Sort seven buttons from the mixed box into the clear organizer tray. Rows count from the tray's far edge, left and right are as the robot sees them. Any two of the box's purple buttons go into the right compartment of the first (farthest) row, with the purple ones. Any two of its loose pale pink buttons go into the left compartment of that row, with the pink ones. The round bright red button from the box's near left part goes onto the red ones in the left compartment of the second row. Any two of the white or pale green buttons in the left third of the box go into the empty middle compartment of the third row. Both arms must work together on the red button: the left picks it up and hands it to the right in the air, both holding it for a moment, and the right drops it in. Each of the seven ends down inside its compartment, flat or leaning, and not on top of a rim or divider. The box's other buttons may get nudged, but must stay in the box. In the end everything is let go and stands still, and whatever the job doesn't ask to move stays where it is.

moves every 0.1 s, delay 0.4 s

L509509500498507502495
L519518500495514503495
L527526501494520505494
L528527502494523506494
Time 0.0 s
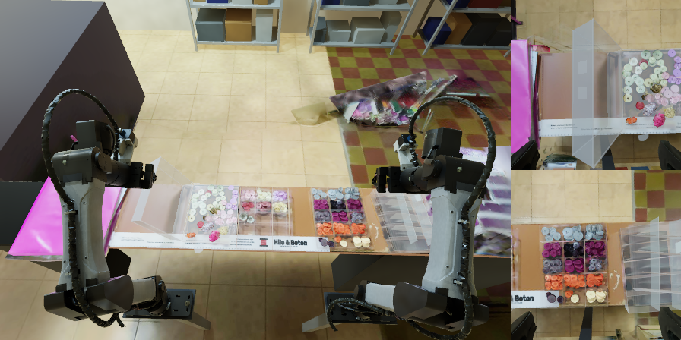C557 R595659345499588547600501499094 L420660348503589546600499495093

L527526503495524506494
L526526504495524506494
L526527504495524506494
L527528504495524506494
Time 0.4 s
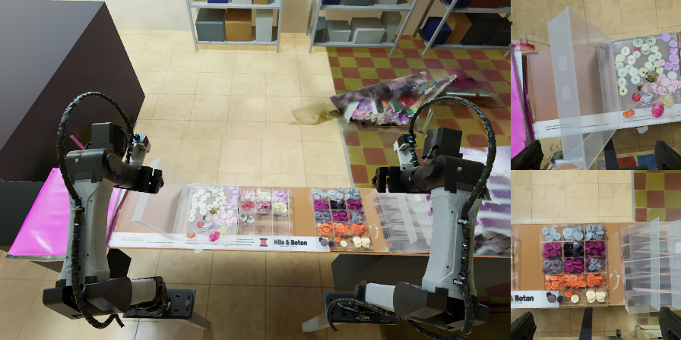C557 R595659345499588547600501499094 L426666347507592539598500482086

L527528504495525506494
L527527504495525506494
L527527504495525506494
L527528503495525506494
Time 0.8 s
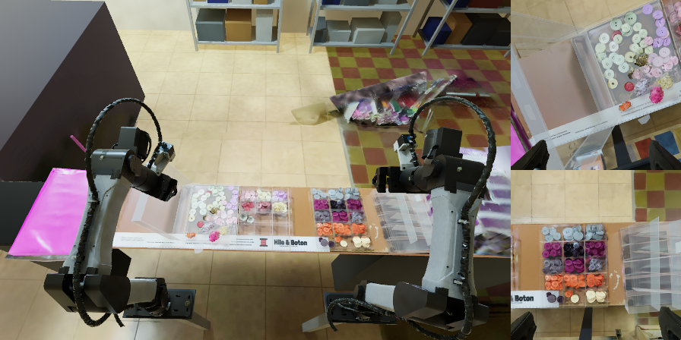C557 R595659345499588547600501499094 L435674347511595530591502458078

L527529502495525506494
L526529501495524506494
L526529502494524505494
L526528502494525505494
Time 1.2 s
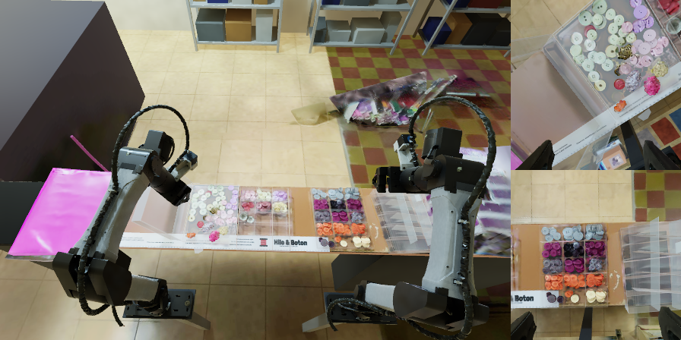C557 R595659345499588547600501499094 L444683347512597520577503436069

L527529501494525505494
L527528500494525505494
L527528499494525505494
L526528500494525505494
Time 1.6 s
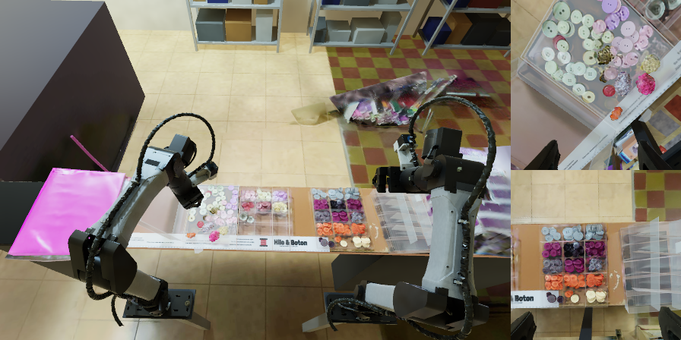C557 R595659345499588547600501499094 L453692348511599511559502419061

L525527501494526505494
L525525503495525504494
L517515503497518503494
L513515503498513502494
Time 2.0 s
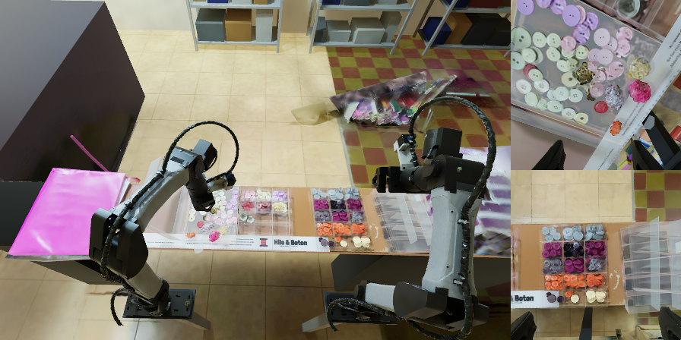C557 R595659345499588547600501499094 L462702348507600501537498407052

L509514503499509501494
L509516503499507501494
L508517502498506501495
L505512500498505501500
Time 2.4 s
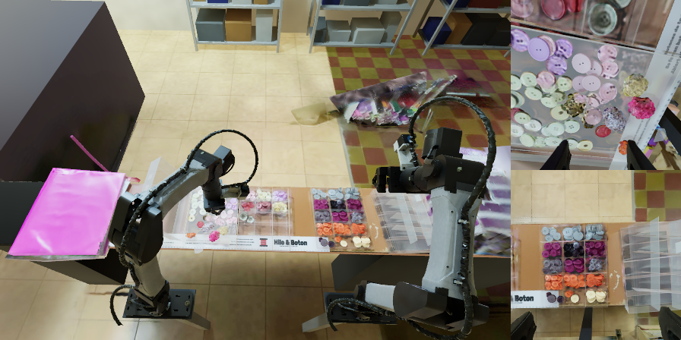C557 R595659345499588547600501499094 L469710348503600495516494401044

L503511499498503501500
L502511498498502501500
L501512497498502501500
L501515495497502501500
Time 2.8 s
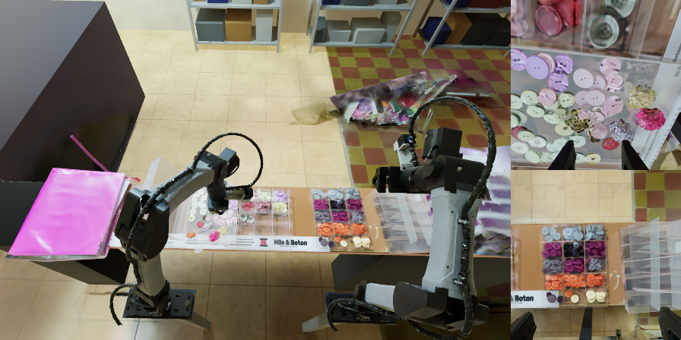C557 R595659345499588547600501499094 L472714350502600495510495401037

L500515495497502502500
L501515496497502502500
L501512495497502501500
L500509494497501501500
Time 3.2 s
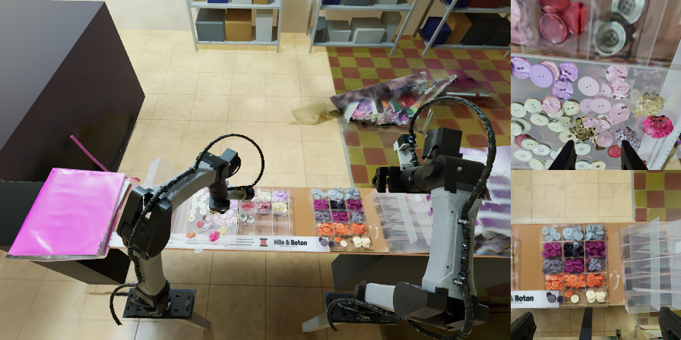C557 R595659345499588547600501499094 L473716351503600496509496401037

L499506493497501501500
L499505494497501501500
L499504493496501502500
L498504493496501502500
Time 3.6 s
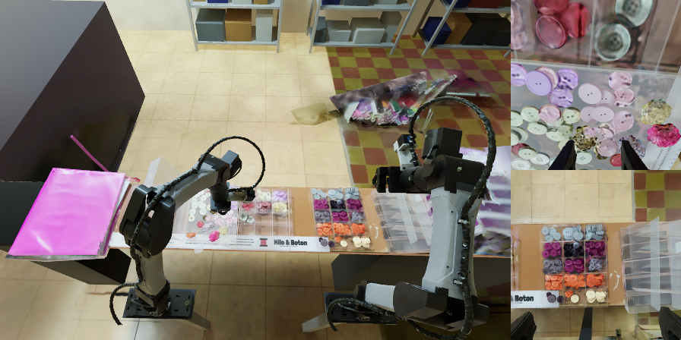C557 R595659345499588547600501499094 L473719351502600496509496400037

L498504493496501502500
L498504493496501502500
L498504493496501502500
L498504493496501502500
L499503493497501501500
L499501495
L500500496
L499500497
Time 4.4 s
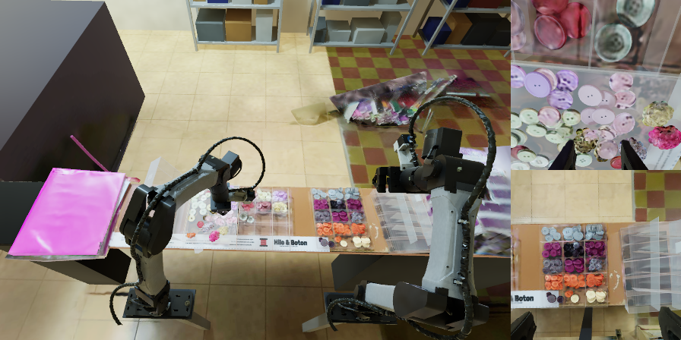C557 R595659345499588547600501499094 L473720351502600495509495400037

L499500497
L499500497
L499500497
L499500497
L499500497
L500500497
L500499498
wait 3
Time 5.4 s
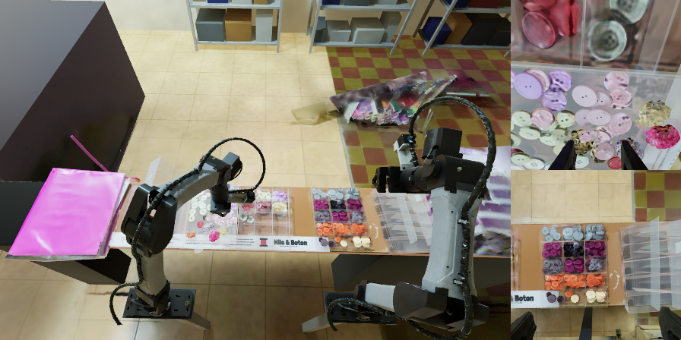C557 R595659345499588547600501499094 L473721350501600494508494401037

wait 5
L501505499
L501511498
L501517498
L503519501
L504517504
L505516505
L504516505
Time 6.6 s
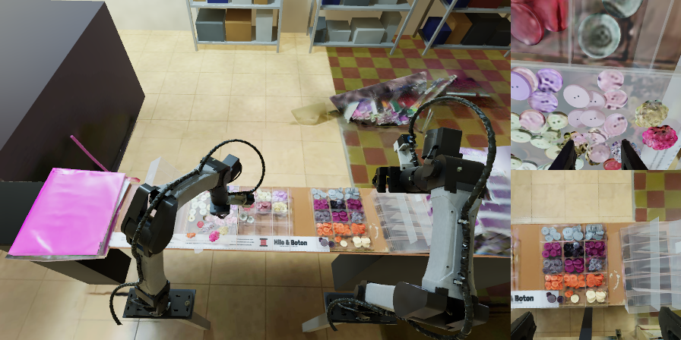C557 R595659345499588547600501499094 L472723348500600492508492401037

L504517504
L503517504
L503516504
L503513504
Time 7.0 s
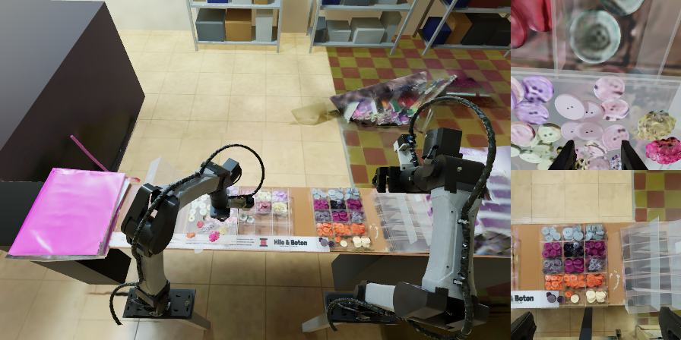C557 R595659345499588547600501499094 L472726348501600493507493401037

L502511503
L502510502
L502508502500500500495
L502506502500500500495
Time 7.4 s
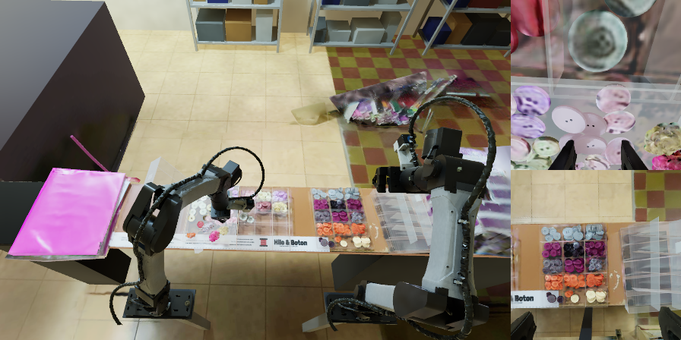C557 R595659345499588547600501499094 L472729348501600493507493401037

L502505502500500501494
L501503502500500501494
L501503501500500501494
L501502501499499501494
L501502501499499501494
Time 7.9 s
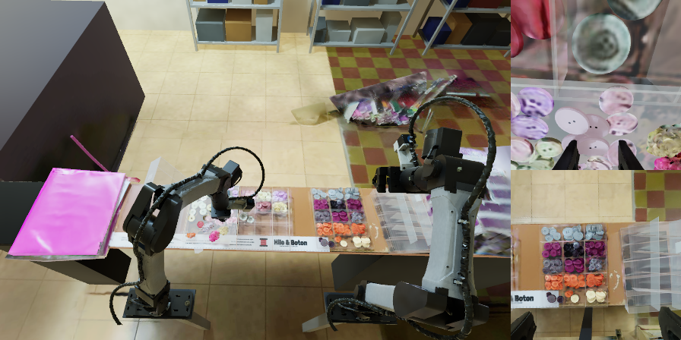C557 R595659345499588547600501499094 L473729349501600494507493400031

L501502502499499501494
L501502502500500500494
L501502502500500500495
L501502502500499500495
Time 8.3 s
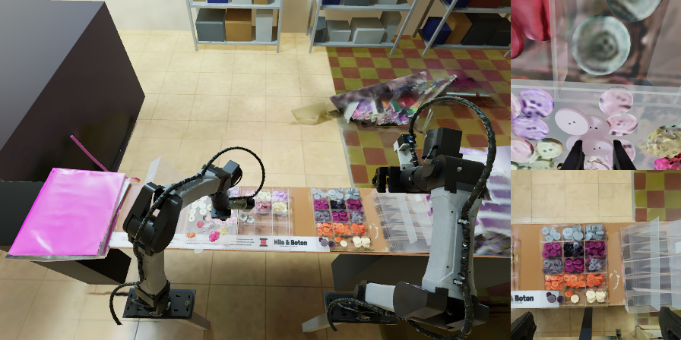C557 R595659345499588547600501499094 L473729349501600494507494400023

L501502502500499500507
L501503502
L501502502
L501502502
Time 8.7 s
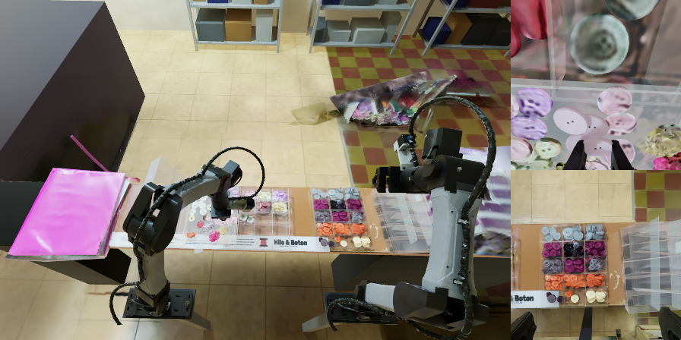C557 R595659345499588547600501499094 L473729348501600493507493400021

L501503502
L501502502
L501502502
L501502502
L500487502
L500471502500498500500
L501465503501490500500
L502464505502482500500
L502467504502475500500
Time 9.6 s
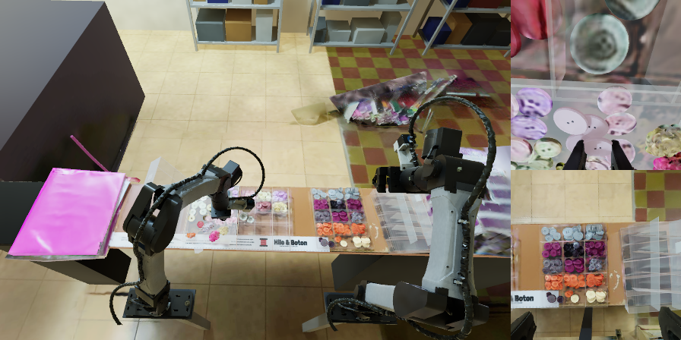C557 R595659345499588547600501499094 L473729348501600493507493400021

L503469505502472501500
L506471508503470500500
L508471510503470500500
L511475512503469500500
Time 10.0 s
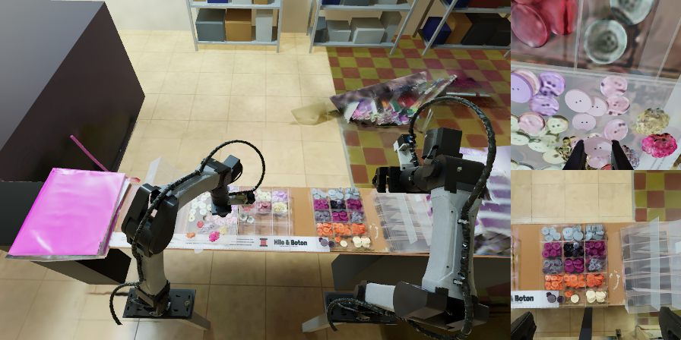C557 R595659345499588547600501499094 L473722349501600493515493401021

L513480514503469500500
L514488515502469501500
L515496516500469501500
L515501517500469502500
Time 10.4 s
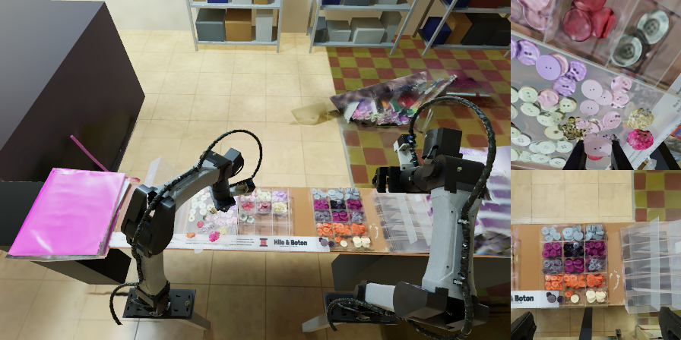C557 R595659345499588547600501499094 L475715351502600495541495409021

L514502518500469501500
L515501518501469501500
L515500519502469501500
L515501519502469501500
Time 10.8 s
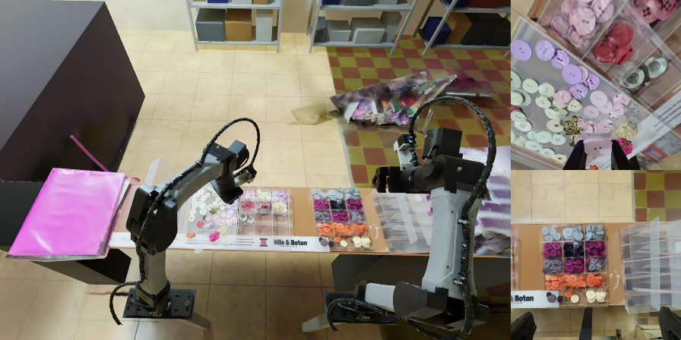C557 R595659345499588547600501499094 L480710356504600498564496423021

L515501519502469501500
L514502520502468502500
L513503521502468502500
L513505520502468502500
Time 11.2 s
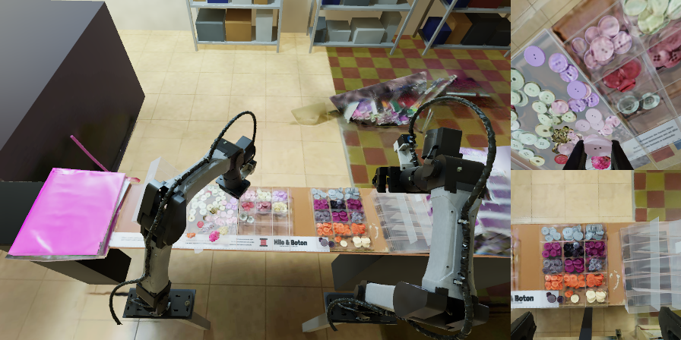C557 R595659345499588547600501499094 L485711360504600499583496444021

L512508519502469502500
L510515517501475502500
L508520516502482502500
L505522515502487503500
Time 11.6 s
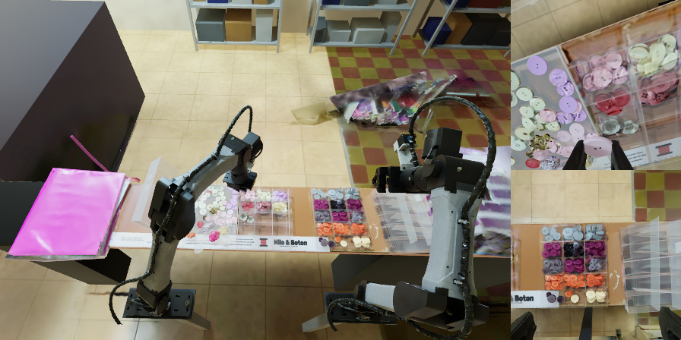C557 R595659345499588547600501499094 L491711366505600501595495470021

L504516514503491502500
L504514514504494502500
L503511513505496501500
L502512512505498501500
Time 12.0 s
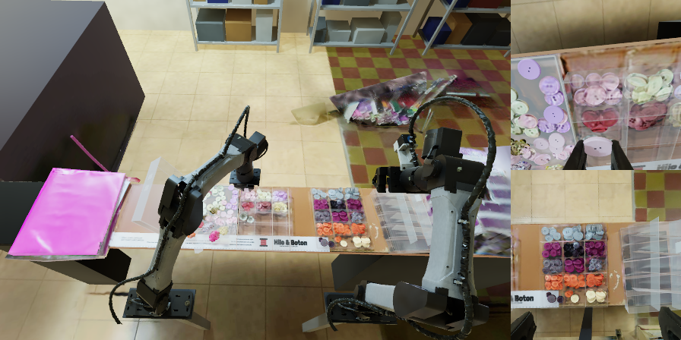C557 R595659345499588547600501499094 L495715368505600500599495491021

L501514511504498502500
L499516509503498503500
L499515508503498503500
L498516507503499503500
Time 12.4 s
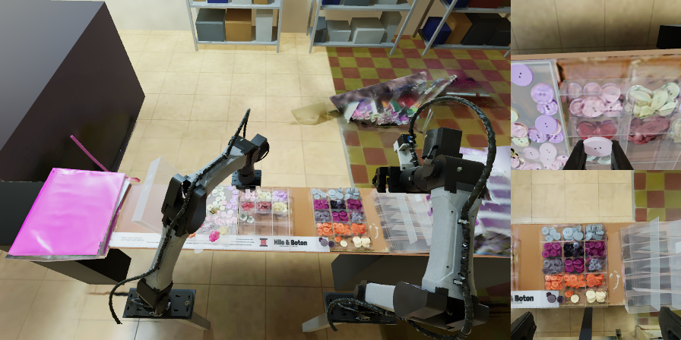C557 R595659345499588547600501499094 L496718370504600500600496496021

L498516506503499503500
L498513507503499503514
L498509507503499503509
L498507508503499503500
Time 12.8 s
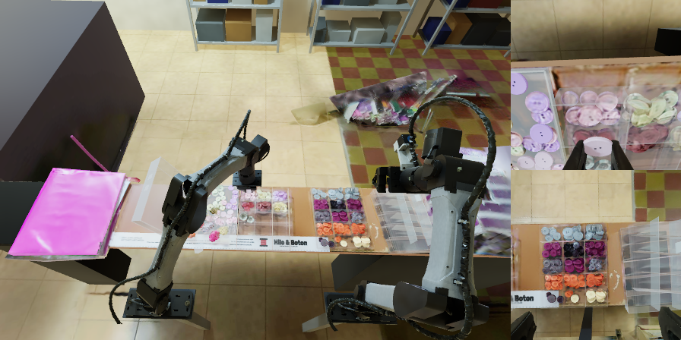C557 R595659345499588547600501499094 L496720370505600501600495496021

L498507507503499503500
L498507507503499503500
L498507507503499503500
L498507507503499503500
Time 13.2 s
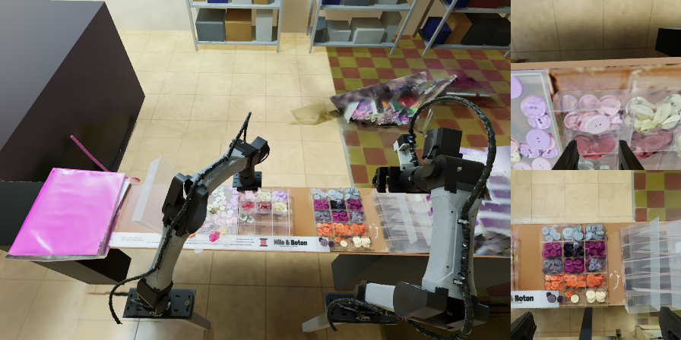C557 R595659345499588547600501499094 L496722370505600501600495496032

L497507507502499503500
L498507506502499503500
L498505504
L499501504
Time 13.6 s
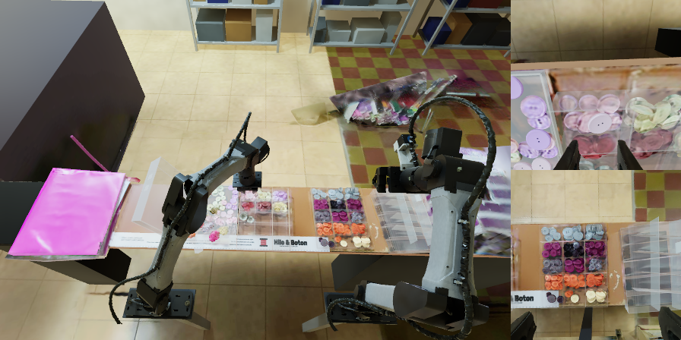C557 R595659345499588547600501499094 L496722370505600501600495496031

L500499504
L500499503
L500499503
L500499503
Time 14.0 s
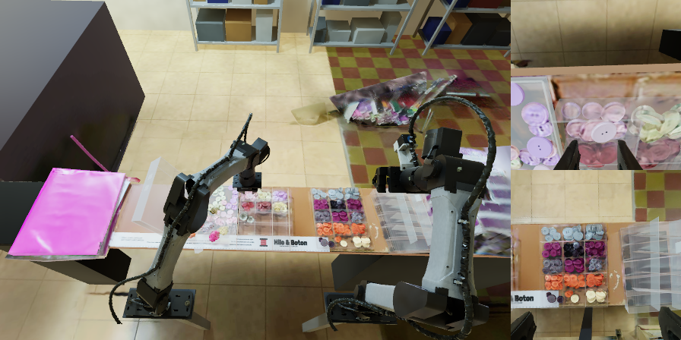C557 R595659345499588547600501499094 L496724371503600502600497496031

L500500503
L500499503
L500499503
L500500502
L500499502
L500499502
L500500502
L500484502
L500468502
L493458495500492500500
L484457484499486501500
L471472469496481502505
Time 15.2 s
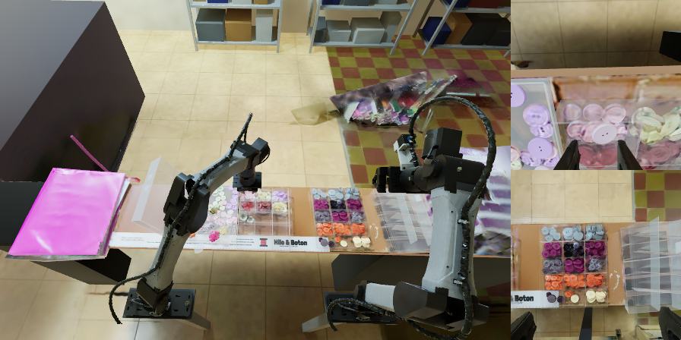C557 R595659345499588547600501499094 L496724372502600502600498496031

L465476464497478501505
L472479472500482500500
L476484478503481499500
L477491482503481498500
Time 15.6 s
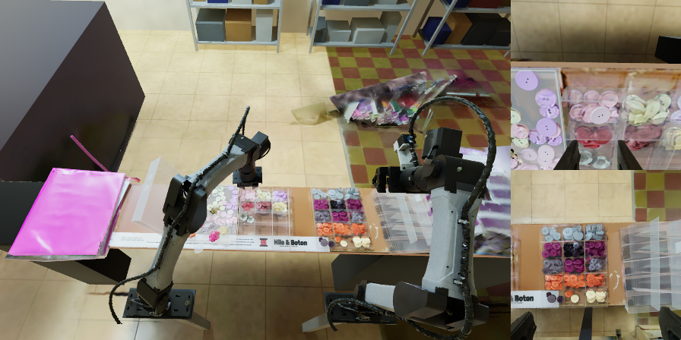C557 R595659345499588547600501499094 L495716371502600502600497503032

L477494483503482499500
L481497490503485498500
L487500496505488497500
L489504498504491498500
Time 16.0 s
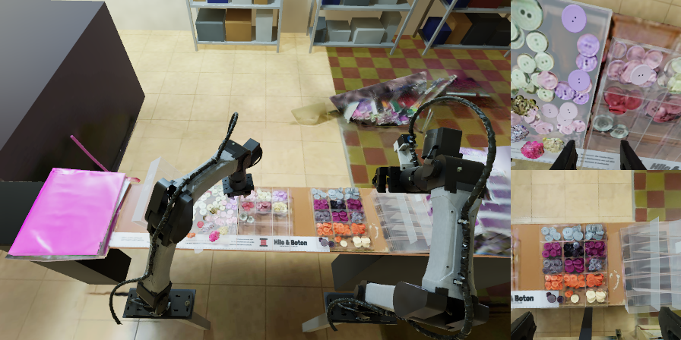C557 R595659345499588547600501499094 L486713359499600498598501519035

L491504498504493498500
L495498502504495498500
L496496504505496497500
L497495506505497497500
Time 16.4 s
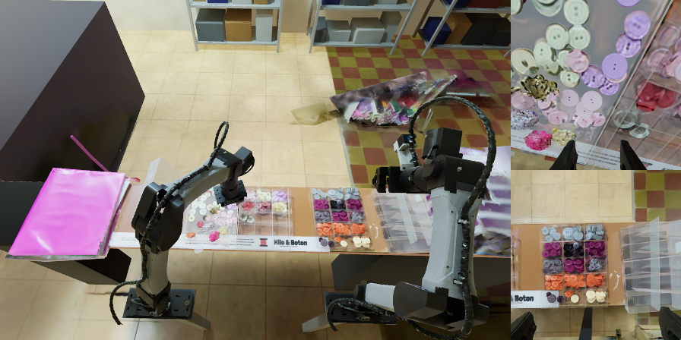C557 R595659345499588547600501499094 L481716353498600497595503532035

L497497505504497498500
L497498505503498498500
L497499505503498498500
L496501504502498499500
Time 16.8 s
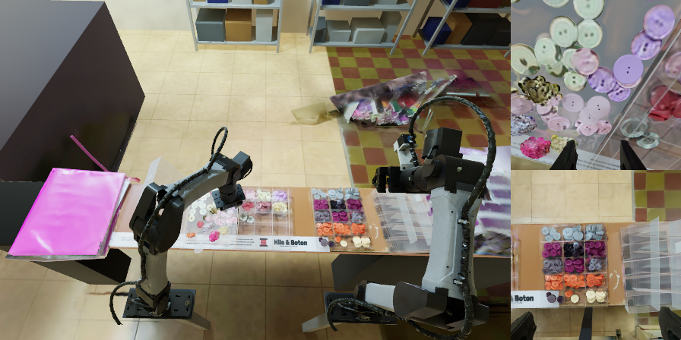C557 R595659345499588547600501499094 L480720352499600497594502535035

L496499503
L496497503
L496497502
L496497501
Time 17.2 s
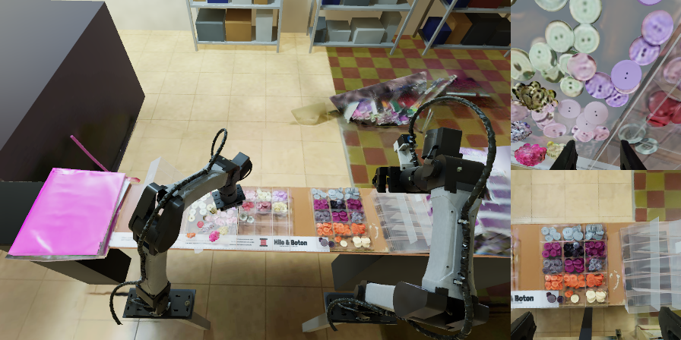C557 R595659345499588547600501499094 L480721353500600499593501536035

L496497501
L496496501
L497496501
L497496501
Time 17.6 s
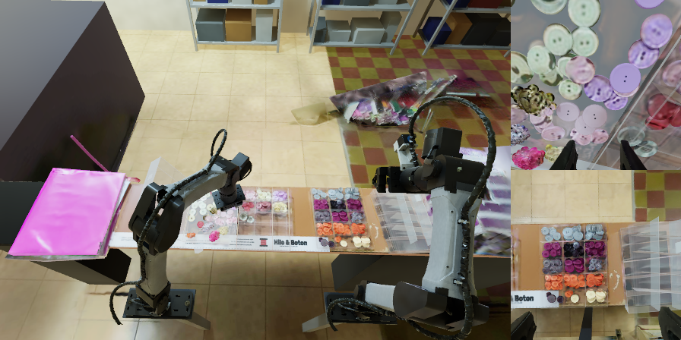C557 R595659345499588547600501499094 L480722353500600499593500536035

L497496500
L497496500
L497496500
L497496501
L497496501
L497496500
L497496500
L497496500
L497503500501501500500
L496509501501502500500
L497514501501504500500
L498515503501505499500
L500515504501505499500
L500514504501504500500
L501515503
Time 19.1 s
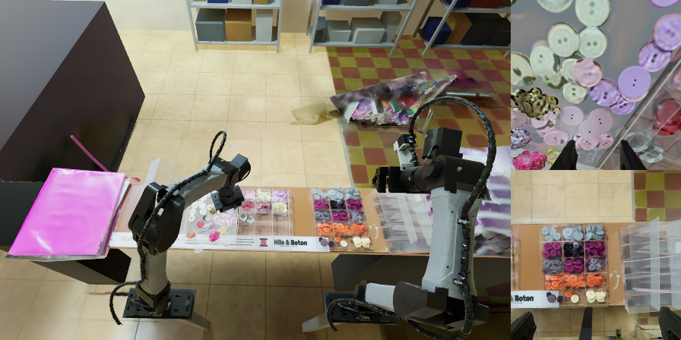C557 R595659345499588547600501499094 L479724353500600499593501537035

L500517502
L500518501
L500517501
L500514501
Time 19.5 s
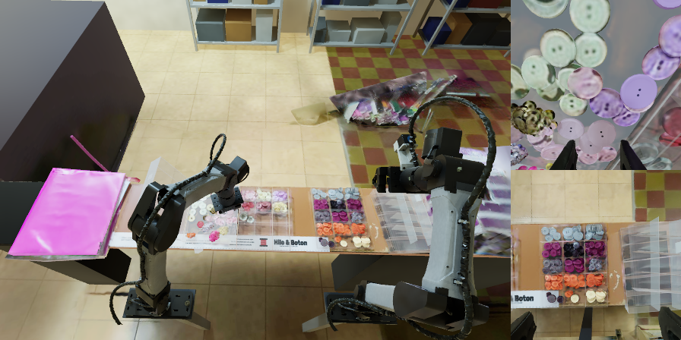C557 R595659345499588547600501499094 L478727353501600500594499534035

L499511500
L499510500
L499506500
L499502500
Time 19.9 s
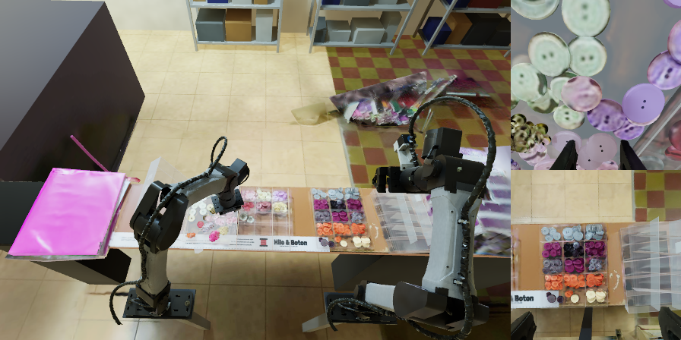C557 R595659345499588547600501499094 L478730353501600500594499534035

L499503500
L499503500
L500503501
L500503501
L500503501
L500503501
L500503501
L500503501
L500503501
L500503501
L500503501
L499502500
L499502500
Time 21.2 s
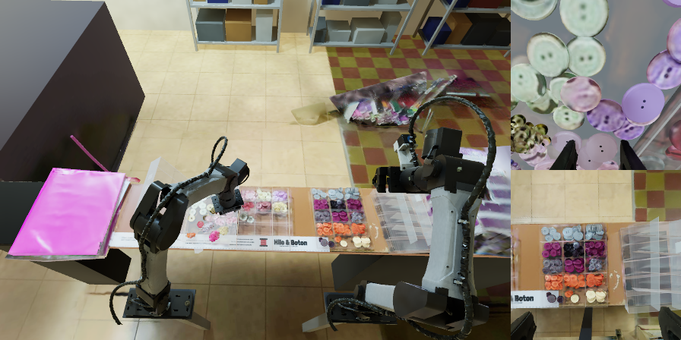C557 R595659345499588547600501499094 L478730353501600500594499533035

L499502500
L499502500500499500495
L499502500500499500495
L500502500500499500494
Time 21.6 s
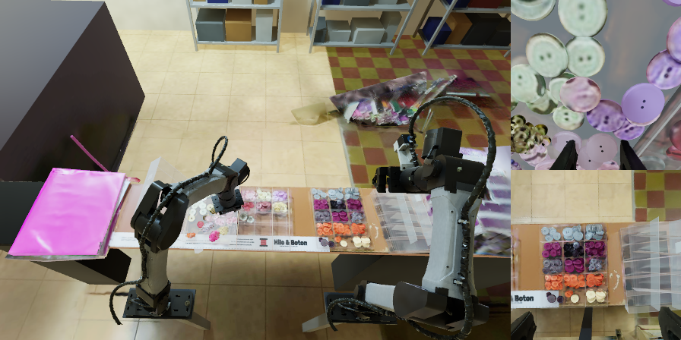C557 R595659345499588547600501499094 L478730353500600500595500532035

L501502500500499499494
L501502500500499499494
L502502500500499499494
L502502500500499499494
L502502500499499499494
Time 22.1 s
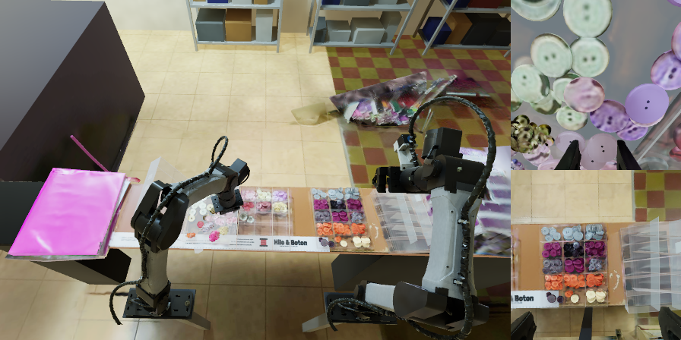C557 R595659345499588547600501499094 L478730353499600499595501532029

L501502499499499499494
L501502499499499499495
L501502499499499499495
L501502499499499499507
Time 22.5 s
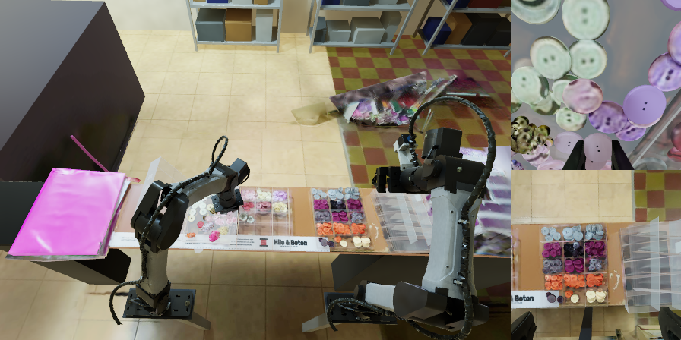C557 R595659345499588547600501499094 L478730354499600500595501532022

L501502499
L501502499
L501502499
L501502499
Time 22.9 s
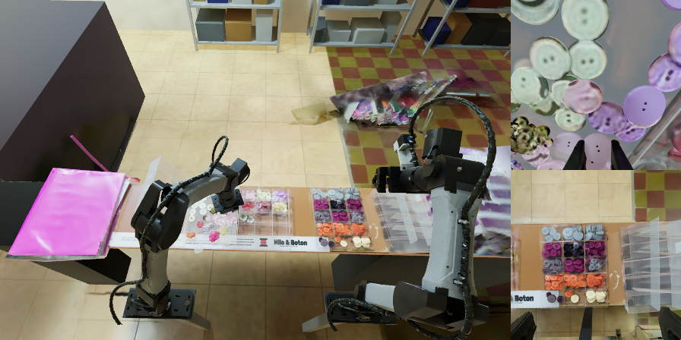C557 R595659345499588547600501499094 L478730354499600500595501532021

L501502499
L500487499
L500472500
L504453505501507499500
L508438508502514498500
L516446514502519499500
L521460516500520500500
L520478513498518502500
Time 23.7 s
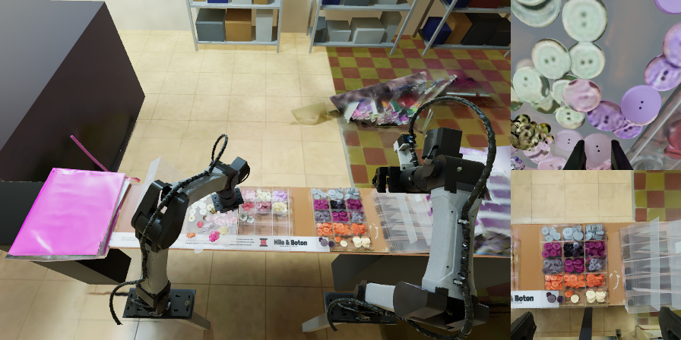C557 R595659345499588547600501499094 L478727355500600499595501532021

L521494512497518503500
L523498511498519502500
L523496512500518501500
L518501509500513500500
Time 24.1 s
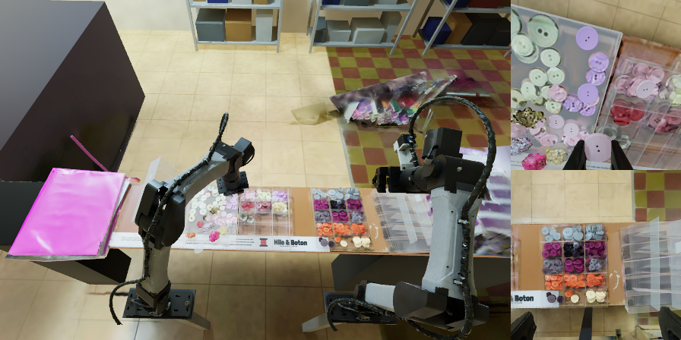C557 R595659345499588547600501499094 L485713364503600505598496519021

L512504504500509500500
L508507501500506500500
L508504501500504499500
L509501501502503499500
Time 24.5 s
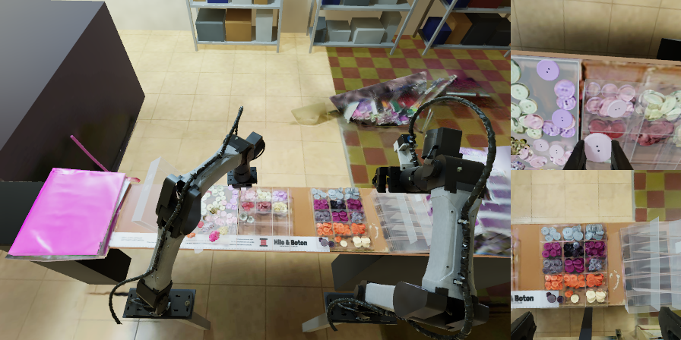C557 R595659345499588547600501499094 L492716371502600503600498504021

L509500501502503498500
L508498501503503498500
L507500499502503498500
L506503498
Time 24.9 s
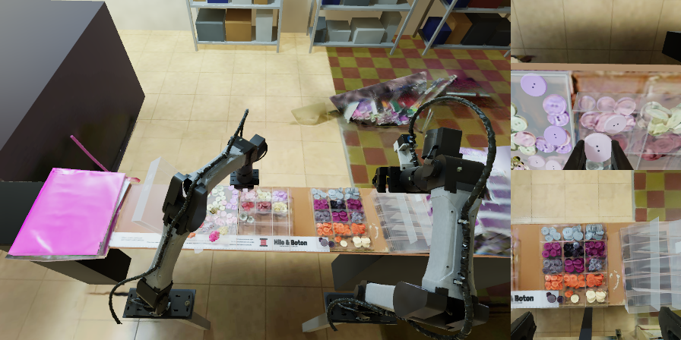C557 R595659345499588547600501499094 L493721372500600500600500500021

L505501497
L505500497
L504500496
L504498496501502499514
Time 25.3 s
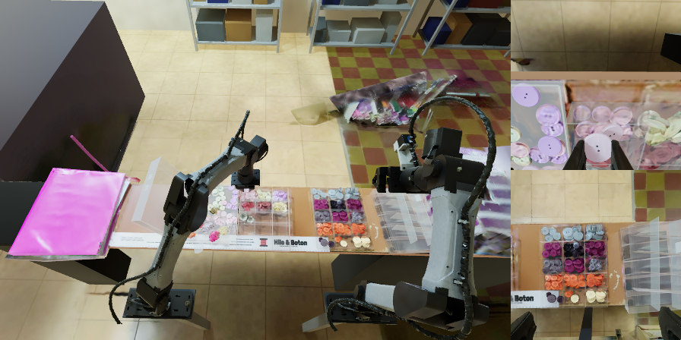C557 R595659345499588547600501499094 L494723373501600502600499499021

L504496496501502499509
L505494496
L505493496
L504493496
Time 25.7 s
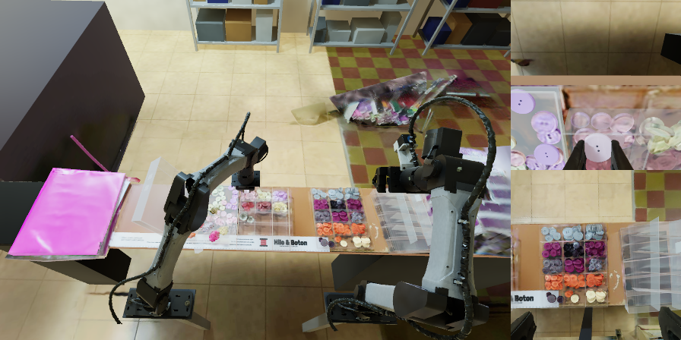C557 R595659345499588547600501499094 L494725373501600502600499499023

L504493495
L504493495
L504493495
L504493495
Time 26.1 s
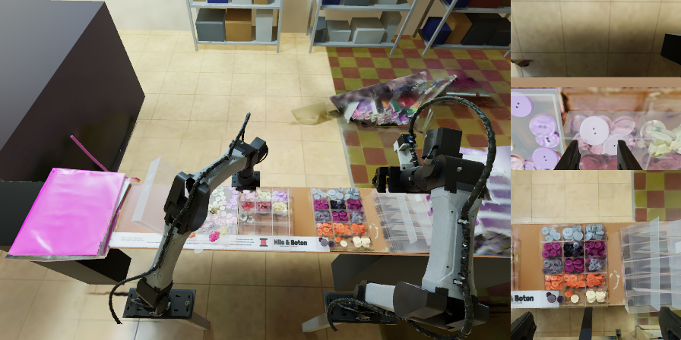C557 R595659345499588547600501499094 L494726373501600502600499499031

L504493495
L504493495
L504492496
L504492496
L504492496
L503492497
L503492497
L503477497
L503462497
L492450502500501499500
L481447504499501500500
L465467503497501502505
L455485504495501503505
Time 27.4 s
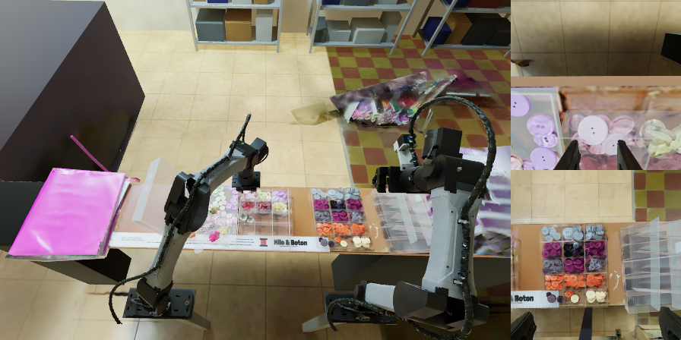C557 R595659345499588547600501499094 L494725373501600502600499498031

L457496503495501503500
L469500502497502502500
L482502501
L489503502
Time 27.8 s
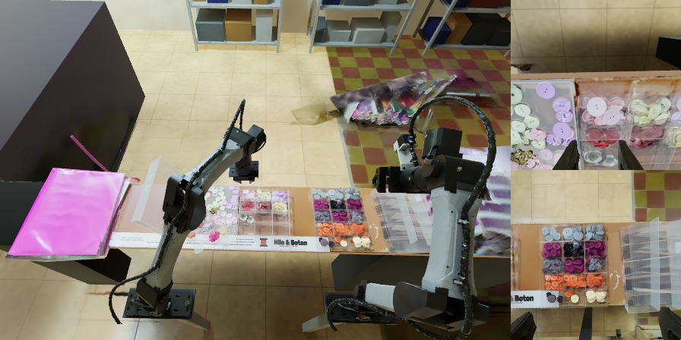C557 R595659345499588547600501499094 L491713377503600503600497498033

L493501504502502499500
L497497504503502498500
L497497504503501499500
L498497504503501499500
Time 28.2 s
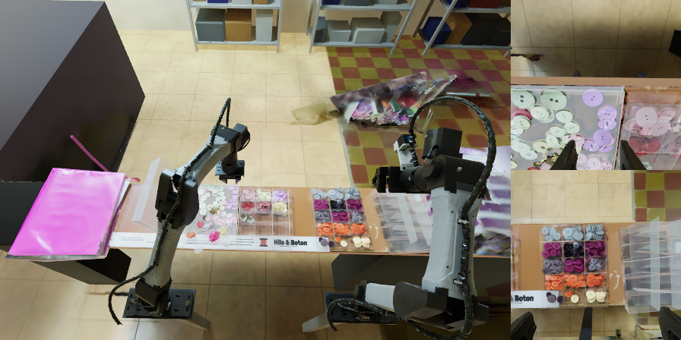C557 R595659345499588547600501499094 L480717378499600497600501499035

L499497504503500499500
L498499504
L498500504
L498499503
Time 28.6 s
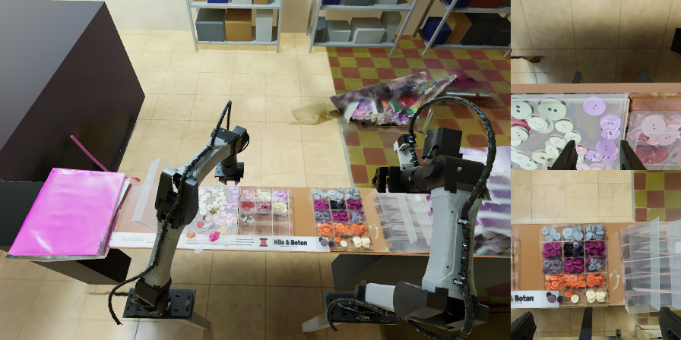C557 R595659345499588547600501499094 L479720378499600497600501497035

L498498503
L497496502
L497496501
L497496500
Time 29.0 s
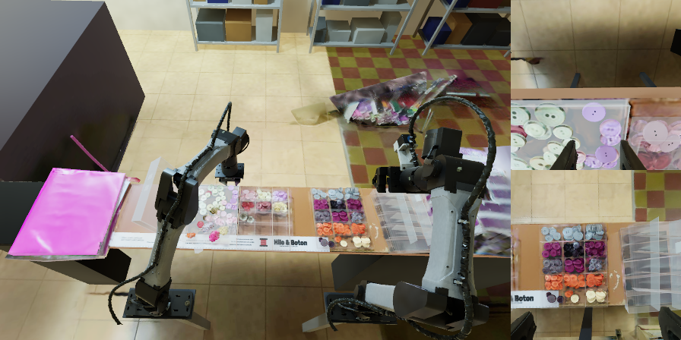C557 R595659345499588547600501499094 L479722379500600498600500497035

L497495500
L497495500
L497494501
L497494501
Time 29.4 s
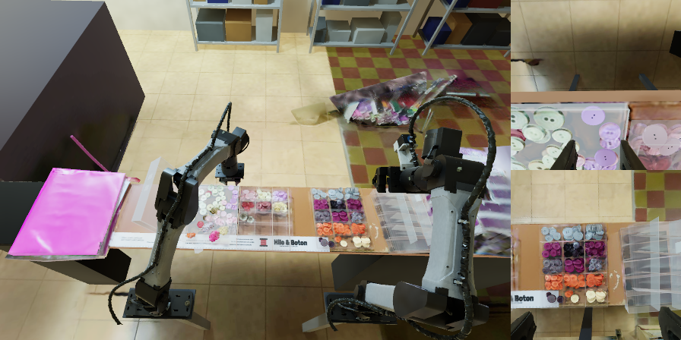C557 R595659345499588547600501499094 L479722379500600499600500497035

L497494501
L497494501
L497494501
L498494501
L499495501
L500495501
L500495501
L500501501501499499500
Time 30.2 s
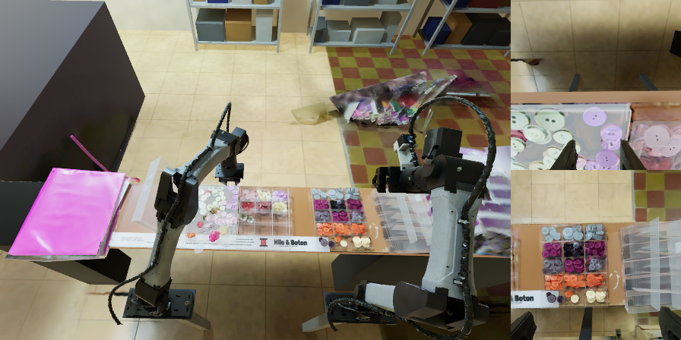C557 R595659345499588547600501499094 L479723380500600499600500497035

L500507500501497499500
L500513500501495499500
L501515500501494499500
L502512503502495499500
L502510504502496499500
L502510503502497499500
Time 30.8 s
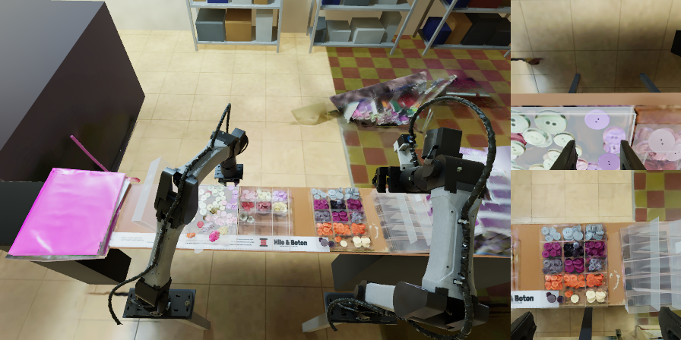C557 R595659345499588547600501499094 L478725379500600498600500497035

L502512502501497499500
L501513501
L501512501
L501512501
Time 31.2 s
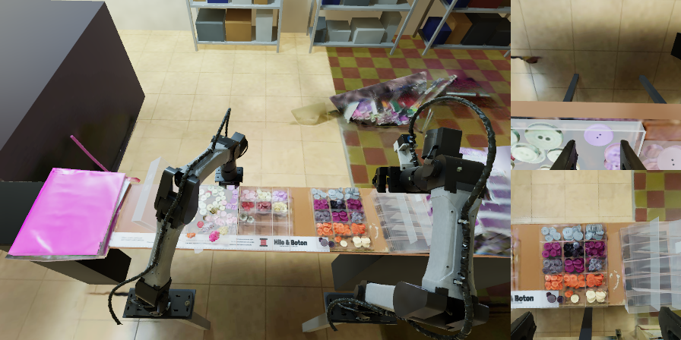C557 R595659345499588547600501499094 L478729379500600498600500500035

L501512501
L501511501
L501509501500498500495
L501507501500498500495
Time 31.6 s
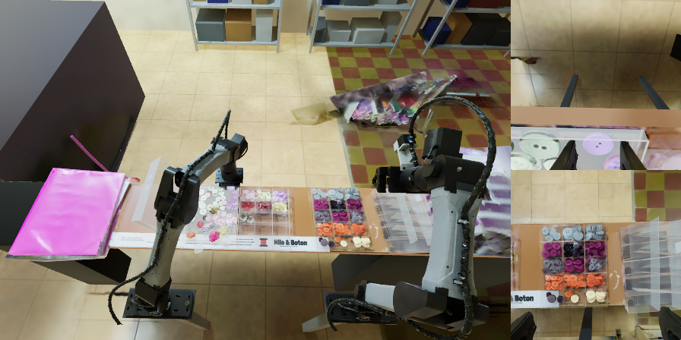C557 R595659345499588547600501499094 L478730379500600499600500501035

L501506501500498500494
L501503500500498500494
L501503500500498500494
L501503500500498500494
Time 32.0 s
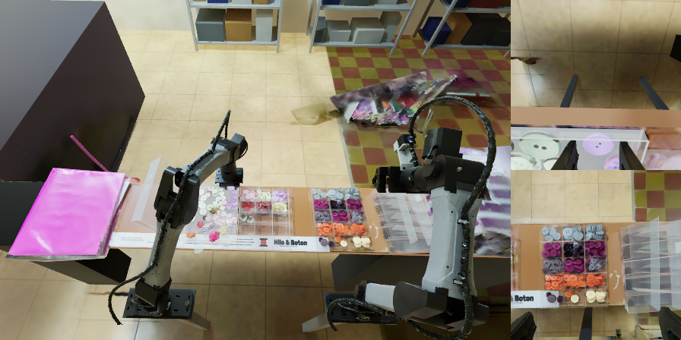C557 R595659345499588547600501499094 L478730379500600499600500501032

L501503500500498500494
L501503499500499500494
L501503499499499500494
L501503499499499500495
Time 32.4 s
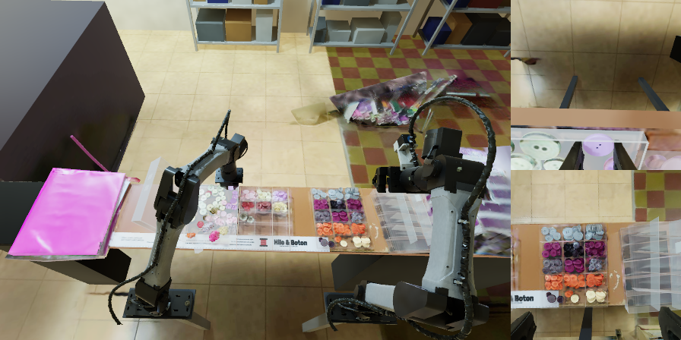C557 R595659345499588547600501499094 L478730380500600500600500501024

L501503499499500500495
L501503499499500500507
L501503499
L501503499
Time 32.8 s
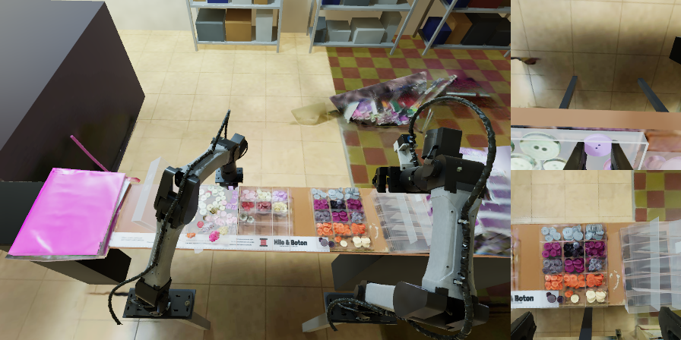C557 R595659345499588547600501499094 L478730380500600500600500502021

L501503499
L501503499
L501503499
L501503499
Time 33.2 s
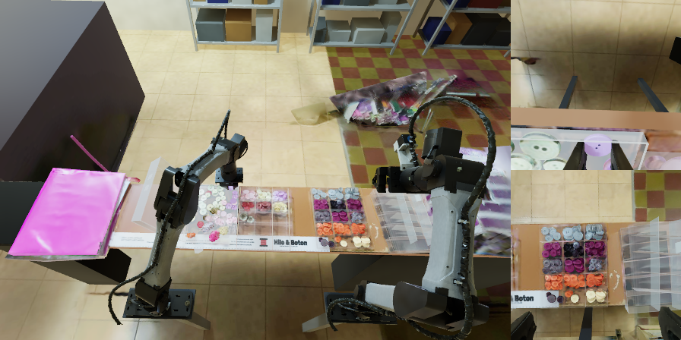C557 R595659345499588547600501499094 L478730380500600500600500502021

L501503499
L500487499
L500471500
L508452499503500497500
L517436498506501494500
L528441493508501493500
L537445490509502493500
L541452488509502493500
L544460489509501492500
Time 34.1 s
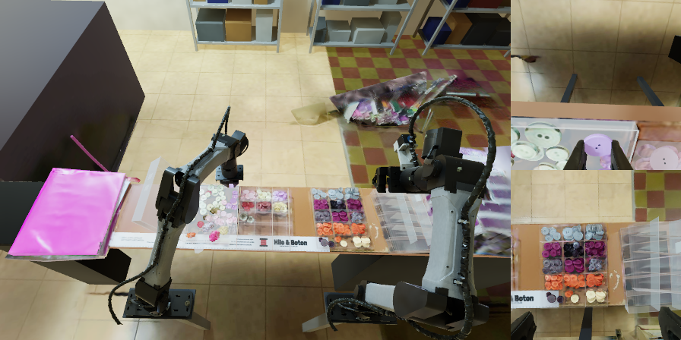C557 R595659345499588547600501499094 L479726381500600499600500503021

L543466491509500492500
L541469494509499492500
L544469496510500491500
L547472497511500490500
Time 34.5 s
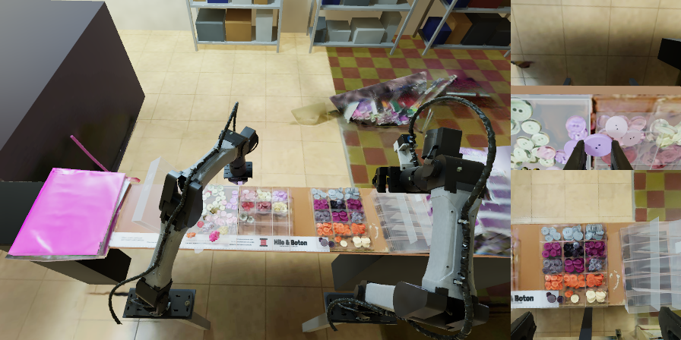C557 R595659345499588547600501499094 L490719378504600503600496500021

L546477497510500491500
L547483497509500491500
L548485499509500491500
L543490499508499492500
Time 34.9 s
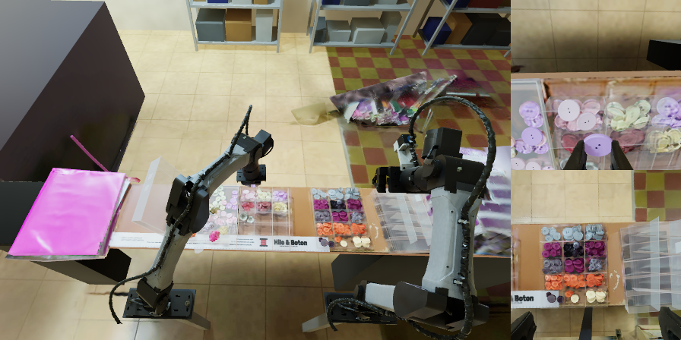C557 R595659345499588547600501499094 L502716374509599507600492499021

L534499500507499494500
L525503502506499495500
L518504505506499496500
L513505506505499497500
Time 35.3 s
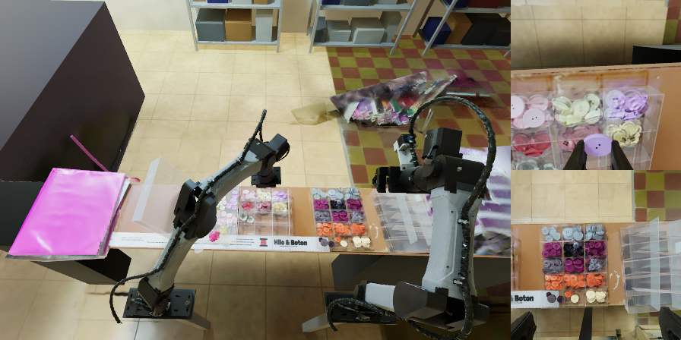C557 R595659345499588547600501499094 L516714371515598513599485496021

L508506505504499498500
L506504504504500498500
L505503503504500499500
L505501504504500499500
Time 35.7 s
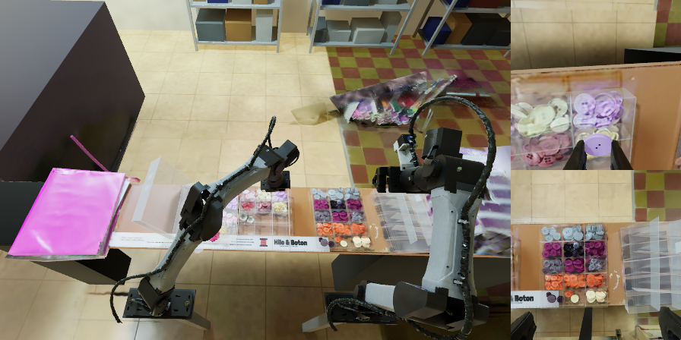C557 R595659345499588547600501499094 L524718370519597515598482496021

L505499504504500498500
L504498503504500499500
L503498502503500499500
L504496503504500499500
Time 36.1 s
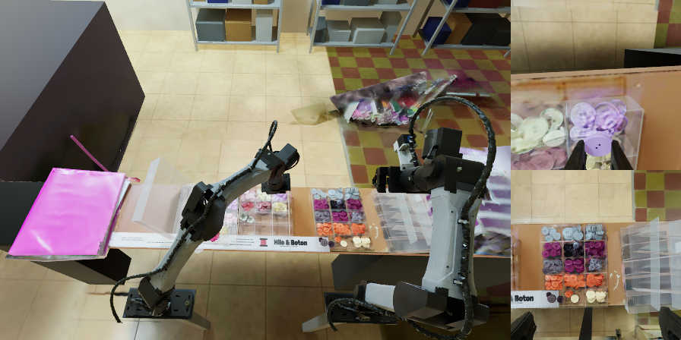C557 R595659345499588547600501499094 L524722371519597515598481497021

L503496503504500499514
L502496502503501499512
L503494502503501499506
L503492502504501499500
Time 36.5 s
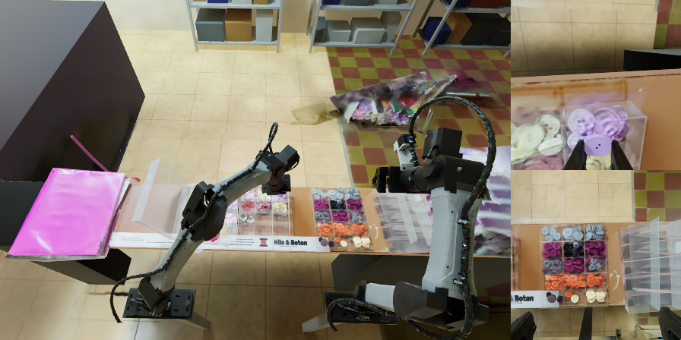C557 R595659345499588547600501499094 L525724371519597516598481497021

L503492502504501499500
L503492502503501499500
L502491502503501499500
L503490502503501499500
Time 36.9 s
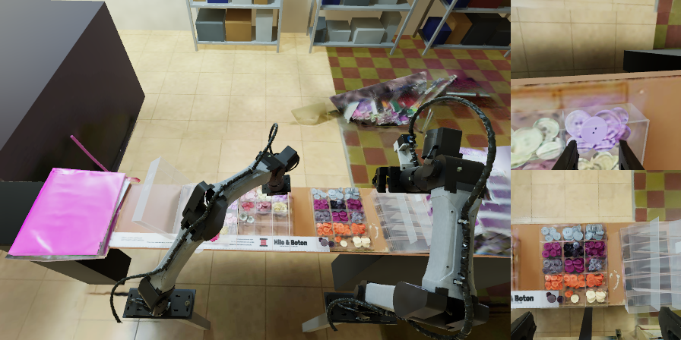C557 R595659345499588547600501499094 L525725371519597516598481497033

L503490502503501499500
L503490502503501499500
L503490502503501499500
L503490502504500499500
L503490502503500499500
L502490502503500499500
L502491502503500499500
L501491503503500499500
L501491503503500499500
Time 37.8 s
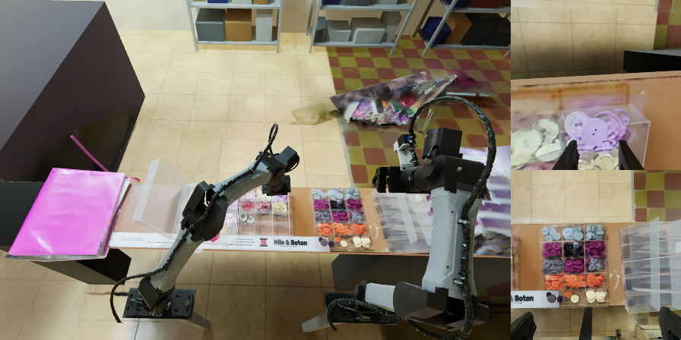C557 R595659345499588547600501499094 L525725371519597516598481497033

L500473502
L499456502502498499500
L489449501500490500500
L477453498497483501500
L459475490491477505500
L450482487490474505500
L445481491492471504500
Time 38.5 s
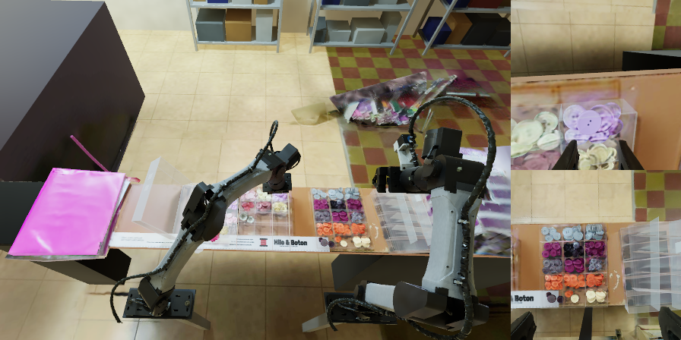C557 R595659345499588547600501499094 L526719372521596518598479498033

L445477493494470502500
L450476495496471501500
L452479493497471501500
L452482492496471502500
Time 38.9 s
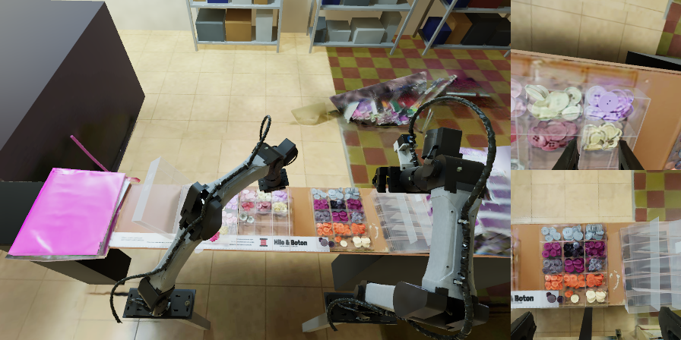C557 R595659345499588547600501499094 L518716369513598511597485518033

L452484492496471502500
L453484493496471502500
L453485492496472502500
L466484493498480502500
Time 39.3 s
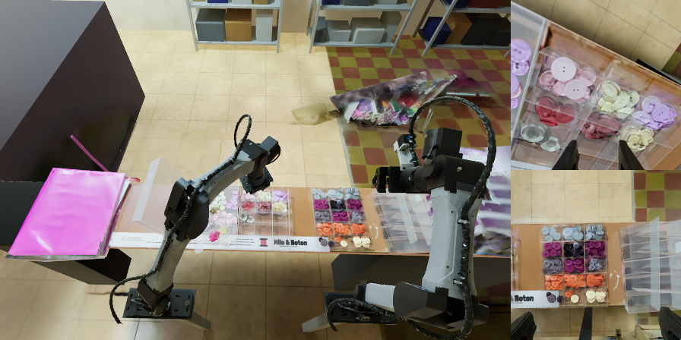C557 R595659345499588547600501499094 L503715367506600506589491545033

L472490493499484501500
L477495494499487501500
L477499494499489501500
L481496499501490500500
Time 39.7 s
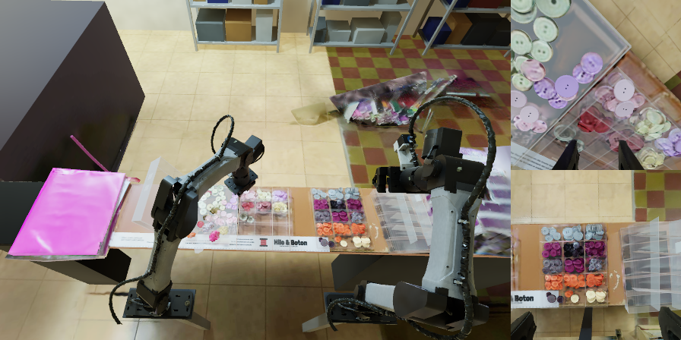C557 R595659345499588547600501499094 L489715366502600501573498568033

L487495501502493499500
L492493501504496499500
L496493501504498498500
L496494501504498499500
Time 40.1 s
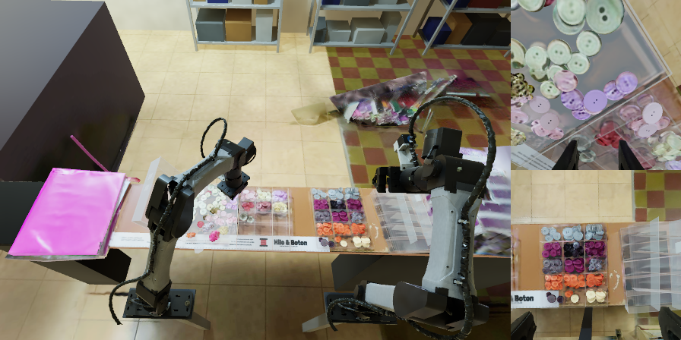C557 R595659345499588547600501499094 L483719365499600497565503576033

L496493502504498499500
L496493502503498499500
L495493501503499499500
L495492501
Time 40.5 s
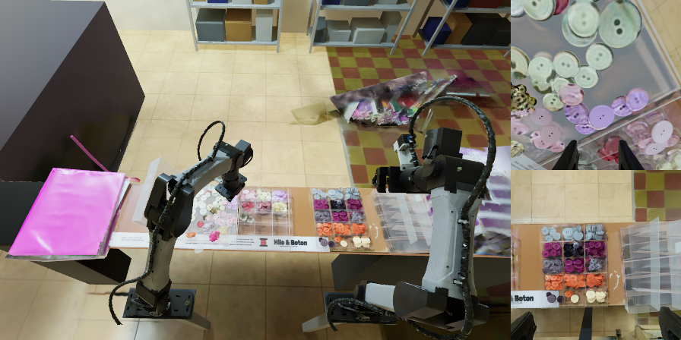C557 R595659345499588547600501499094 L481722365499600496562504578033

L494492499
L494490500
L494490499
L494489499
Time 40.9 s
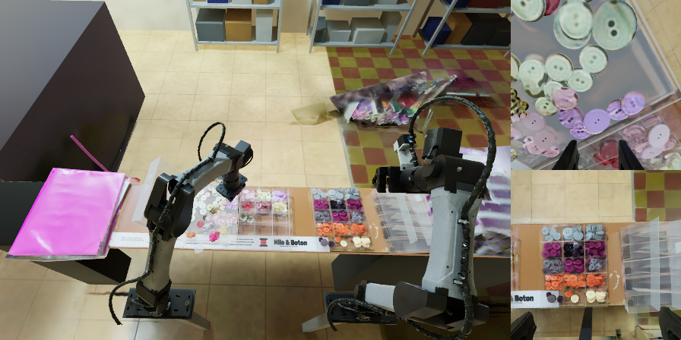C557 R595659345499588547600501499094 L482723366500600498562502579033

L493489499
L493489499
L494489498
L494489498
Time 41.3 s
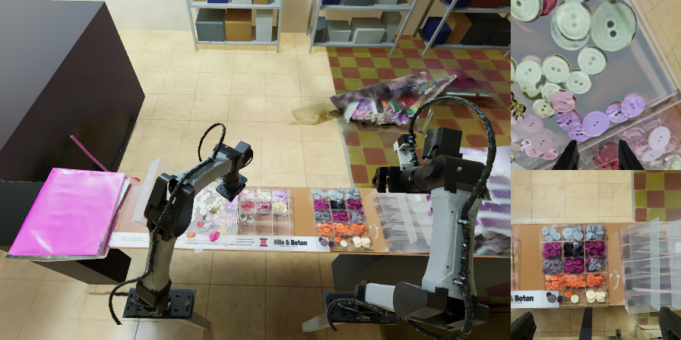C557 R595659345499588547600501499094 L482724366500600498562501579033

L494489498
L494489498
L494489498
L495488499
L496489500
L497493499
L497498498
L497499498
L497499498
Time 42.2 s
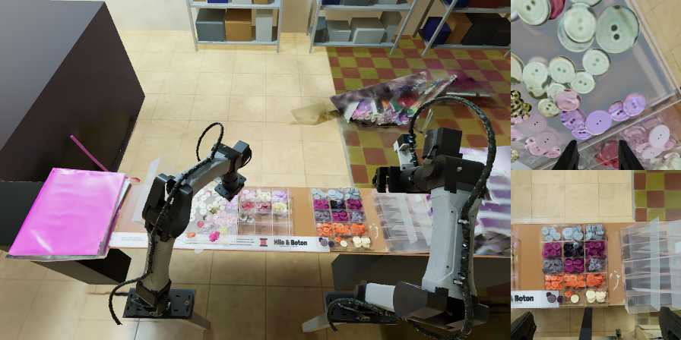C557 R595659345499588547600501499094 L481722366501600499561500579033

L498499498
L497499498
L498499498
L498499498
L497499498
L497499498
L498499498
L498506499499501501500
L499512500499503501500
L499518500499504501500
L500523501500505501500
L500524501499504501500
L500523501499503501500
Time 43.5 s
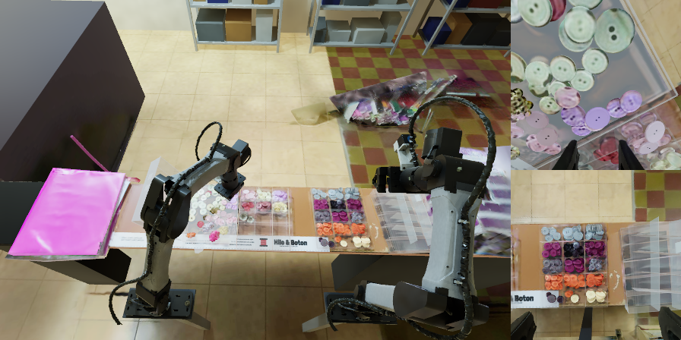C557 R595659345499588547600501499094 L481721366501600500561499579033

L501522502
L500524501
L500525500
L499525499
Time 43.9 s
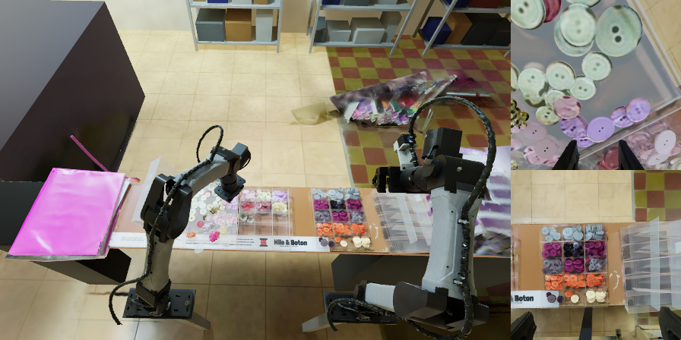C557 R595659345499588547600501499094 L481725365501600500563499577033

L499522499
L499518499
L500515499
L500510499
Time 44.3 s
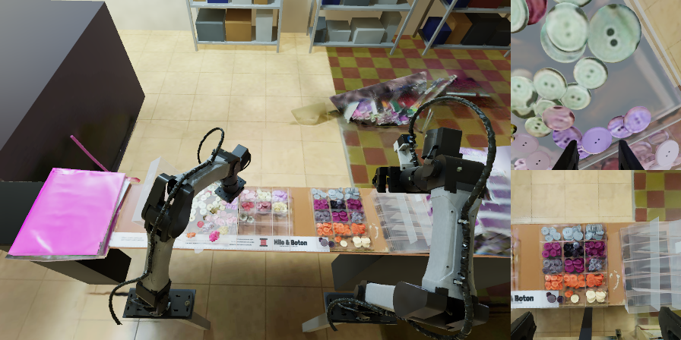C557 R595659345499588547600501499094 L481728366502600501564498577033

L499505498498501501500
L500505499
L500506499
L500506499
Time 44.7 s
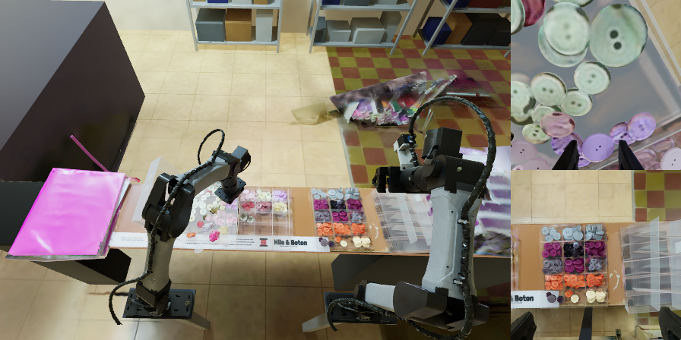C557 R595659345499588547600501499094 L481729366502600501564498577032

L500506499
L500506499
L500506499
L500506499
L500505499
L500505499
L500505499
L500505499
L500505499
L500505499
L500505499
L500504499
L500504499
L500504499
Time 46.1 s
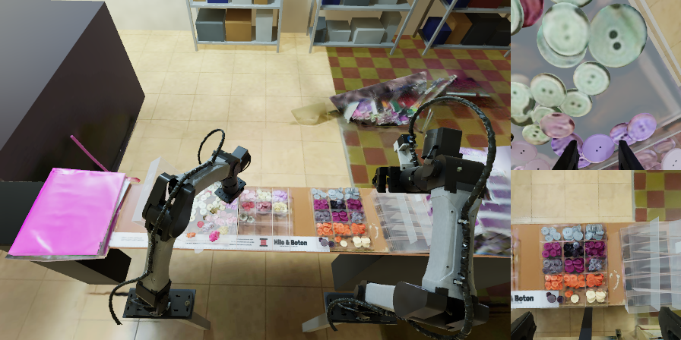C557 R595659345499588547600501499094 L481729366501600501564499577032

L500504499
L500504499
L500504499499500501495
L500504499499500501495
L500504500499500500494
L501503500500500500494
L501503500500500500494
L502503501500500500494
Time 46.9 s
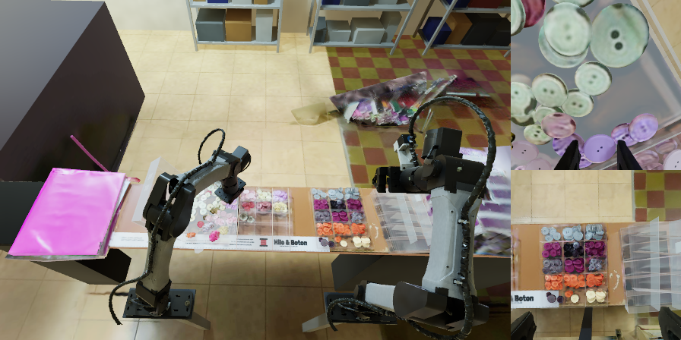C557 R595659345499588547600501499094 L480729366501600500565500576029

L502503502501500499494
L502503502501500499495
L502503502501500499495
L502503502501500499507
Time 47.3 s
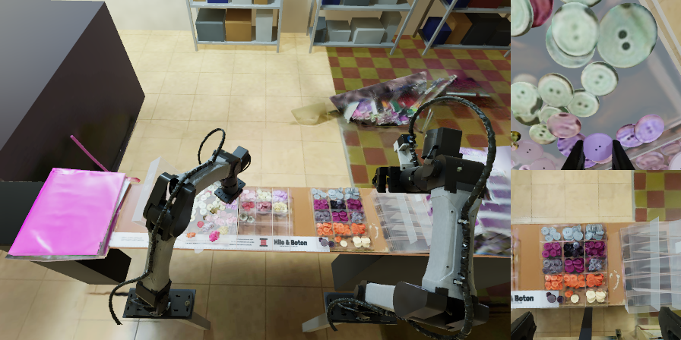C557 R595659345499588547600501499094 L480729365500600499565501576023

L502503502
L502503502
L502503502
L502503502
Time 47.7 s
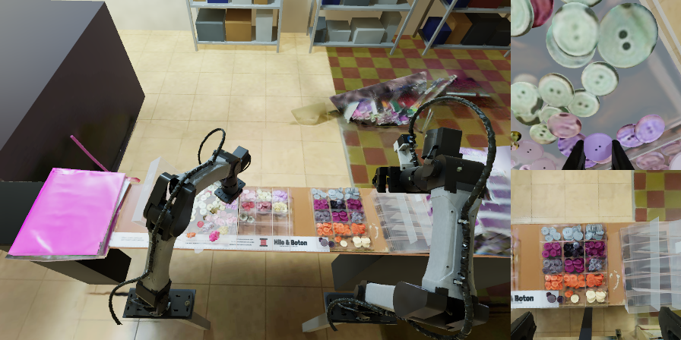C557 R595659345499588547600501499094 L480729365500600498565502576022

L502503502
L502503502
L502503502
L501488501
L500472500
L505460501504507498500
L510449502506514497500
L519446502509520496500
L525444503510523495500
L536450502512525494500
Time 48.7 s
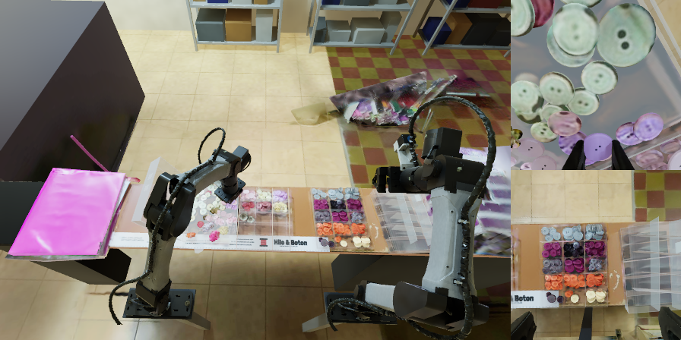C557 R595659345499588547600501499094 L480728365499600498565502576022

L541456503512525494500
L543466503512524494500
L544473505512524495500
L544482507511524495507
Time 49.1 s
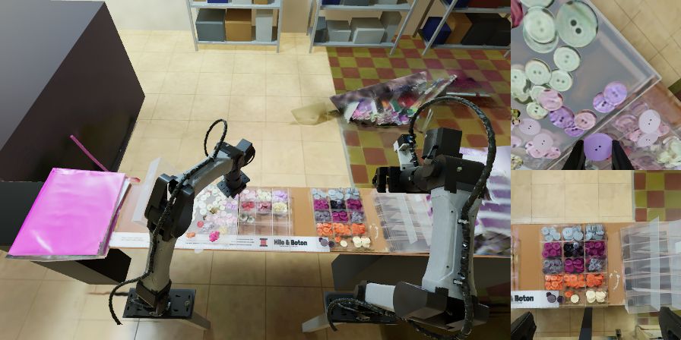C557 R595659345499588547600501499094 L485720367502600502577497564022

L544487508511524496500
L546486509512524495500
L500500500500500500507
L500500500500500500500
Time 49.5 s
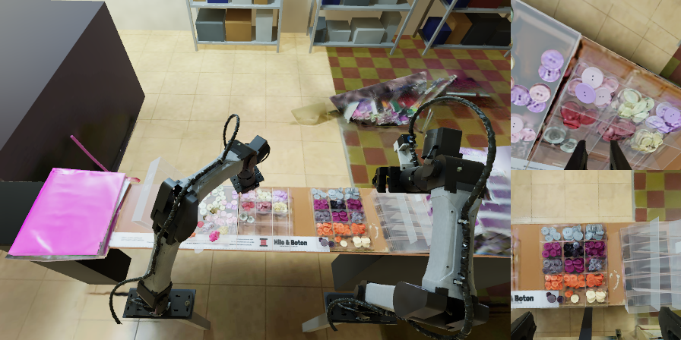C557 R595659345499588547600501499094 L499713367508599510590488542019

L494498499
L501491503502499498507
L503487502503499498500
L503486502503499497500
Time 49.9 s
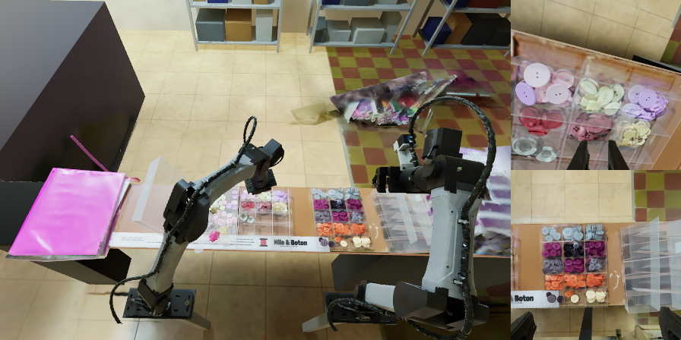C557 R595659345499588547600501499094 L508716367511599511596487525016

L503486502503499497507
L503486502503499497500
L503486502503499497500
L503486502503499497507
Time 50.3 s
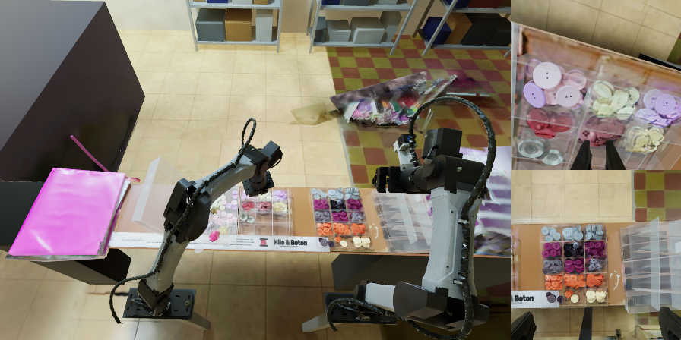C557 R595659345499588547600501499094 L506718367509599509596489526014

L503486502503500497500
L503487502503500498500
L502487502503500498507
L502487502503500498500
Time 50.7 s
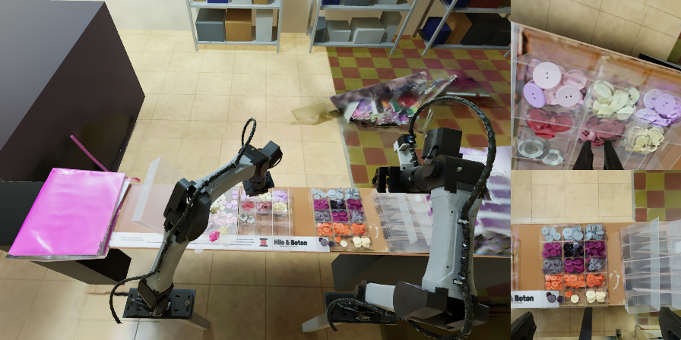C557 R595659345499588547600501499094 L506718367509599509596489526011

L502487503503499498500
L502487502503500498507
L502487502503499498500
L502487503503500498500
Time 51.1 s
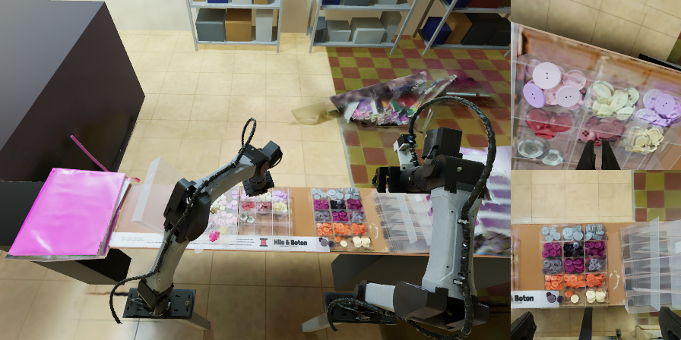C557 R595659345499588547600501499094 L506718367509599509596489526007

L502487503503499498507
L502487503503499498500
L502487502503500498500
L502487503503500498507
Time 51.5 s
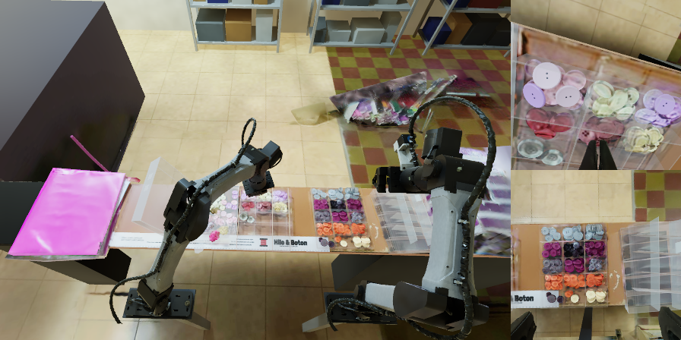C557 R595659345499588547600501499094 L506718367509599509596489527004

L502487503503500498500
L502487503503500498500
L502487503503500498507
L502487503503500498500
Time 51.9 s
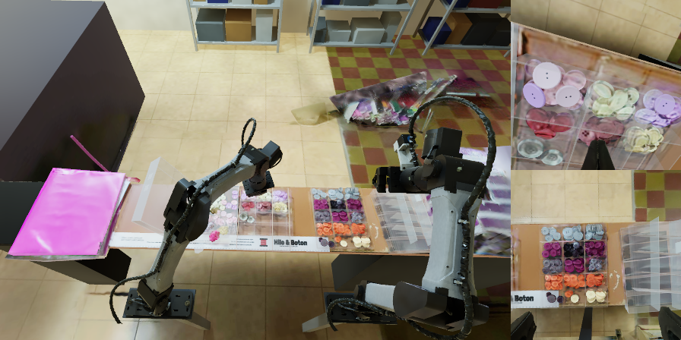C557 R595659345499588547600501499094 L506718367509599509596489527002

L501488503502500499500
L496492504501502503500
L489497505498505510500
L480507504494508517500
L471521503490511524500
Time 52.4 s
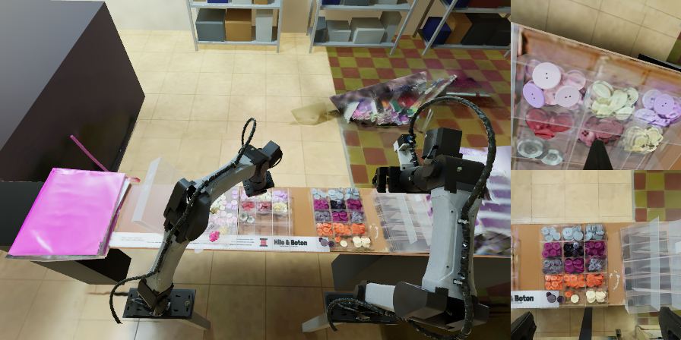C557 R595659345499588547600501499094 L506718367509599510596489527000

L460534496485512529500
L455534491483513530500
L457526488484512527500
L464517488487509521500
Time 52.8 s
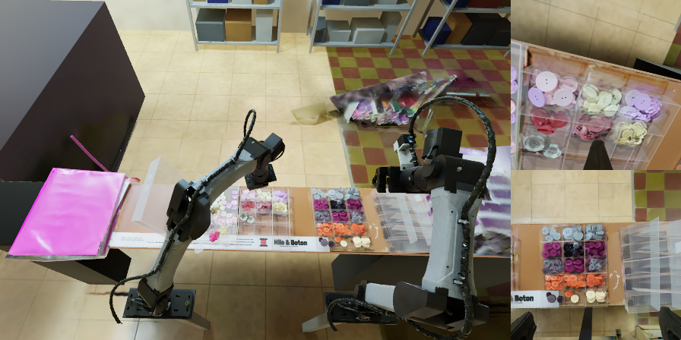C557 R595659345499588547600501499094 L507711371507599513597490522000

L473513489490506515500
L480512490492504511500
L485513493494502508500
L487513494494501507500
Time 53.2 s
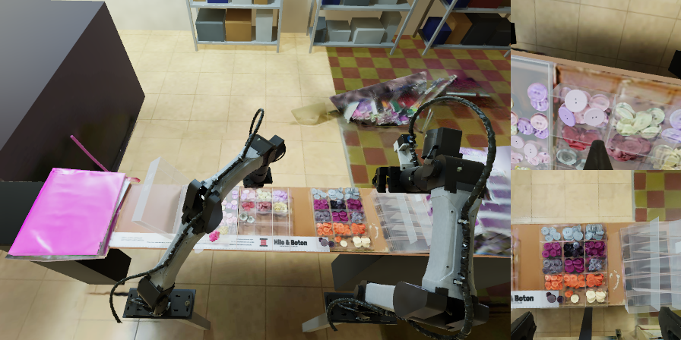C557 R595659345499588547600501499094 L500718372487599505598513512000

L489514495495501506500
L489514495495501506500
L489514496495501506500
L489514496495501506500
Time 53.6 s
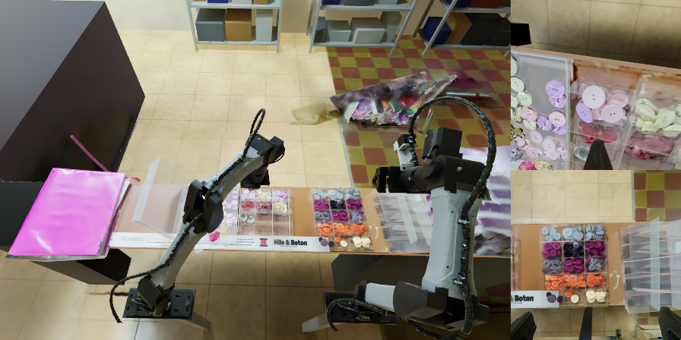C557 R595659345499588547600501499094 L497717371481598503598518508000

L489514495495500506500
L490514495495500506500
L490514495495500506500
L489514496495500506500
L490514496495500506500
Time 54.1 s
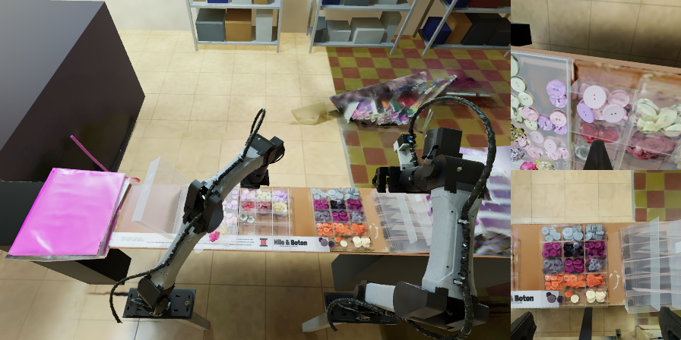C557 R595659345499588547600501499094 L497717371481598503598519507000

L490514496495500506500
L487516495494500507500
L484518494493499507500
L483519493492499508500
L481520492492499508500
L481521491491499509500
L483520491491499508500
L485517492493500507500
L485518491492500508500
L486517491493500507500
L488514493494500506500
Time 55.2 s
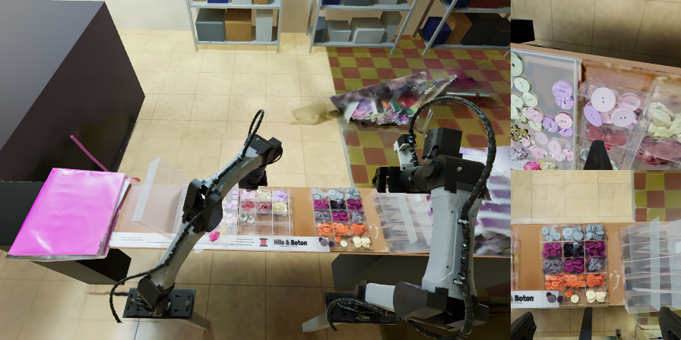C557 R595659345499588547600501499094 L494719370479598500597521508000

L488514493494500506500
L489513494494500506500
L488513495494500506500
L488513494494500506500
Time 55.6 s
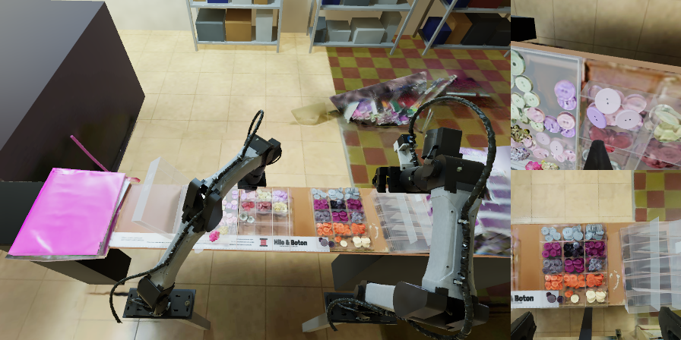C557 R595659345499588547600501499094 L493720370478597498597522508000

L489513494494500506500
L489513494494500506500
L489513494494500506500
L489513494494500506500
L489513494494500506500
L490512494495500506500
L491509493495500505500
L493505493496500504500
L494501493496500503500
L494501493497500503500
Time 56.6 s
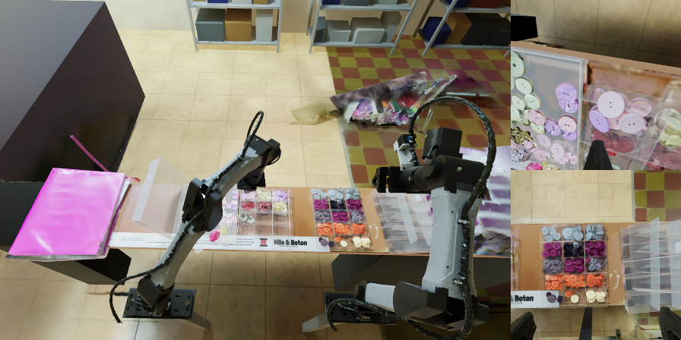C557 R595659345499588547600501499094 L492722370476597497597524508000

L494501493496500503500
L494501493497500503500
L495500494497500503500
L495500494497500503500
L495500494497500503500
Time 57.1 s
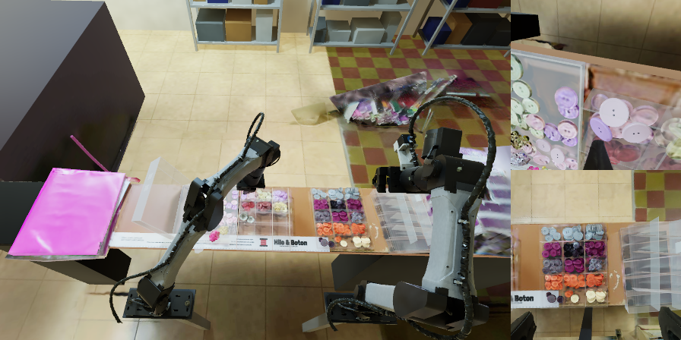C557 R595659345499588547600501499094 L492723370475597496596525508000

L495500494497500502500
L495500494497500502500
L495500494497500502500
L495500494497500502500
L495500493497500502500
L496499494497500502500
L497498495497500502500
L497497496
L497497496
L497497496
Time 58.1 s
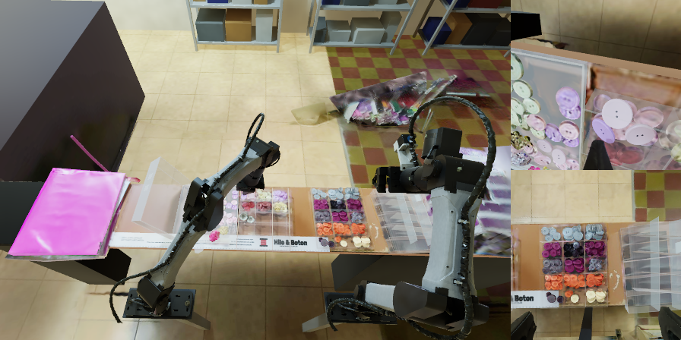C557 R595659345499588547600501499094 L491724370474596495596526508000

L497497496
L497497496
L497497496
L497497496
L497497495
L497498494497500502500
L496499494497500502500
L496499494497500502500
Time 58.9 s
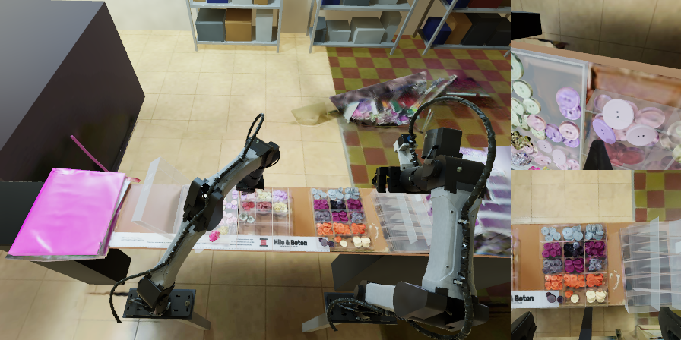C557 R595659345499588547600501499094 L491724370474596495596526508000

L498499494497501502500
L500500494498501502500
L501500493498501502500
L501500493498501502500
L501500493498501502500
L500500494498501502500
L499499493497501502500
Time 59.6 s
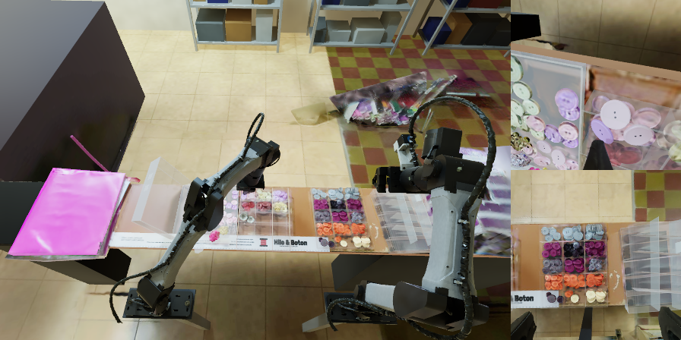C557 R595659345499588547600501499094 L492724370475597496596526507000

L498499493497501502500
L498499493497501502500
L499499493497501502500
L499499492497501502500
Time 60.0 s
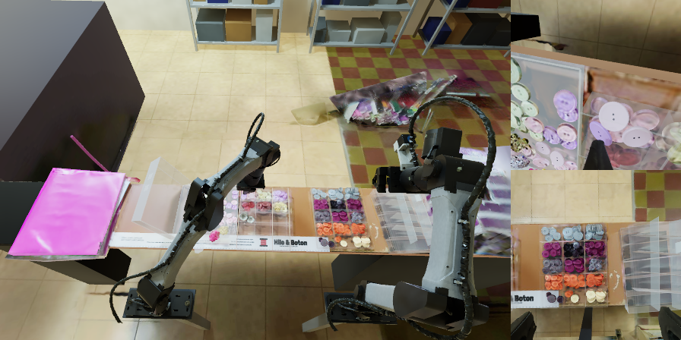C557 R595659345499588547600501499094 L492724370475597496596526508000

L499499492497501502500
L498499492497500502500
L498499492497500502500
L499499492497500502500
L499499491497501502500
L499499492497501502500
L500499491497501502500
L500499490497501502500
L501499490497501502500
L501499490497501502500
L501499490497501502500
L501499490497501502500
L501499490497501502500
L500499490497501502500
L500499491497501502500
L498499492497501502500
L496499493497500502500
L496499494497500502500
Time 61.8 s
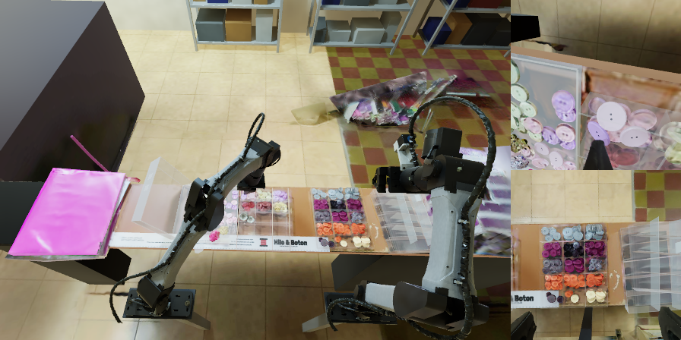C557 R595659345499588547600501499094 L492724370475597497597525507000

L496499493497500502500
L496499493497500502500
L496499494497500502500
L496499493497500502500
L496499493497500502500
L496499494497500502500
L496499493497500502500
L496499493497500502516
L496499493497500502516
L496501493497500503510
L496503493496500503500
L495505493496500503500
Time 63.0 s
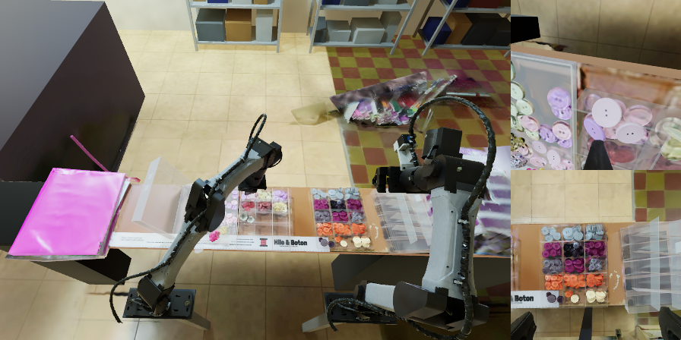C557 R595659345499588547600501499094 L493724370475597497597525506003

L495507493496500504500
L495507493496500504500
L495506492496500504500
L495504493496500503500
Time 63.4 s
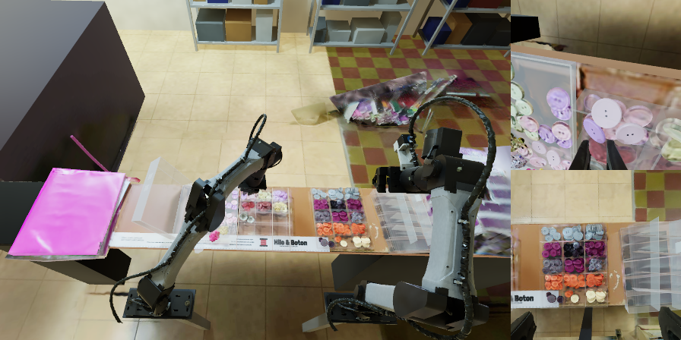C557 R595659345499588547600501499094 L493725370475597496596526506015

L495502493496500503500
L495502493497500503500
L495501493497500503500
L495501493497500503500
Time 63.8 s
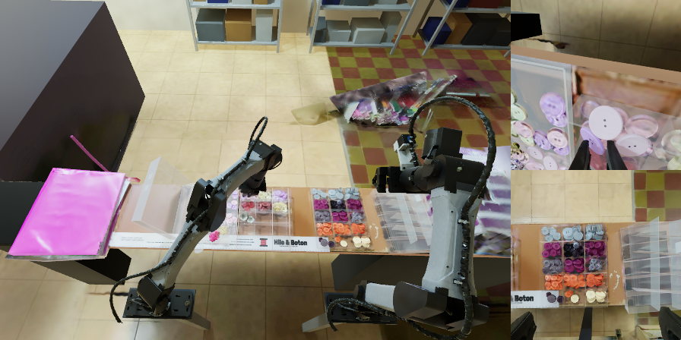C557 R595659345499588547600501499094 L493727369473596495596527505015

L495501494497500503500
L495501493497500503500
L495501493497500503500
L495501493497500503500
L495501493497500503500
L495501494497500503500
L495501494497500503500
L495501493497500503500
L495501493497500503500
L495501493497500503500
L495501494497500503495
L495501494497500503495
L495501494497500503495
L495501494497499502495
L495500494497499502495
L496500494497499502495
L496499494497499502495
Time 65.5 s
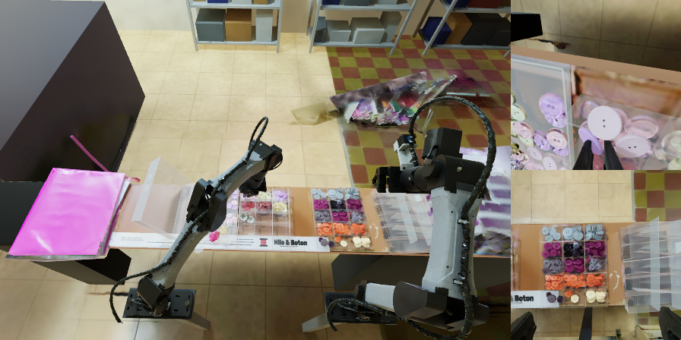C557 R595659345499588547600501499094 L493727369473596495596528505010

L496498494497499501495
L496498494497499501507
L496498494497499501500
L496498494497499501500
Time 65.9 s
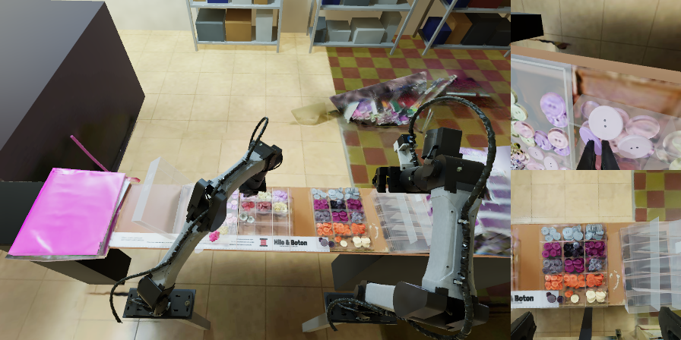C557 R595659345499588547600501499094 L493727369472596495596528505007

L496498494497499501500
L496498494497499501500
L496498494497499501500
L496498494497499501500
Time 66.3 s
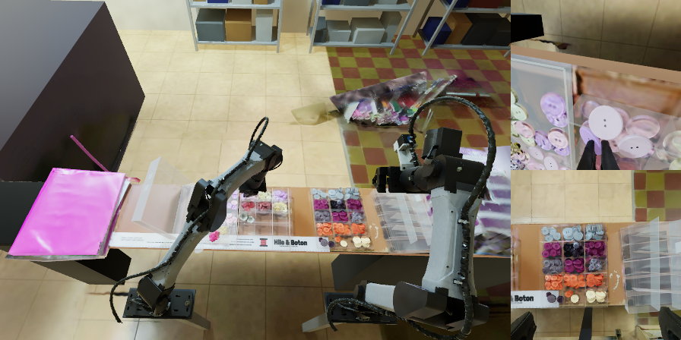C557 R595659345499588547600501499094 L493727369472596495596528505007

L496498494497499501500
L497499494497499501500
L497498494497500501500
L497498494497500501500
L496498494497500502500
L496498494497500502500
L497496495498500501500
L497495495
L497492495
L497490496499500500500
L498486497500500500500
L498482497501500499500
L499477497502500498500
L499472498503500497500
L500466499504500496500
L500461500505500495500
L500464500505500496500
L499469500504500497500
L498475499503500498500
L497479499
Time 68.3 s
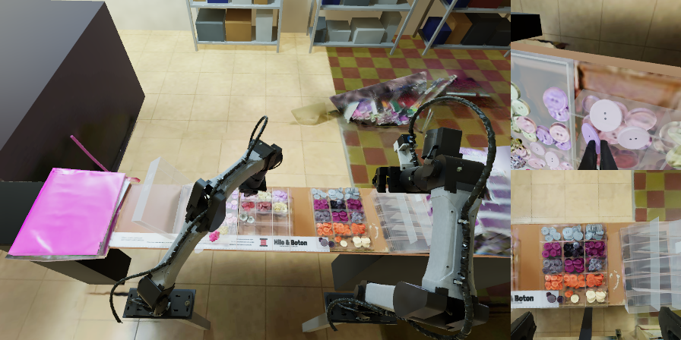C557 R595659345499588547600501499094 L493725369474596496596527505005

L498479499
L498479499
L498479499
L497479499
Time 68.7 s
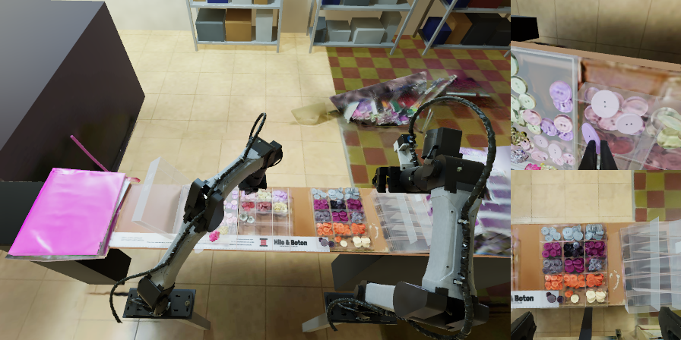C557 R595659345499588547600501499094 L494722369476597498597524506005

L497479499
L498480499
L498482498
L497483498
L497483498
L497483498
L497483498
L497483498
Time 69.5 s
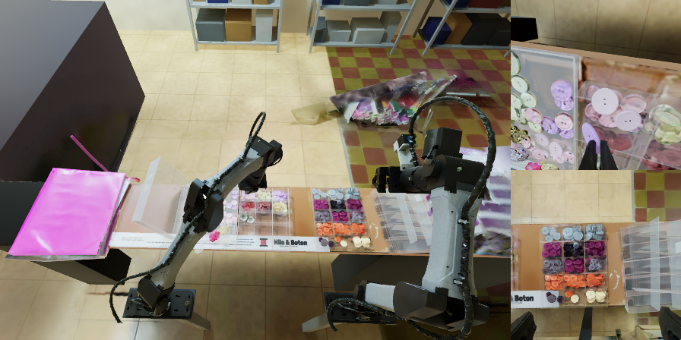C557 R595659345499588547600501499094 L494721369477597498597523506005

L497485498
L496490498
L496495497
L495499496498500503500
L495499496498500503500
L495499496498500503500
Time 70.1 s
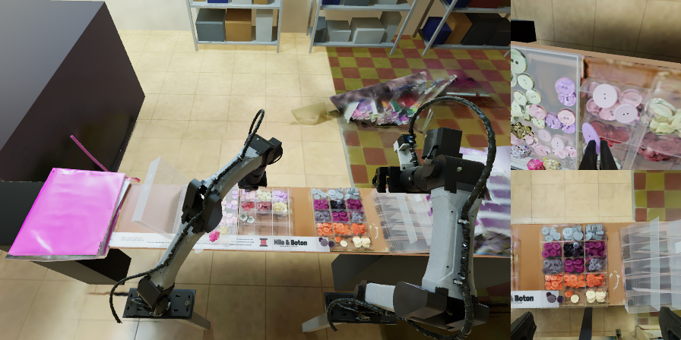C557 R595659345499588547600501499094 L494718370479598501598521507005

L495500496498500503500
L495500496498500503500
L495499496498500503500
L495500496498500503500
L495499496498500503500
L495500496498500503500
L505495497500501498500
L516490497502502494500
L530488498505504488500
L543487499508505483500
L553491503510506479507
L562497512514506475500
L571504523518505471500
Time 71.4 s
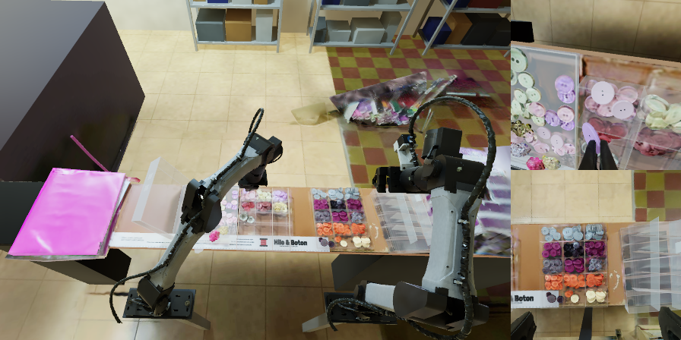C557 R595659345499588547600501499094 L495716369481598501598519507005

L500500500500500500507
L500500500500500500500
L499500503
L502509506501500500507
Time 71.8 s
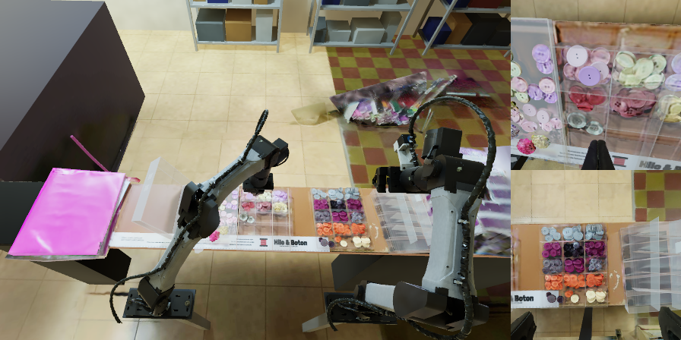C557 R595659345499588547600501499094 L502711361490599500599510501002

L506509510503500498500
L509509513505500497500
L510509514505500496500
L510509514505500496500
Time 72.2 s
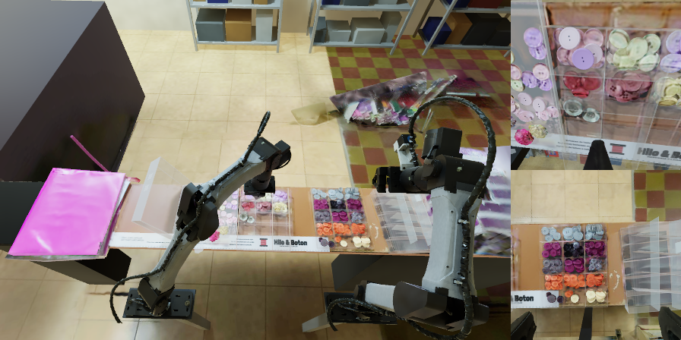C557 R595659345499588547600501499094 L502709357489599497599511499000

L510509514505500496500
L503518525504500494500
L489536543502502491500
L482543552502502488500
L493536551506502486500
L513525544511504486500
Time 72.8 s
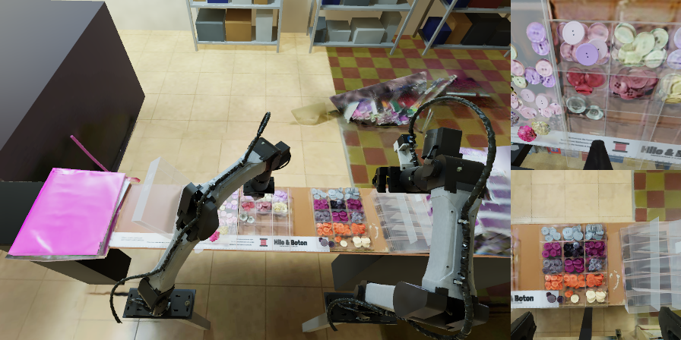C557 R595659345499588547600501499094 L502709357488599496599512499000

L529516536514505486500
L534513530514506488500
L531513531514504488500
L527513532513503489500
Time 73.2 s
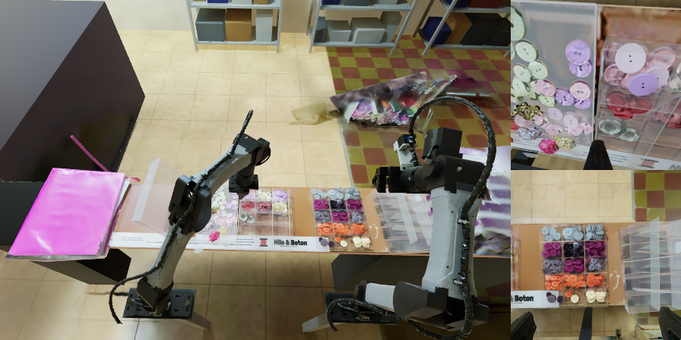C557 R595659345499588547600501499094 L488717362487598485599514502000

L526513533513502489500
L525513532513502489500
L525513532513502489500
L525513533513502489500
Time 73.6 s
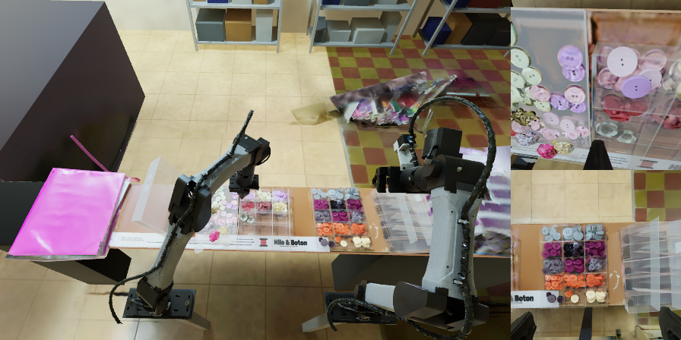C557 R595659345499588547600501499094 L490717362489598486599511500000

L525513533513502489500
L525513533514502490500
L525513533514502490500
L525513533514502489500
L525513533513502489500
L500500500500500500500
hold
L502501503
L506502508504500497500
L508503511505500496500
L509504512505500496500
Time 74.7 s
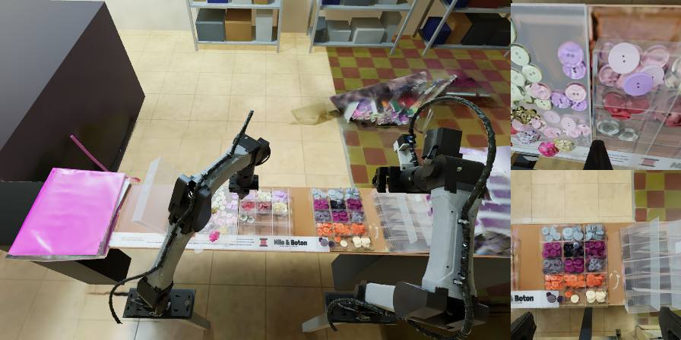C557 R595659345499588547600501499094 L489717361487598484599513499000

L509505512505500496500
L509505512505500496500
L509505512505500496500
L511506515507500495500
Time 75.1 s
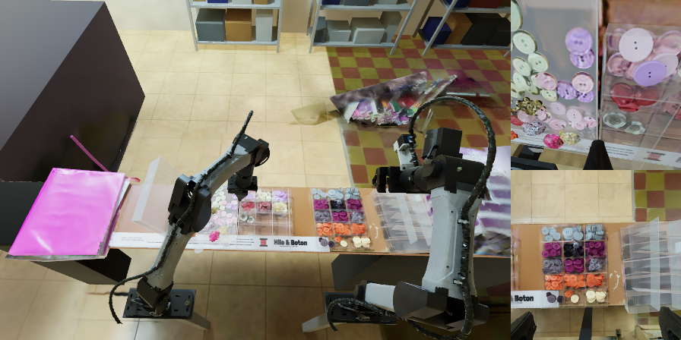C557 R595659345499588547600501499094 L488716359486597481599514498000

L516507521511501491500
L522508529517501487500
L529508538523502482500
L535507546526502479500
L536506547525502480500
L532506542521502484500
L528506536517502487500
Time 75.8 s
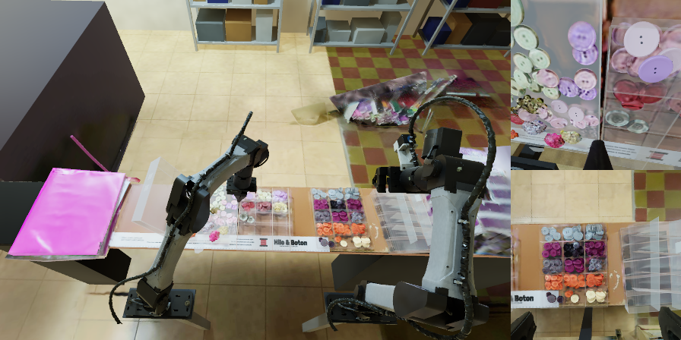C557 R595659345499588547600501499094 L487716358487598482599513499000

L524506531514502489500
L521504528512502490500
L520504527512502491500
L520503526511502491500
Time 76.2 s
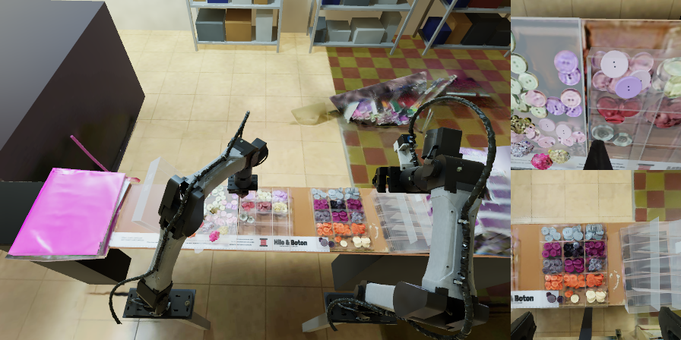C557 R595659345499588547600501499094 L490717363495600494600504500000

L520503526511502491500
L519503526511502491500
L520503526511502491500
L520503526512502492500
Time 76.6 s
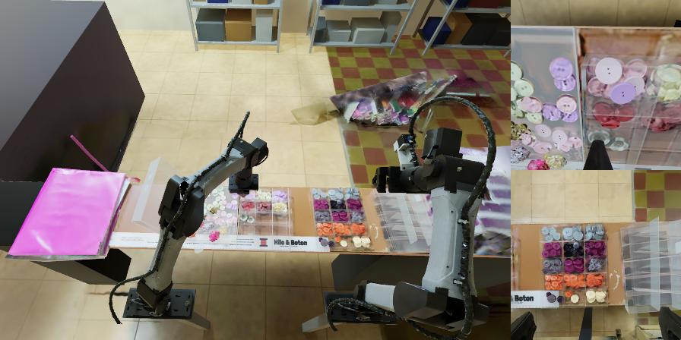C557 R595659345499588547600501499094 L491717364497600496600503499000

L520503525512502492500
L520503526511501492500
L519504526511501491500
L519503526511501491500
L500500500500500500500
hold
L502500503
L510501514506500495500
L514502519509500493500
L516503522510500493500
L517503522510500493500
L516504522510500493500
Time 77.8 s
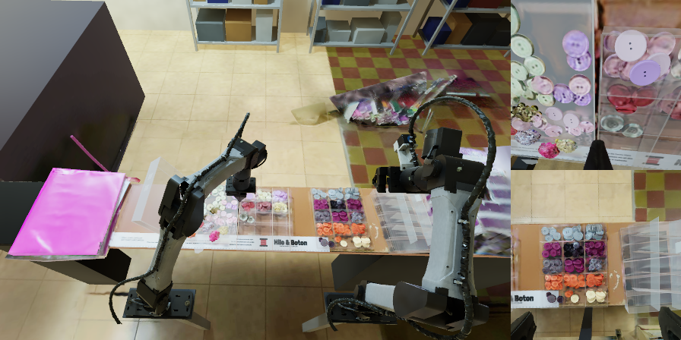C557 R595659345499588547600501499094 L488716359491599488600509499000

L516504523510500492500
L517504524510500492500
L517504524510500492500
L523507530513501490500
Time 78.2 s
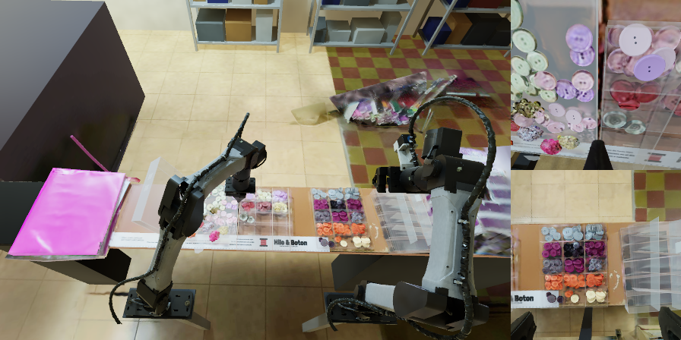C557 R595659345499588547600501499094 L487716358490599487600509499000

L532512542519501486500
L537514549522502484500
L534513545520502485500
L528509538516502487500
L524506532514501489500
L521506528512501491500
L520506526511502491500
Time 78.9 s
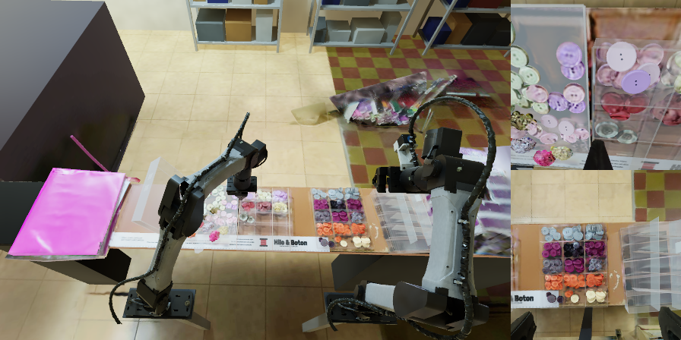C557 R595659345499588547600501499094 L490718362495600493600505499000

L519506525511501492500
L520506525511501491500
L520506525511501492500
L519506525511501492500
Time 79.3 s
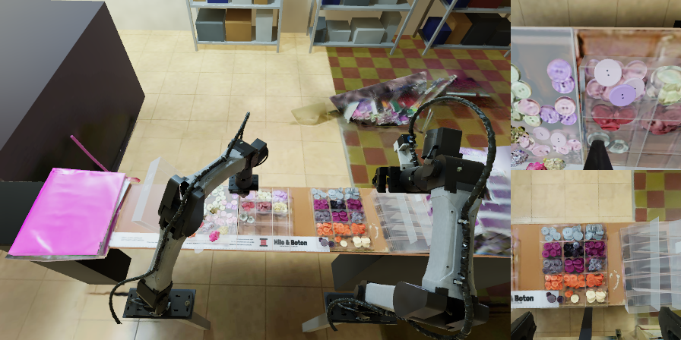C557 R595659345499588547600501499094 L491718364497600496600503499000

L519505525511501492500
L519505526511501491500
L519505526511501491500
L519505525511501491500
L519505525511502492500
L519505525511502492500
L519505525511501492500
L500500500500500500500
hold
L502500503
L510501513506500496500
L514502519509500494500
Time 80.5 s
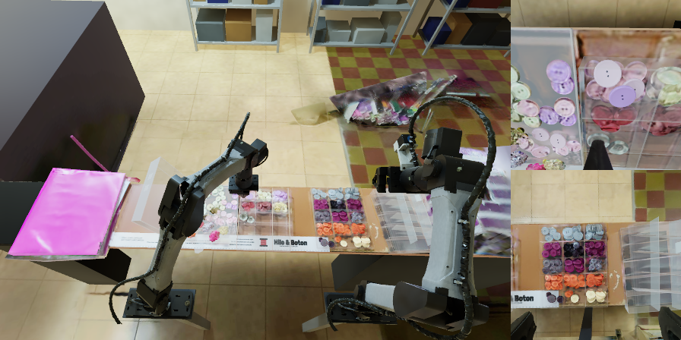C557 R595659345499588547600501499094 L491718364497600496600503499000

L516503522510500493500
L517503523511500492500
L517503524511500492500
L511502516507500495500
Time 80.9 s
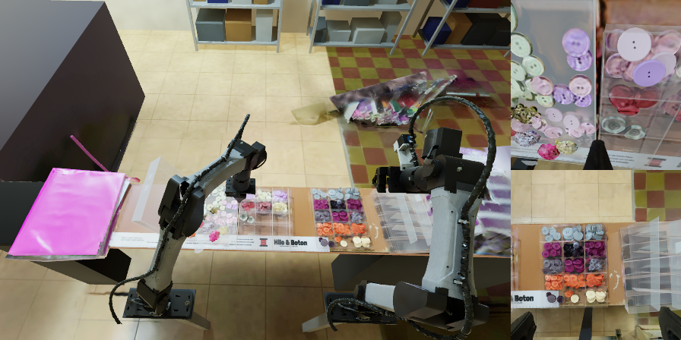C557 R595659345499588547600501499094 L487718358491599487600509499000

L499499499499500500500
L488494483492500505500
L487493481492500506500
L495496492497500502500
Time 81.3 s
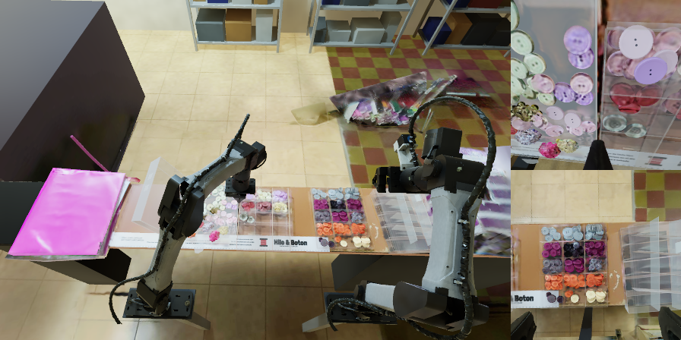C557 R595659345499588547600501499094 L487717358491599487600509499000

L502499502
L504502506503500498500
L506504507503500498500
L506505508504500497500
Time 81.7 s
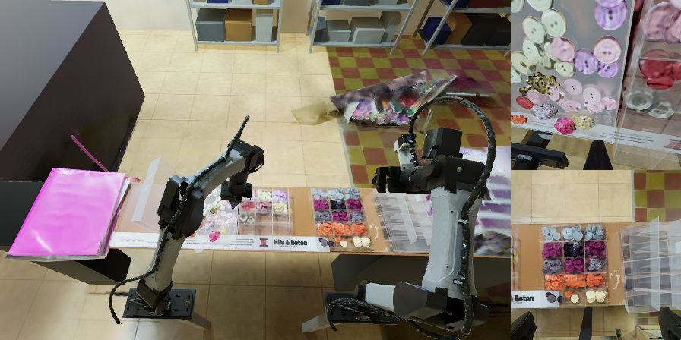C557 R595659345499588547600501499094 L482715351483596476598517497000

L506505509504500497500
L506505509504500497500
L507505509504500497500
L507505509504500497500
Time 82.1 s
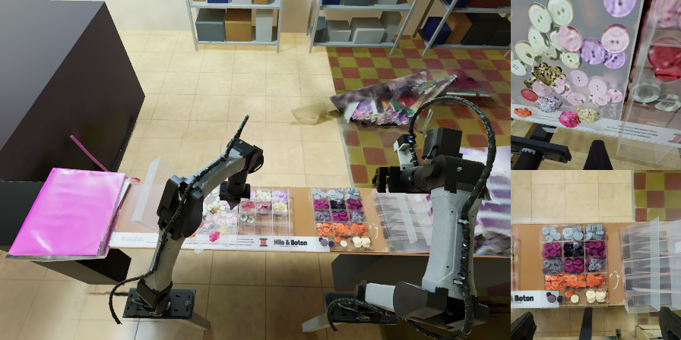C557 R595659345499588547600501499094 L481714350482595475598518497000

L507505509504500497500
L507505509504500497500
L507505509504500497500
L506505509504500497500
L506505509504500497500
L507505509504500497530
L507505509504500497530
L507505509504500497518
L507505510504500497500
L507505510504500497500
L507505510504500497500
L507505510504500497500
L507505510504500497500
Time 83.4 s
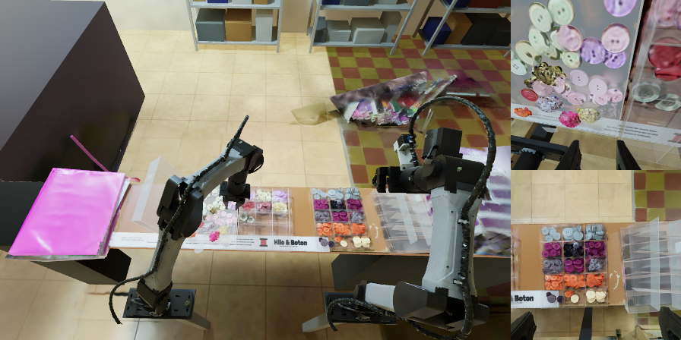C557 R595659345499588547600501499094 L481714350481595475598518497029

L507505509504500497500
L505504507503500498500
L503503505
L502503503
L502502502
L501503502
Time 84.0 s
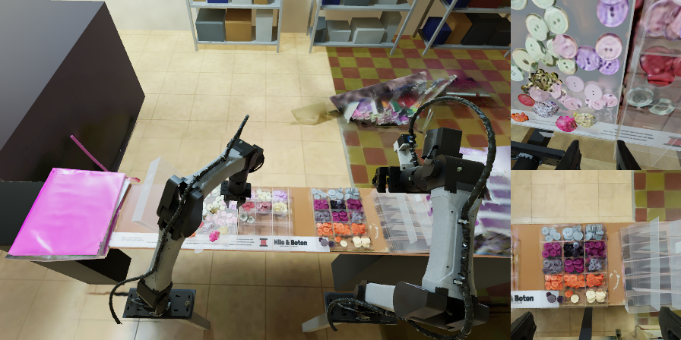C557 R595659345499588547600501499094 L482714351483596477599516497029

L501503501
L501503501
L501503501
L500503501
L501503501
L501503501
L501503501
L501503501
L501503501
L500503501
L500503501
L500503500
L500503500
L506503508502500498500
L513503517505500496500
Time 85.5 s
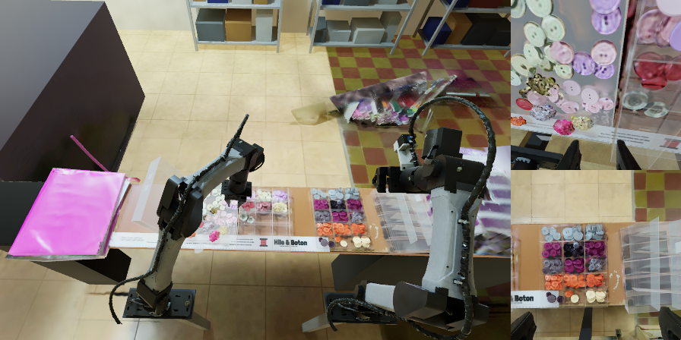C557 R595659345499588547600501499094 L483714352485597479599515498029

L519504525508501494500
L522508529509501493500
L522511528508501494500
L521511527507501494500
L518511521506501495500
L514513517504501497500
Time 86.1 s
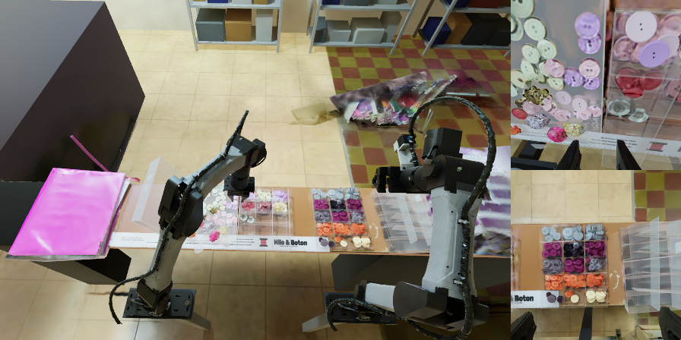C557 R595659345499588547600501499094 L487713358490599486599510499029

L512515513503501498500
L511517512502501498500
L509517509502501498500
L508514507
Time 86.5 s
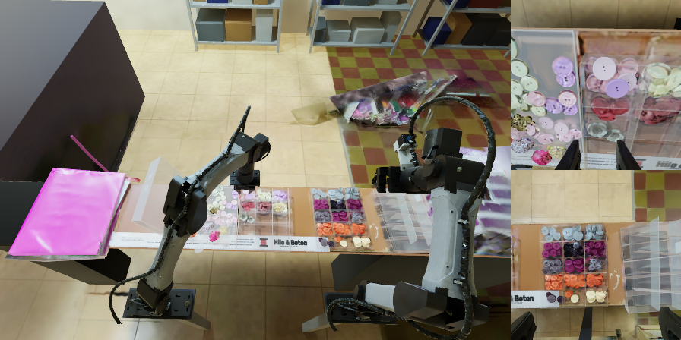C557 R595659345499588547600501499094 L493713365496600495600504499029

L506515505
L504518502
L503521501
L502523499
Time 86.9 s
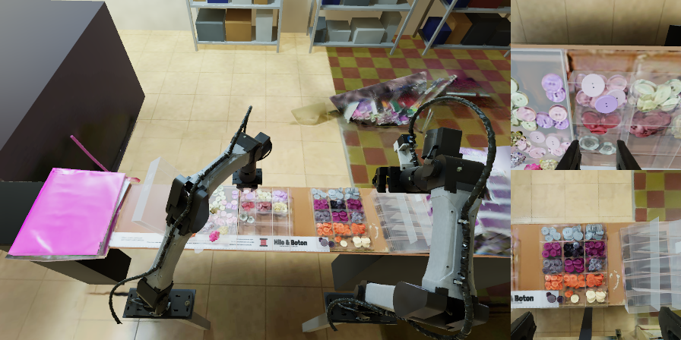C557 R595659345499588547600501499094 L495715369499600498600501499029

L501522498497501502500
L501519498497501502500
L501516497498501501500
L501513497
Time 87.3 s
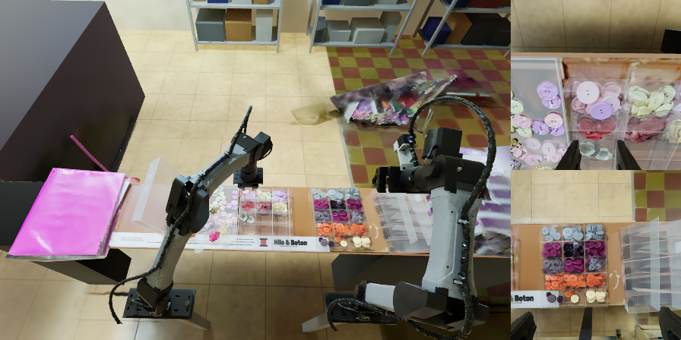C557 R595659345499588547600501499094 L496716370500600500600500499029

L501512497
L501509498
L501509497
L500509497
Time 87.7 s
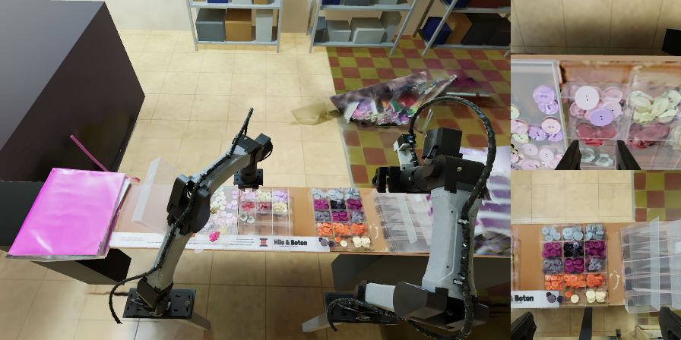C557 R595659345499588547600501499094 L496719370500600499600500499030

L500509497
L500508497
L500508497
L500508497
L500508497
L500508497
L500507497
L501505498
L501504499
L501503499
L500503499
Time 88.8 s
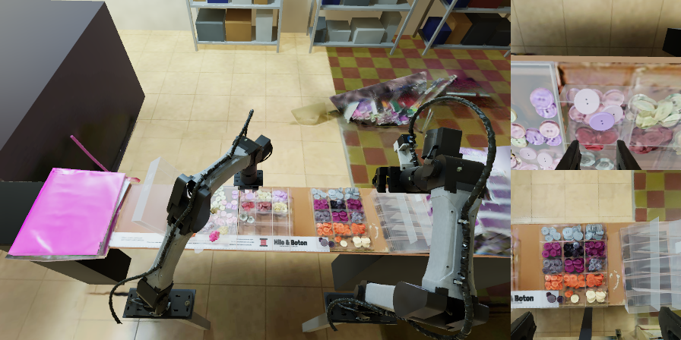C557 R595659345499588547600501499094 L496720370499600499600501499030

L500503499
L500503499
L500503499
L500503499
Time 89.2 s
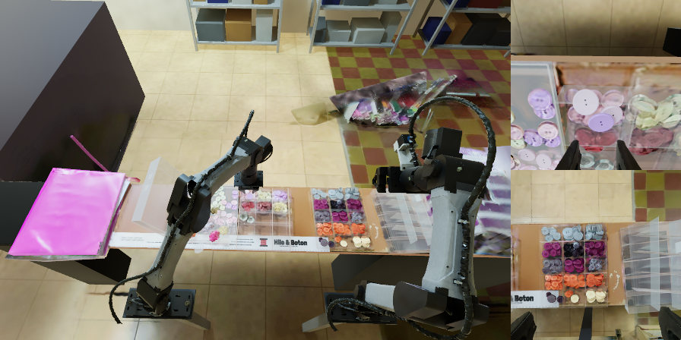C557 R595659345499588547600501499094 L496720370499600499600501499030

L500503499
L500502499
L500502499
L500503499
L500502500
L502505499
L503506498
L503510498
L502514498
L500512499
L500511500
L501511501
L500509501
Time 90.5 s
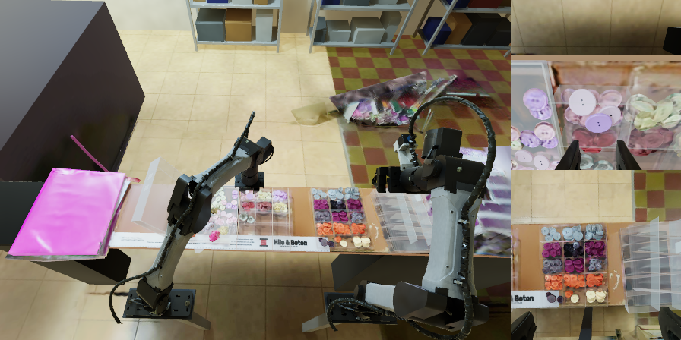C557 R595659345499588547600501499094 L497722369499600499600501498030

L501509501
L500510500
L500511500
L500510500
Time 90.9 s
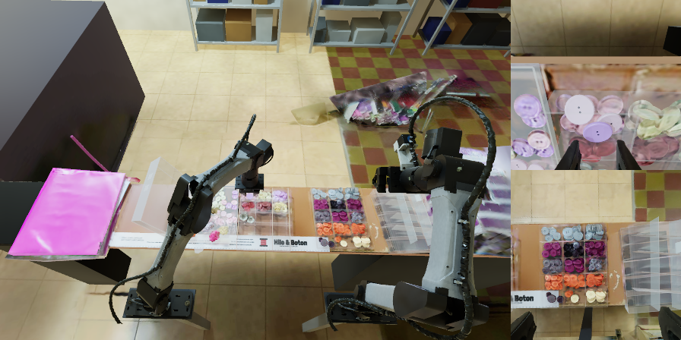C557 R595659345499588547600501499094 L497724369500600499600500498030

L500508500
L500508499
L499507499
L500505500
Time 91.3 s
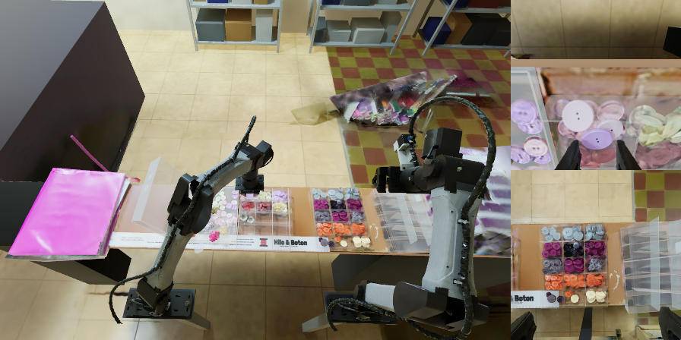C557 R595659345499588547600501499094 L497726369500600499600500498030

L499505499
L499505499
L499505499
L499505499
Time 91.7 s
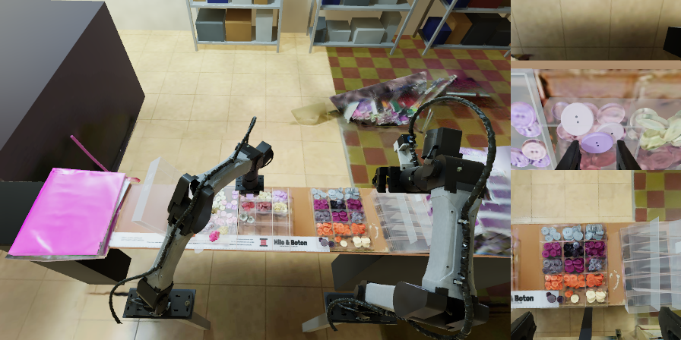C557 R595659345499588547600501499094 L497727369500600499600500498030

L499505499
L499505499
L499505499
L499505499
L499504499
L499504499
L500502499
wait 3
L500501500499500501495
L500501500499500501495
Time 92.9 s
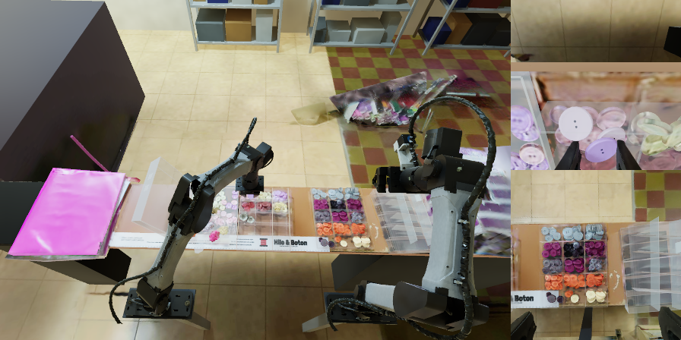C557 R595659345499588547600501499094 L497728369500600499600500498030

L500500500499500500494
L500500500500500500494
L500500500500500500494
L500500500500500500494
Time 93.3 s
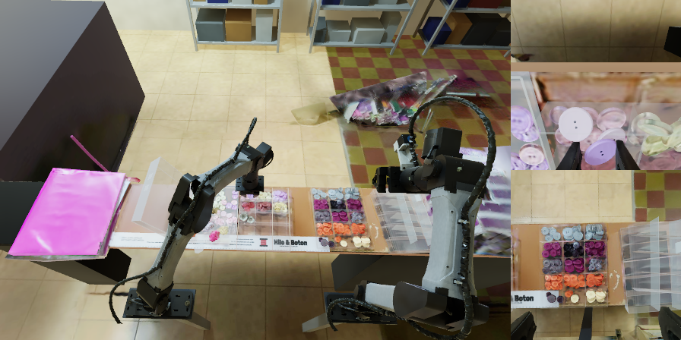C557 R595659345499588547600501499094 L497728369499600499600501498027

L500500500500500500495
L500500500500500500495
L500485500500500500507
L501471500
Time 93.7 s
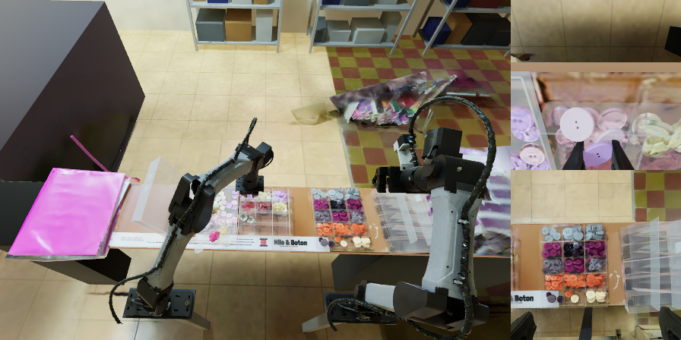C557 R595659345499588547600501499094 L497728369499600498600501498022

L515458501504500496500
L528452502508500491500
L538464500510500489500
L543471500511500488500
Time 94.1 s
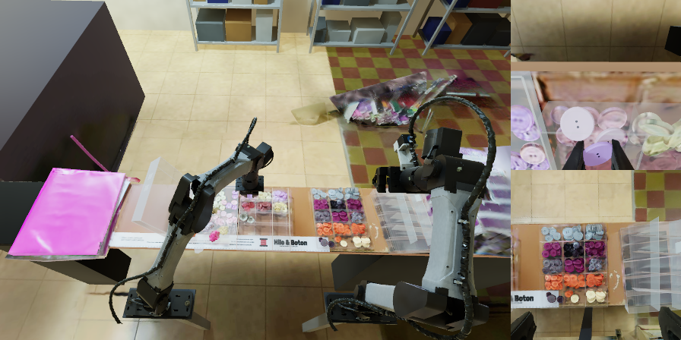C557 R595659345499588547600501499094 L497727369499600498600501498022

L542473505513499487500
L545475511515498485500
L545477515516498484500
L540478515515498485500
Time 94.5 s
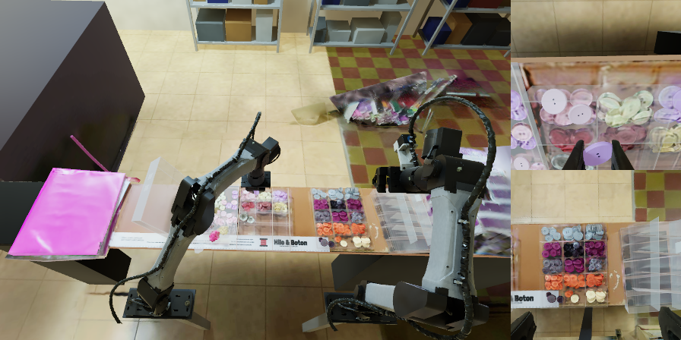C557 R595659345499588547600501499094 L505720369504600503600496497022

L531487513512498488500
L523492513509498491500
L517496513508498493500
L513497512506498495500
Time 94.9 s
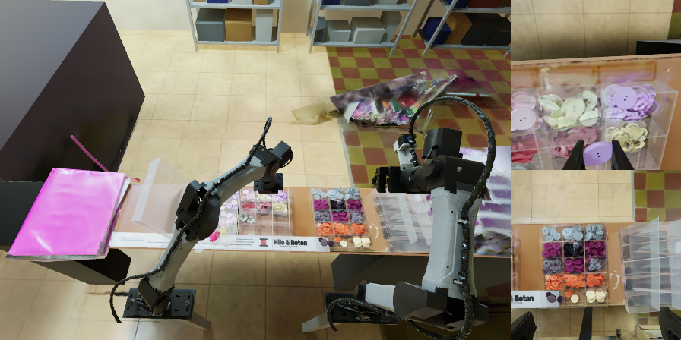C557 R595659345499588547600501499094 L518719368514598511599487495022

L509502509505499496500
L506505507504499498500
L504507506503499498500
L504505507503499498500
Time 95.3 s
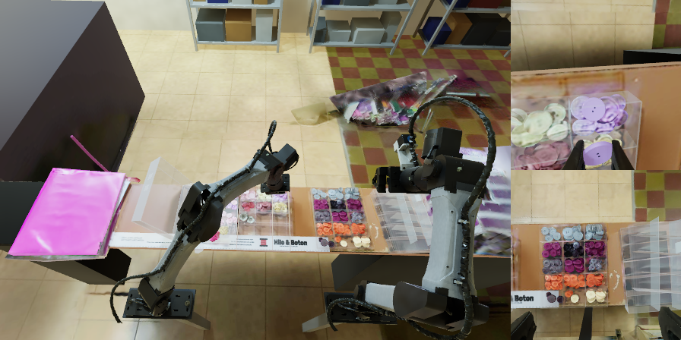C557 R595659345499588547600501499094 L524720370520596517598480495022

L504505507503499498500
L504505507503499499500
L503505506503499499500
L503503506503500499514
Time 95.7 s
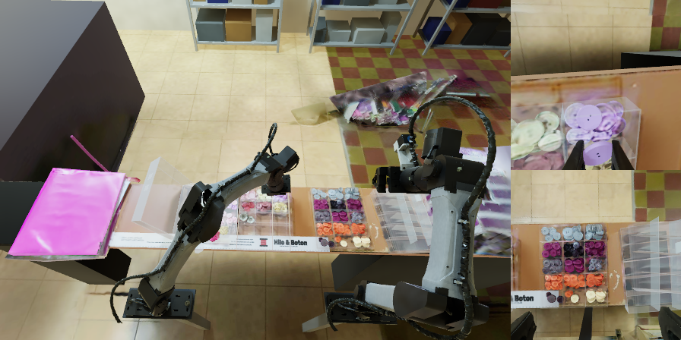C557 R595659345499588547600501499094 L525723370521596518598479496022

L503500505503500499512
L503497506503500499507
L502497505503500499500
L502497505
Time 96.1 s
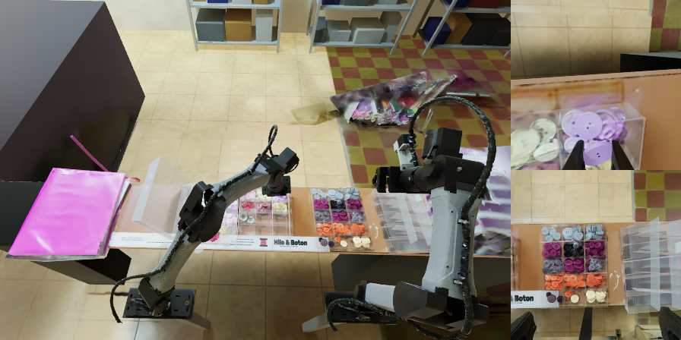C557 R595659345499588547600501499094 L525725371522596518598479496024

L502497505
L502497505
L502497505
L502497505
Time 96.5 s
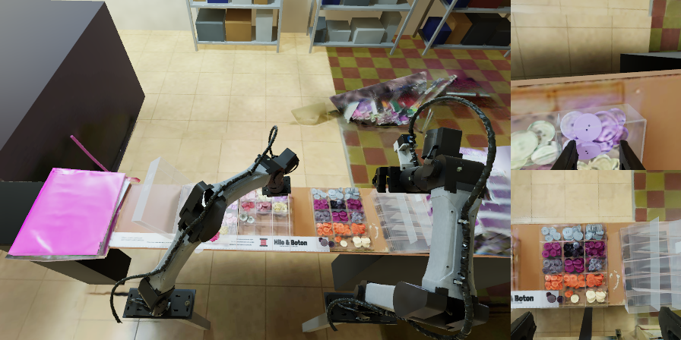C557 R595659345499588547600501499094 L526725371522596519598478496034

L501497505
L502497505
L501497505
L501497504
L501497504
L501497504
L500479504
L500461504
L487450502503506502500
L474449499503513505500
L457465492501519509506
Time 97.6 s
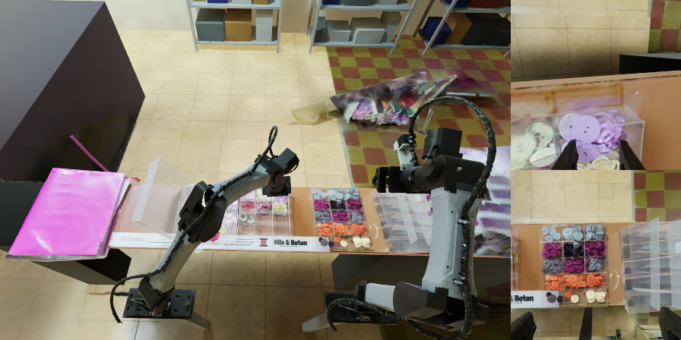C557 R595659345499588547600501499094 L526725371522596519597478496034

L449467491502522509506
L455469495503519505500
L458473495503520504500
L461478495503522504500
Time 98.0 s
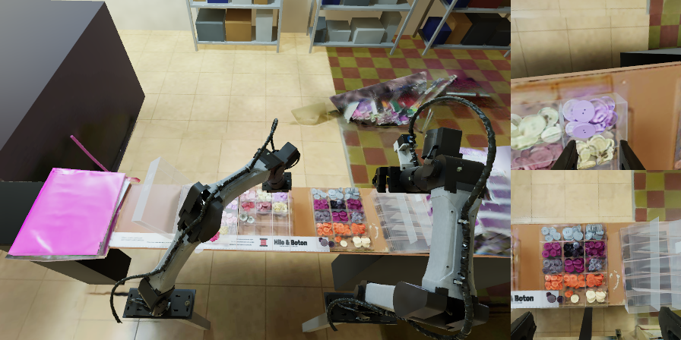C557 R595659345499588547600501499094 L524718370521596518598481489035

L466482494503519503500
L464481495503520503500
L461480495503521502500
L466479496503519501500
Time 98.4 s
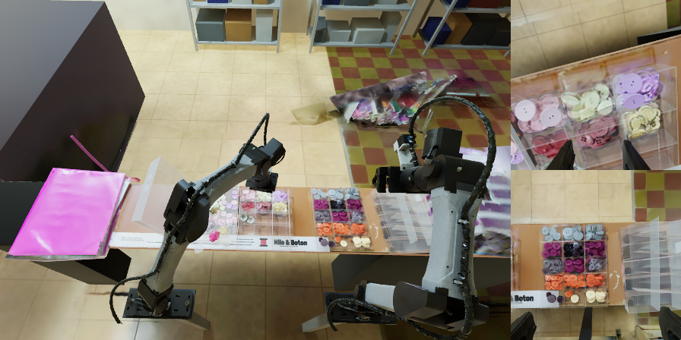C557 R595659345499588547600501499094 L509715368515598513595490472039

L464479496503520501500
L463481496503522501500
L467483494502520501500
L464483494502521502500
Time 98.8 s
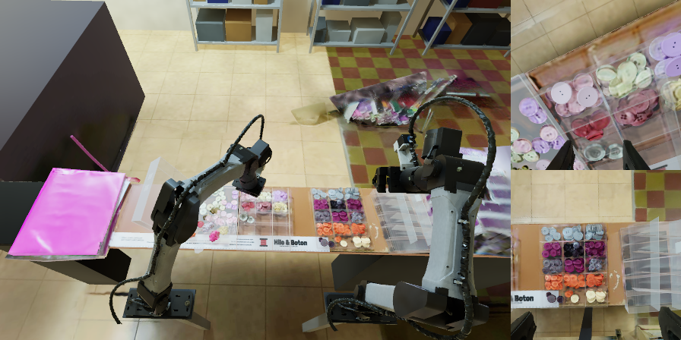C557 R595659345499588547600501499094 L497715365510599509590495456039

L462483494502522502500
L466484493501520502500
L462484493501521502500
L460485492501522502500
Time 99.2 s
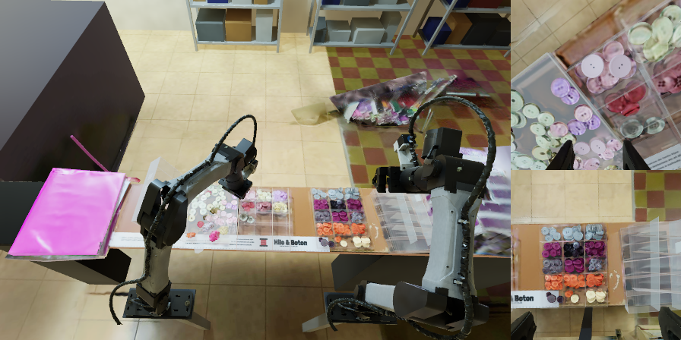C557 R595659345499588547600501499094 L486715364507600506581497441039

L464486492501520502500
L462485493501521502500
L461486493501522502500
L463487492501520502500
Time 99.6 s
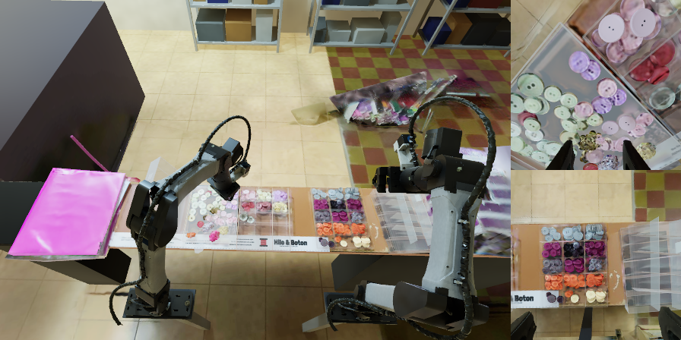C557 R595659345499588547600501499094 L475715362505600503569498427039

L466493494501518502500
L473497496502515501500
L478501497502513501500
L482500500503511500500
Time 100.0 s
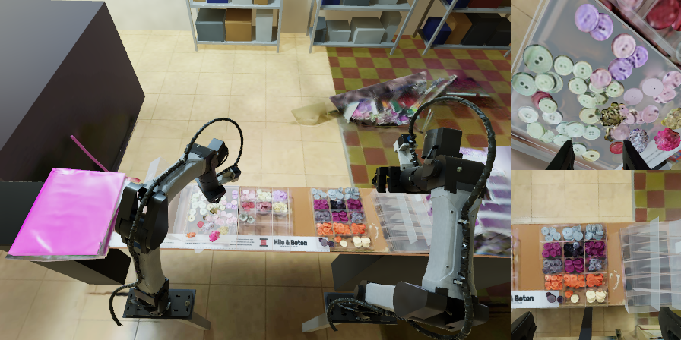C557 R595659345499588547600501499094 L463715360503600499555498416039

L488494504505508499500
L493493506505505499500
L495494506505503499500
L496496505505502499500
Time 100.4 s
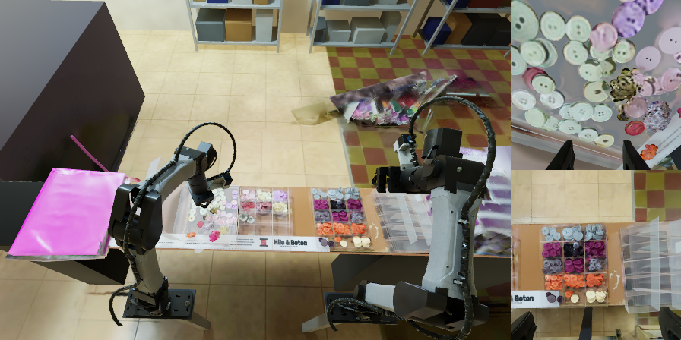C557 R595659345499588547600501499094 L455718357500600495544496410039

L496498504504501499500
L496499505504501499500
L496499506503500499500
L496498505
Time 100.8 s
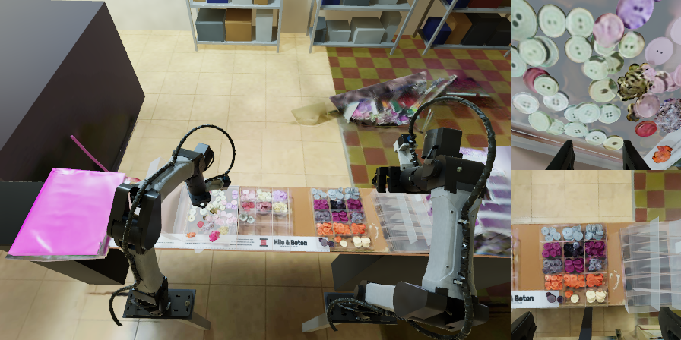C557 R595659345499588547600501499094 L453720358500600497539497408039

L496497503
L496497502
L496497501
L496497501
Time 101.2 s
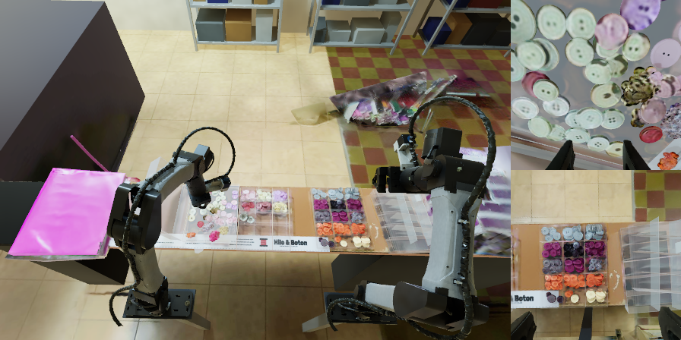C557 R595659345499588547600501499094 L453721359500600498539498408039

L496497501
L497497500
L498497500
L499497500
L499497500
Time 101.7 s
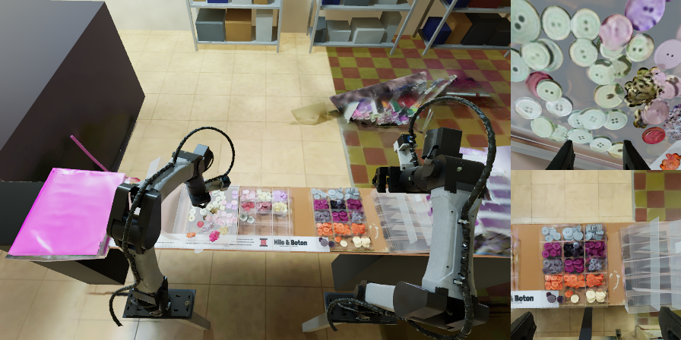C557 R595659345499588547600501499094 L453722359500600499539499408039

L499497500
L499497500
L499497500
L499496500
L499496501
L500496501
L500496501
L500496501
L501502502502505500500
L502508502502510500500
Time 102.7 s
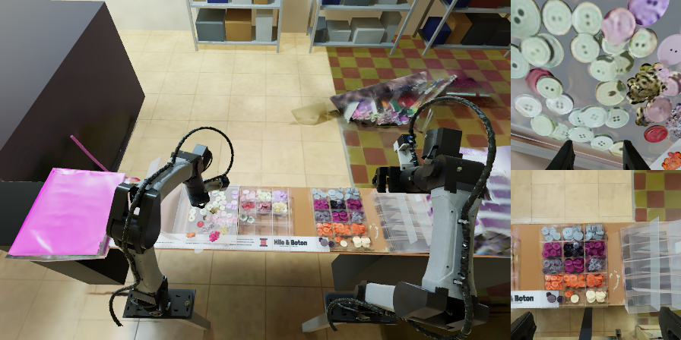C557 R595659345499588547600501499094 L452722359500600498539498408039

L502514502502513500500
L502516503502515499500
L503516504502512499500
L503515504501508500500
L503514504501504500500
L502514503
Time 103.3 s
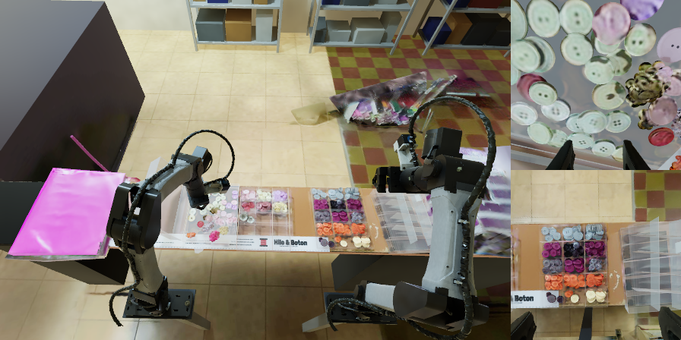C557 R595659345499588547600501499094 L452724359500600499531499405039

L502513501
L502513501
L502510501
L502510500
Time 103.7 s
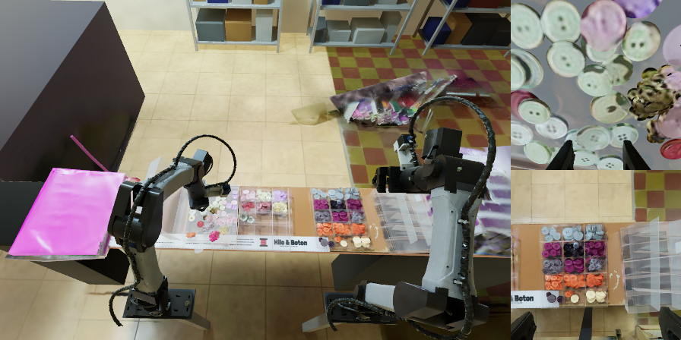C557 R595659345499588547600501499094 L452728359501600500524500403039

L502509500
L502508500499501500495
L502506500499501500495
L502504500499501500494
L502503500499501500494
L502502500499501500494
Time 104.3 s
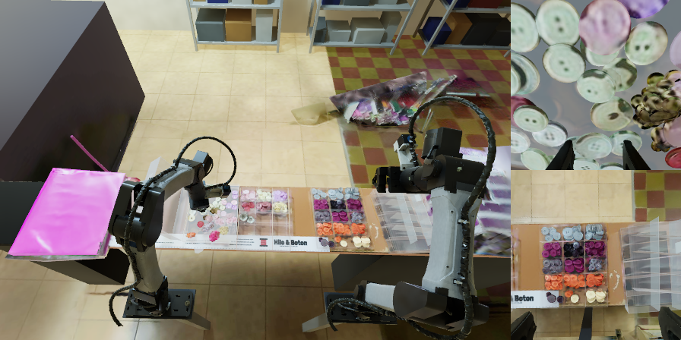C557 R595659345499588547600501499094 L452730359501600500524500403039

L502502500499501500494
L502502500499501500494
L502502501499501500494
L502502501499500500494
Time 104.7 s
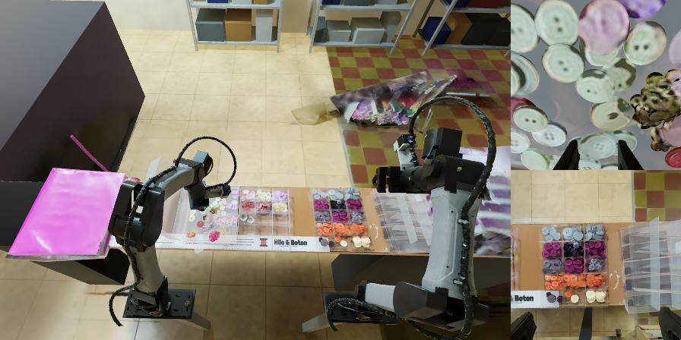C557 R595659345499588547600501499094 L452730359501600500524500403031

L502502501500500500494
L502502502500500500495
L502502502500500500495
L502502501499500500507
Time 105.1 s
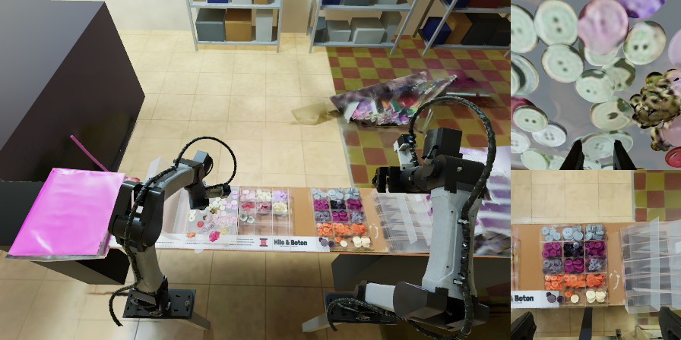C557 R595659345499588547600501499094 L452730359501600500523500403025

L502502501
L502502501
L502502501
L502502502
L502502501
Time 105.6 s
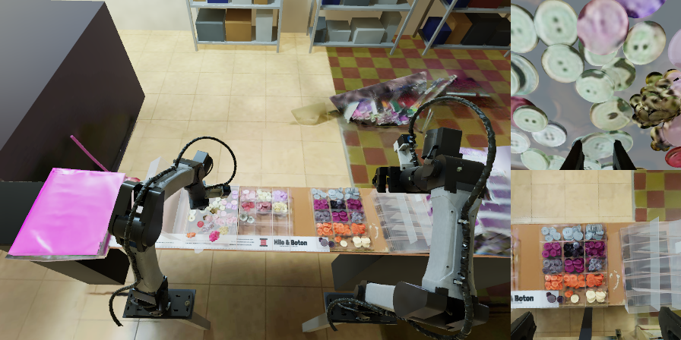C557 R595659345499588547600501499094 L452730359501600500523500403024

L502502501
L501486500
L501470499500498500500
L506458498500490500500
L511450497501482499500
L519451493501475499500
L527454489500472499500
L535466485499470500500
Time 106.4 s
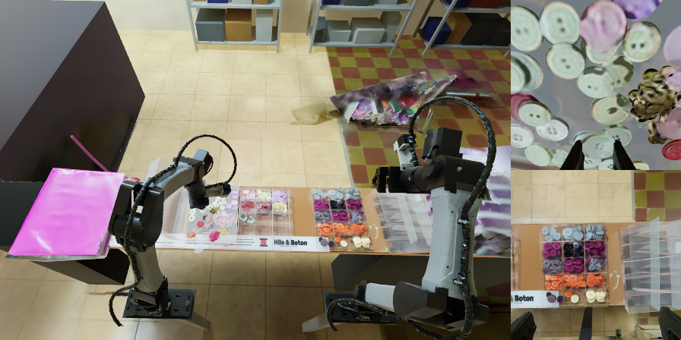C557 R595659345499588547600501499094 L452727360500600499524499403024

L538476484499469500500
L539485484499468500500
L539491486499467500500
L539494489499466499500
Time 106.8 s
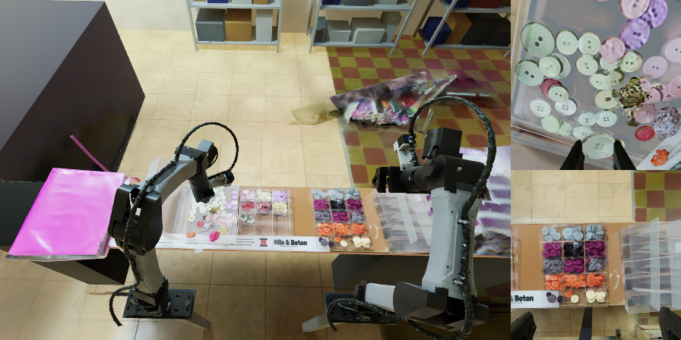C557 R595659345499588547600501499094 L458716360501600501543500410024

L540497491499465500500
L541498491499465500500
L542497491499466499500
L541497490500466499500
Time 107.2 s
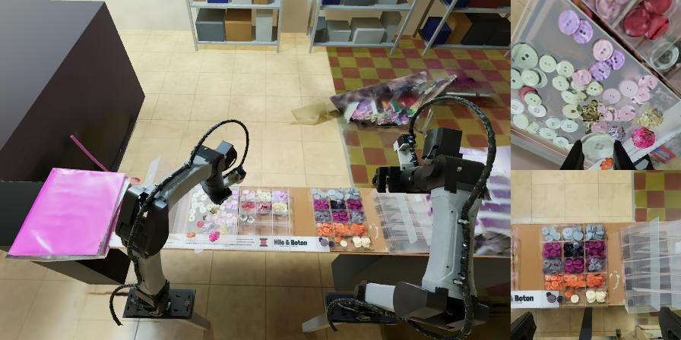C557 R595659345499588547600501499094 L472712356501600501564500424024

L540497490499466499500
L541497489499466500500
L541498490499466500500
L540502489499466500500
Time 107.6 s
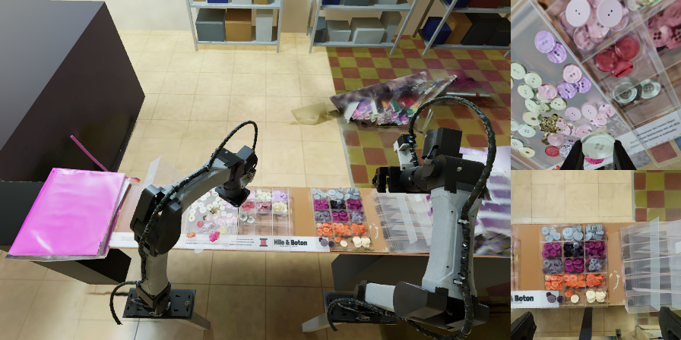C557 R595659345499588547600501499094 L485712353501600501584500445024

L538505489498466500500
L528514491498474500500
L518520494499482500500
L511521497499489500500
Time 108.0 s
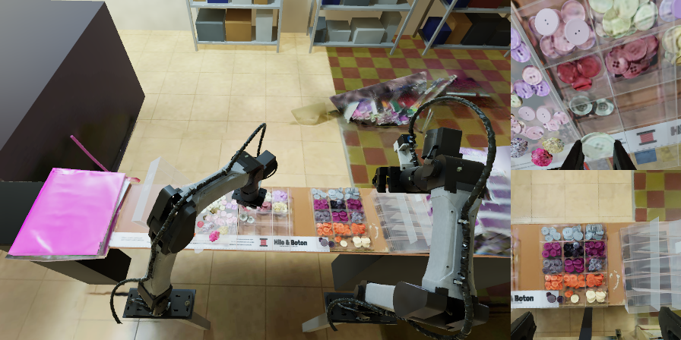C557 R595659345499588547600501499094 L499713350501600501596499471024

L508519499500493500500
L507518499500495500500
L505517498
L504515497
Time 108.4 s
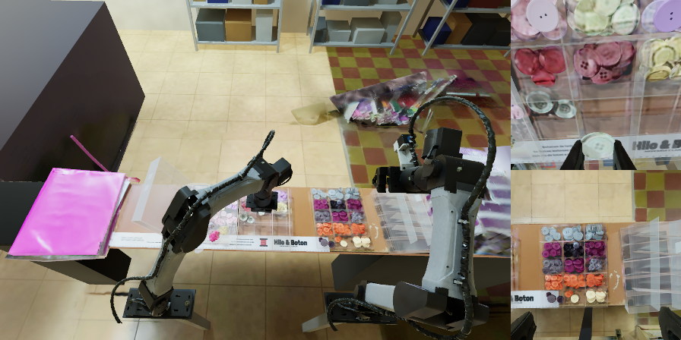C557 R595659345499588547600501499094 L508717347501600499600499492024

L503513498
L503512498
L503511498
L502511497
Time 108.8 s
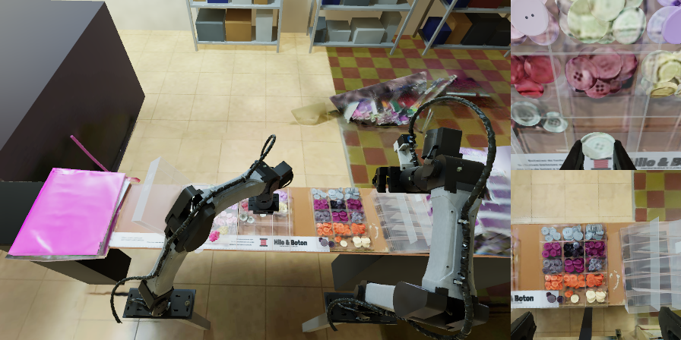C557 R595659345499588547600501499094 L509722348501600500600499497024

L501511497
L501508496500500501514
L501505497500499501508
L501504497
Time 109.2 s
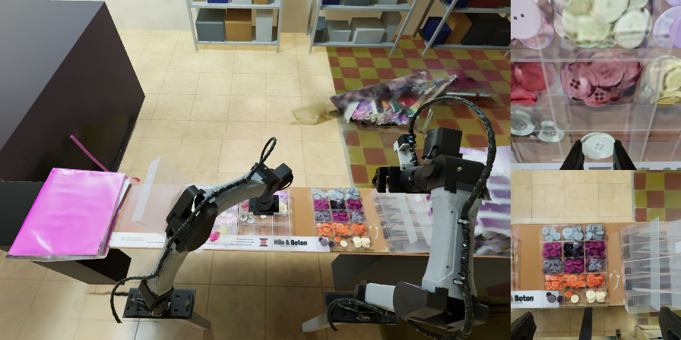C557 R595659345499588547600501499094 L509725348501600500600499497024

L501503497
L501503497
L500503496
L500503496
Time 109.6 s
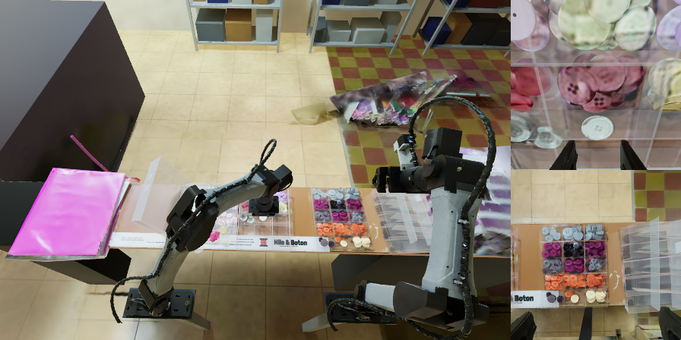C557 R595659345499588547600501499094 L509726348501600500600499497034

L500503497
L500503497
L500503497
L500503497
L500503496
L500503497
L500503498
L499502499
L499502499
hold
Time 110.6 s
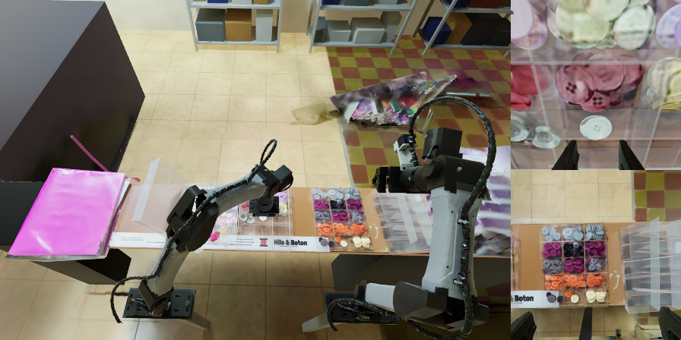C557 R595659345499588547600501499094 L510726348501600500600499497033

hold
L499483499
L499466499
L487451506500501500500
L474443512
L459457513500503501505
L450465516501503500505
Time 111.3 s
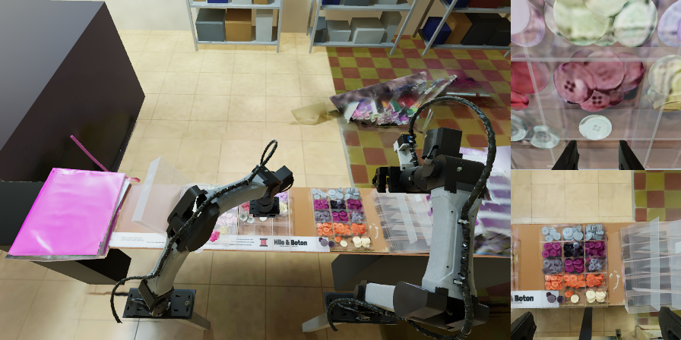C557 R595659345499588547600501499094 L510726347501600500600499498033

L451473516502504499500
L453481514501505499500
L456486515502506499500
L457488516502506499500
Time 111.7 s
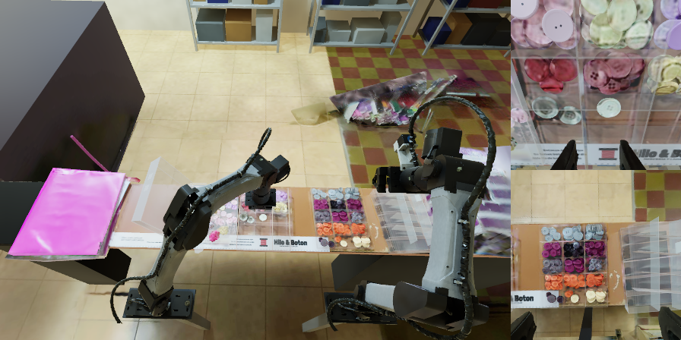C557 R595659345499588547600501499094 L504716351500600499600500498036

L458487517503506498500
L459485519504506497500
L460485520505506497500
L459486520505506497500
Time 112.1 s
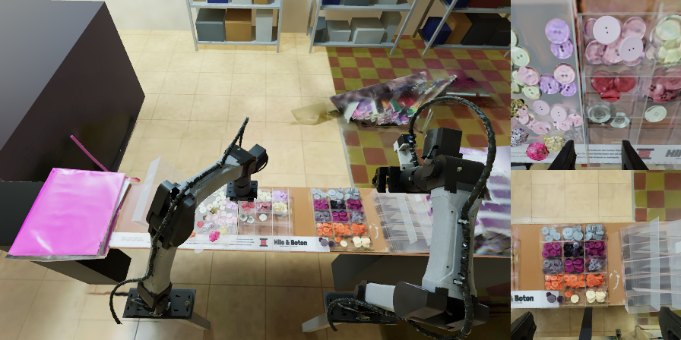C557 R595659345499588547600501499094 L489714356499600497600501497037

L459487519505507498500
L459487519505507498500
L459487519505507498500
L459487519505507498500
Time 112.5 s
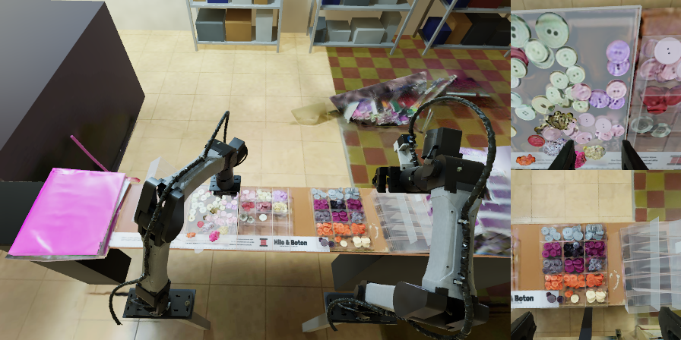C557 R595659345499588547600501499094 L475715362499600496600501495037

L460487518505506499500
L474487513505506499500
L480493512504505499500
L484498513504505499500
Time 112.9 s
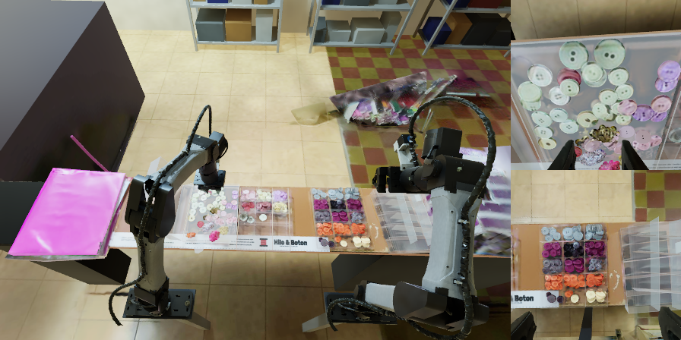C557 R595659345499588547600501499094 L462715367500600496600500492037

L484502514504504499500
L484505514504503499500
L487505510503502500500
L493508507
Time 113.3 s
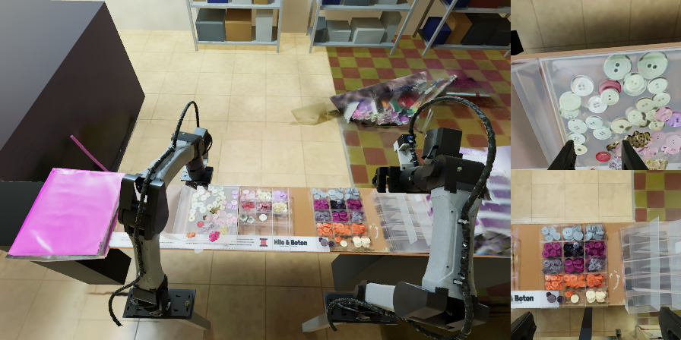C557 R595659345499588547600501499094 L453715371500600497599499490037

L496508505
L497509505
L496509505
L496509505
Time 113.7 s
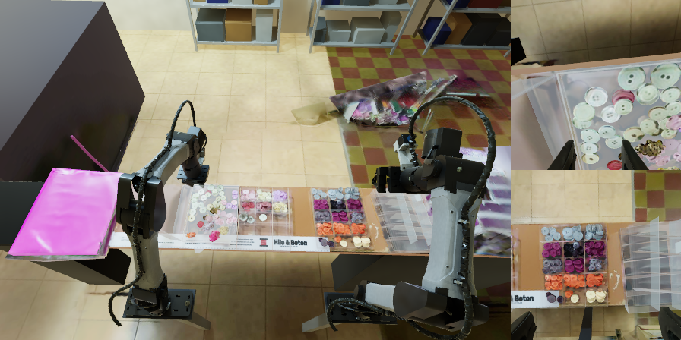C557 R595659345499588547600501499094 L449716374501600499599499488037

L496509505
L496507505
L495504504
L495501504
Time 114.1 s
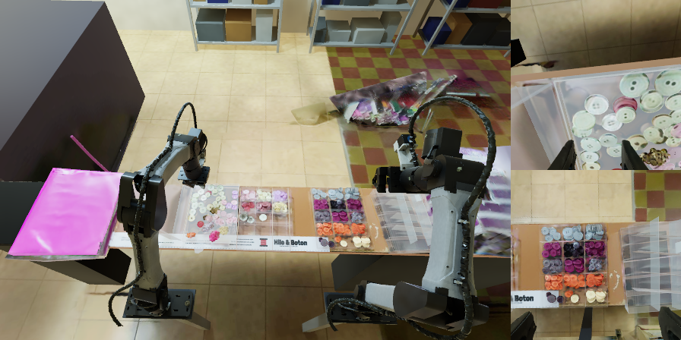C557 R595659345499588547600501499094 L449719374501600499599499487037

L495500503
L495500502
L495499502
L495500502
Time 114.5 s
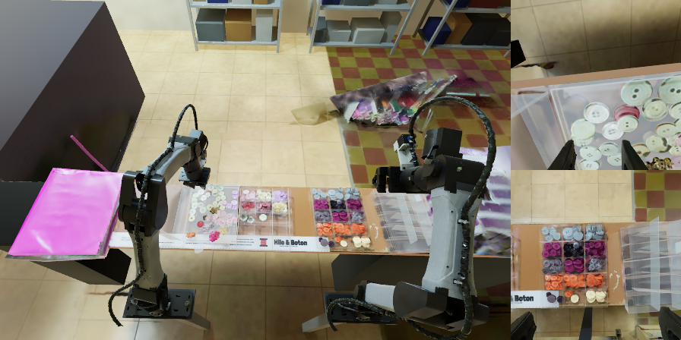C557 R595659345499588547600501499094 L449721375501600500599499487037

L495499502
L495499502
L495499502
L495499502
L495499502
L496499502
L498499501
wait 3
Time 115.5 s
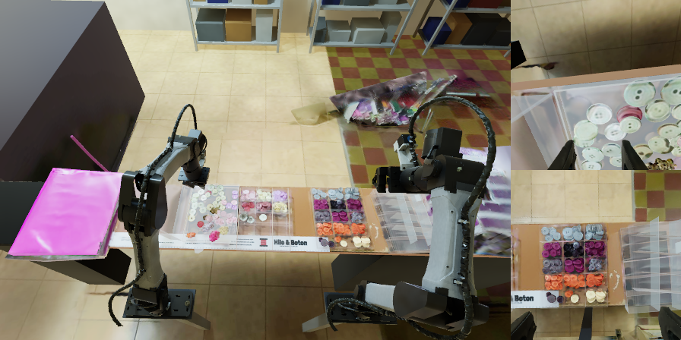C557 R595659345499588547600501499094 L448721375501600500599499487037

L501506501500502500500
L502513502500503500500
L502520502500505500500
L501524501499505500500
L501521501500504499500
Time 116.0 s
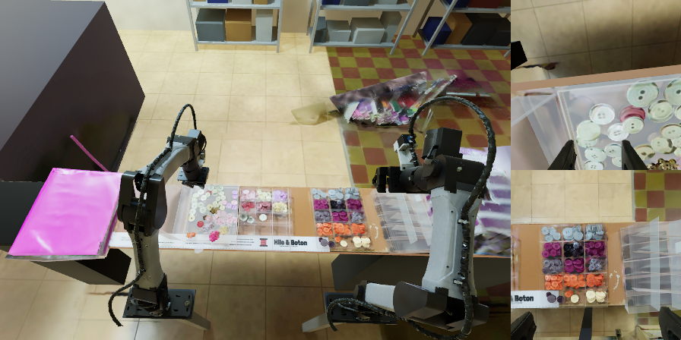C557 R595659345499588547600501499094 L448721375501600500599499487037

L502516502
L502512502
L502512503
L502513502
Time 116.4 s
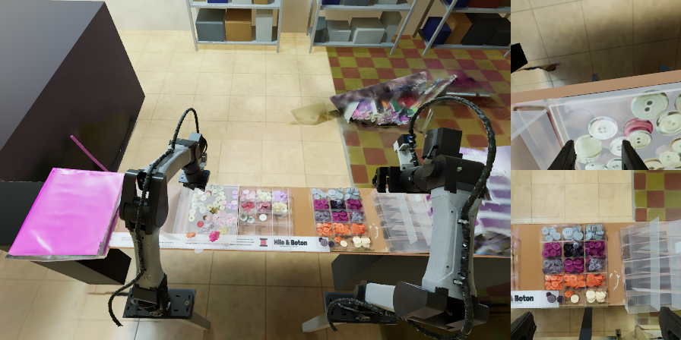C557 R595659345499588547600501499094 L448727375501600499599499483037

L501513501
L501513500
L501513500
L502513500
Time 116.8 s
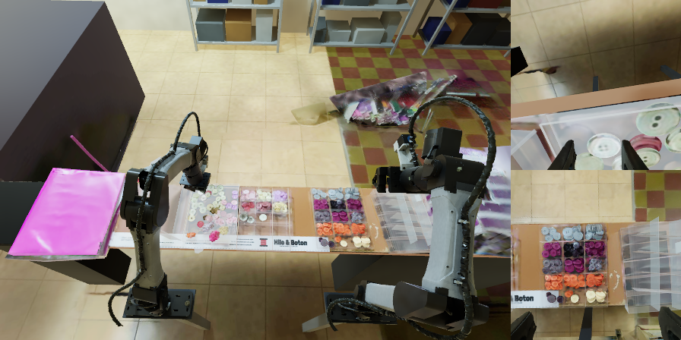C557 R595659345499588547600501499094 L448730376501600500598499481037

L501508500
L501503500
L501503500
L501504500
L501504500
L501504500
L501504500
L501504500
L501504500
L501503500
L501503500
L500503501
L500503500
L500503501
L500503501
L500503501500500500495
L500503501500500500495
L501503500500500500494
L502503500500500500494
L502503500500500500494
L502503500499500500494
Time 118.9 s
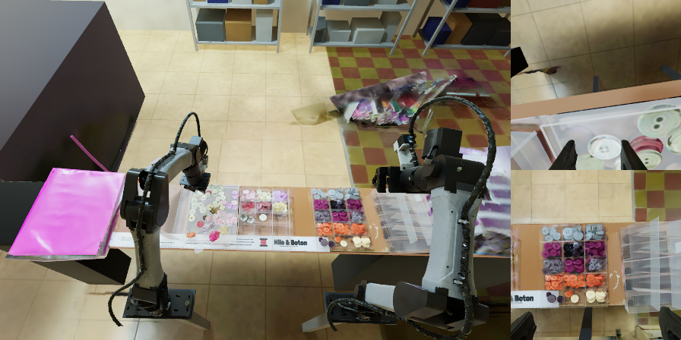C557 R595659345499588547600501499094 L448730376501600500598500481034

L502503499499500500494
L502503499499500500494
L502503498499500500494
L502503498499500500495
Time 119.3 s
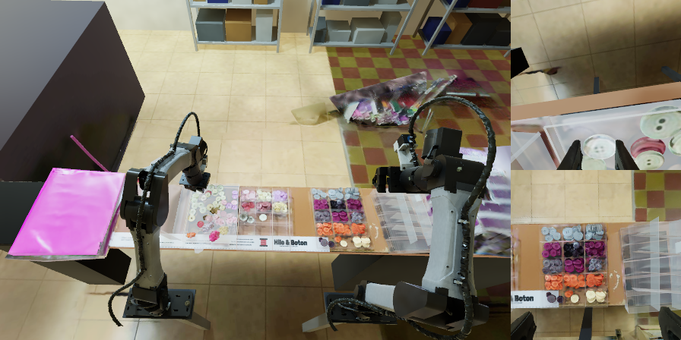C557 R595659345499588547600501499094 L447730376500600501598500481026

L502503498499500500495
L502503498499500500507
L502503498
L502503498
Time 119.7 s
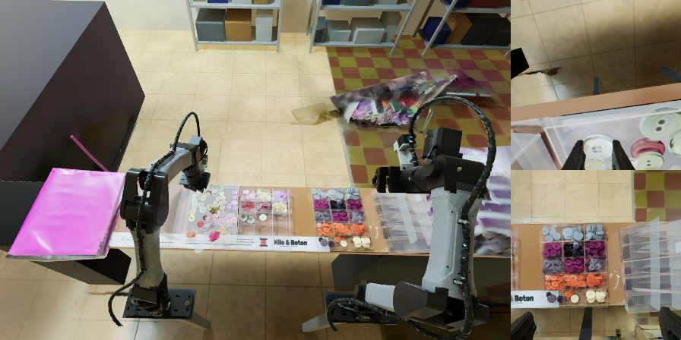C557 R595659345499588547600501499094 L448730376500600501598500481023

L502503498
L501503498
L501503499
L501487499
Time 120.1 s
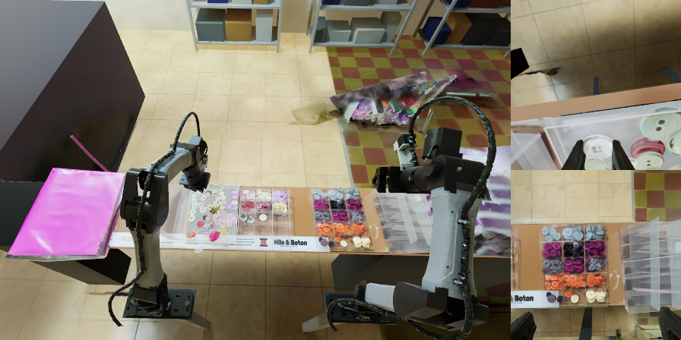C557 R595659345499588547600501499094 L448730376500600501598500481023

L501471499
L509453495499498500500
L518436492500497499500
L529441485500496499500
L537448478500496499500
L536456476501495499500
L537464477502494499500
L537468480503493498500
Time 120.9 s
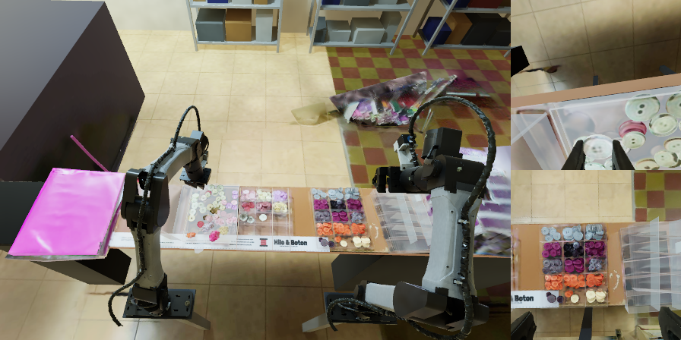C557 R595659345499588547600501499094 L450723377500600500598500482023

L537471481503493498500
L538473480503493498500
L539474480503493498500
L537474481504493498500
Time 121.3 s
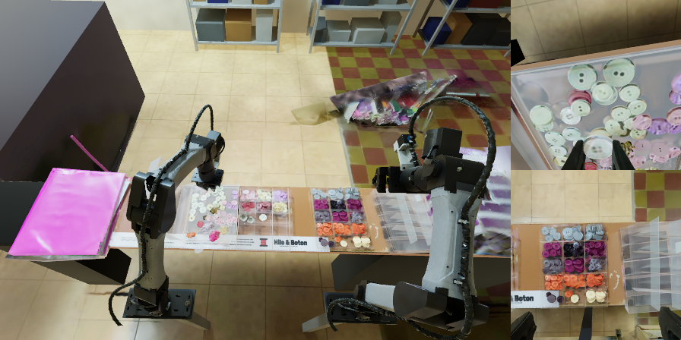C557 R595659345499588547600501499094 L462718370499600497599500483023

L538475481504493497500
L539475482504492497500
L538475484504492497500
L540476484503493497500
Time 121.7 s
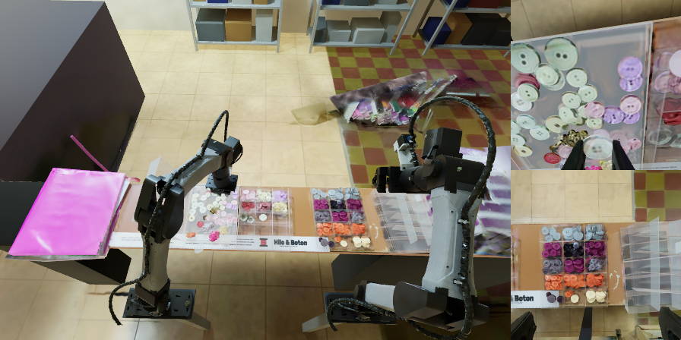C557 R595659345499588547600501499094 L475718364498600497599501485023

L540479483502493498500
L537484482501493499500
L537492480500493500500
L536495480499492500500
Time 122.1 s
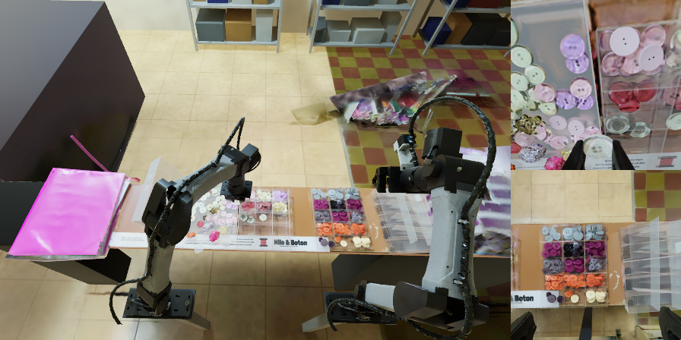C557 R595659345499588547600501499094 L488716358499600499599501488023

L532495483500493499500
L523501489500494499500
L514505494500495499500
L510507499501496498500
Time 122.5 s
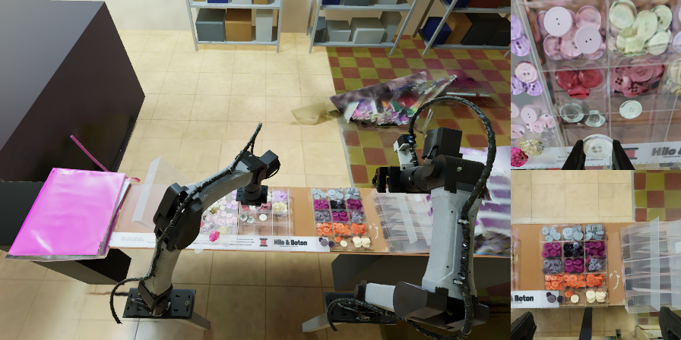C557 R595659345499588547600501499094 L501716352501600500600499491023

L508507500501497498500
L505505500501497499500
L503503501
L502502500
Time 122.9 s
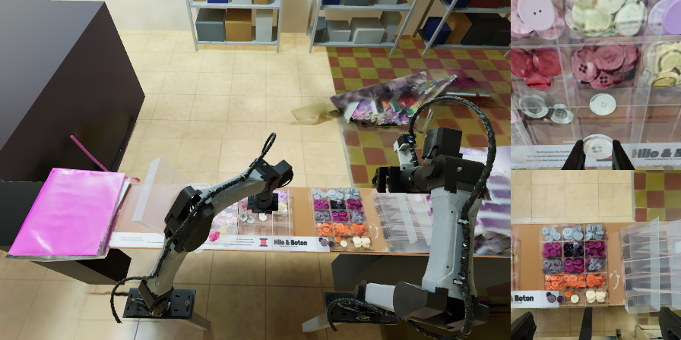C557 R595659345499588547600501499094 L508720347500600499600500494023

L502501499
L501501499
L502499500
L501498499
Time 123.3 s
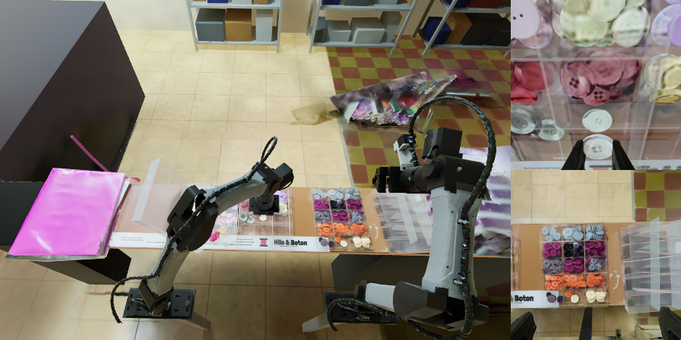C557 R595659345499588547600501499094 L509724348501600499600499496023

L501498499
L501495499501499499514
L501493499500499500512
L501492499500499500507
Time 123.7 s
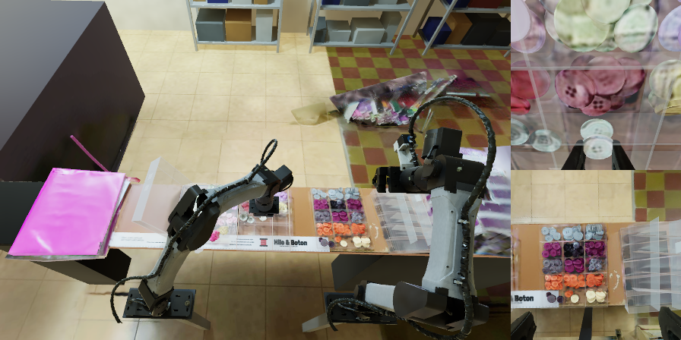C557 R595659345499588547600501499094 L509727348501600499600499496023

L501491499
L501490499
L502489500
L502489500
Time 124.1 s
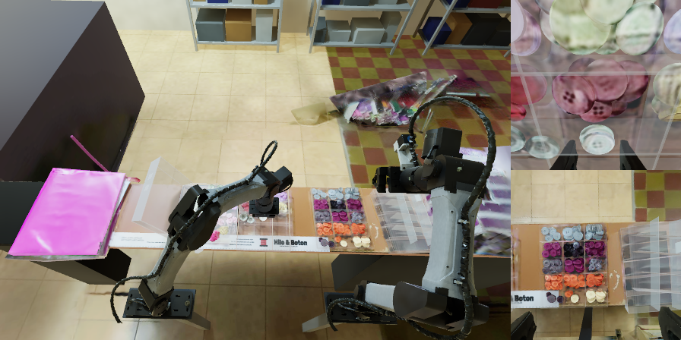C557 R595659345499588547600501499094 L509729348501600499600499497035

L502489500
L502489500
L502489500
L502489500
L501490499
L500493498
L500495498
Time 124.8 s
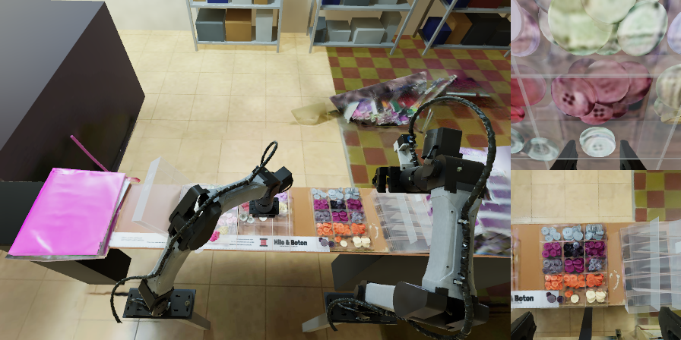C557 R595659345499588547600501499094 L509729348500600499600499497035

L500495499
L501495500
L501495500
L501495500
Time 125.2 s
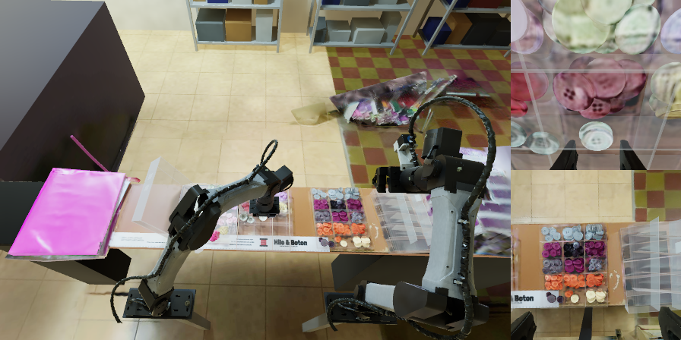C557 R595659345499588547600501499094 L510728348500600499600500498035

L501495500
L501495500
L501495500
L501495500
L501495500
L501477500
L501460500
L495452500502507499500
L486455497501514499500
L473465493500521501500
L468473493500525501500
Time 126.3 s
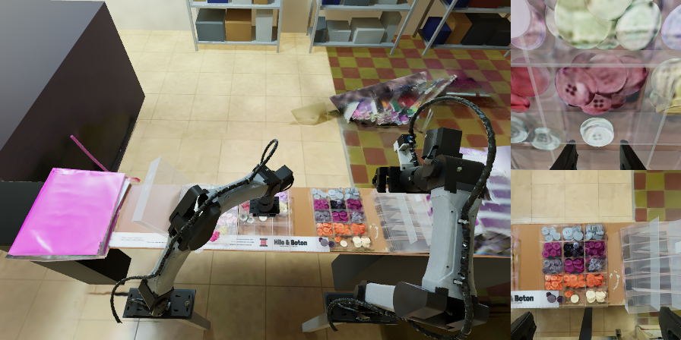C557 R595659345499588547600501499094 L510726348500600499600500498035

L463483494500528501500
L460492495500529501500
L462496496500530501500
L465498497501530499500
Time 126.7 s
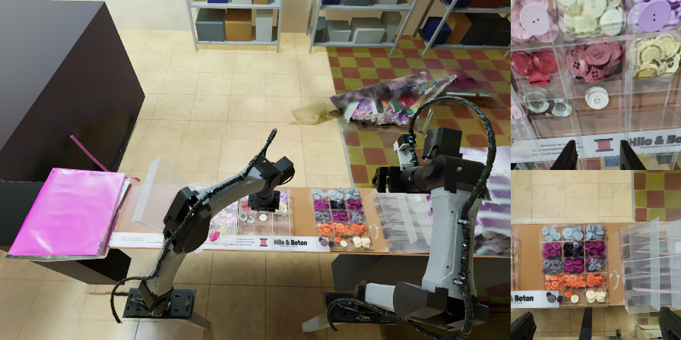C557 R595659345499588547600501499094 L508713347502600500599498485035

L468498499502531498500
L468498500503531497500
L469497501503531497500
L468498500503531497500
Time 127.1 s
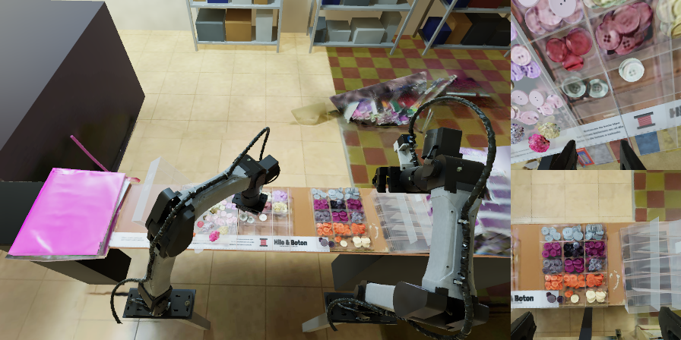C557 R595659345499588547600501499094 L496711344499600497592500461035

L469499500503531498500
L468499500503531498500
L468500500504532498500
L468500500504532498500
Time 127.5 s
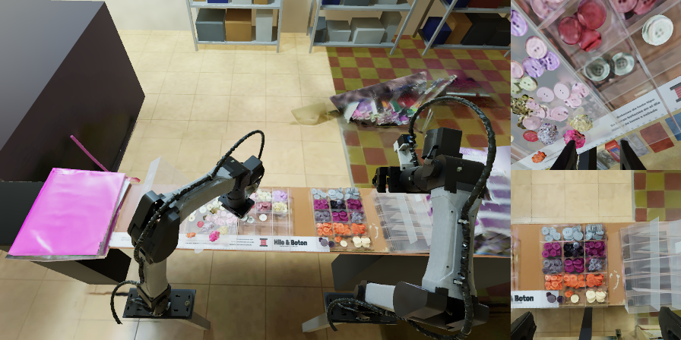C557 R595659345499588547600501499094 L485711343499600497578499438035

L467500499503532498500
L468500500503532498500
L467501499503532499500
L467501498503532499500
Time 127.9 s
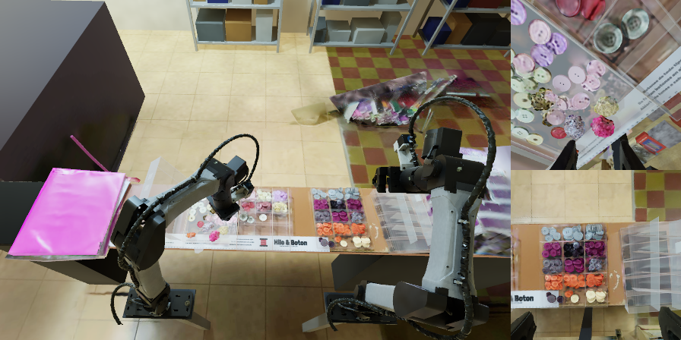C557 R595659345499588547600501499094 L475711341499600497558498419035

L467503498503532499500
L467504499503532499500
L472511500503527499500
L479515502503522499500
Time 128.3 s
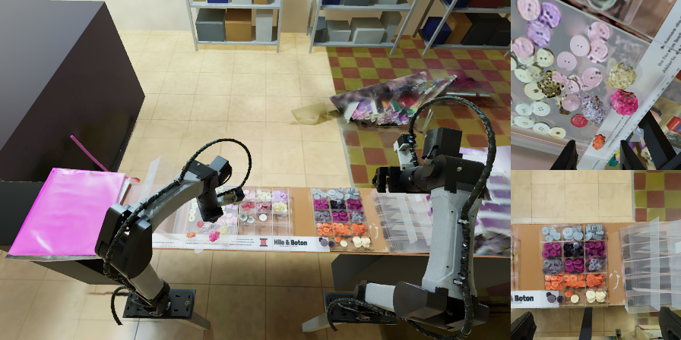C557 R595659345499588547600501499094 L464711340500600497534497406035

L485517503502517499500
L489514504503512499500
L493512505503508499500
L496512504502505500500
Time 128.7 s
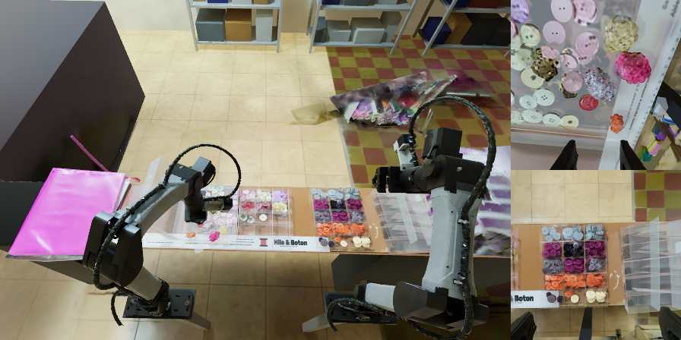C557 R595659345499588547600501499094 L455713340500600498510498400035

L498512504502503500500
L497513503
L497516502
L497516502
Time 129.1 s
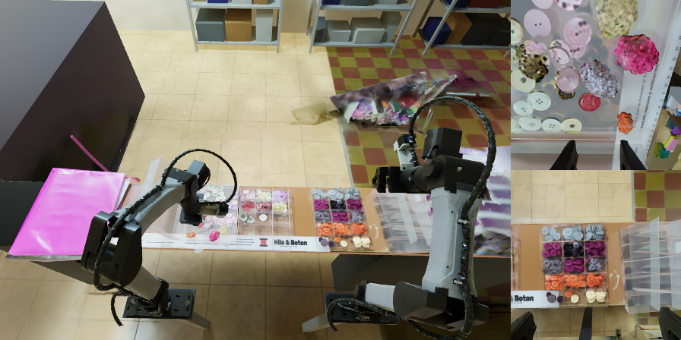C557 R595659345499588547600501499094 L452716340501600499499499400035

L497514502
L496511501
L496509500
L496508499
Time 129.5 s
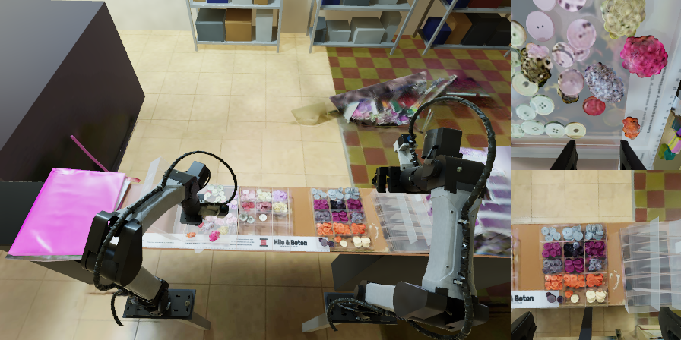C557 R595659345499588547600501499094 L452718341501600500498500400035

L496508498
L496508498
L496508498
L496508498
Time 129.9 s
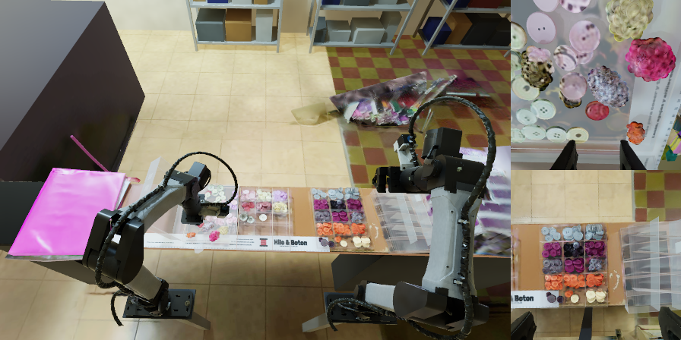C557 R595659345499588547600501499094 L452720342501600501498501400035

L496508498
L496506498
L497504500
hold
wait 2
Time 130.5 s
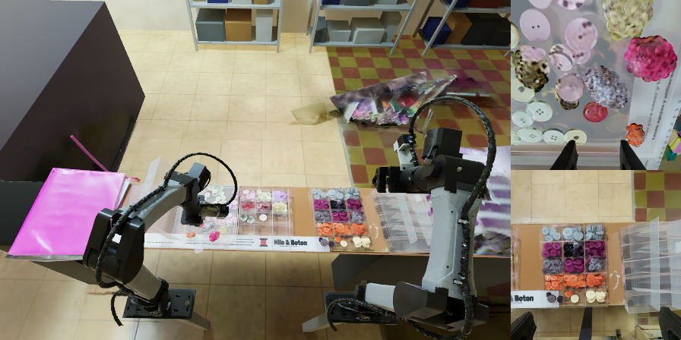C557 R595659345499588547600501499094 L452721341501600500497500400035

hold
L500507500500499500500
L501513501500498500500
L501518501500496500500
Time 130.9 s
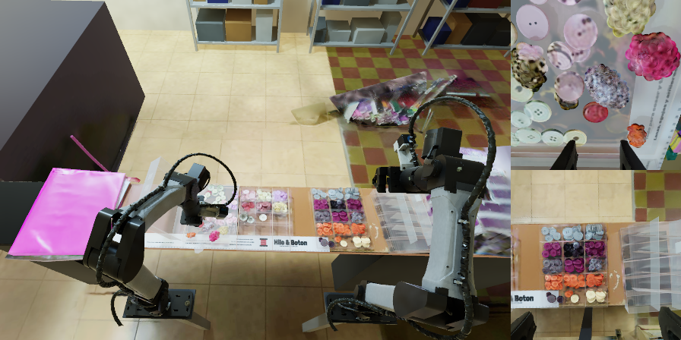C557 R595659345499588547600501499094 L451722341501600500497500400035

L501520503500495500500
L502516504501495499500
L502512505502496499500
L502509504502497499500
L502508504502498499500
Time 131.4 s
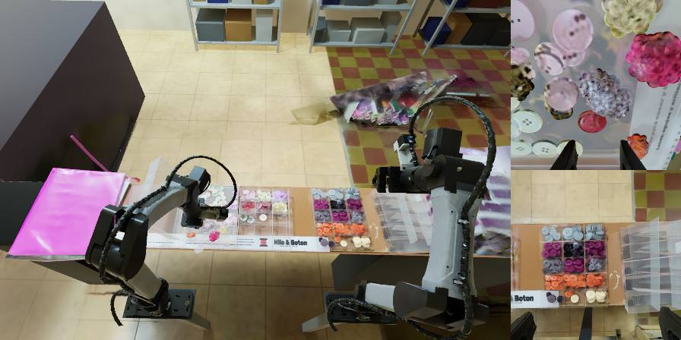C557 R595659345499588547600501499094 L451726341500600499498499400035

L502509503
L501511501
L501511501
L501511501
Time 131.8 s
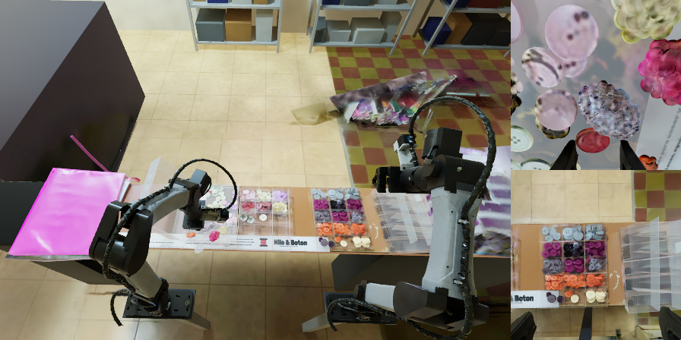C557 R595659345499588547600501499094 L451730341500600499500499400035

L501510501
L501507501
L501503501
L501503501
L501503501
L501503501
L501503501
L501503501
L501503501
L501503501
L501503501
L501503501
L501503501
L501503501
L501503501
L501503501
L501503501500499500495
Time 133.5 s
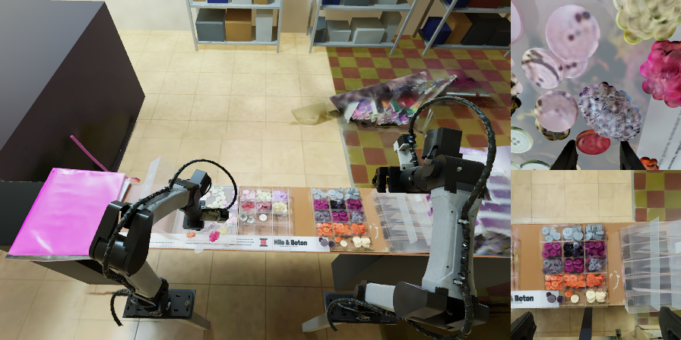C557 R595659345499588547600501499094 L451730341500600499500499400035

L501503501500499500495
L501503500500500500494
L501503499500500500494
L501503499500500500494
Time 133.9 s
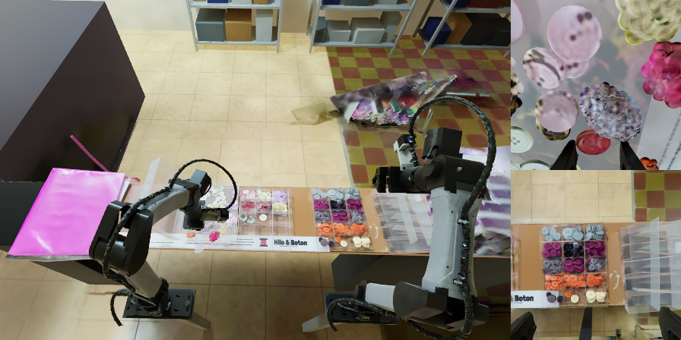C557 R595659345499588547600501499094 L451730341500600499501499400034

L501503499500500500494
L501502499500500500494
L501503499500500500494
L501503499500501500494
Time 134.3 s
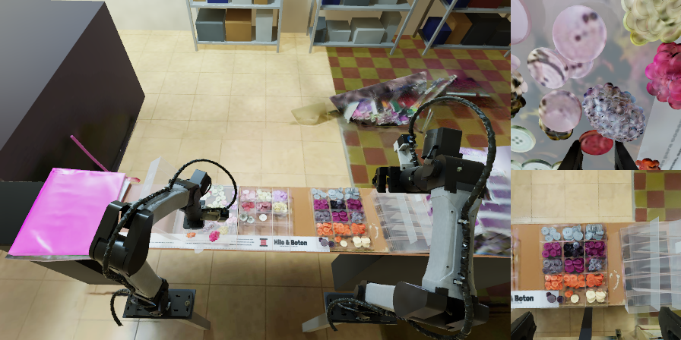C557 R595659345499588547600501499094 L451730341501600500502500400026

L500503500500501500495
L501502500500501500507
L501502500
L501503499
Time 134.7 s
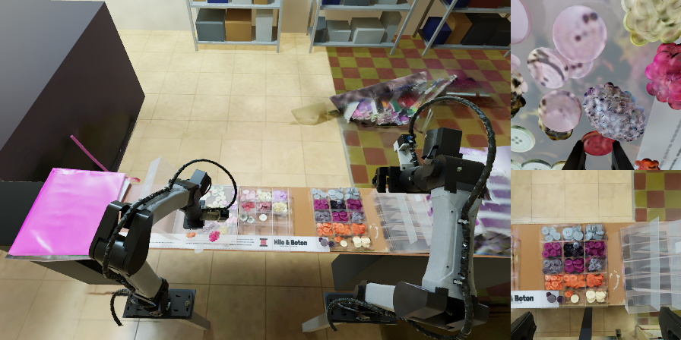C557 R595659345499588547600501499094 L451730341501600500502500400022

L501503500
L501502500
L501502500
L501503499
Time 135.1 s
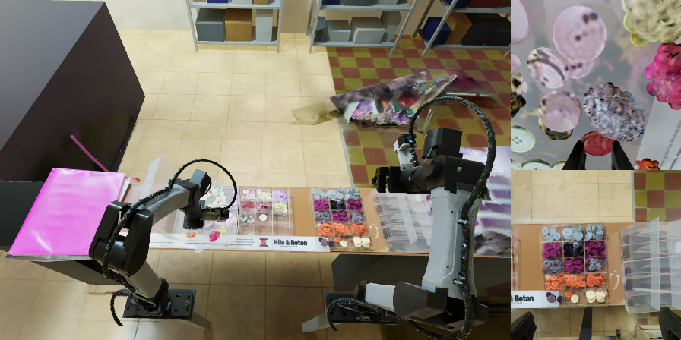C557 R595659345499588547600501499094 L451730341501600500502500400022

R487504501502500506500 L501488500500500499500
R474508501503500513500 L501473500500500498500
R473507501504500513500 L501471500
R466505502506501517495 L507463503504498490500
R461504505508501520495 L511460503506496483500
R468503504507501517494 L511467501505496485500
R466502506507501519494 L515467500506496482500
R463502508507500522494 L518467499506496479500
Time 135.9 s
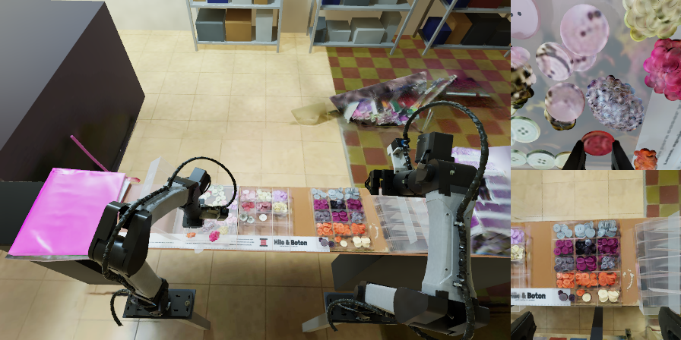C557 R589663344492588547600509499093 L451728342501600500503500400022

R455505506506499525494 L519462500506495475500
R452505506506499527494 L520459500506495472500
R451502507506498528494 L524459501506496471500
R452500508505498528494 L526459500507497470500
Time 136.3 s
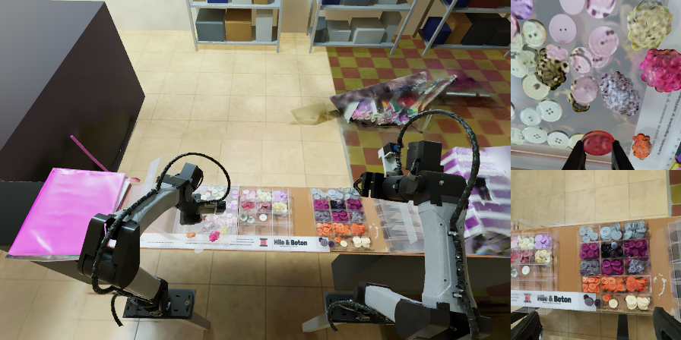C557 R580666344479584550597525499084 L453720343514599506508505400022

R452499509505497529494 L528459501507498470500
R452499508504496529494 L529458502507499469500
R453498507504496529494 L530458504507499468500
R453496508504495529494 L532458504507500468500
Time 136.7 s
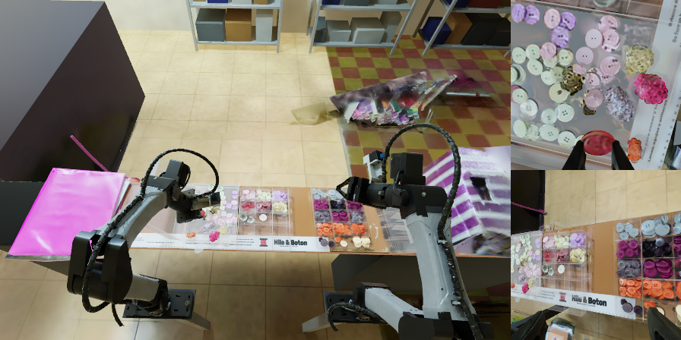C557 R567671344459576551588547501075 L456712344535593513517507402022

R453494508503494528494 L534458505507501468500
R453492508503493528494 L536456506508502468500
R452491508502493528494 L537457507508503468500
R452492509501492528500 L538457507509504467500
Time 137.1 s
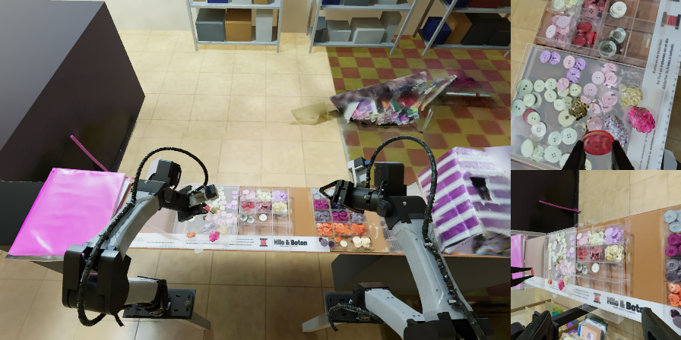C557 R553676345440563549573568502067 L462704345557580519524506403022

R453492510500491527500 L539457508509505468500
R454490510500491527500 L541457508510507468500
R455488509500491526500 L540457508510508470500
R456486508501490526500 L538460508510508472500
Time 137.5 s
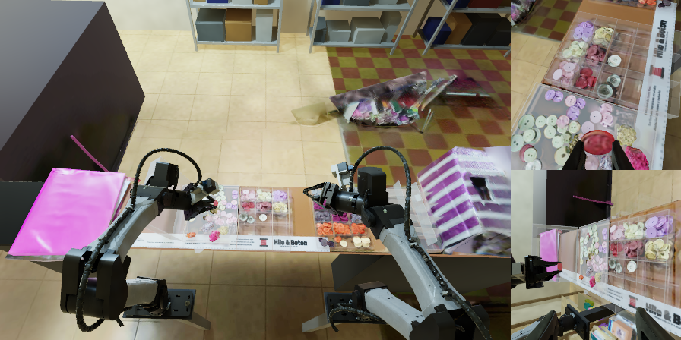C557 R539679345424547544554584504059 L470698347576562522527501404022

R457484508501490525500 L535464508509508475500
R459483507501490523500 L532465507510508477500
R470481504502492518500 L523466505510507482500
R475480503503493516500 L520467504510506484500
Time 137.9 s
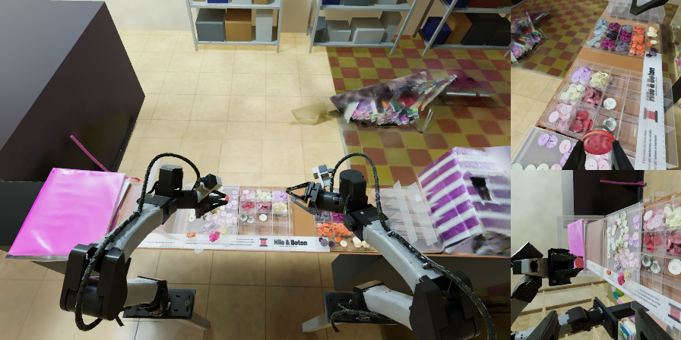C557 R526683348412531535533594501058 L480693349589539522525497403022

R479481502503493515500 L518468502510506486500
R478486502502493514500 L518472500509506488500
R480488501502494512500 L516476499508506490500
R486484501504496509500 L511477498508505492500
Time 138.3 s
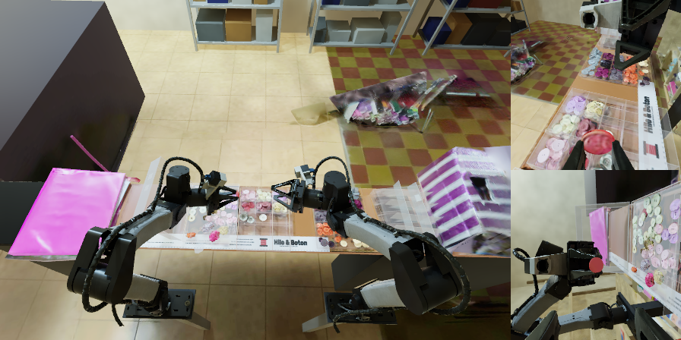C557 R514684350405516527516599498058 L488690351596522519521494403022

R489481501505497507500 L510479498508505492500
R489482502505498506500 L511481497507505493500
R488487502505498504500 L512482497507505493500
R487492502503498503500 L512482497507505493500
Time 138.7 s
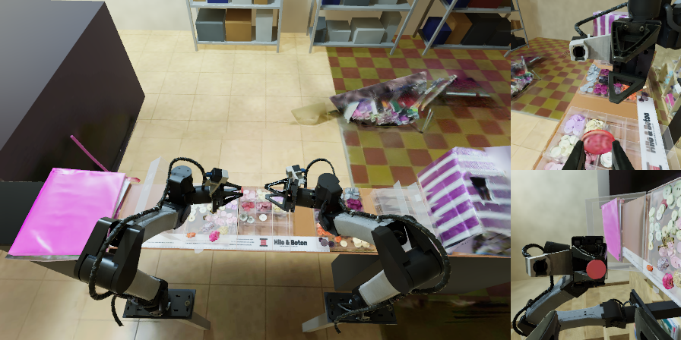C557 R508685351403507521506600495058 L492687353598513518518494402022

R488493504503499503500 L512482497507505493500
R489493505503500503500 L511482497507504493500
R492493504503501502500 L509483497507504494500
R495493504503501502500 L506483497507503496500
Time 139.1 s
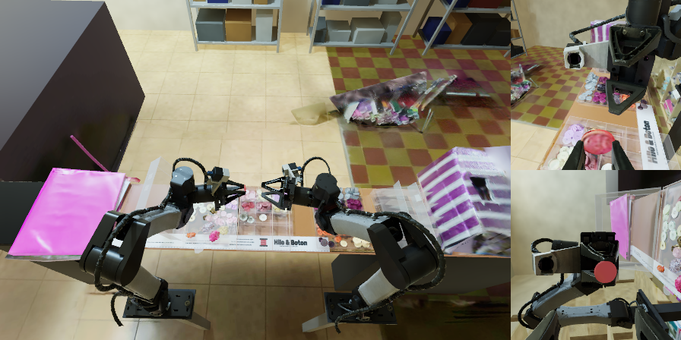C557 R505682351402503519502600497058 L494686353598507516516495401022

R497493504503501502500 L504484496506503497500
R498493504503501502500 L504485496506503498500
R497493504503501502500 L504486496506502498500
R497493504504501502500 L504486496506502498500
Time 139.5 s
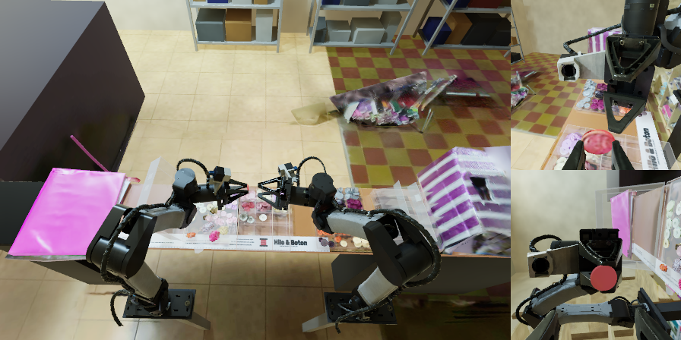C557 R503682351402502517501600496058 L496685354599503514514495401022

R497493504504501502500 L504486496506502498500
R497493504504501502500 L504486496505502498500
R498493504504501502500 L504487496505502498500
R498493504503501502500 L504487496505502498500
R498494504503501501500 L504487496506502498500
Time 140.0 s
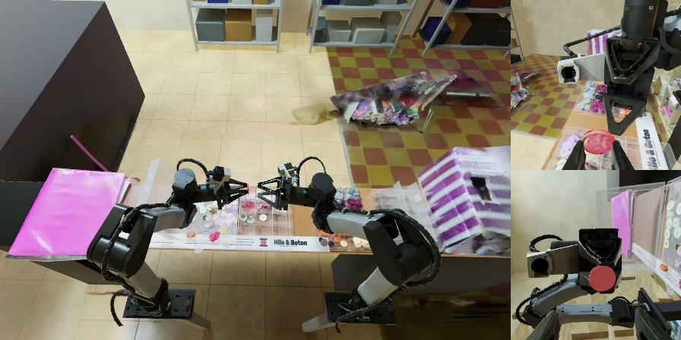C557 R503682351402502517501600496058 L496685354599502514514495401022

R498496504 L504487496506502498500
R498496503 L504487496506502498500
R498497503 L504488496505502498500
R498498503 L504488496505502498500
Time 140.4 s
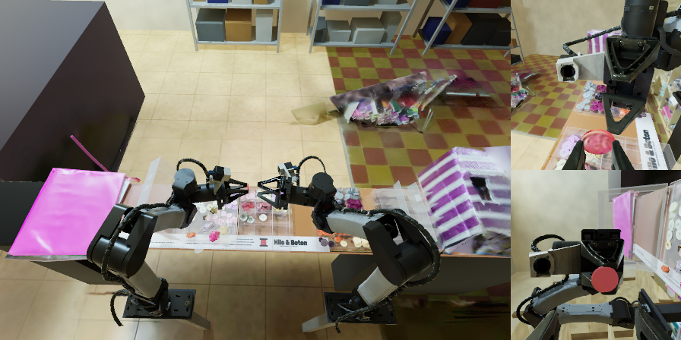C557 R503681351402501517501600497058 L496684354599502514514495401022

R498498503 L504489496505502499500
R498498503 L504489496505502499500
R498498503 L504489496505502499500
R498498503 L504489496505502499500
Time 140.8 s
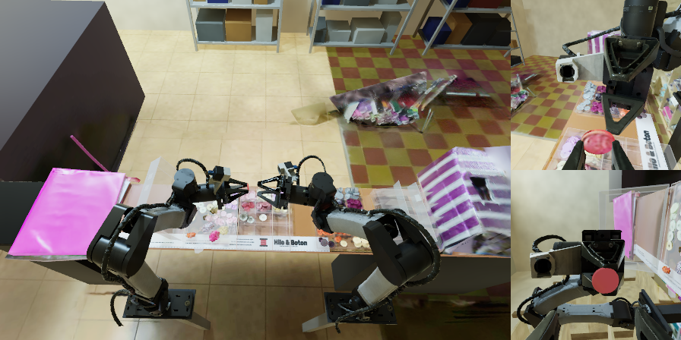C557 R503681351402501518500600498058 L496684354599501514514496401022

R499498502 L504489496505502499500
L504489496505502499500
L504489496505502499500
L504489496505502499500
L503490497505502499500
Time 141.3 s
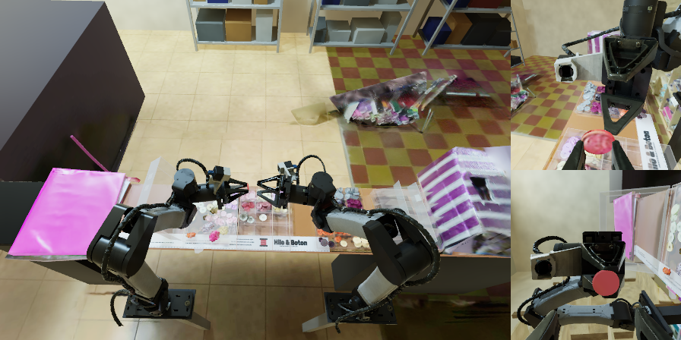C557 R502680352402501518500600498058 L496684354599501514514496401022

L501490498504501499500
L500490499504501499500
L500490500504501499500
L500491500504501499500
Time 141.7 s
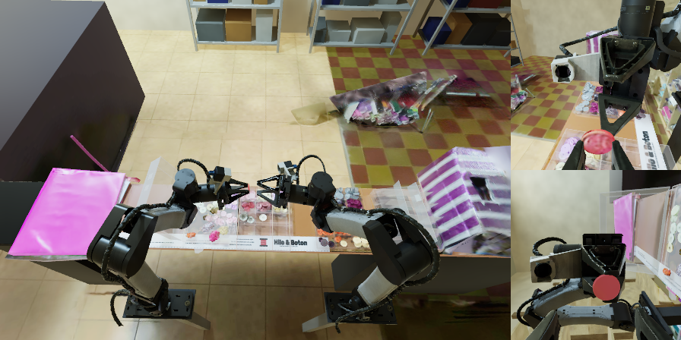C557 R502680352402501518500600498058 L497684353599501513513496401022

L501491500503501499500
L500491500503500499500
L500491501503500499500
L500491501503500499500
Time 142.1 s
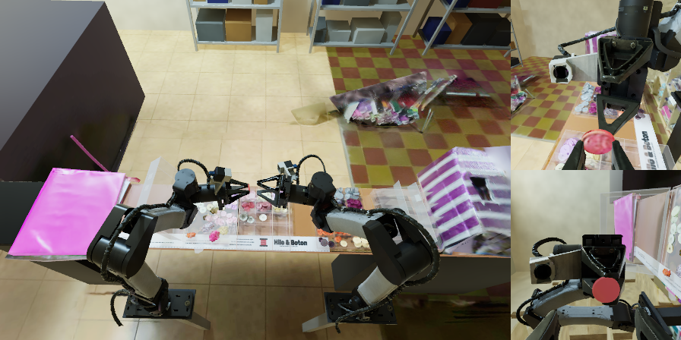C557 R502680352402500518500600499058 L497684353599501512512497401022

L500491501503500499500
L500491501503500499500
L500491501503500499500
L500491501503500499500
L500493501
L500496501
L500498501
L500498501
R494501500 L500498501
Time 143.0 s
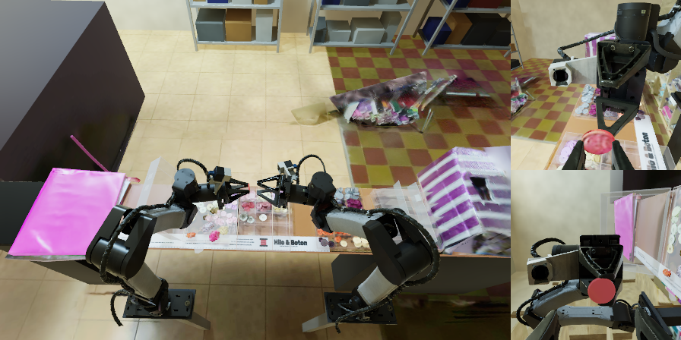C557 R502680352402500518500600499058 L497682353599500512512498401022

R489501500 L500498501
R489502501 L500498501
R490503502 L500498500
R493503504
R492502504
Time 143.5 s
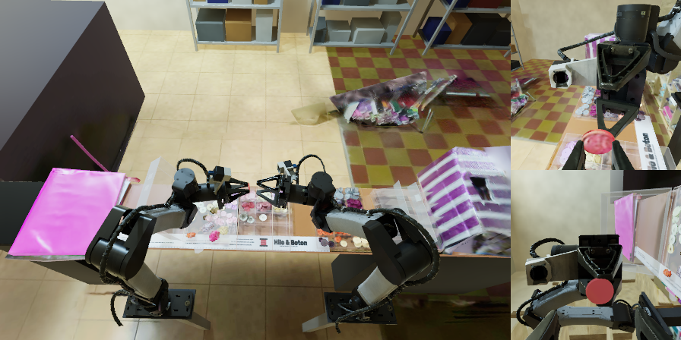C557 R501680352402500518500600500058 L497682353599500512512498401022

R492502503
R491503503
R493503503
R495504503
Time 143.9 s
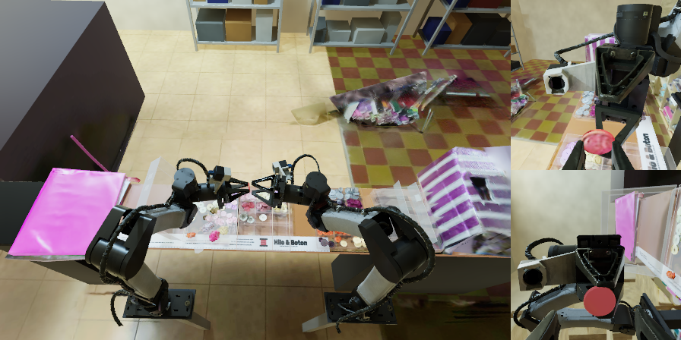C557 R498680352402500518500600500058 L497682353599500512512499401022

R497504503
R498505502498501500495
R499505501498501500495
R500504501498501500494
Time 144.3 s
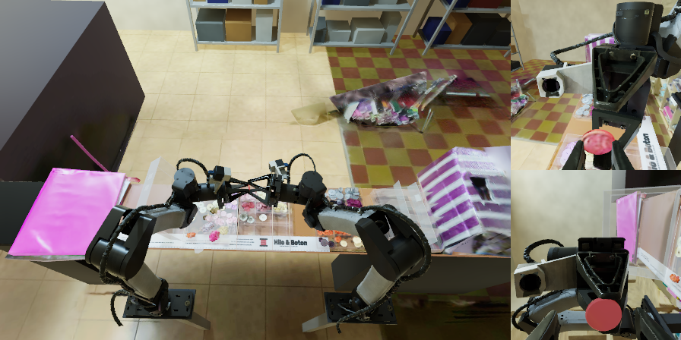C557 R495679352402499518499600501058 L497682353599500512512499401022

R500503501498500500494
R500504500498500500494
R500504500498500500494
R500504500498500500494
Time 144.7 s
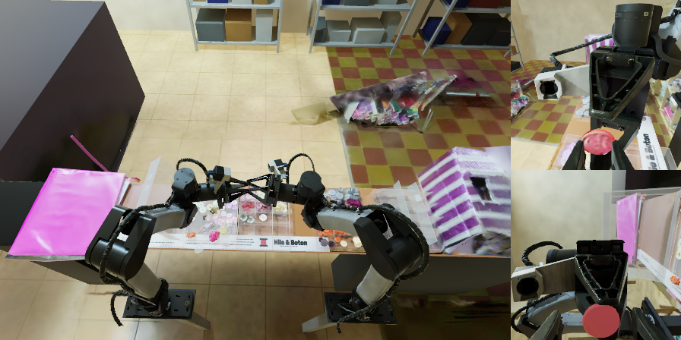C557 R495679353402499518499600501053 L497681353599500512512499401022

R500504500498500499494
R500504500498500499494
R500504500498500499494
R501504500498500499494
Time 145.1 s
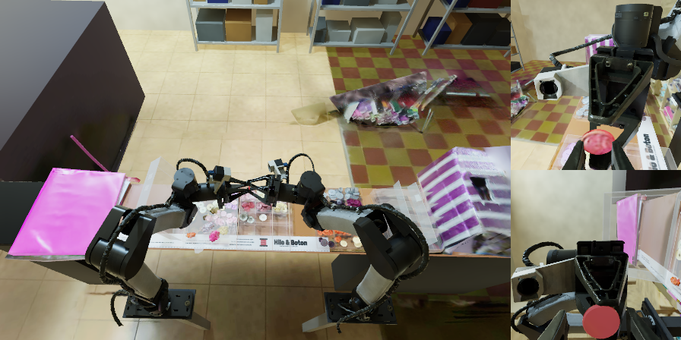C557 R494679353402499518499600501044 L497681353599500512512499401022

R501504500498500499494
R500504500498500499494
R500504500498500499494
R501504500498500499494
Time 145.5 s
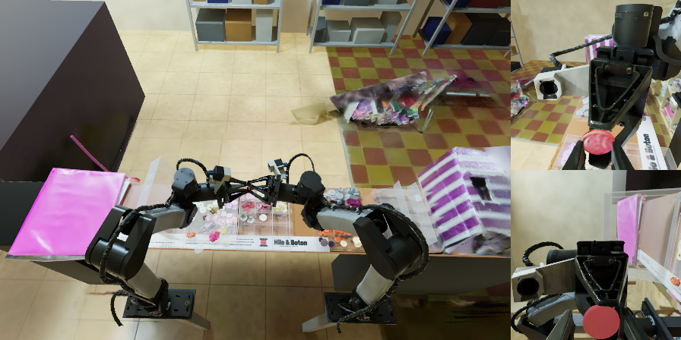C557 R494679353402499518499600501035 L497681353599500512512499401022

R501503500498500499494 L501502501
R500503500498500500494 L501503501
R500503500498500500494 L500503501
R501502500498500500495 L500503501
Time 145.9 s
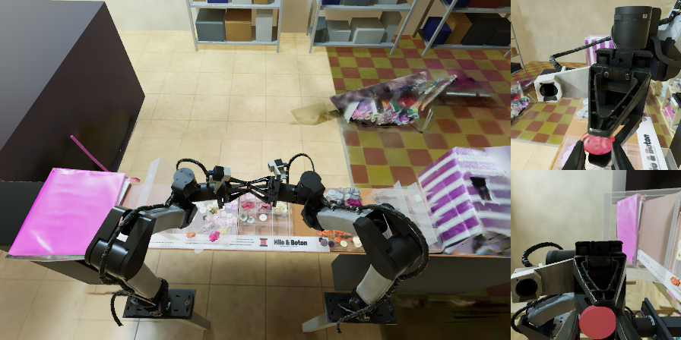C557 R494680353402499518499600501027 L497681353599499512512500401022

R501502500498500500495 L501503501
R501502500498500500507 L501503500
R501502500 L500503501
R501502500 L501503501
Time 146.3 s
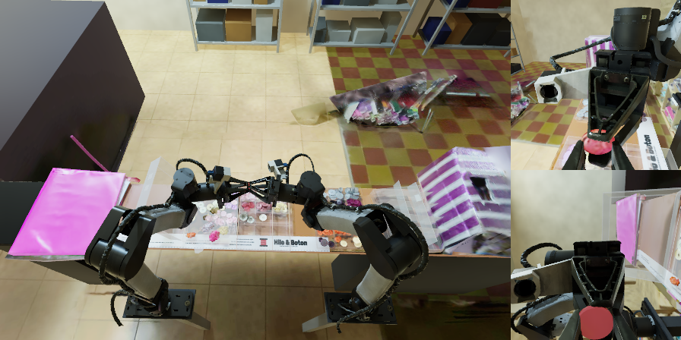C557 R494680353402499518499600501024 L497681353599499512512501401022

R501502500 L501503501
R500502500 L501503501
L501503501
R501502500 L501503501
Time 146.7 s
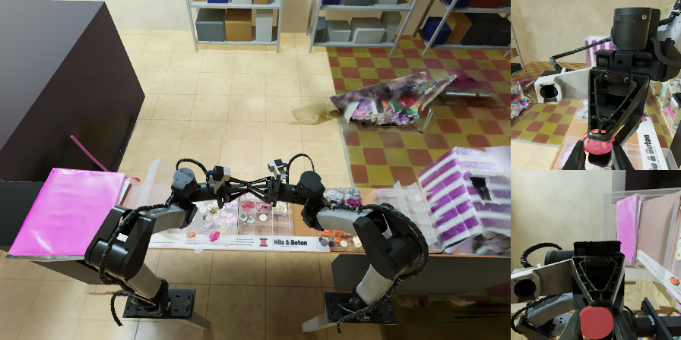C557 R494680353402499518499600501024 L497681353599499512512500401022

R501502500 L500503501
L500503501
L500502501
L501503500
L500503501
L500502501
L501502500
L501502500
L500502501
hold
L501502500500500500514
L501502501500500500512
L500502501500500500507
L500502501
hold
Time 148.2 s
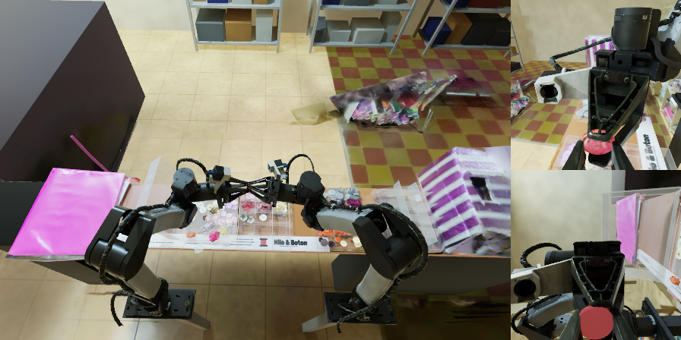C557 R494680353402499518499600499023 L497681353599500512512499401025

hold
R505505502501501494500 L488502499499499501500
R509509504500502489500 L475502498498498503500
R510514507498503483500 L473501497496496506500
R510512510498504479500 L474501496493494509500
R506510512498504476500 L481504494490494512500
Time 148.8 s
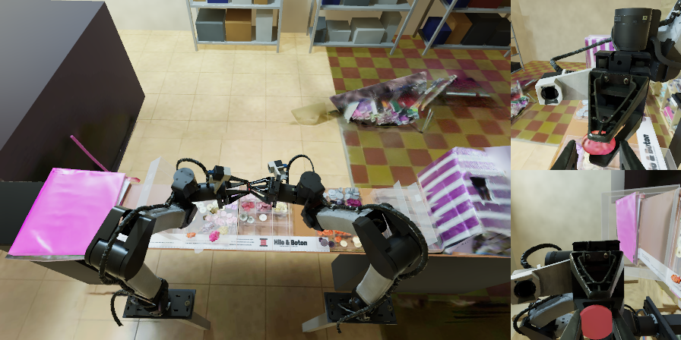C557 R495680353402500518499600498023 L497681352599500512512500401034

R505513511498504474500 L482509496487492514500
R507519509497504472500 L480510501486490516500
R508524505496503470500 L479512501486489518500
R507524503496502469500 L476514500484488520500
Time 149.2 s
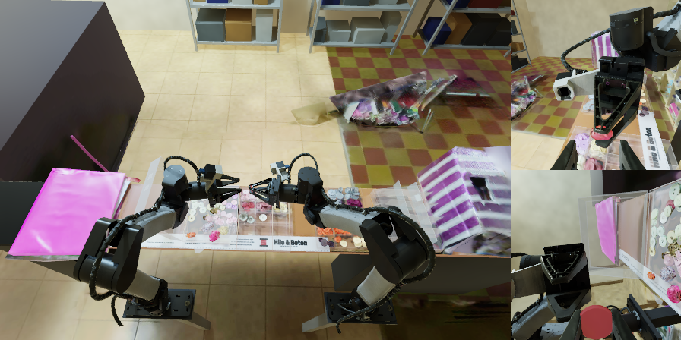C557 R496686355403515520515599495023 L490679352599504516516500401034

R505525501496501469500 L474515498483488522500
R504530498495500468500 L472516497483488524500
R505536497493500467500 L471517495482489526500
R506536495493499467500 L470518493482490527500
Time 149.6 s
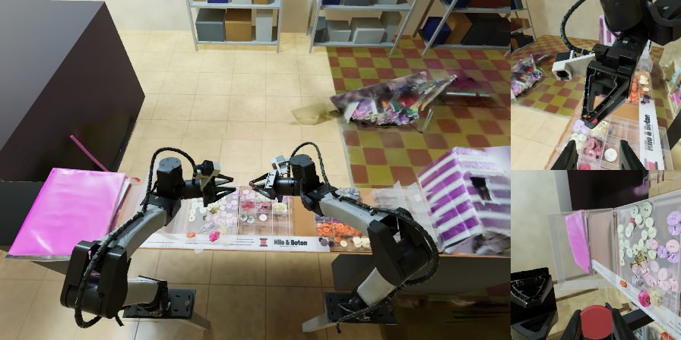C557 R498690360411539524538592492023 L485677353595519523524496403034

R506532494494499468500 L469519491482490527500
R507529493495498468500 L468522490481491528500
R507527492495497468500 L467525490480492528500
R508526492495496468500 L467525490480493528500
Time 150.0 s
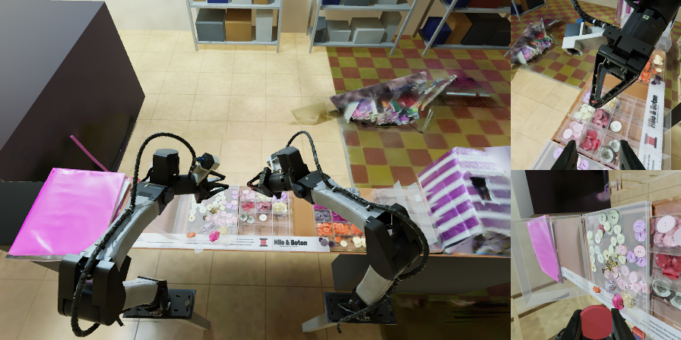C557 R496695361425561523561579490023 L479677355586541530536492407034

R509526491495496467500 L467523489480494528500
R511525489495495467500 L468522487480495528500
R512524488495495467500 L468520487481496528500
R514523488495495467500 L468520485481497528500
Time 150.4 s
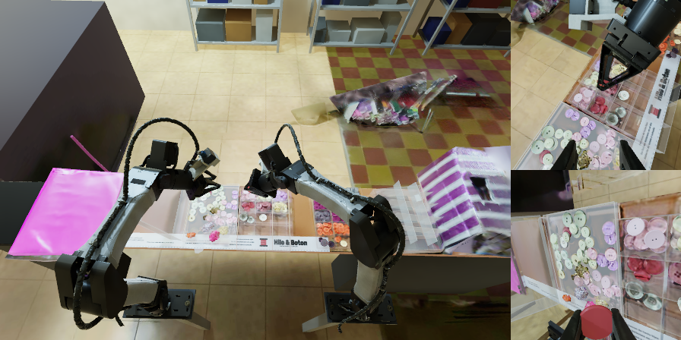C557 R494702362443580519580559490023 L472678355571564530545492411034

R516523489494494467500 L469520484480498528500
R517527489495496474500 L477516484484499521500
R518530488495498481500 L484512485488499514500
R518528488496499487500 L489508485492500508500
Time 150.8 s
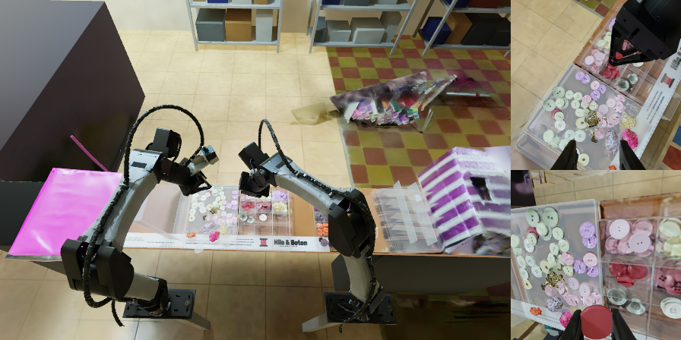C557 R492709362465593515593536494023 L464682356551583523552492415034

R513524491497499491500 L493504488494500505500
R508522494498499493500 L495503491495500503500
R505520495498499495500 L497502492496500502500
R504517496499499495500 L497502493496500502500
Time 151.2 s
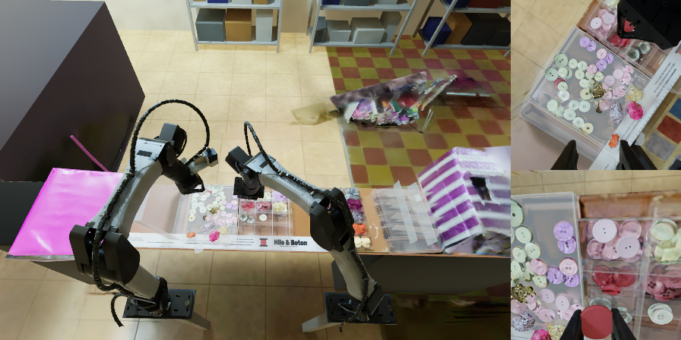C557 R492716361483598512598518497023 L458685355535593514554492416034

R504516495498499496500 L497502493496500502500
R504515495498499496500 L497502493496500502500
R505514494498499495500 L497503494497500502500
R505514494498499495500 L497503494497500502500
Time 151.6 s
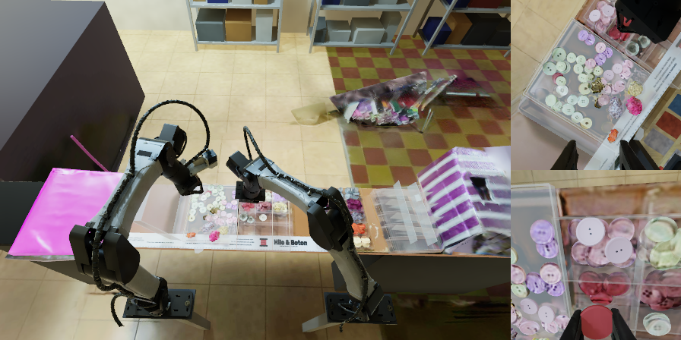C557 R494721361486598511599515497023 L457685354534593513554492416034

R506513494498499495500 L497503494497500502500
R506511493498499495500 L498503494496499502500
R506509493498499495500 L498503494496499502500
R506508493498499495500 L498502494497499501500
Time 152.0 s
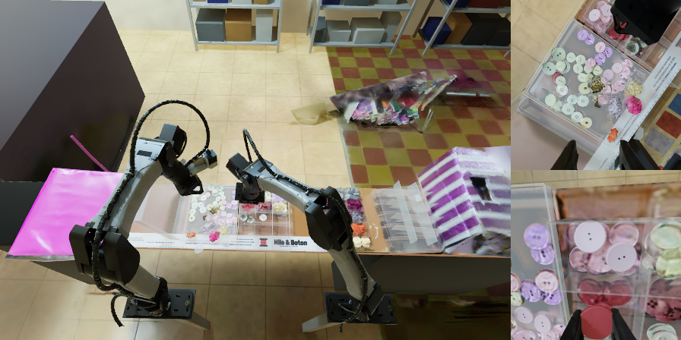C557 R493724361486598511599515497023 L457685354534593513554492416034

R506507493498499495500 L498502495497499501500
R507507493498499495500 L499502495497500501500
R507507493498500495500 L499502495497500501500
R507507492497500495500 L499502495497499501500
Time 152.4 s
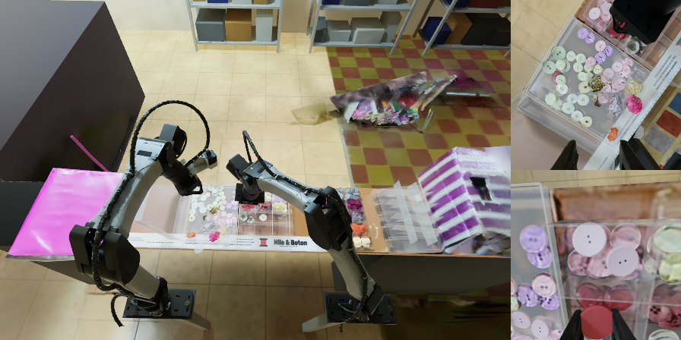C557 R493725361486598511599515497023 L457685353533594512554492416034

R506506493497500495500 L499502495497499501500
R506506493498500495500 L498502495497499501500
R506506493498500495500 L499502495497499501500
R506505493498500495500 L499502495497499501500
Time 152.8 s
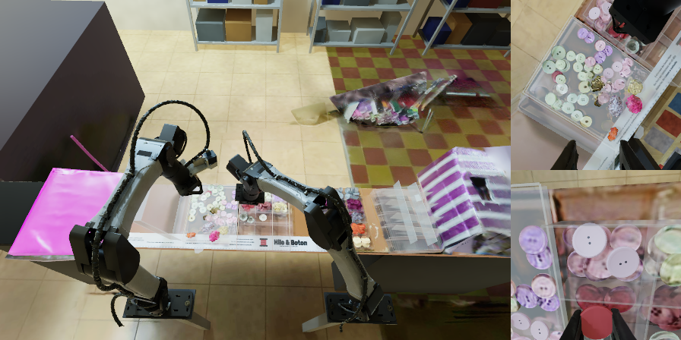C557 R493726361486598512599515497023 L457685353533594512554492416034

R506505493498500495500 L498502495497499501500
R506505493497500495500 L498502495497499501500
R506505493497500495500 L499502495497499501500
R506505493497500495500 L499502495497499501500
R506504493498500496500 L499502495497499501500
R506503493498500496500 L498502495497499501500
R506503494498500496500 L499502495497500501500
R506503494498500496500 L499502496
R506503494498500496500 L499502496
R506502494498500496500 L499502497
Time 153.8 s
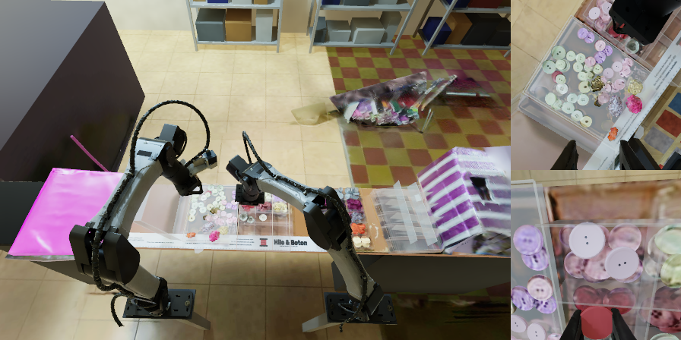C557 R494726361486598511599514497023 L457685353533594512554492416034

R506503494498500496500 L499502497
R505502495498500497500 L499502497
R504502496 L499502497
R503502496 L499502497
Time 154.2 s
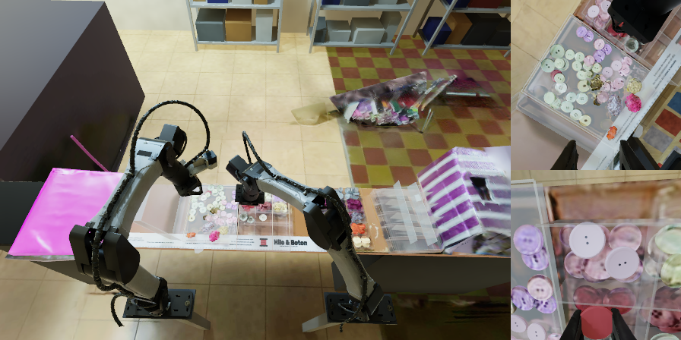C557 R494726361487598511599514497023 L457686353533594512554492416034

R503502496 L499501497
R503502496 L499501498
R503502496
R503502496
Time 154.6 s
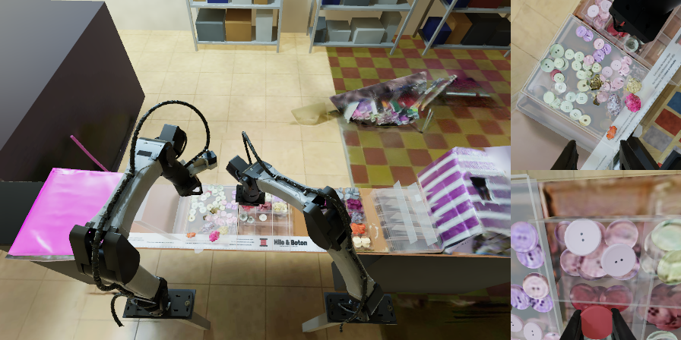C557 R494727360488599510599513497023 L457686353533594511554491416034

R503502497
R502501498
hold
hold
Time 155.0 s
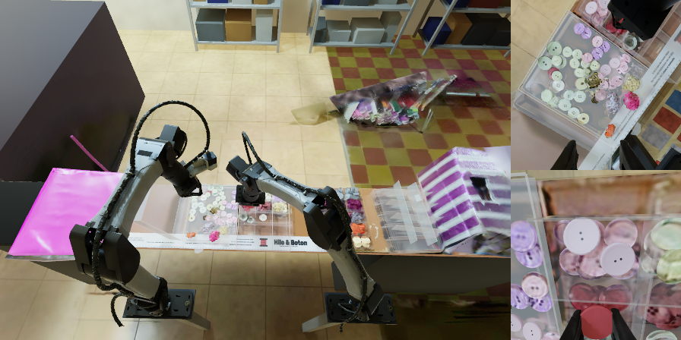C557 R494727360488599510599512497023 L457686352532594510554490417034

hold
hold
R500499501501500500514
R500499501501500500511
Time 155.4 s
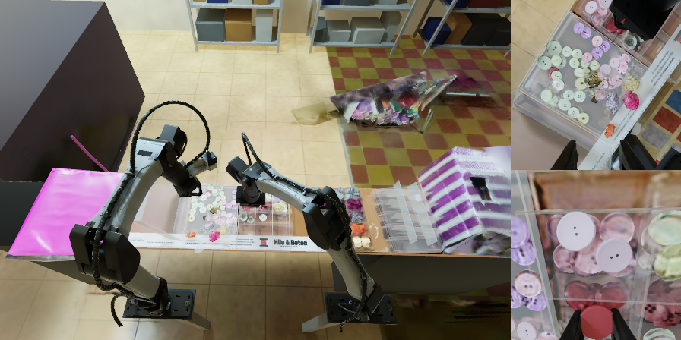C557 R495727359489599509599511497023 L457686352532594510554490417034

R500499500500500500505
hold
R500478500
R499458500
R508439497
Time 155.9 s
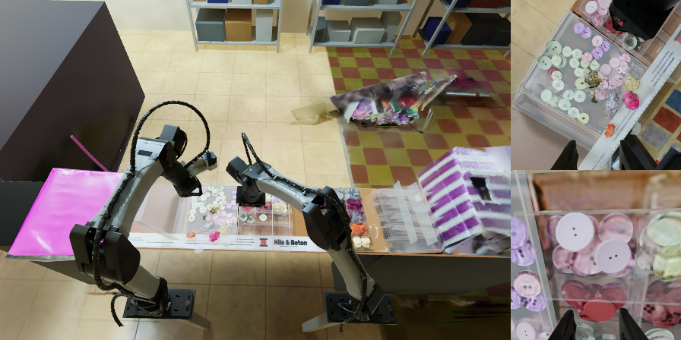C557 R495727359490599509599511497034 L457686352532594510554490417034

R520431491
R537447483
R545453480
R549459482
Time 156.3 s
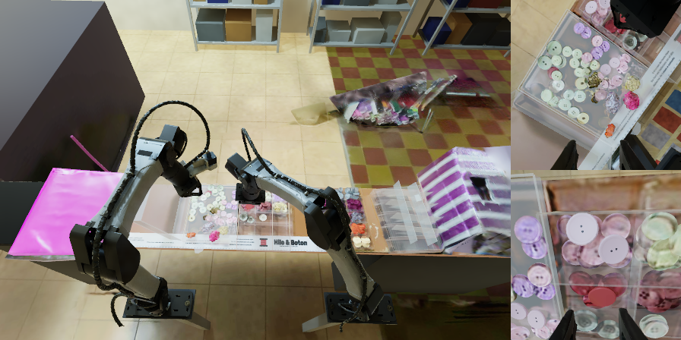C557 R494721360489599510599511497034 L457686352532594510554490417034

R537469489
R534478490502499503500
R535484488502498503500
R542486485502499503500
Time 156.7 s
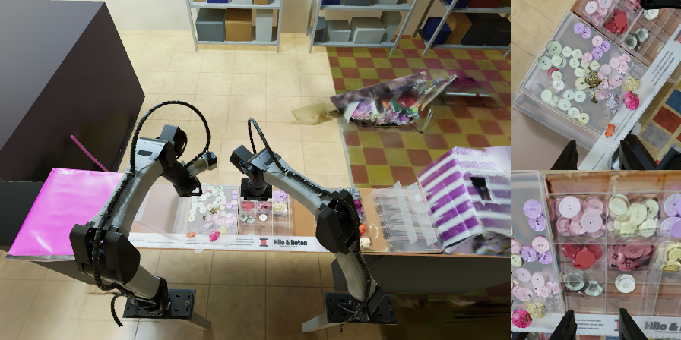C557 R502708356491599508600509497034 L457686352532594510554490416034

R531481492504499505500
R529479494505499506500
R530482492505498506500
R538486487503498505500
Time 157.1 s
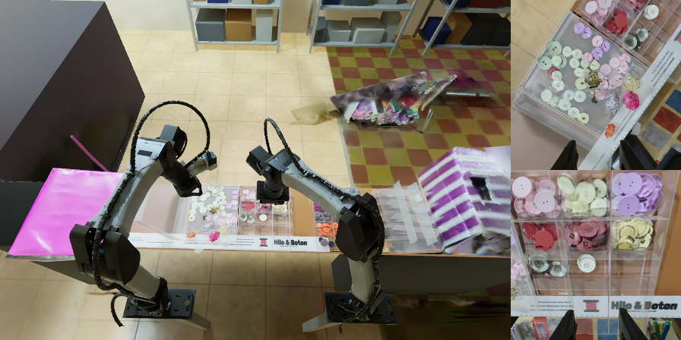C557 R515705350495600505600506497034 L457686352532594510554490416034

R531485491503499505500
R529484491504498506500
R527486490503498505500
R530489488502498504500
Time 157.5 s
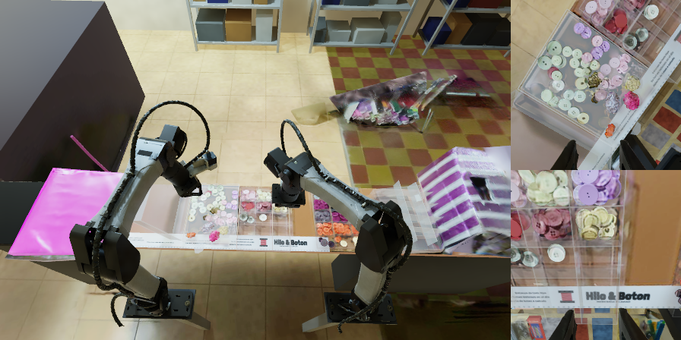C557 R527703346494600506600506496034 L457686352532594510554490416034

R526488490502498504500
R521490490502498504500
R517491490502498504500
R514492490501498504500
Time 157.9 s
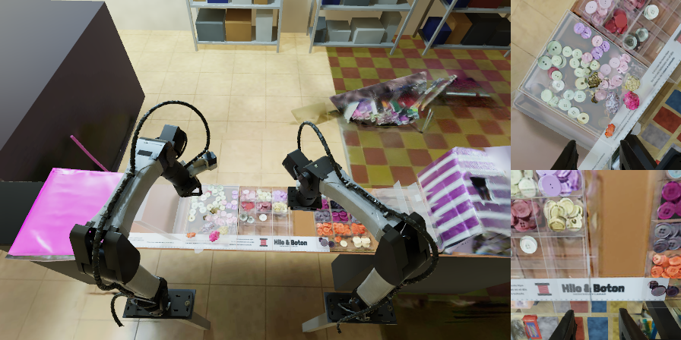C557 R537701343493599508600507496034 L457686352532594510554490416034

R512492492501498504500
R510492492501498504500
R509493492501499504500
R509492492501499504500
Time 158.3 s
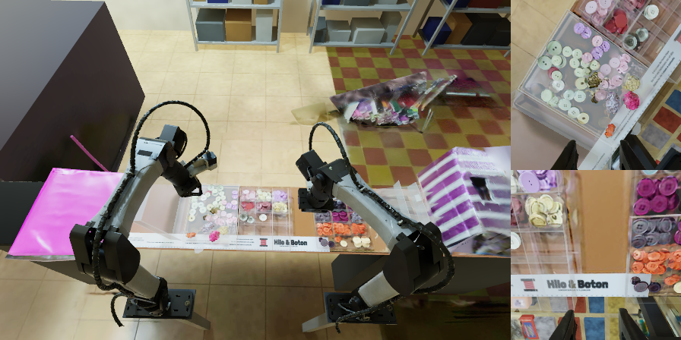C557 R544700341493599509600508496034 L457686352532594510554490416034

R509492492502499504500
R507493493502499503500
R504493494501499503500
R502493496501499503500
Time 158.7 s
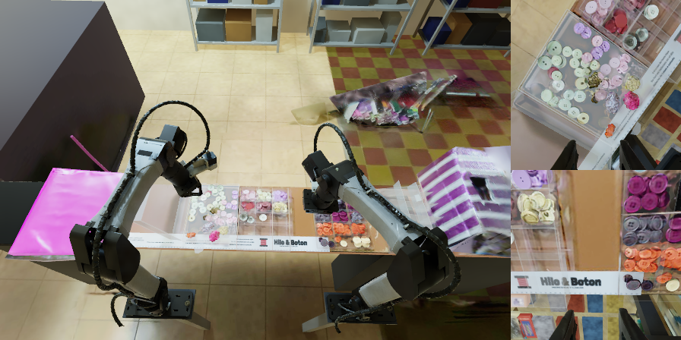C557 R547699341492599508600508497034 L457686352532594510554490416034

R502494496501500503500
R501494497502500504500
R501494497502500504500
R501494497502500504500
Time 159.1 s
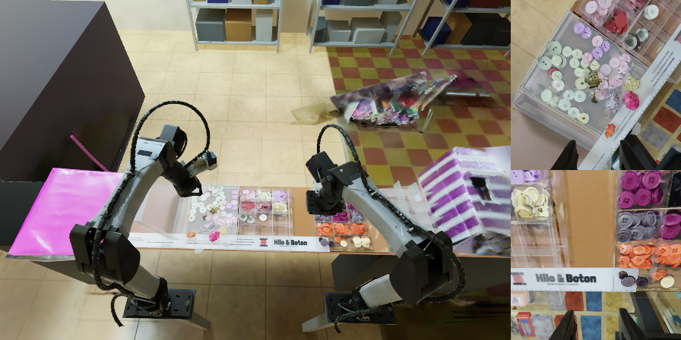C557 R549699339492599508600508497034 L457686352532594510554490416034

R501494497501500504500
R501493496501500504500
R501493497502500504500
R500493497502500503500
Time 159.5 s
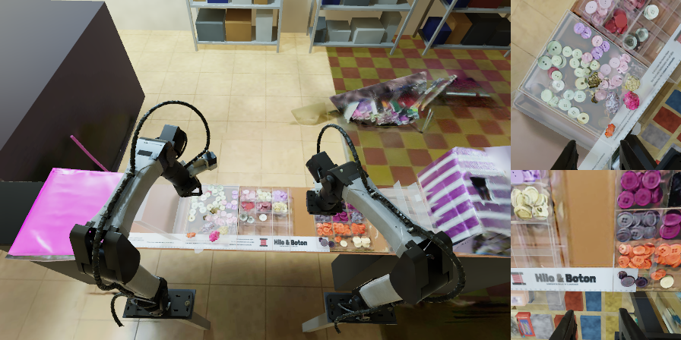C557 R549699339492599508600508498034 L457686352532594510554490416034

R500493497502500503500
R501493496502500503500
R501493497502500504500
R500493497502500504500
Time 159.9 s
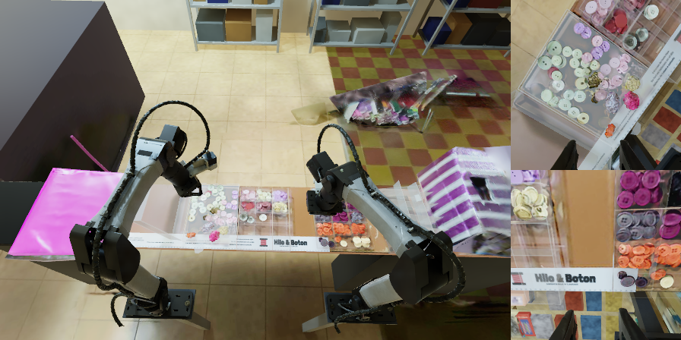C557 R550699339492599508600508497034 L457686352532594510554490416034

R500493496502500503500
R500493496502500503500
R501493497502500503500
R501493497502500504500
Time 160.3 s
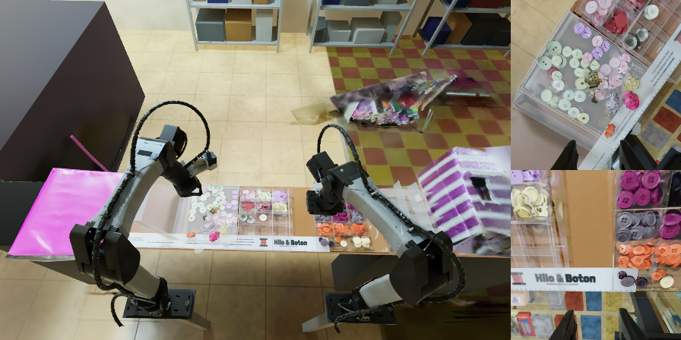C557 R550699339492599508600508497034 L457686352532594510554490416034

R501493497502500504500
R500493496502500503500
R500493496502500503500
R501493496502500503500
R501493497502500504500
done
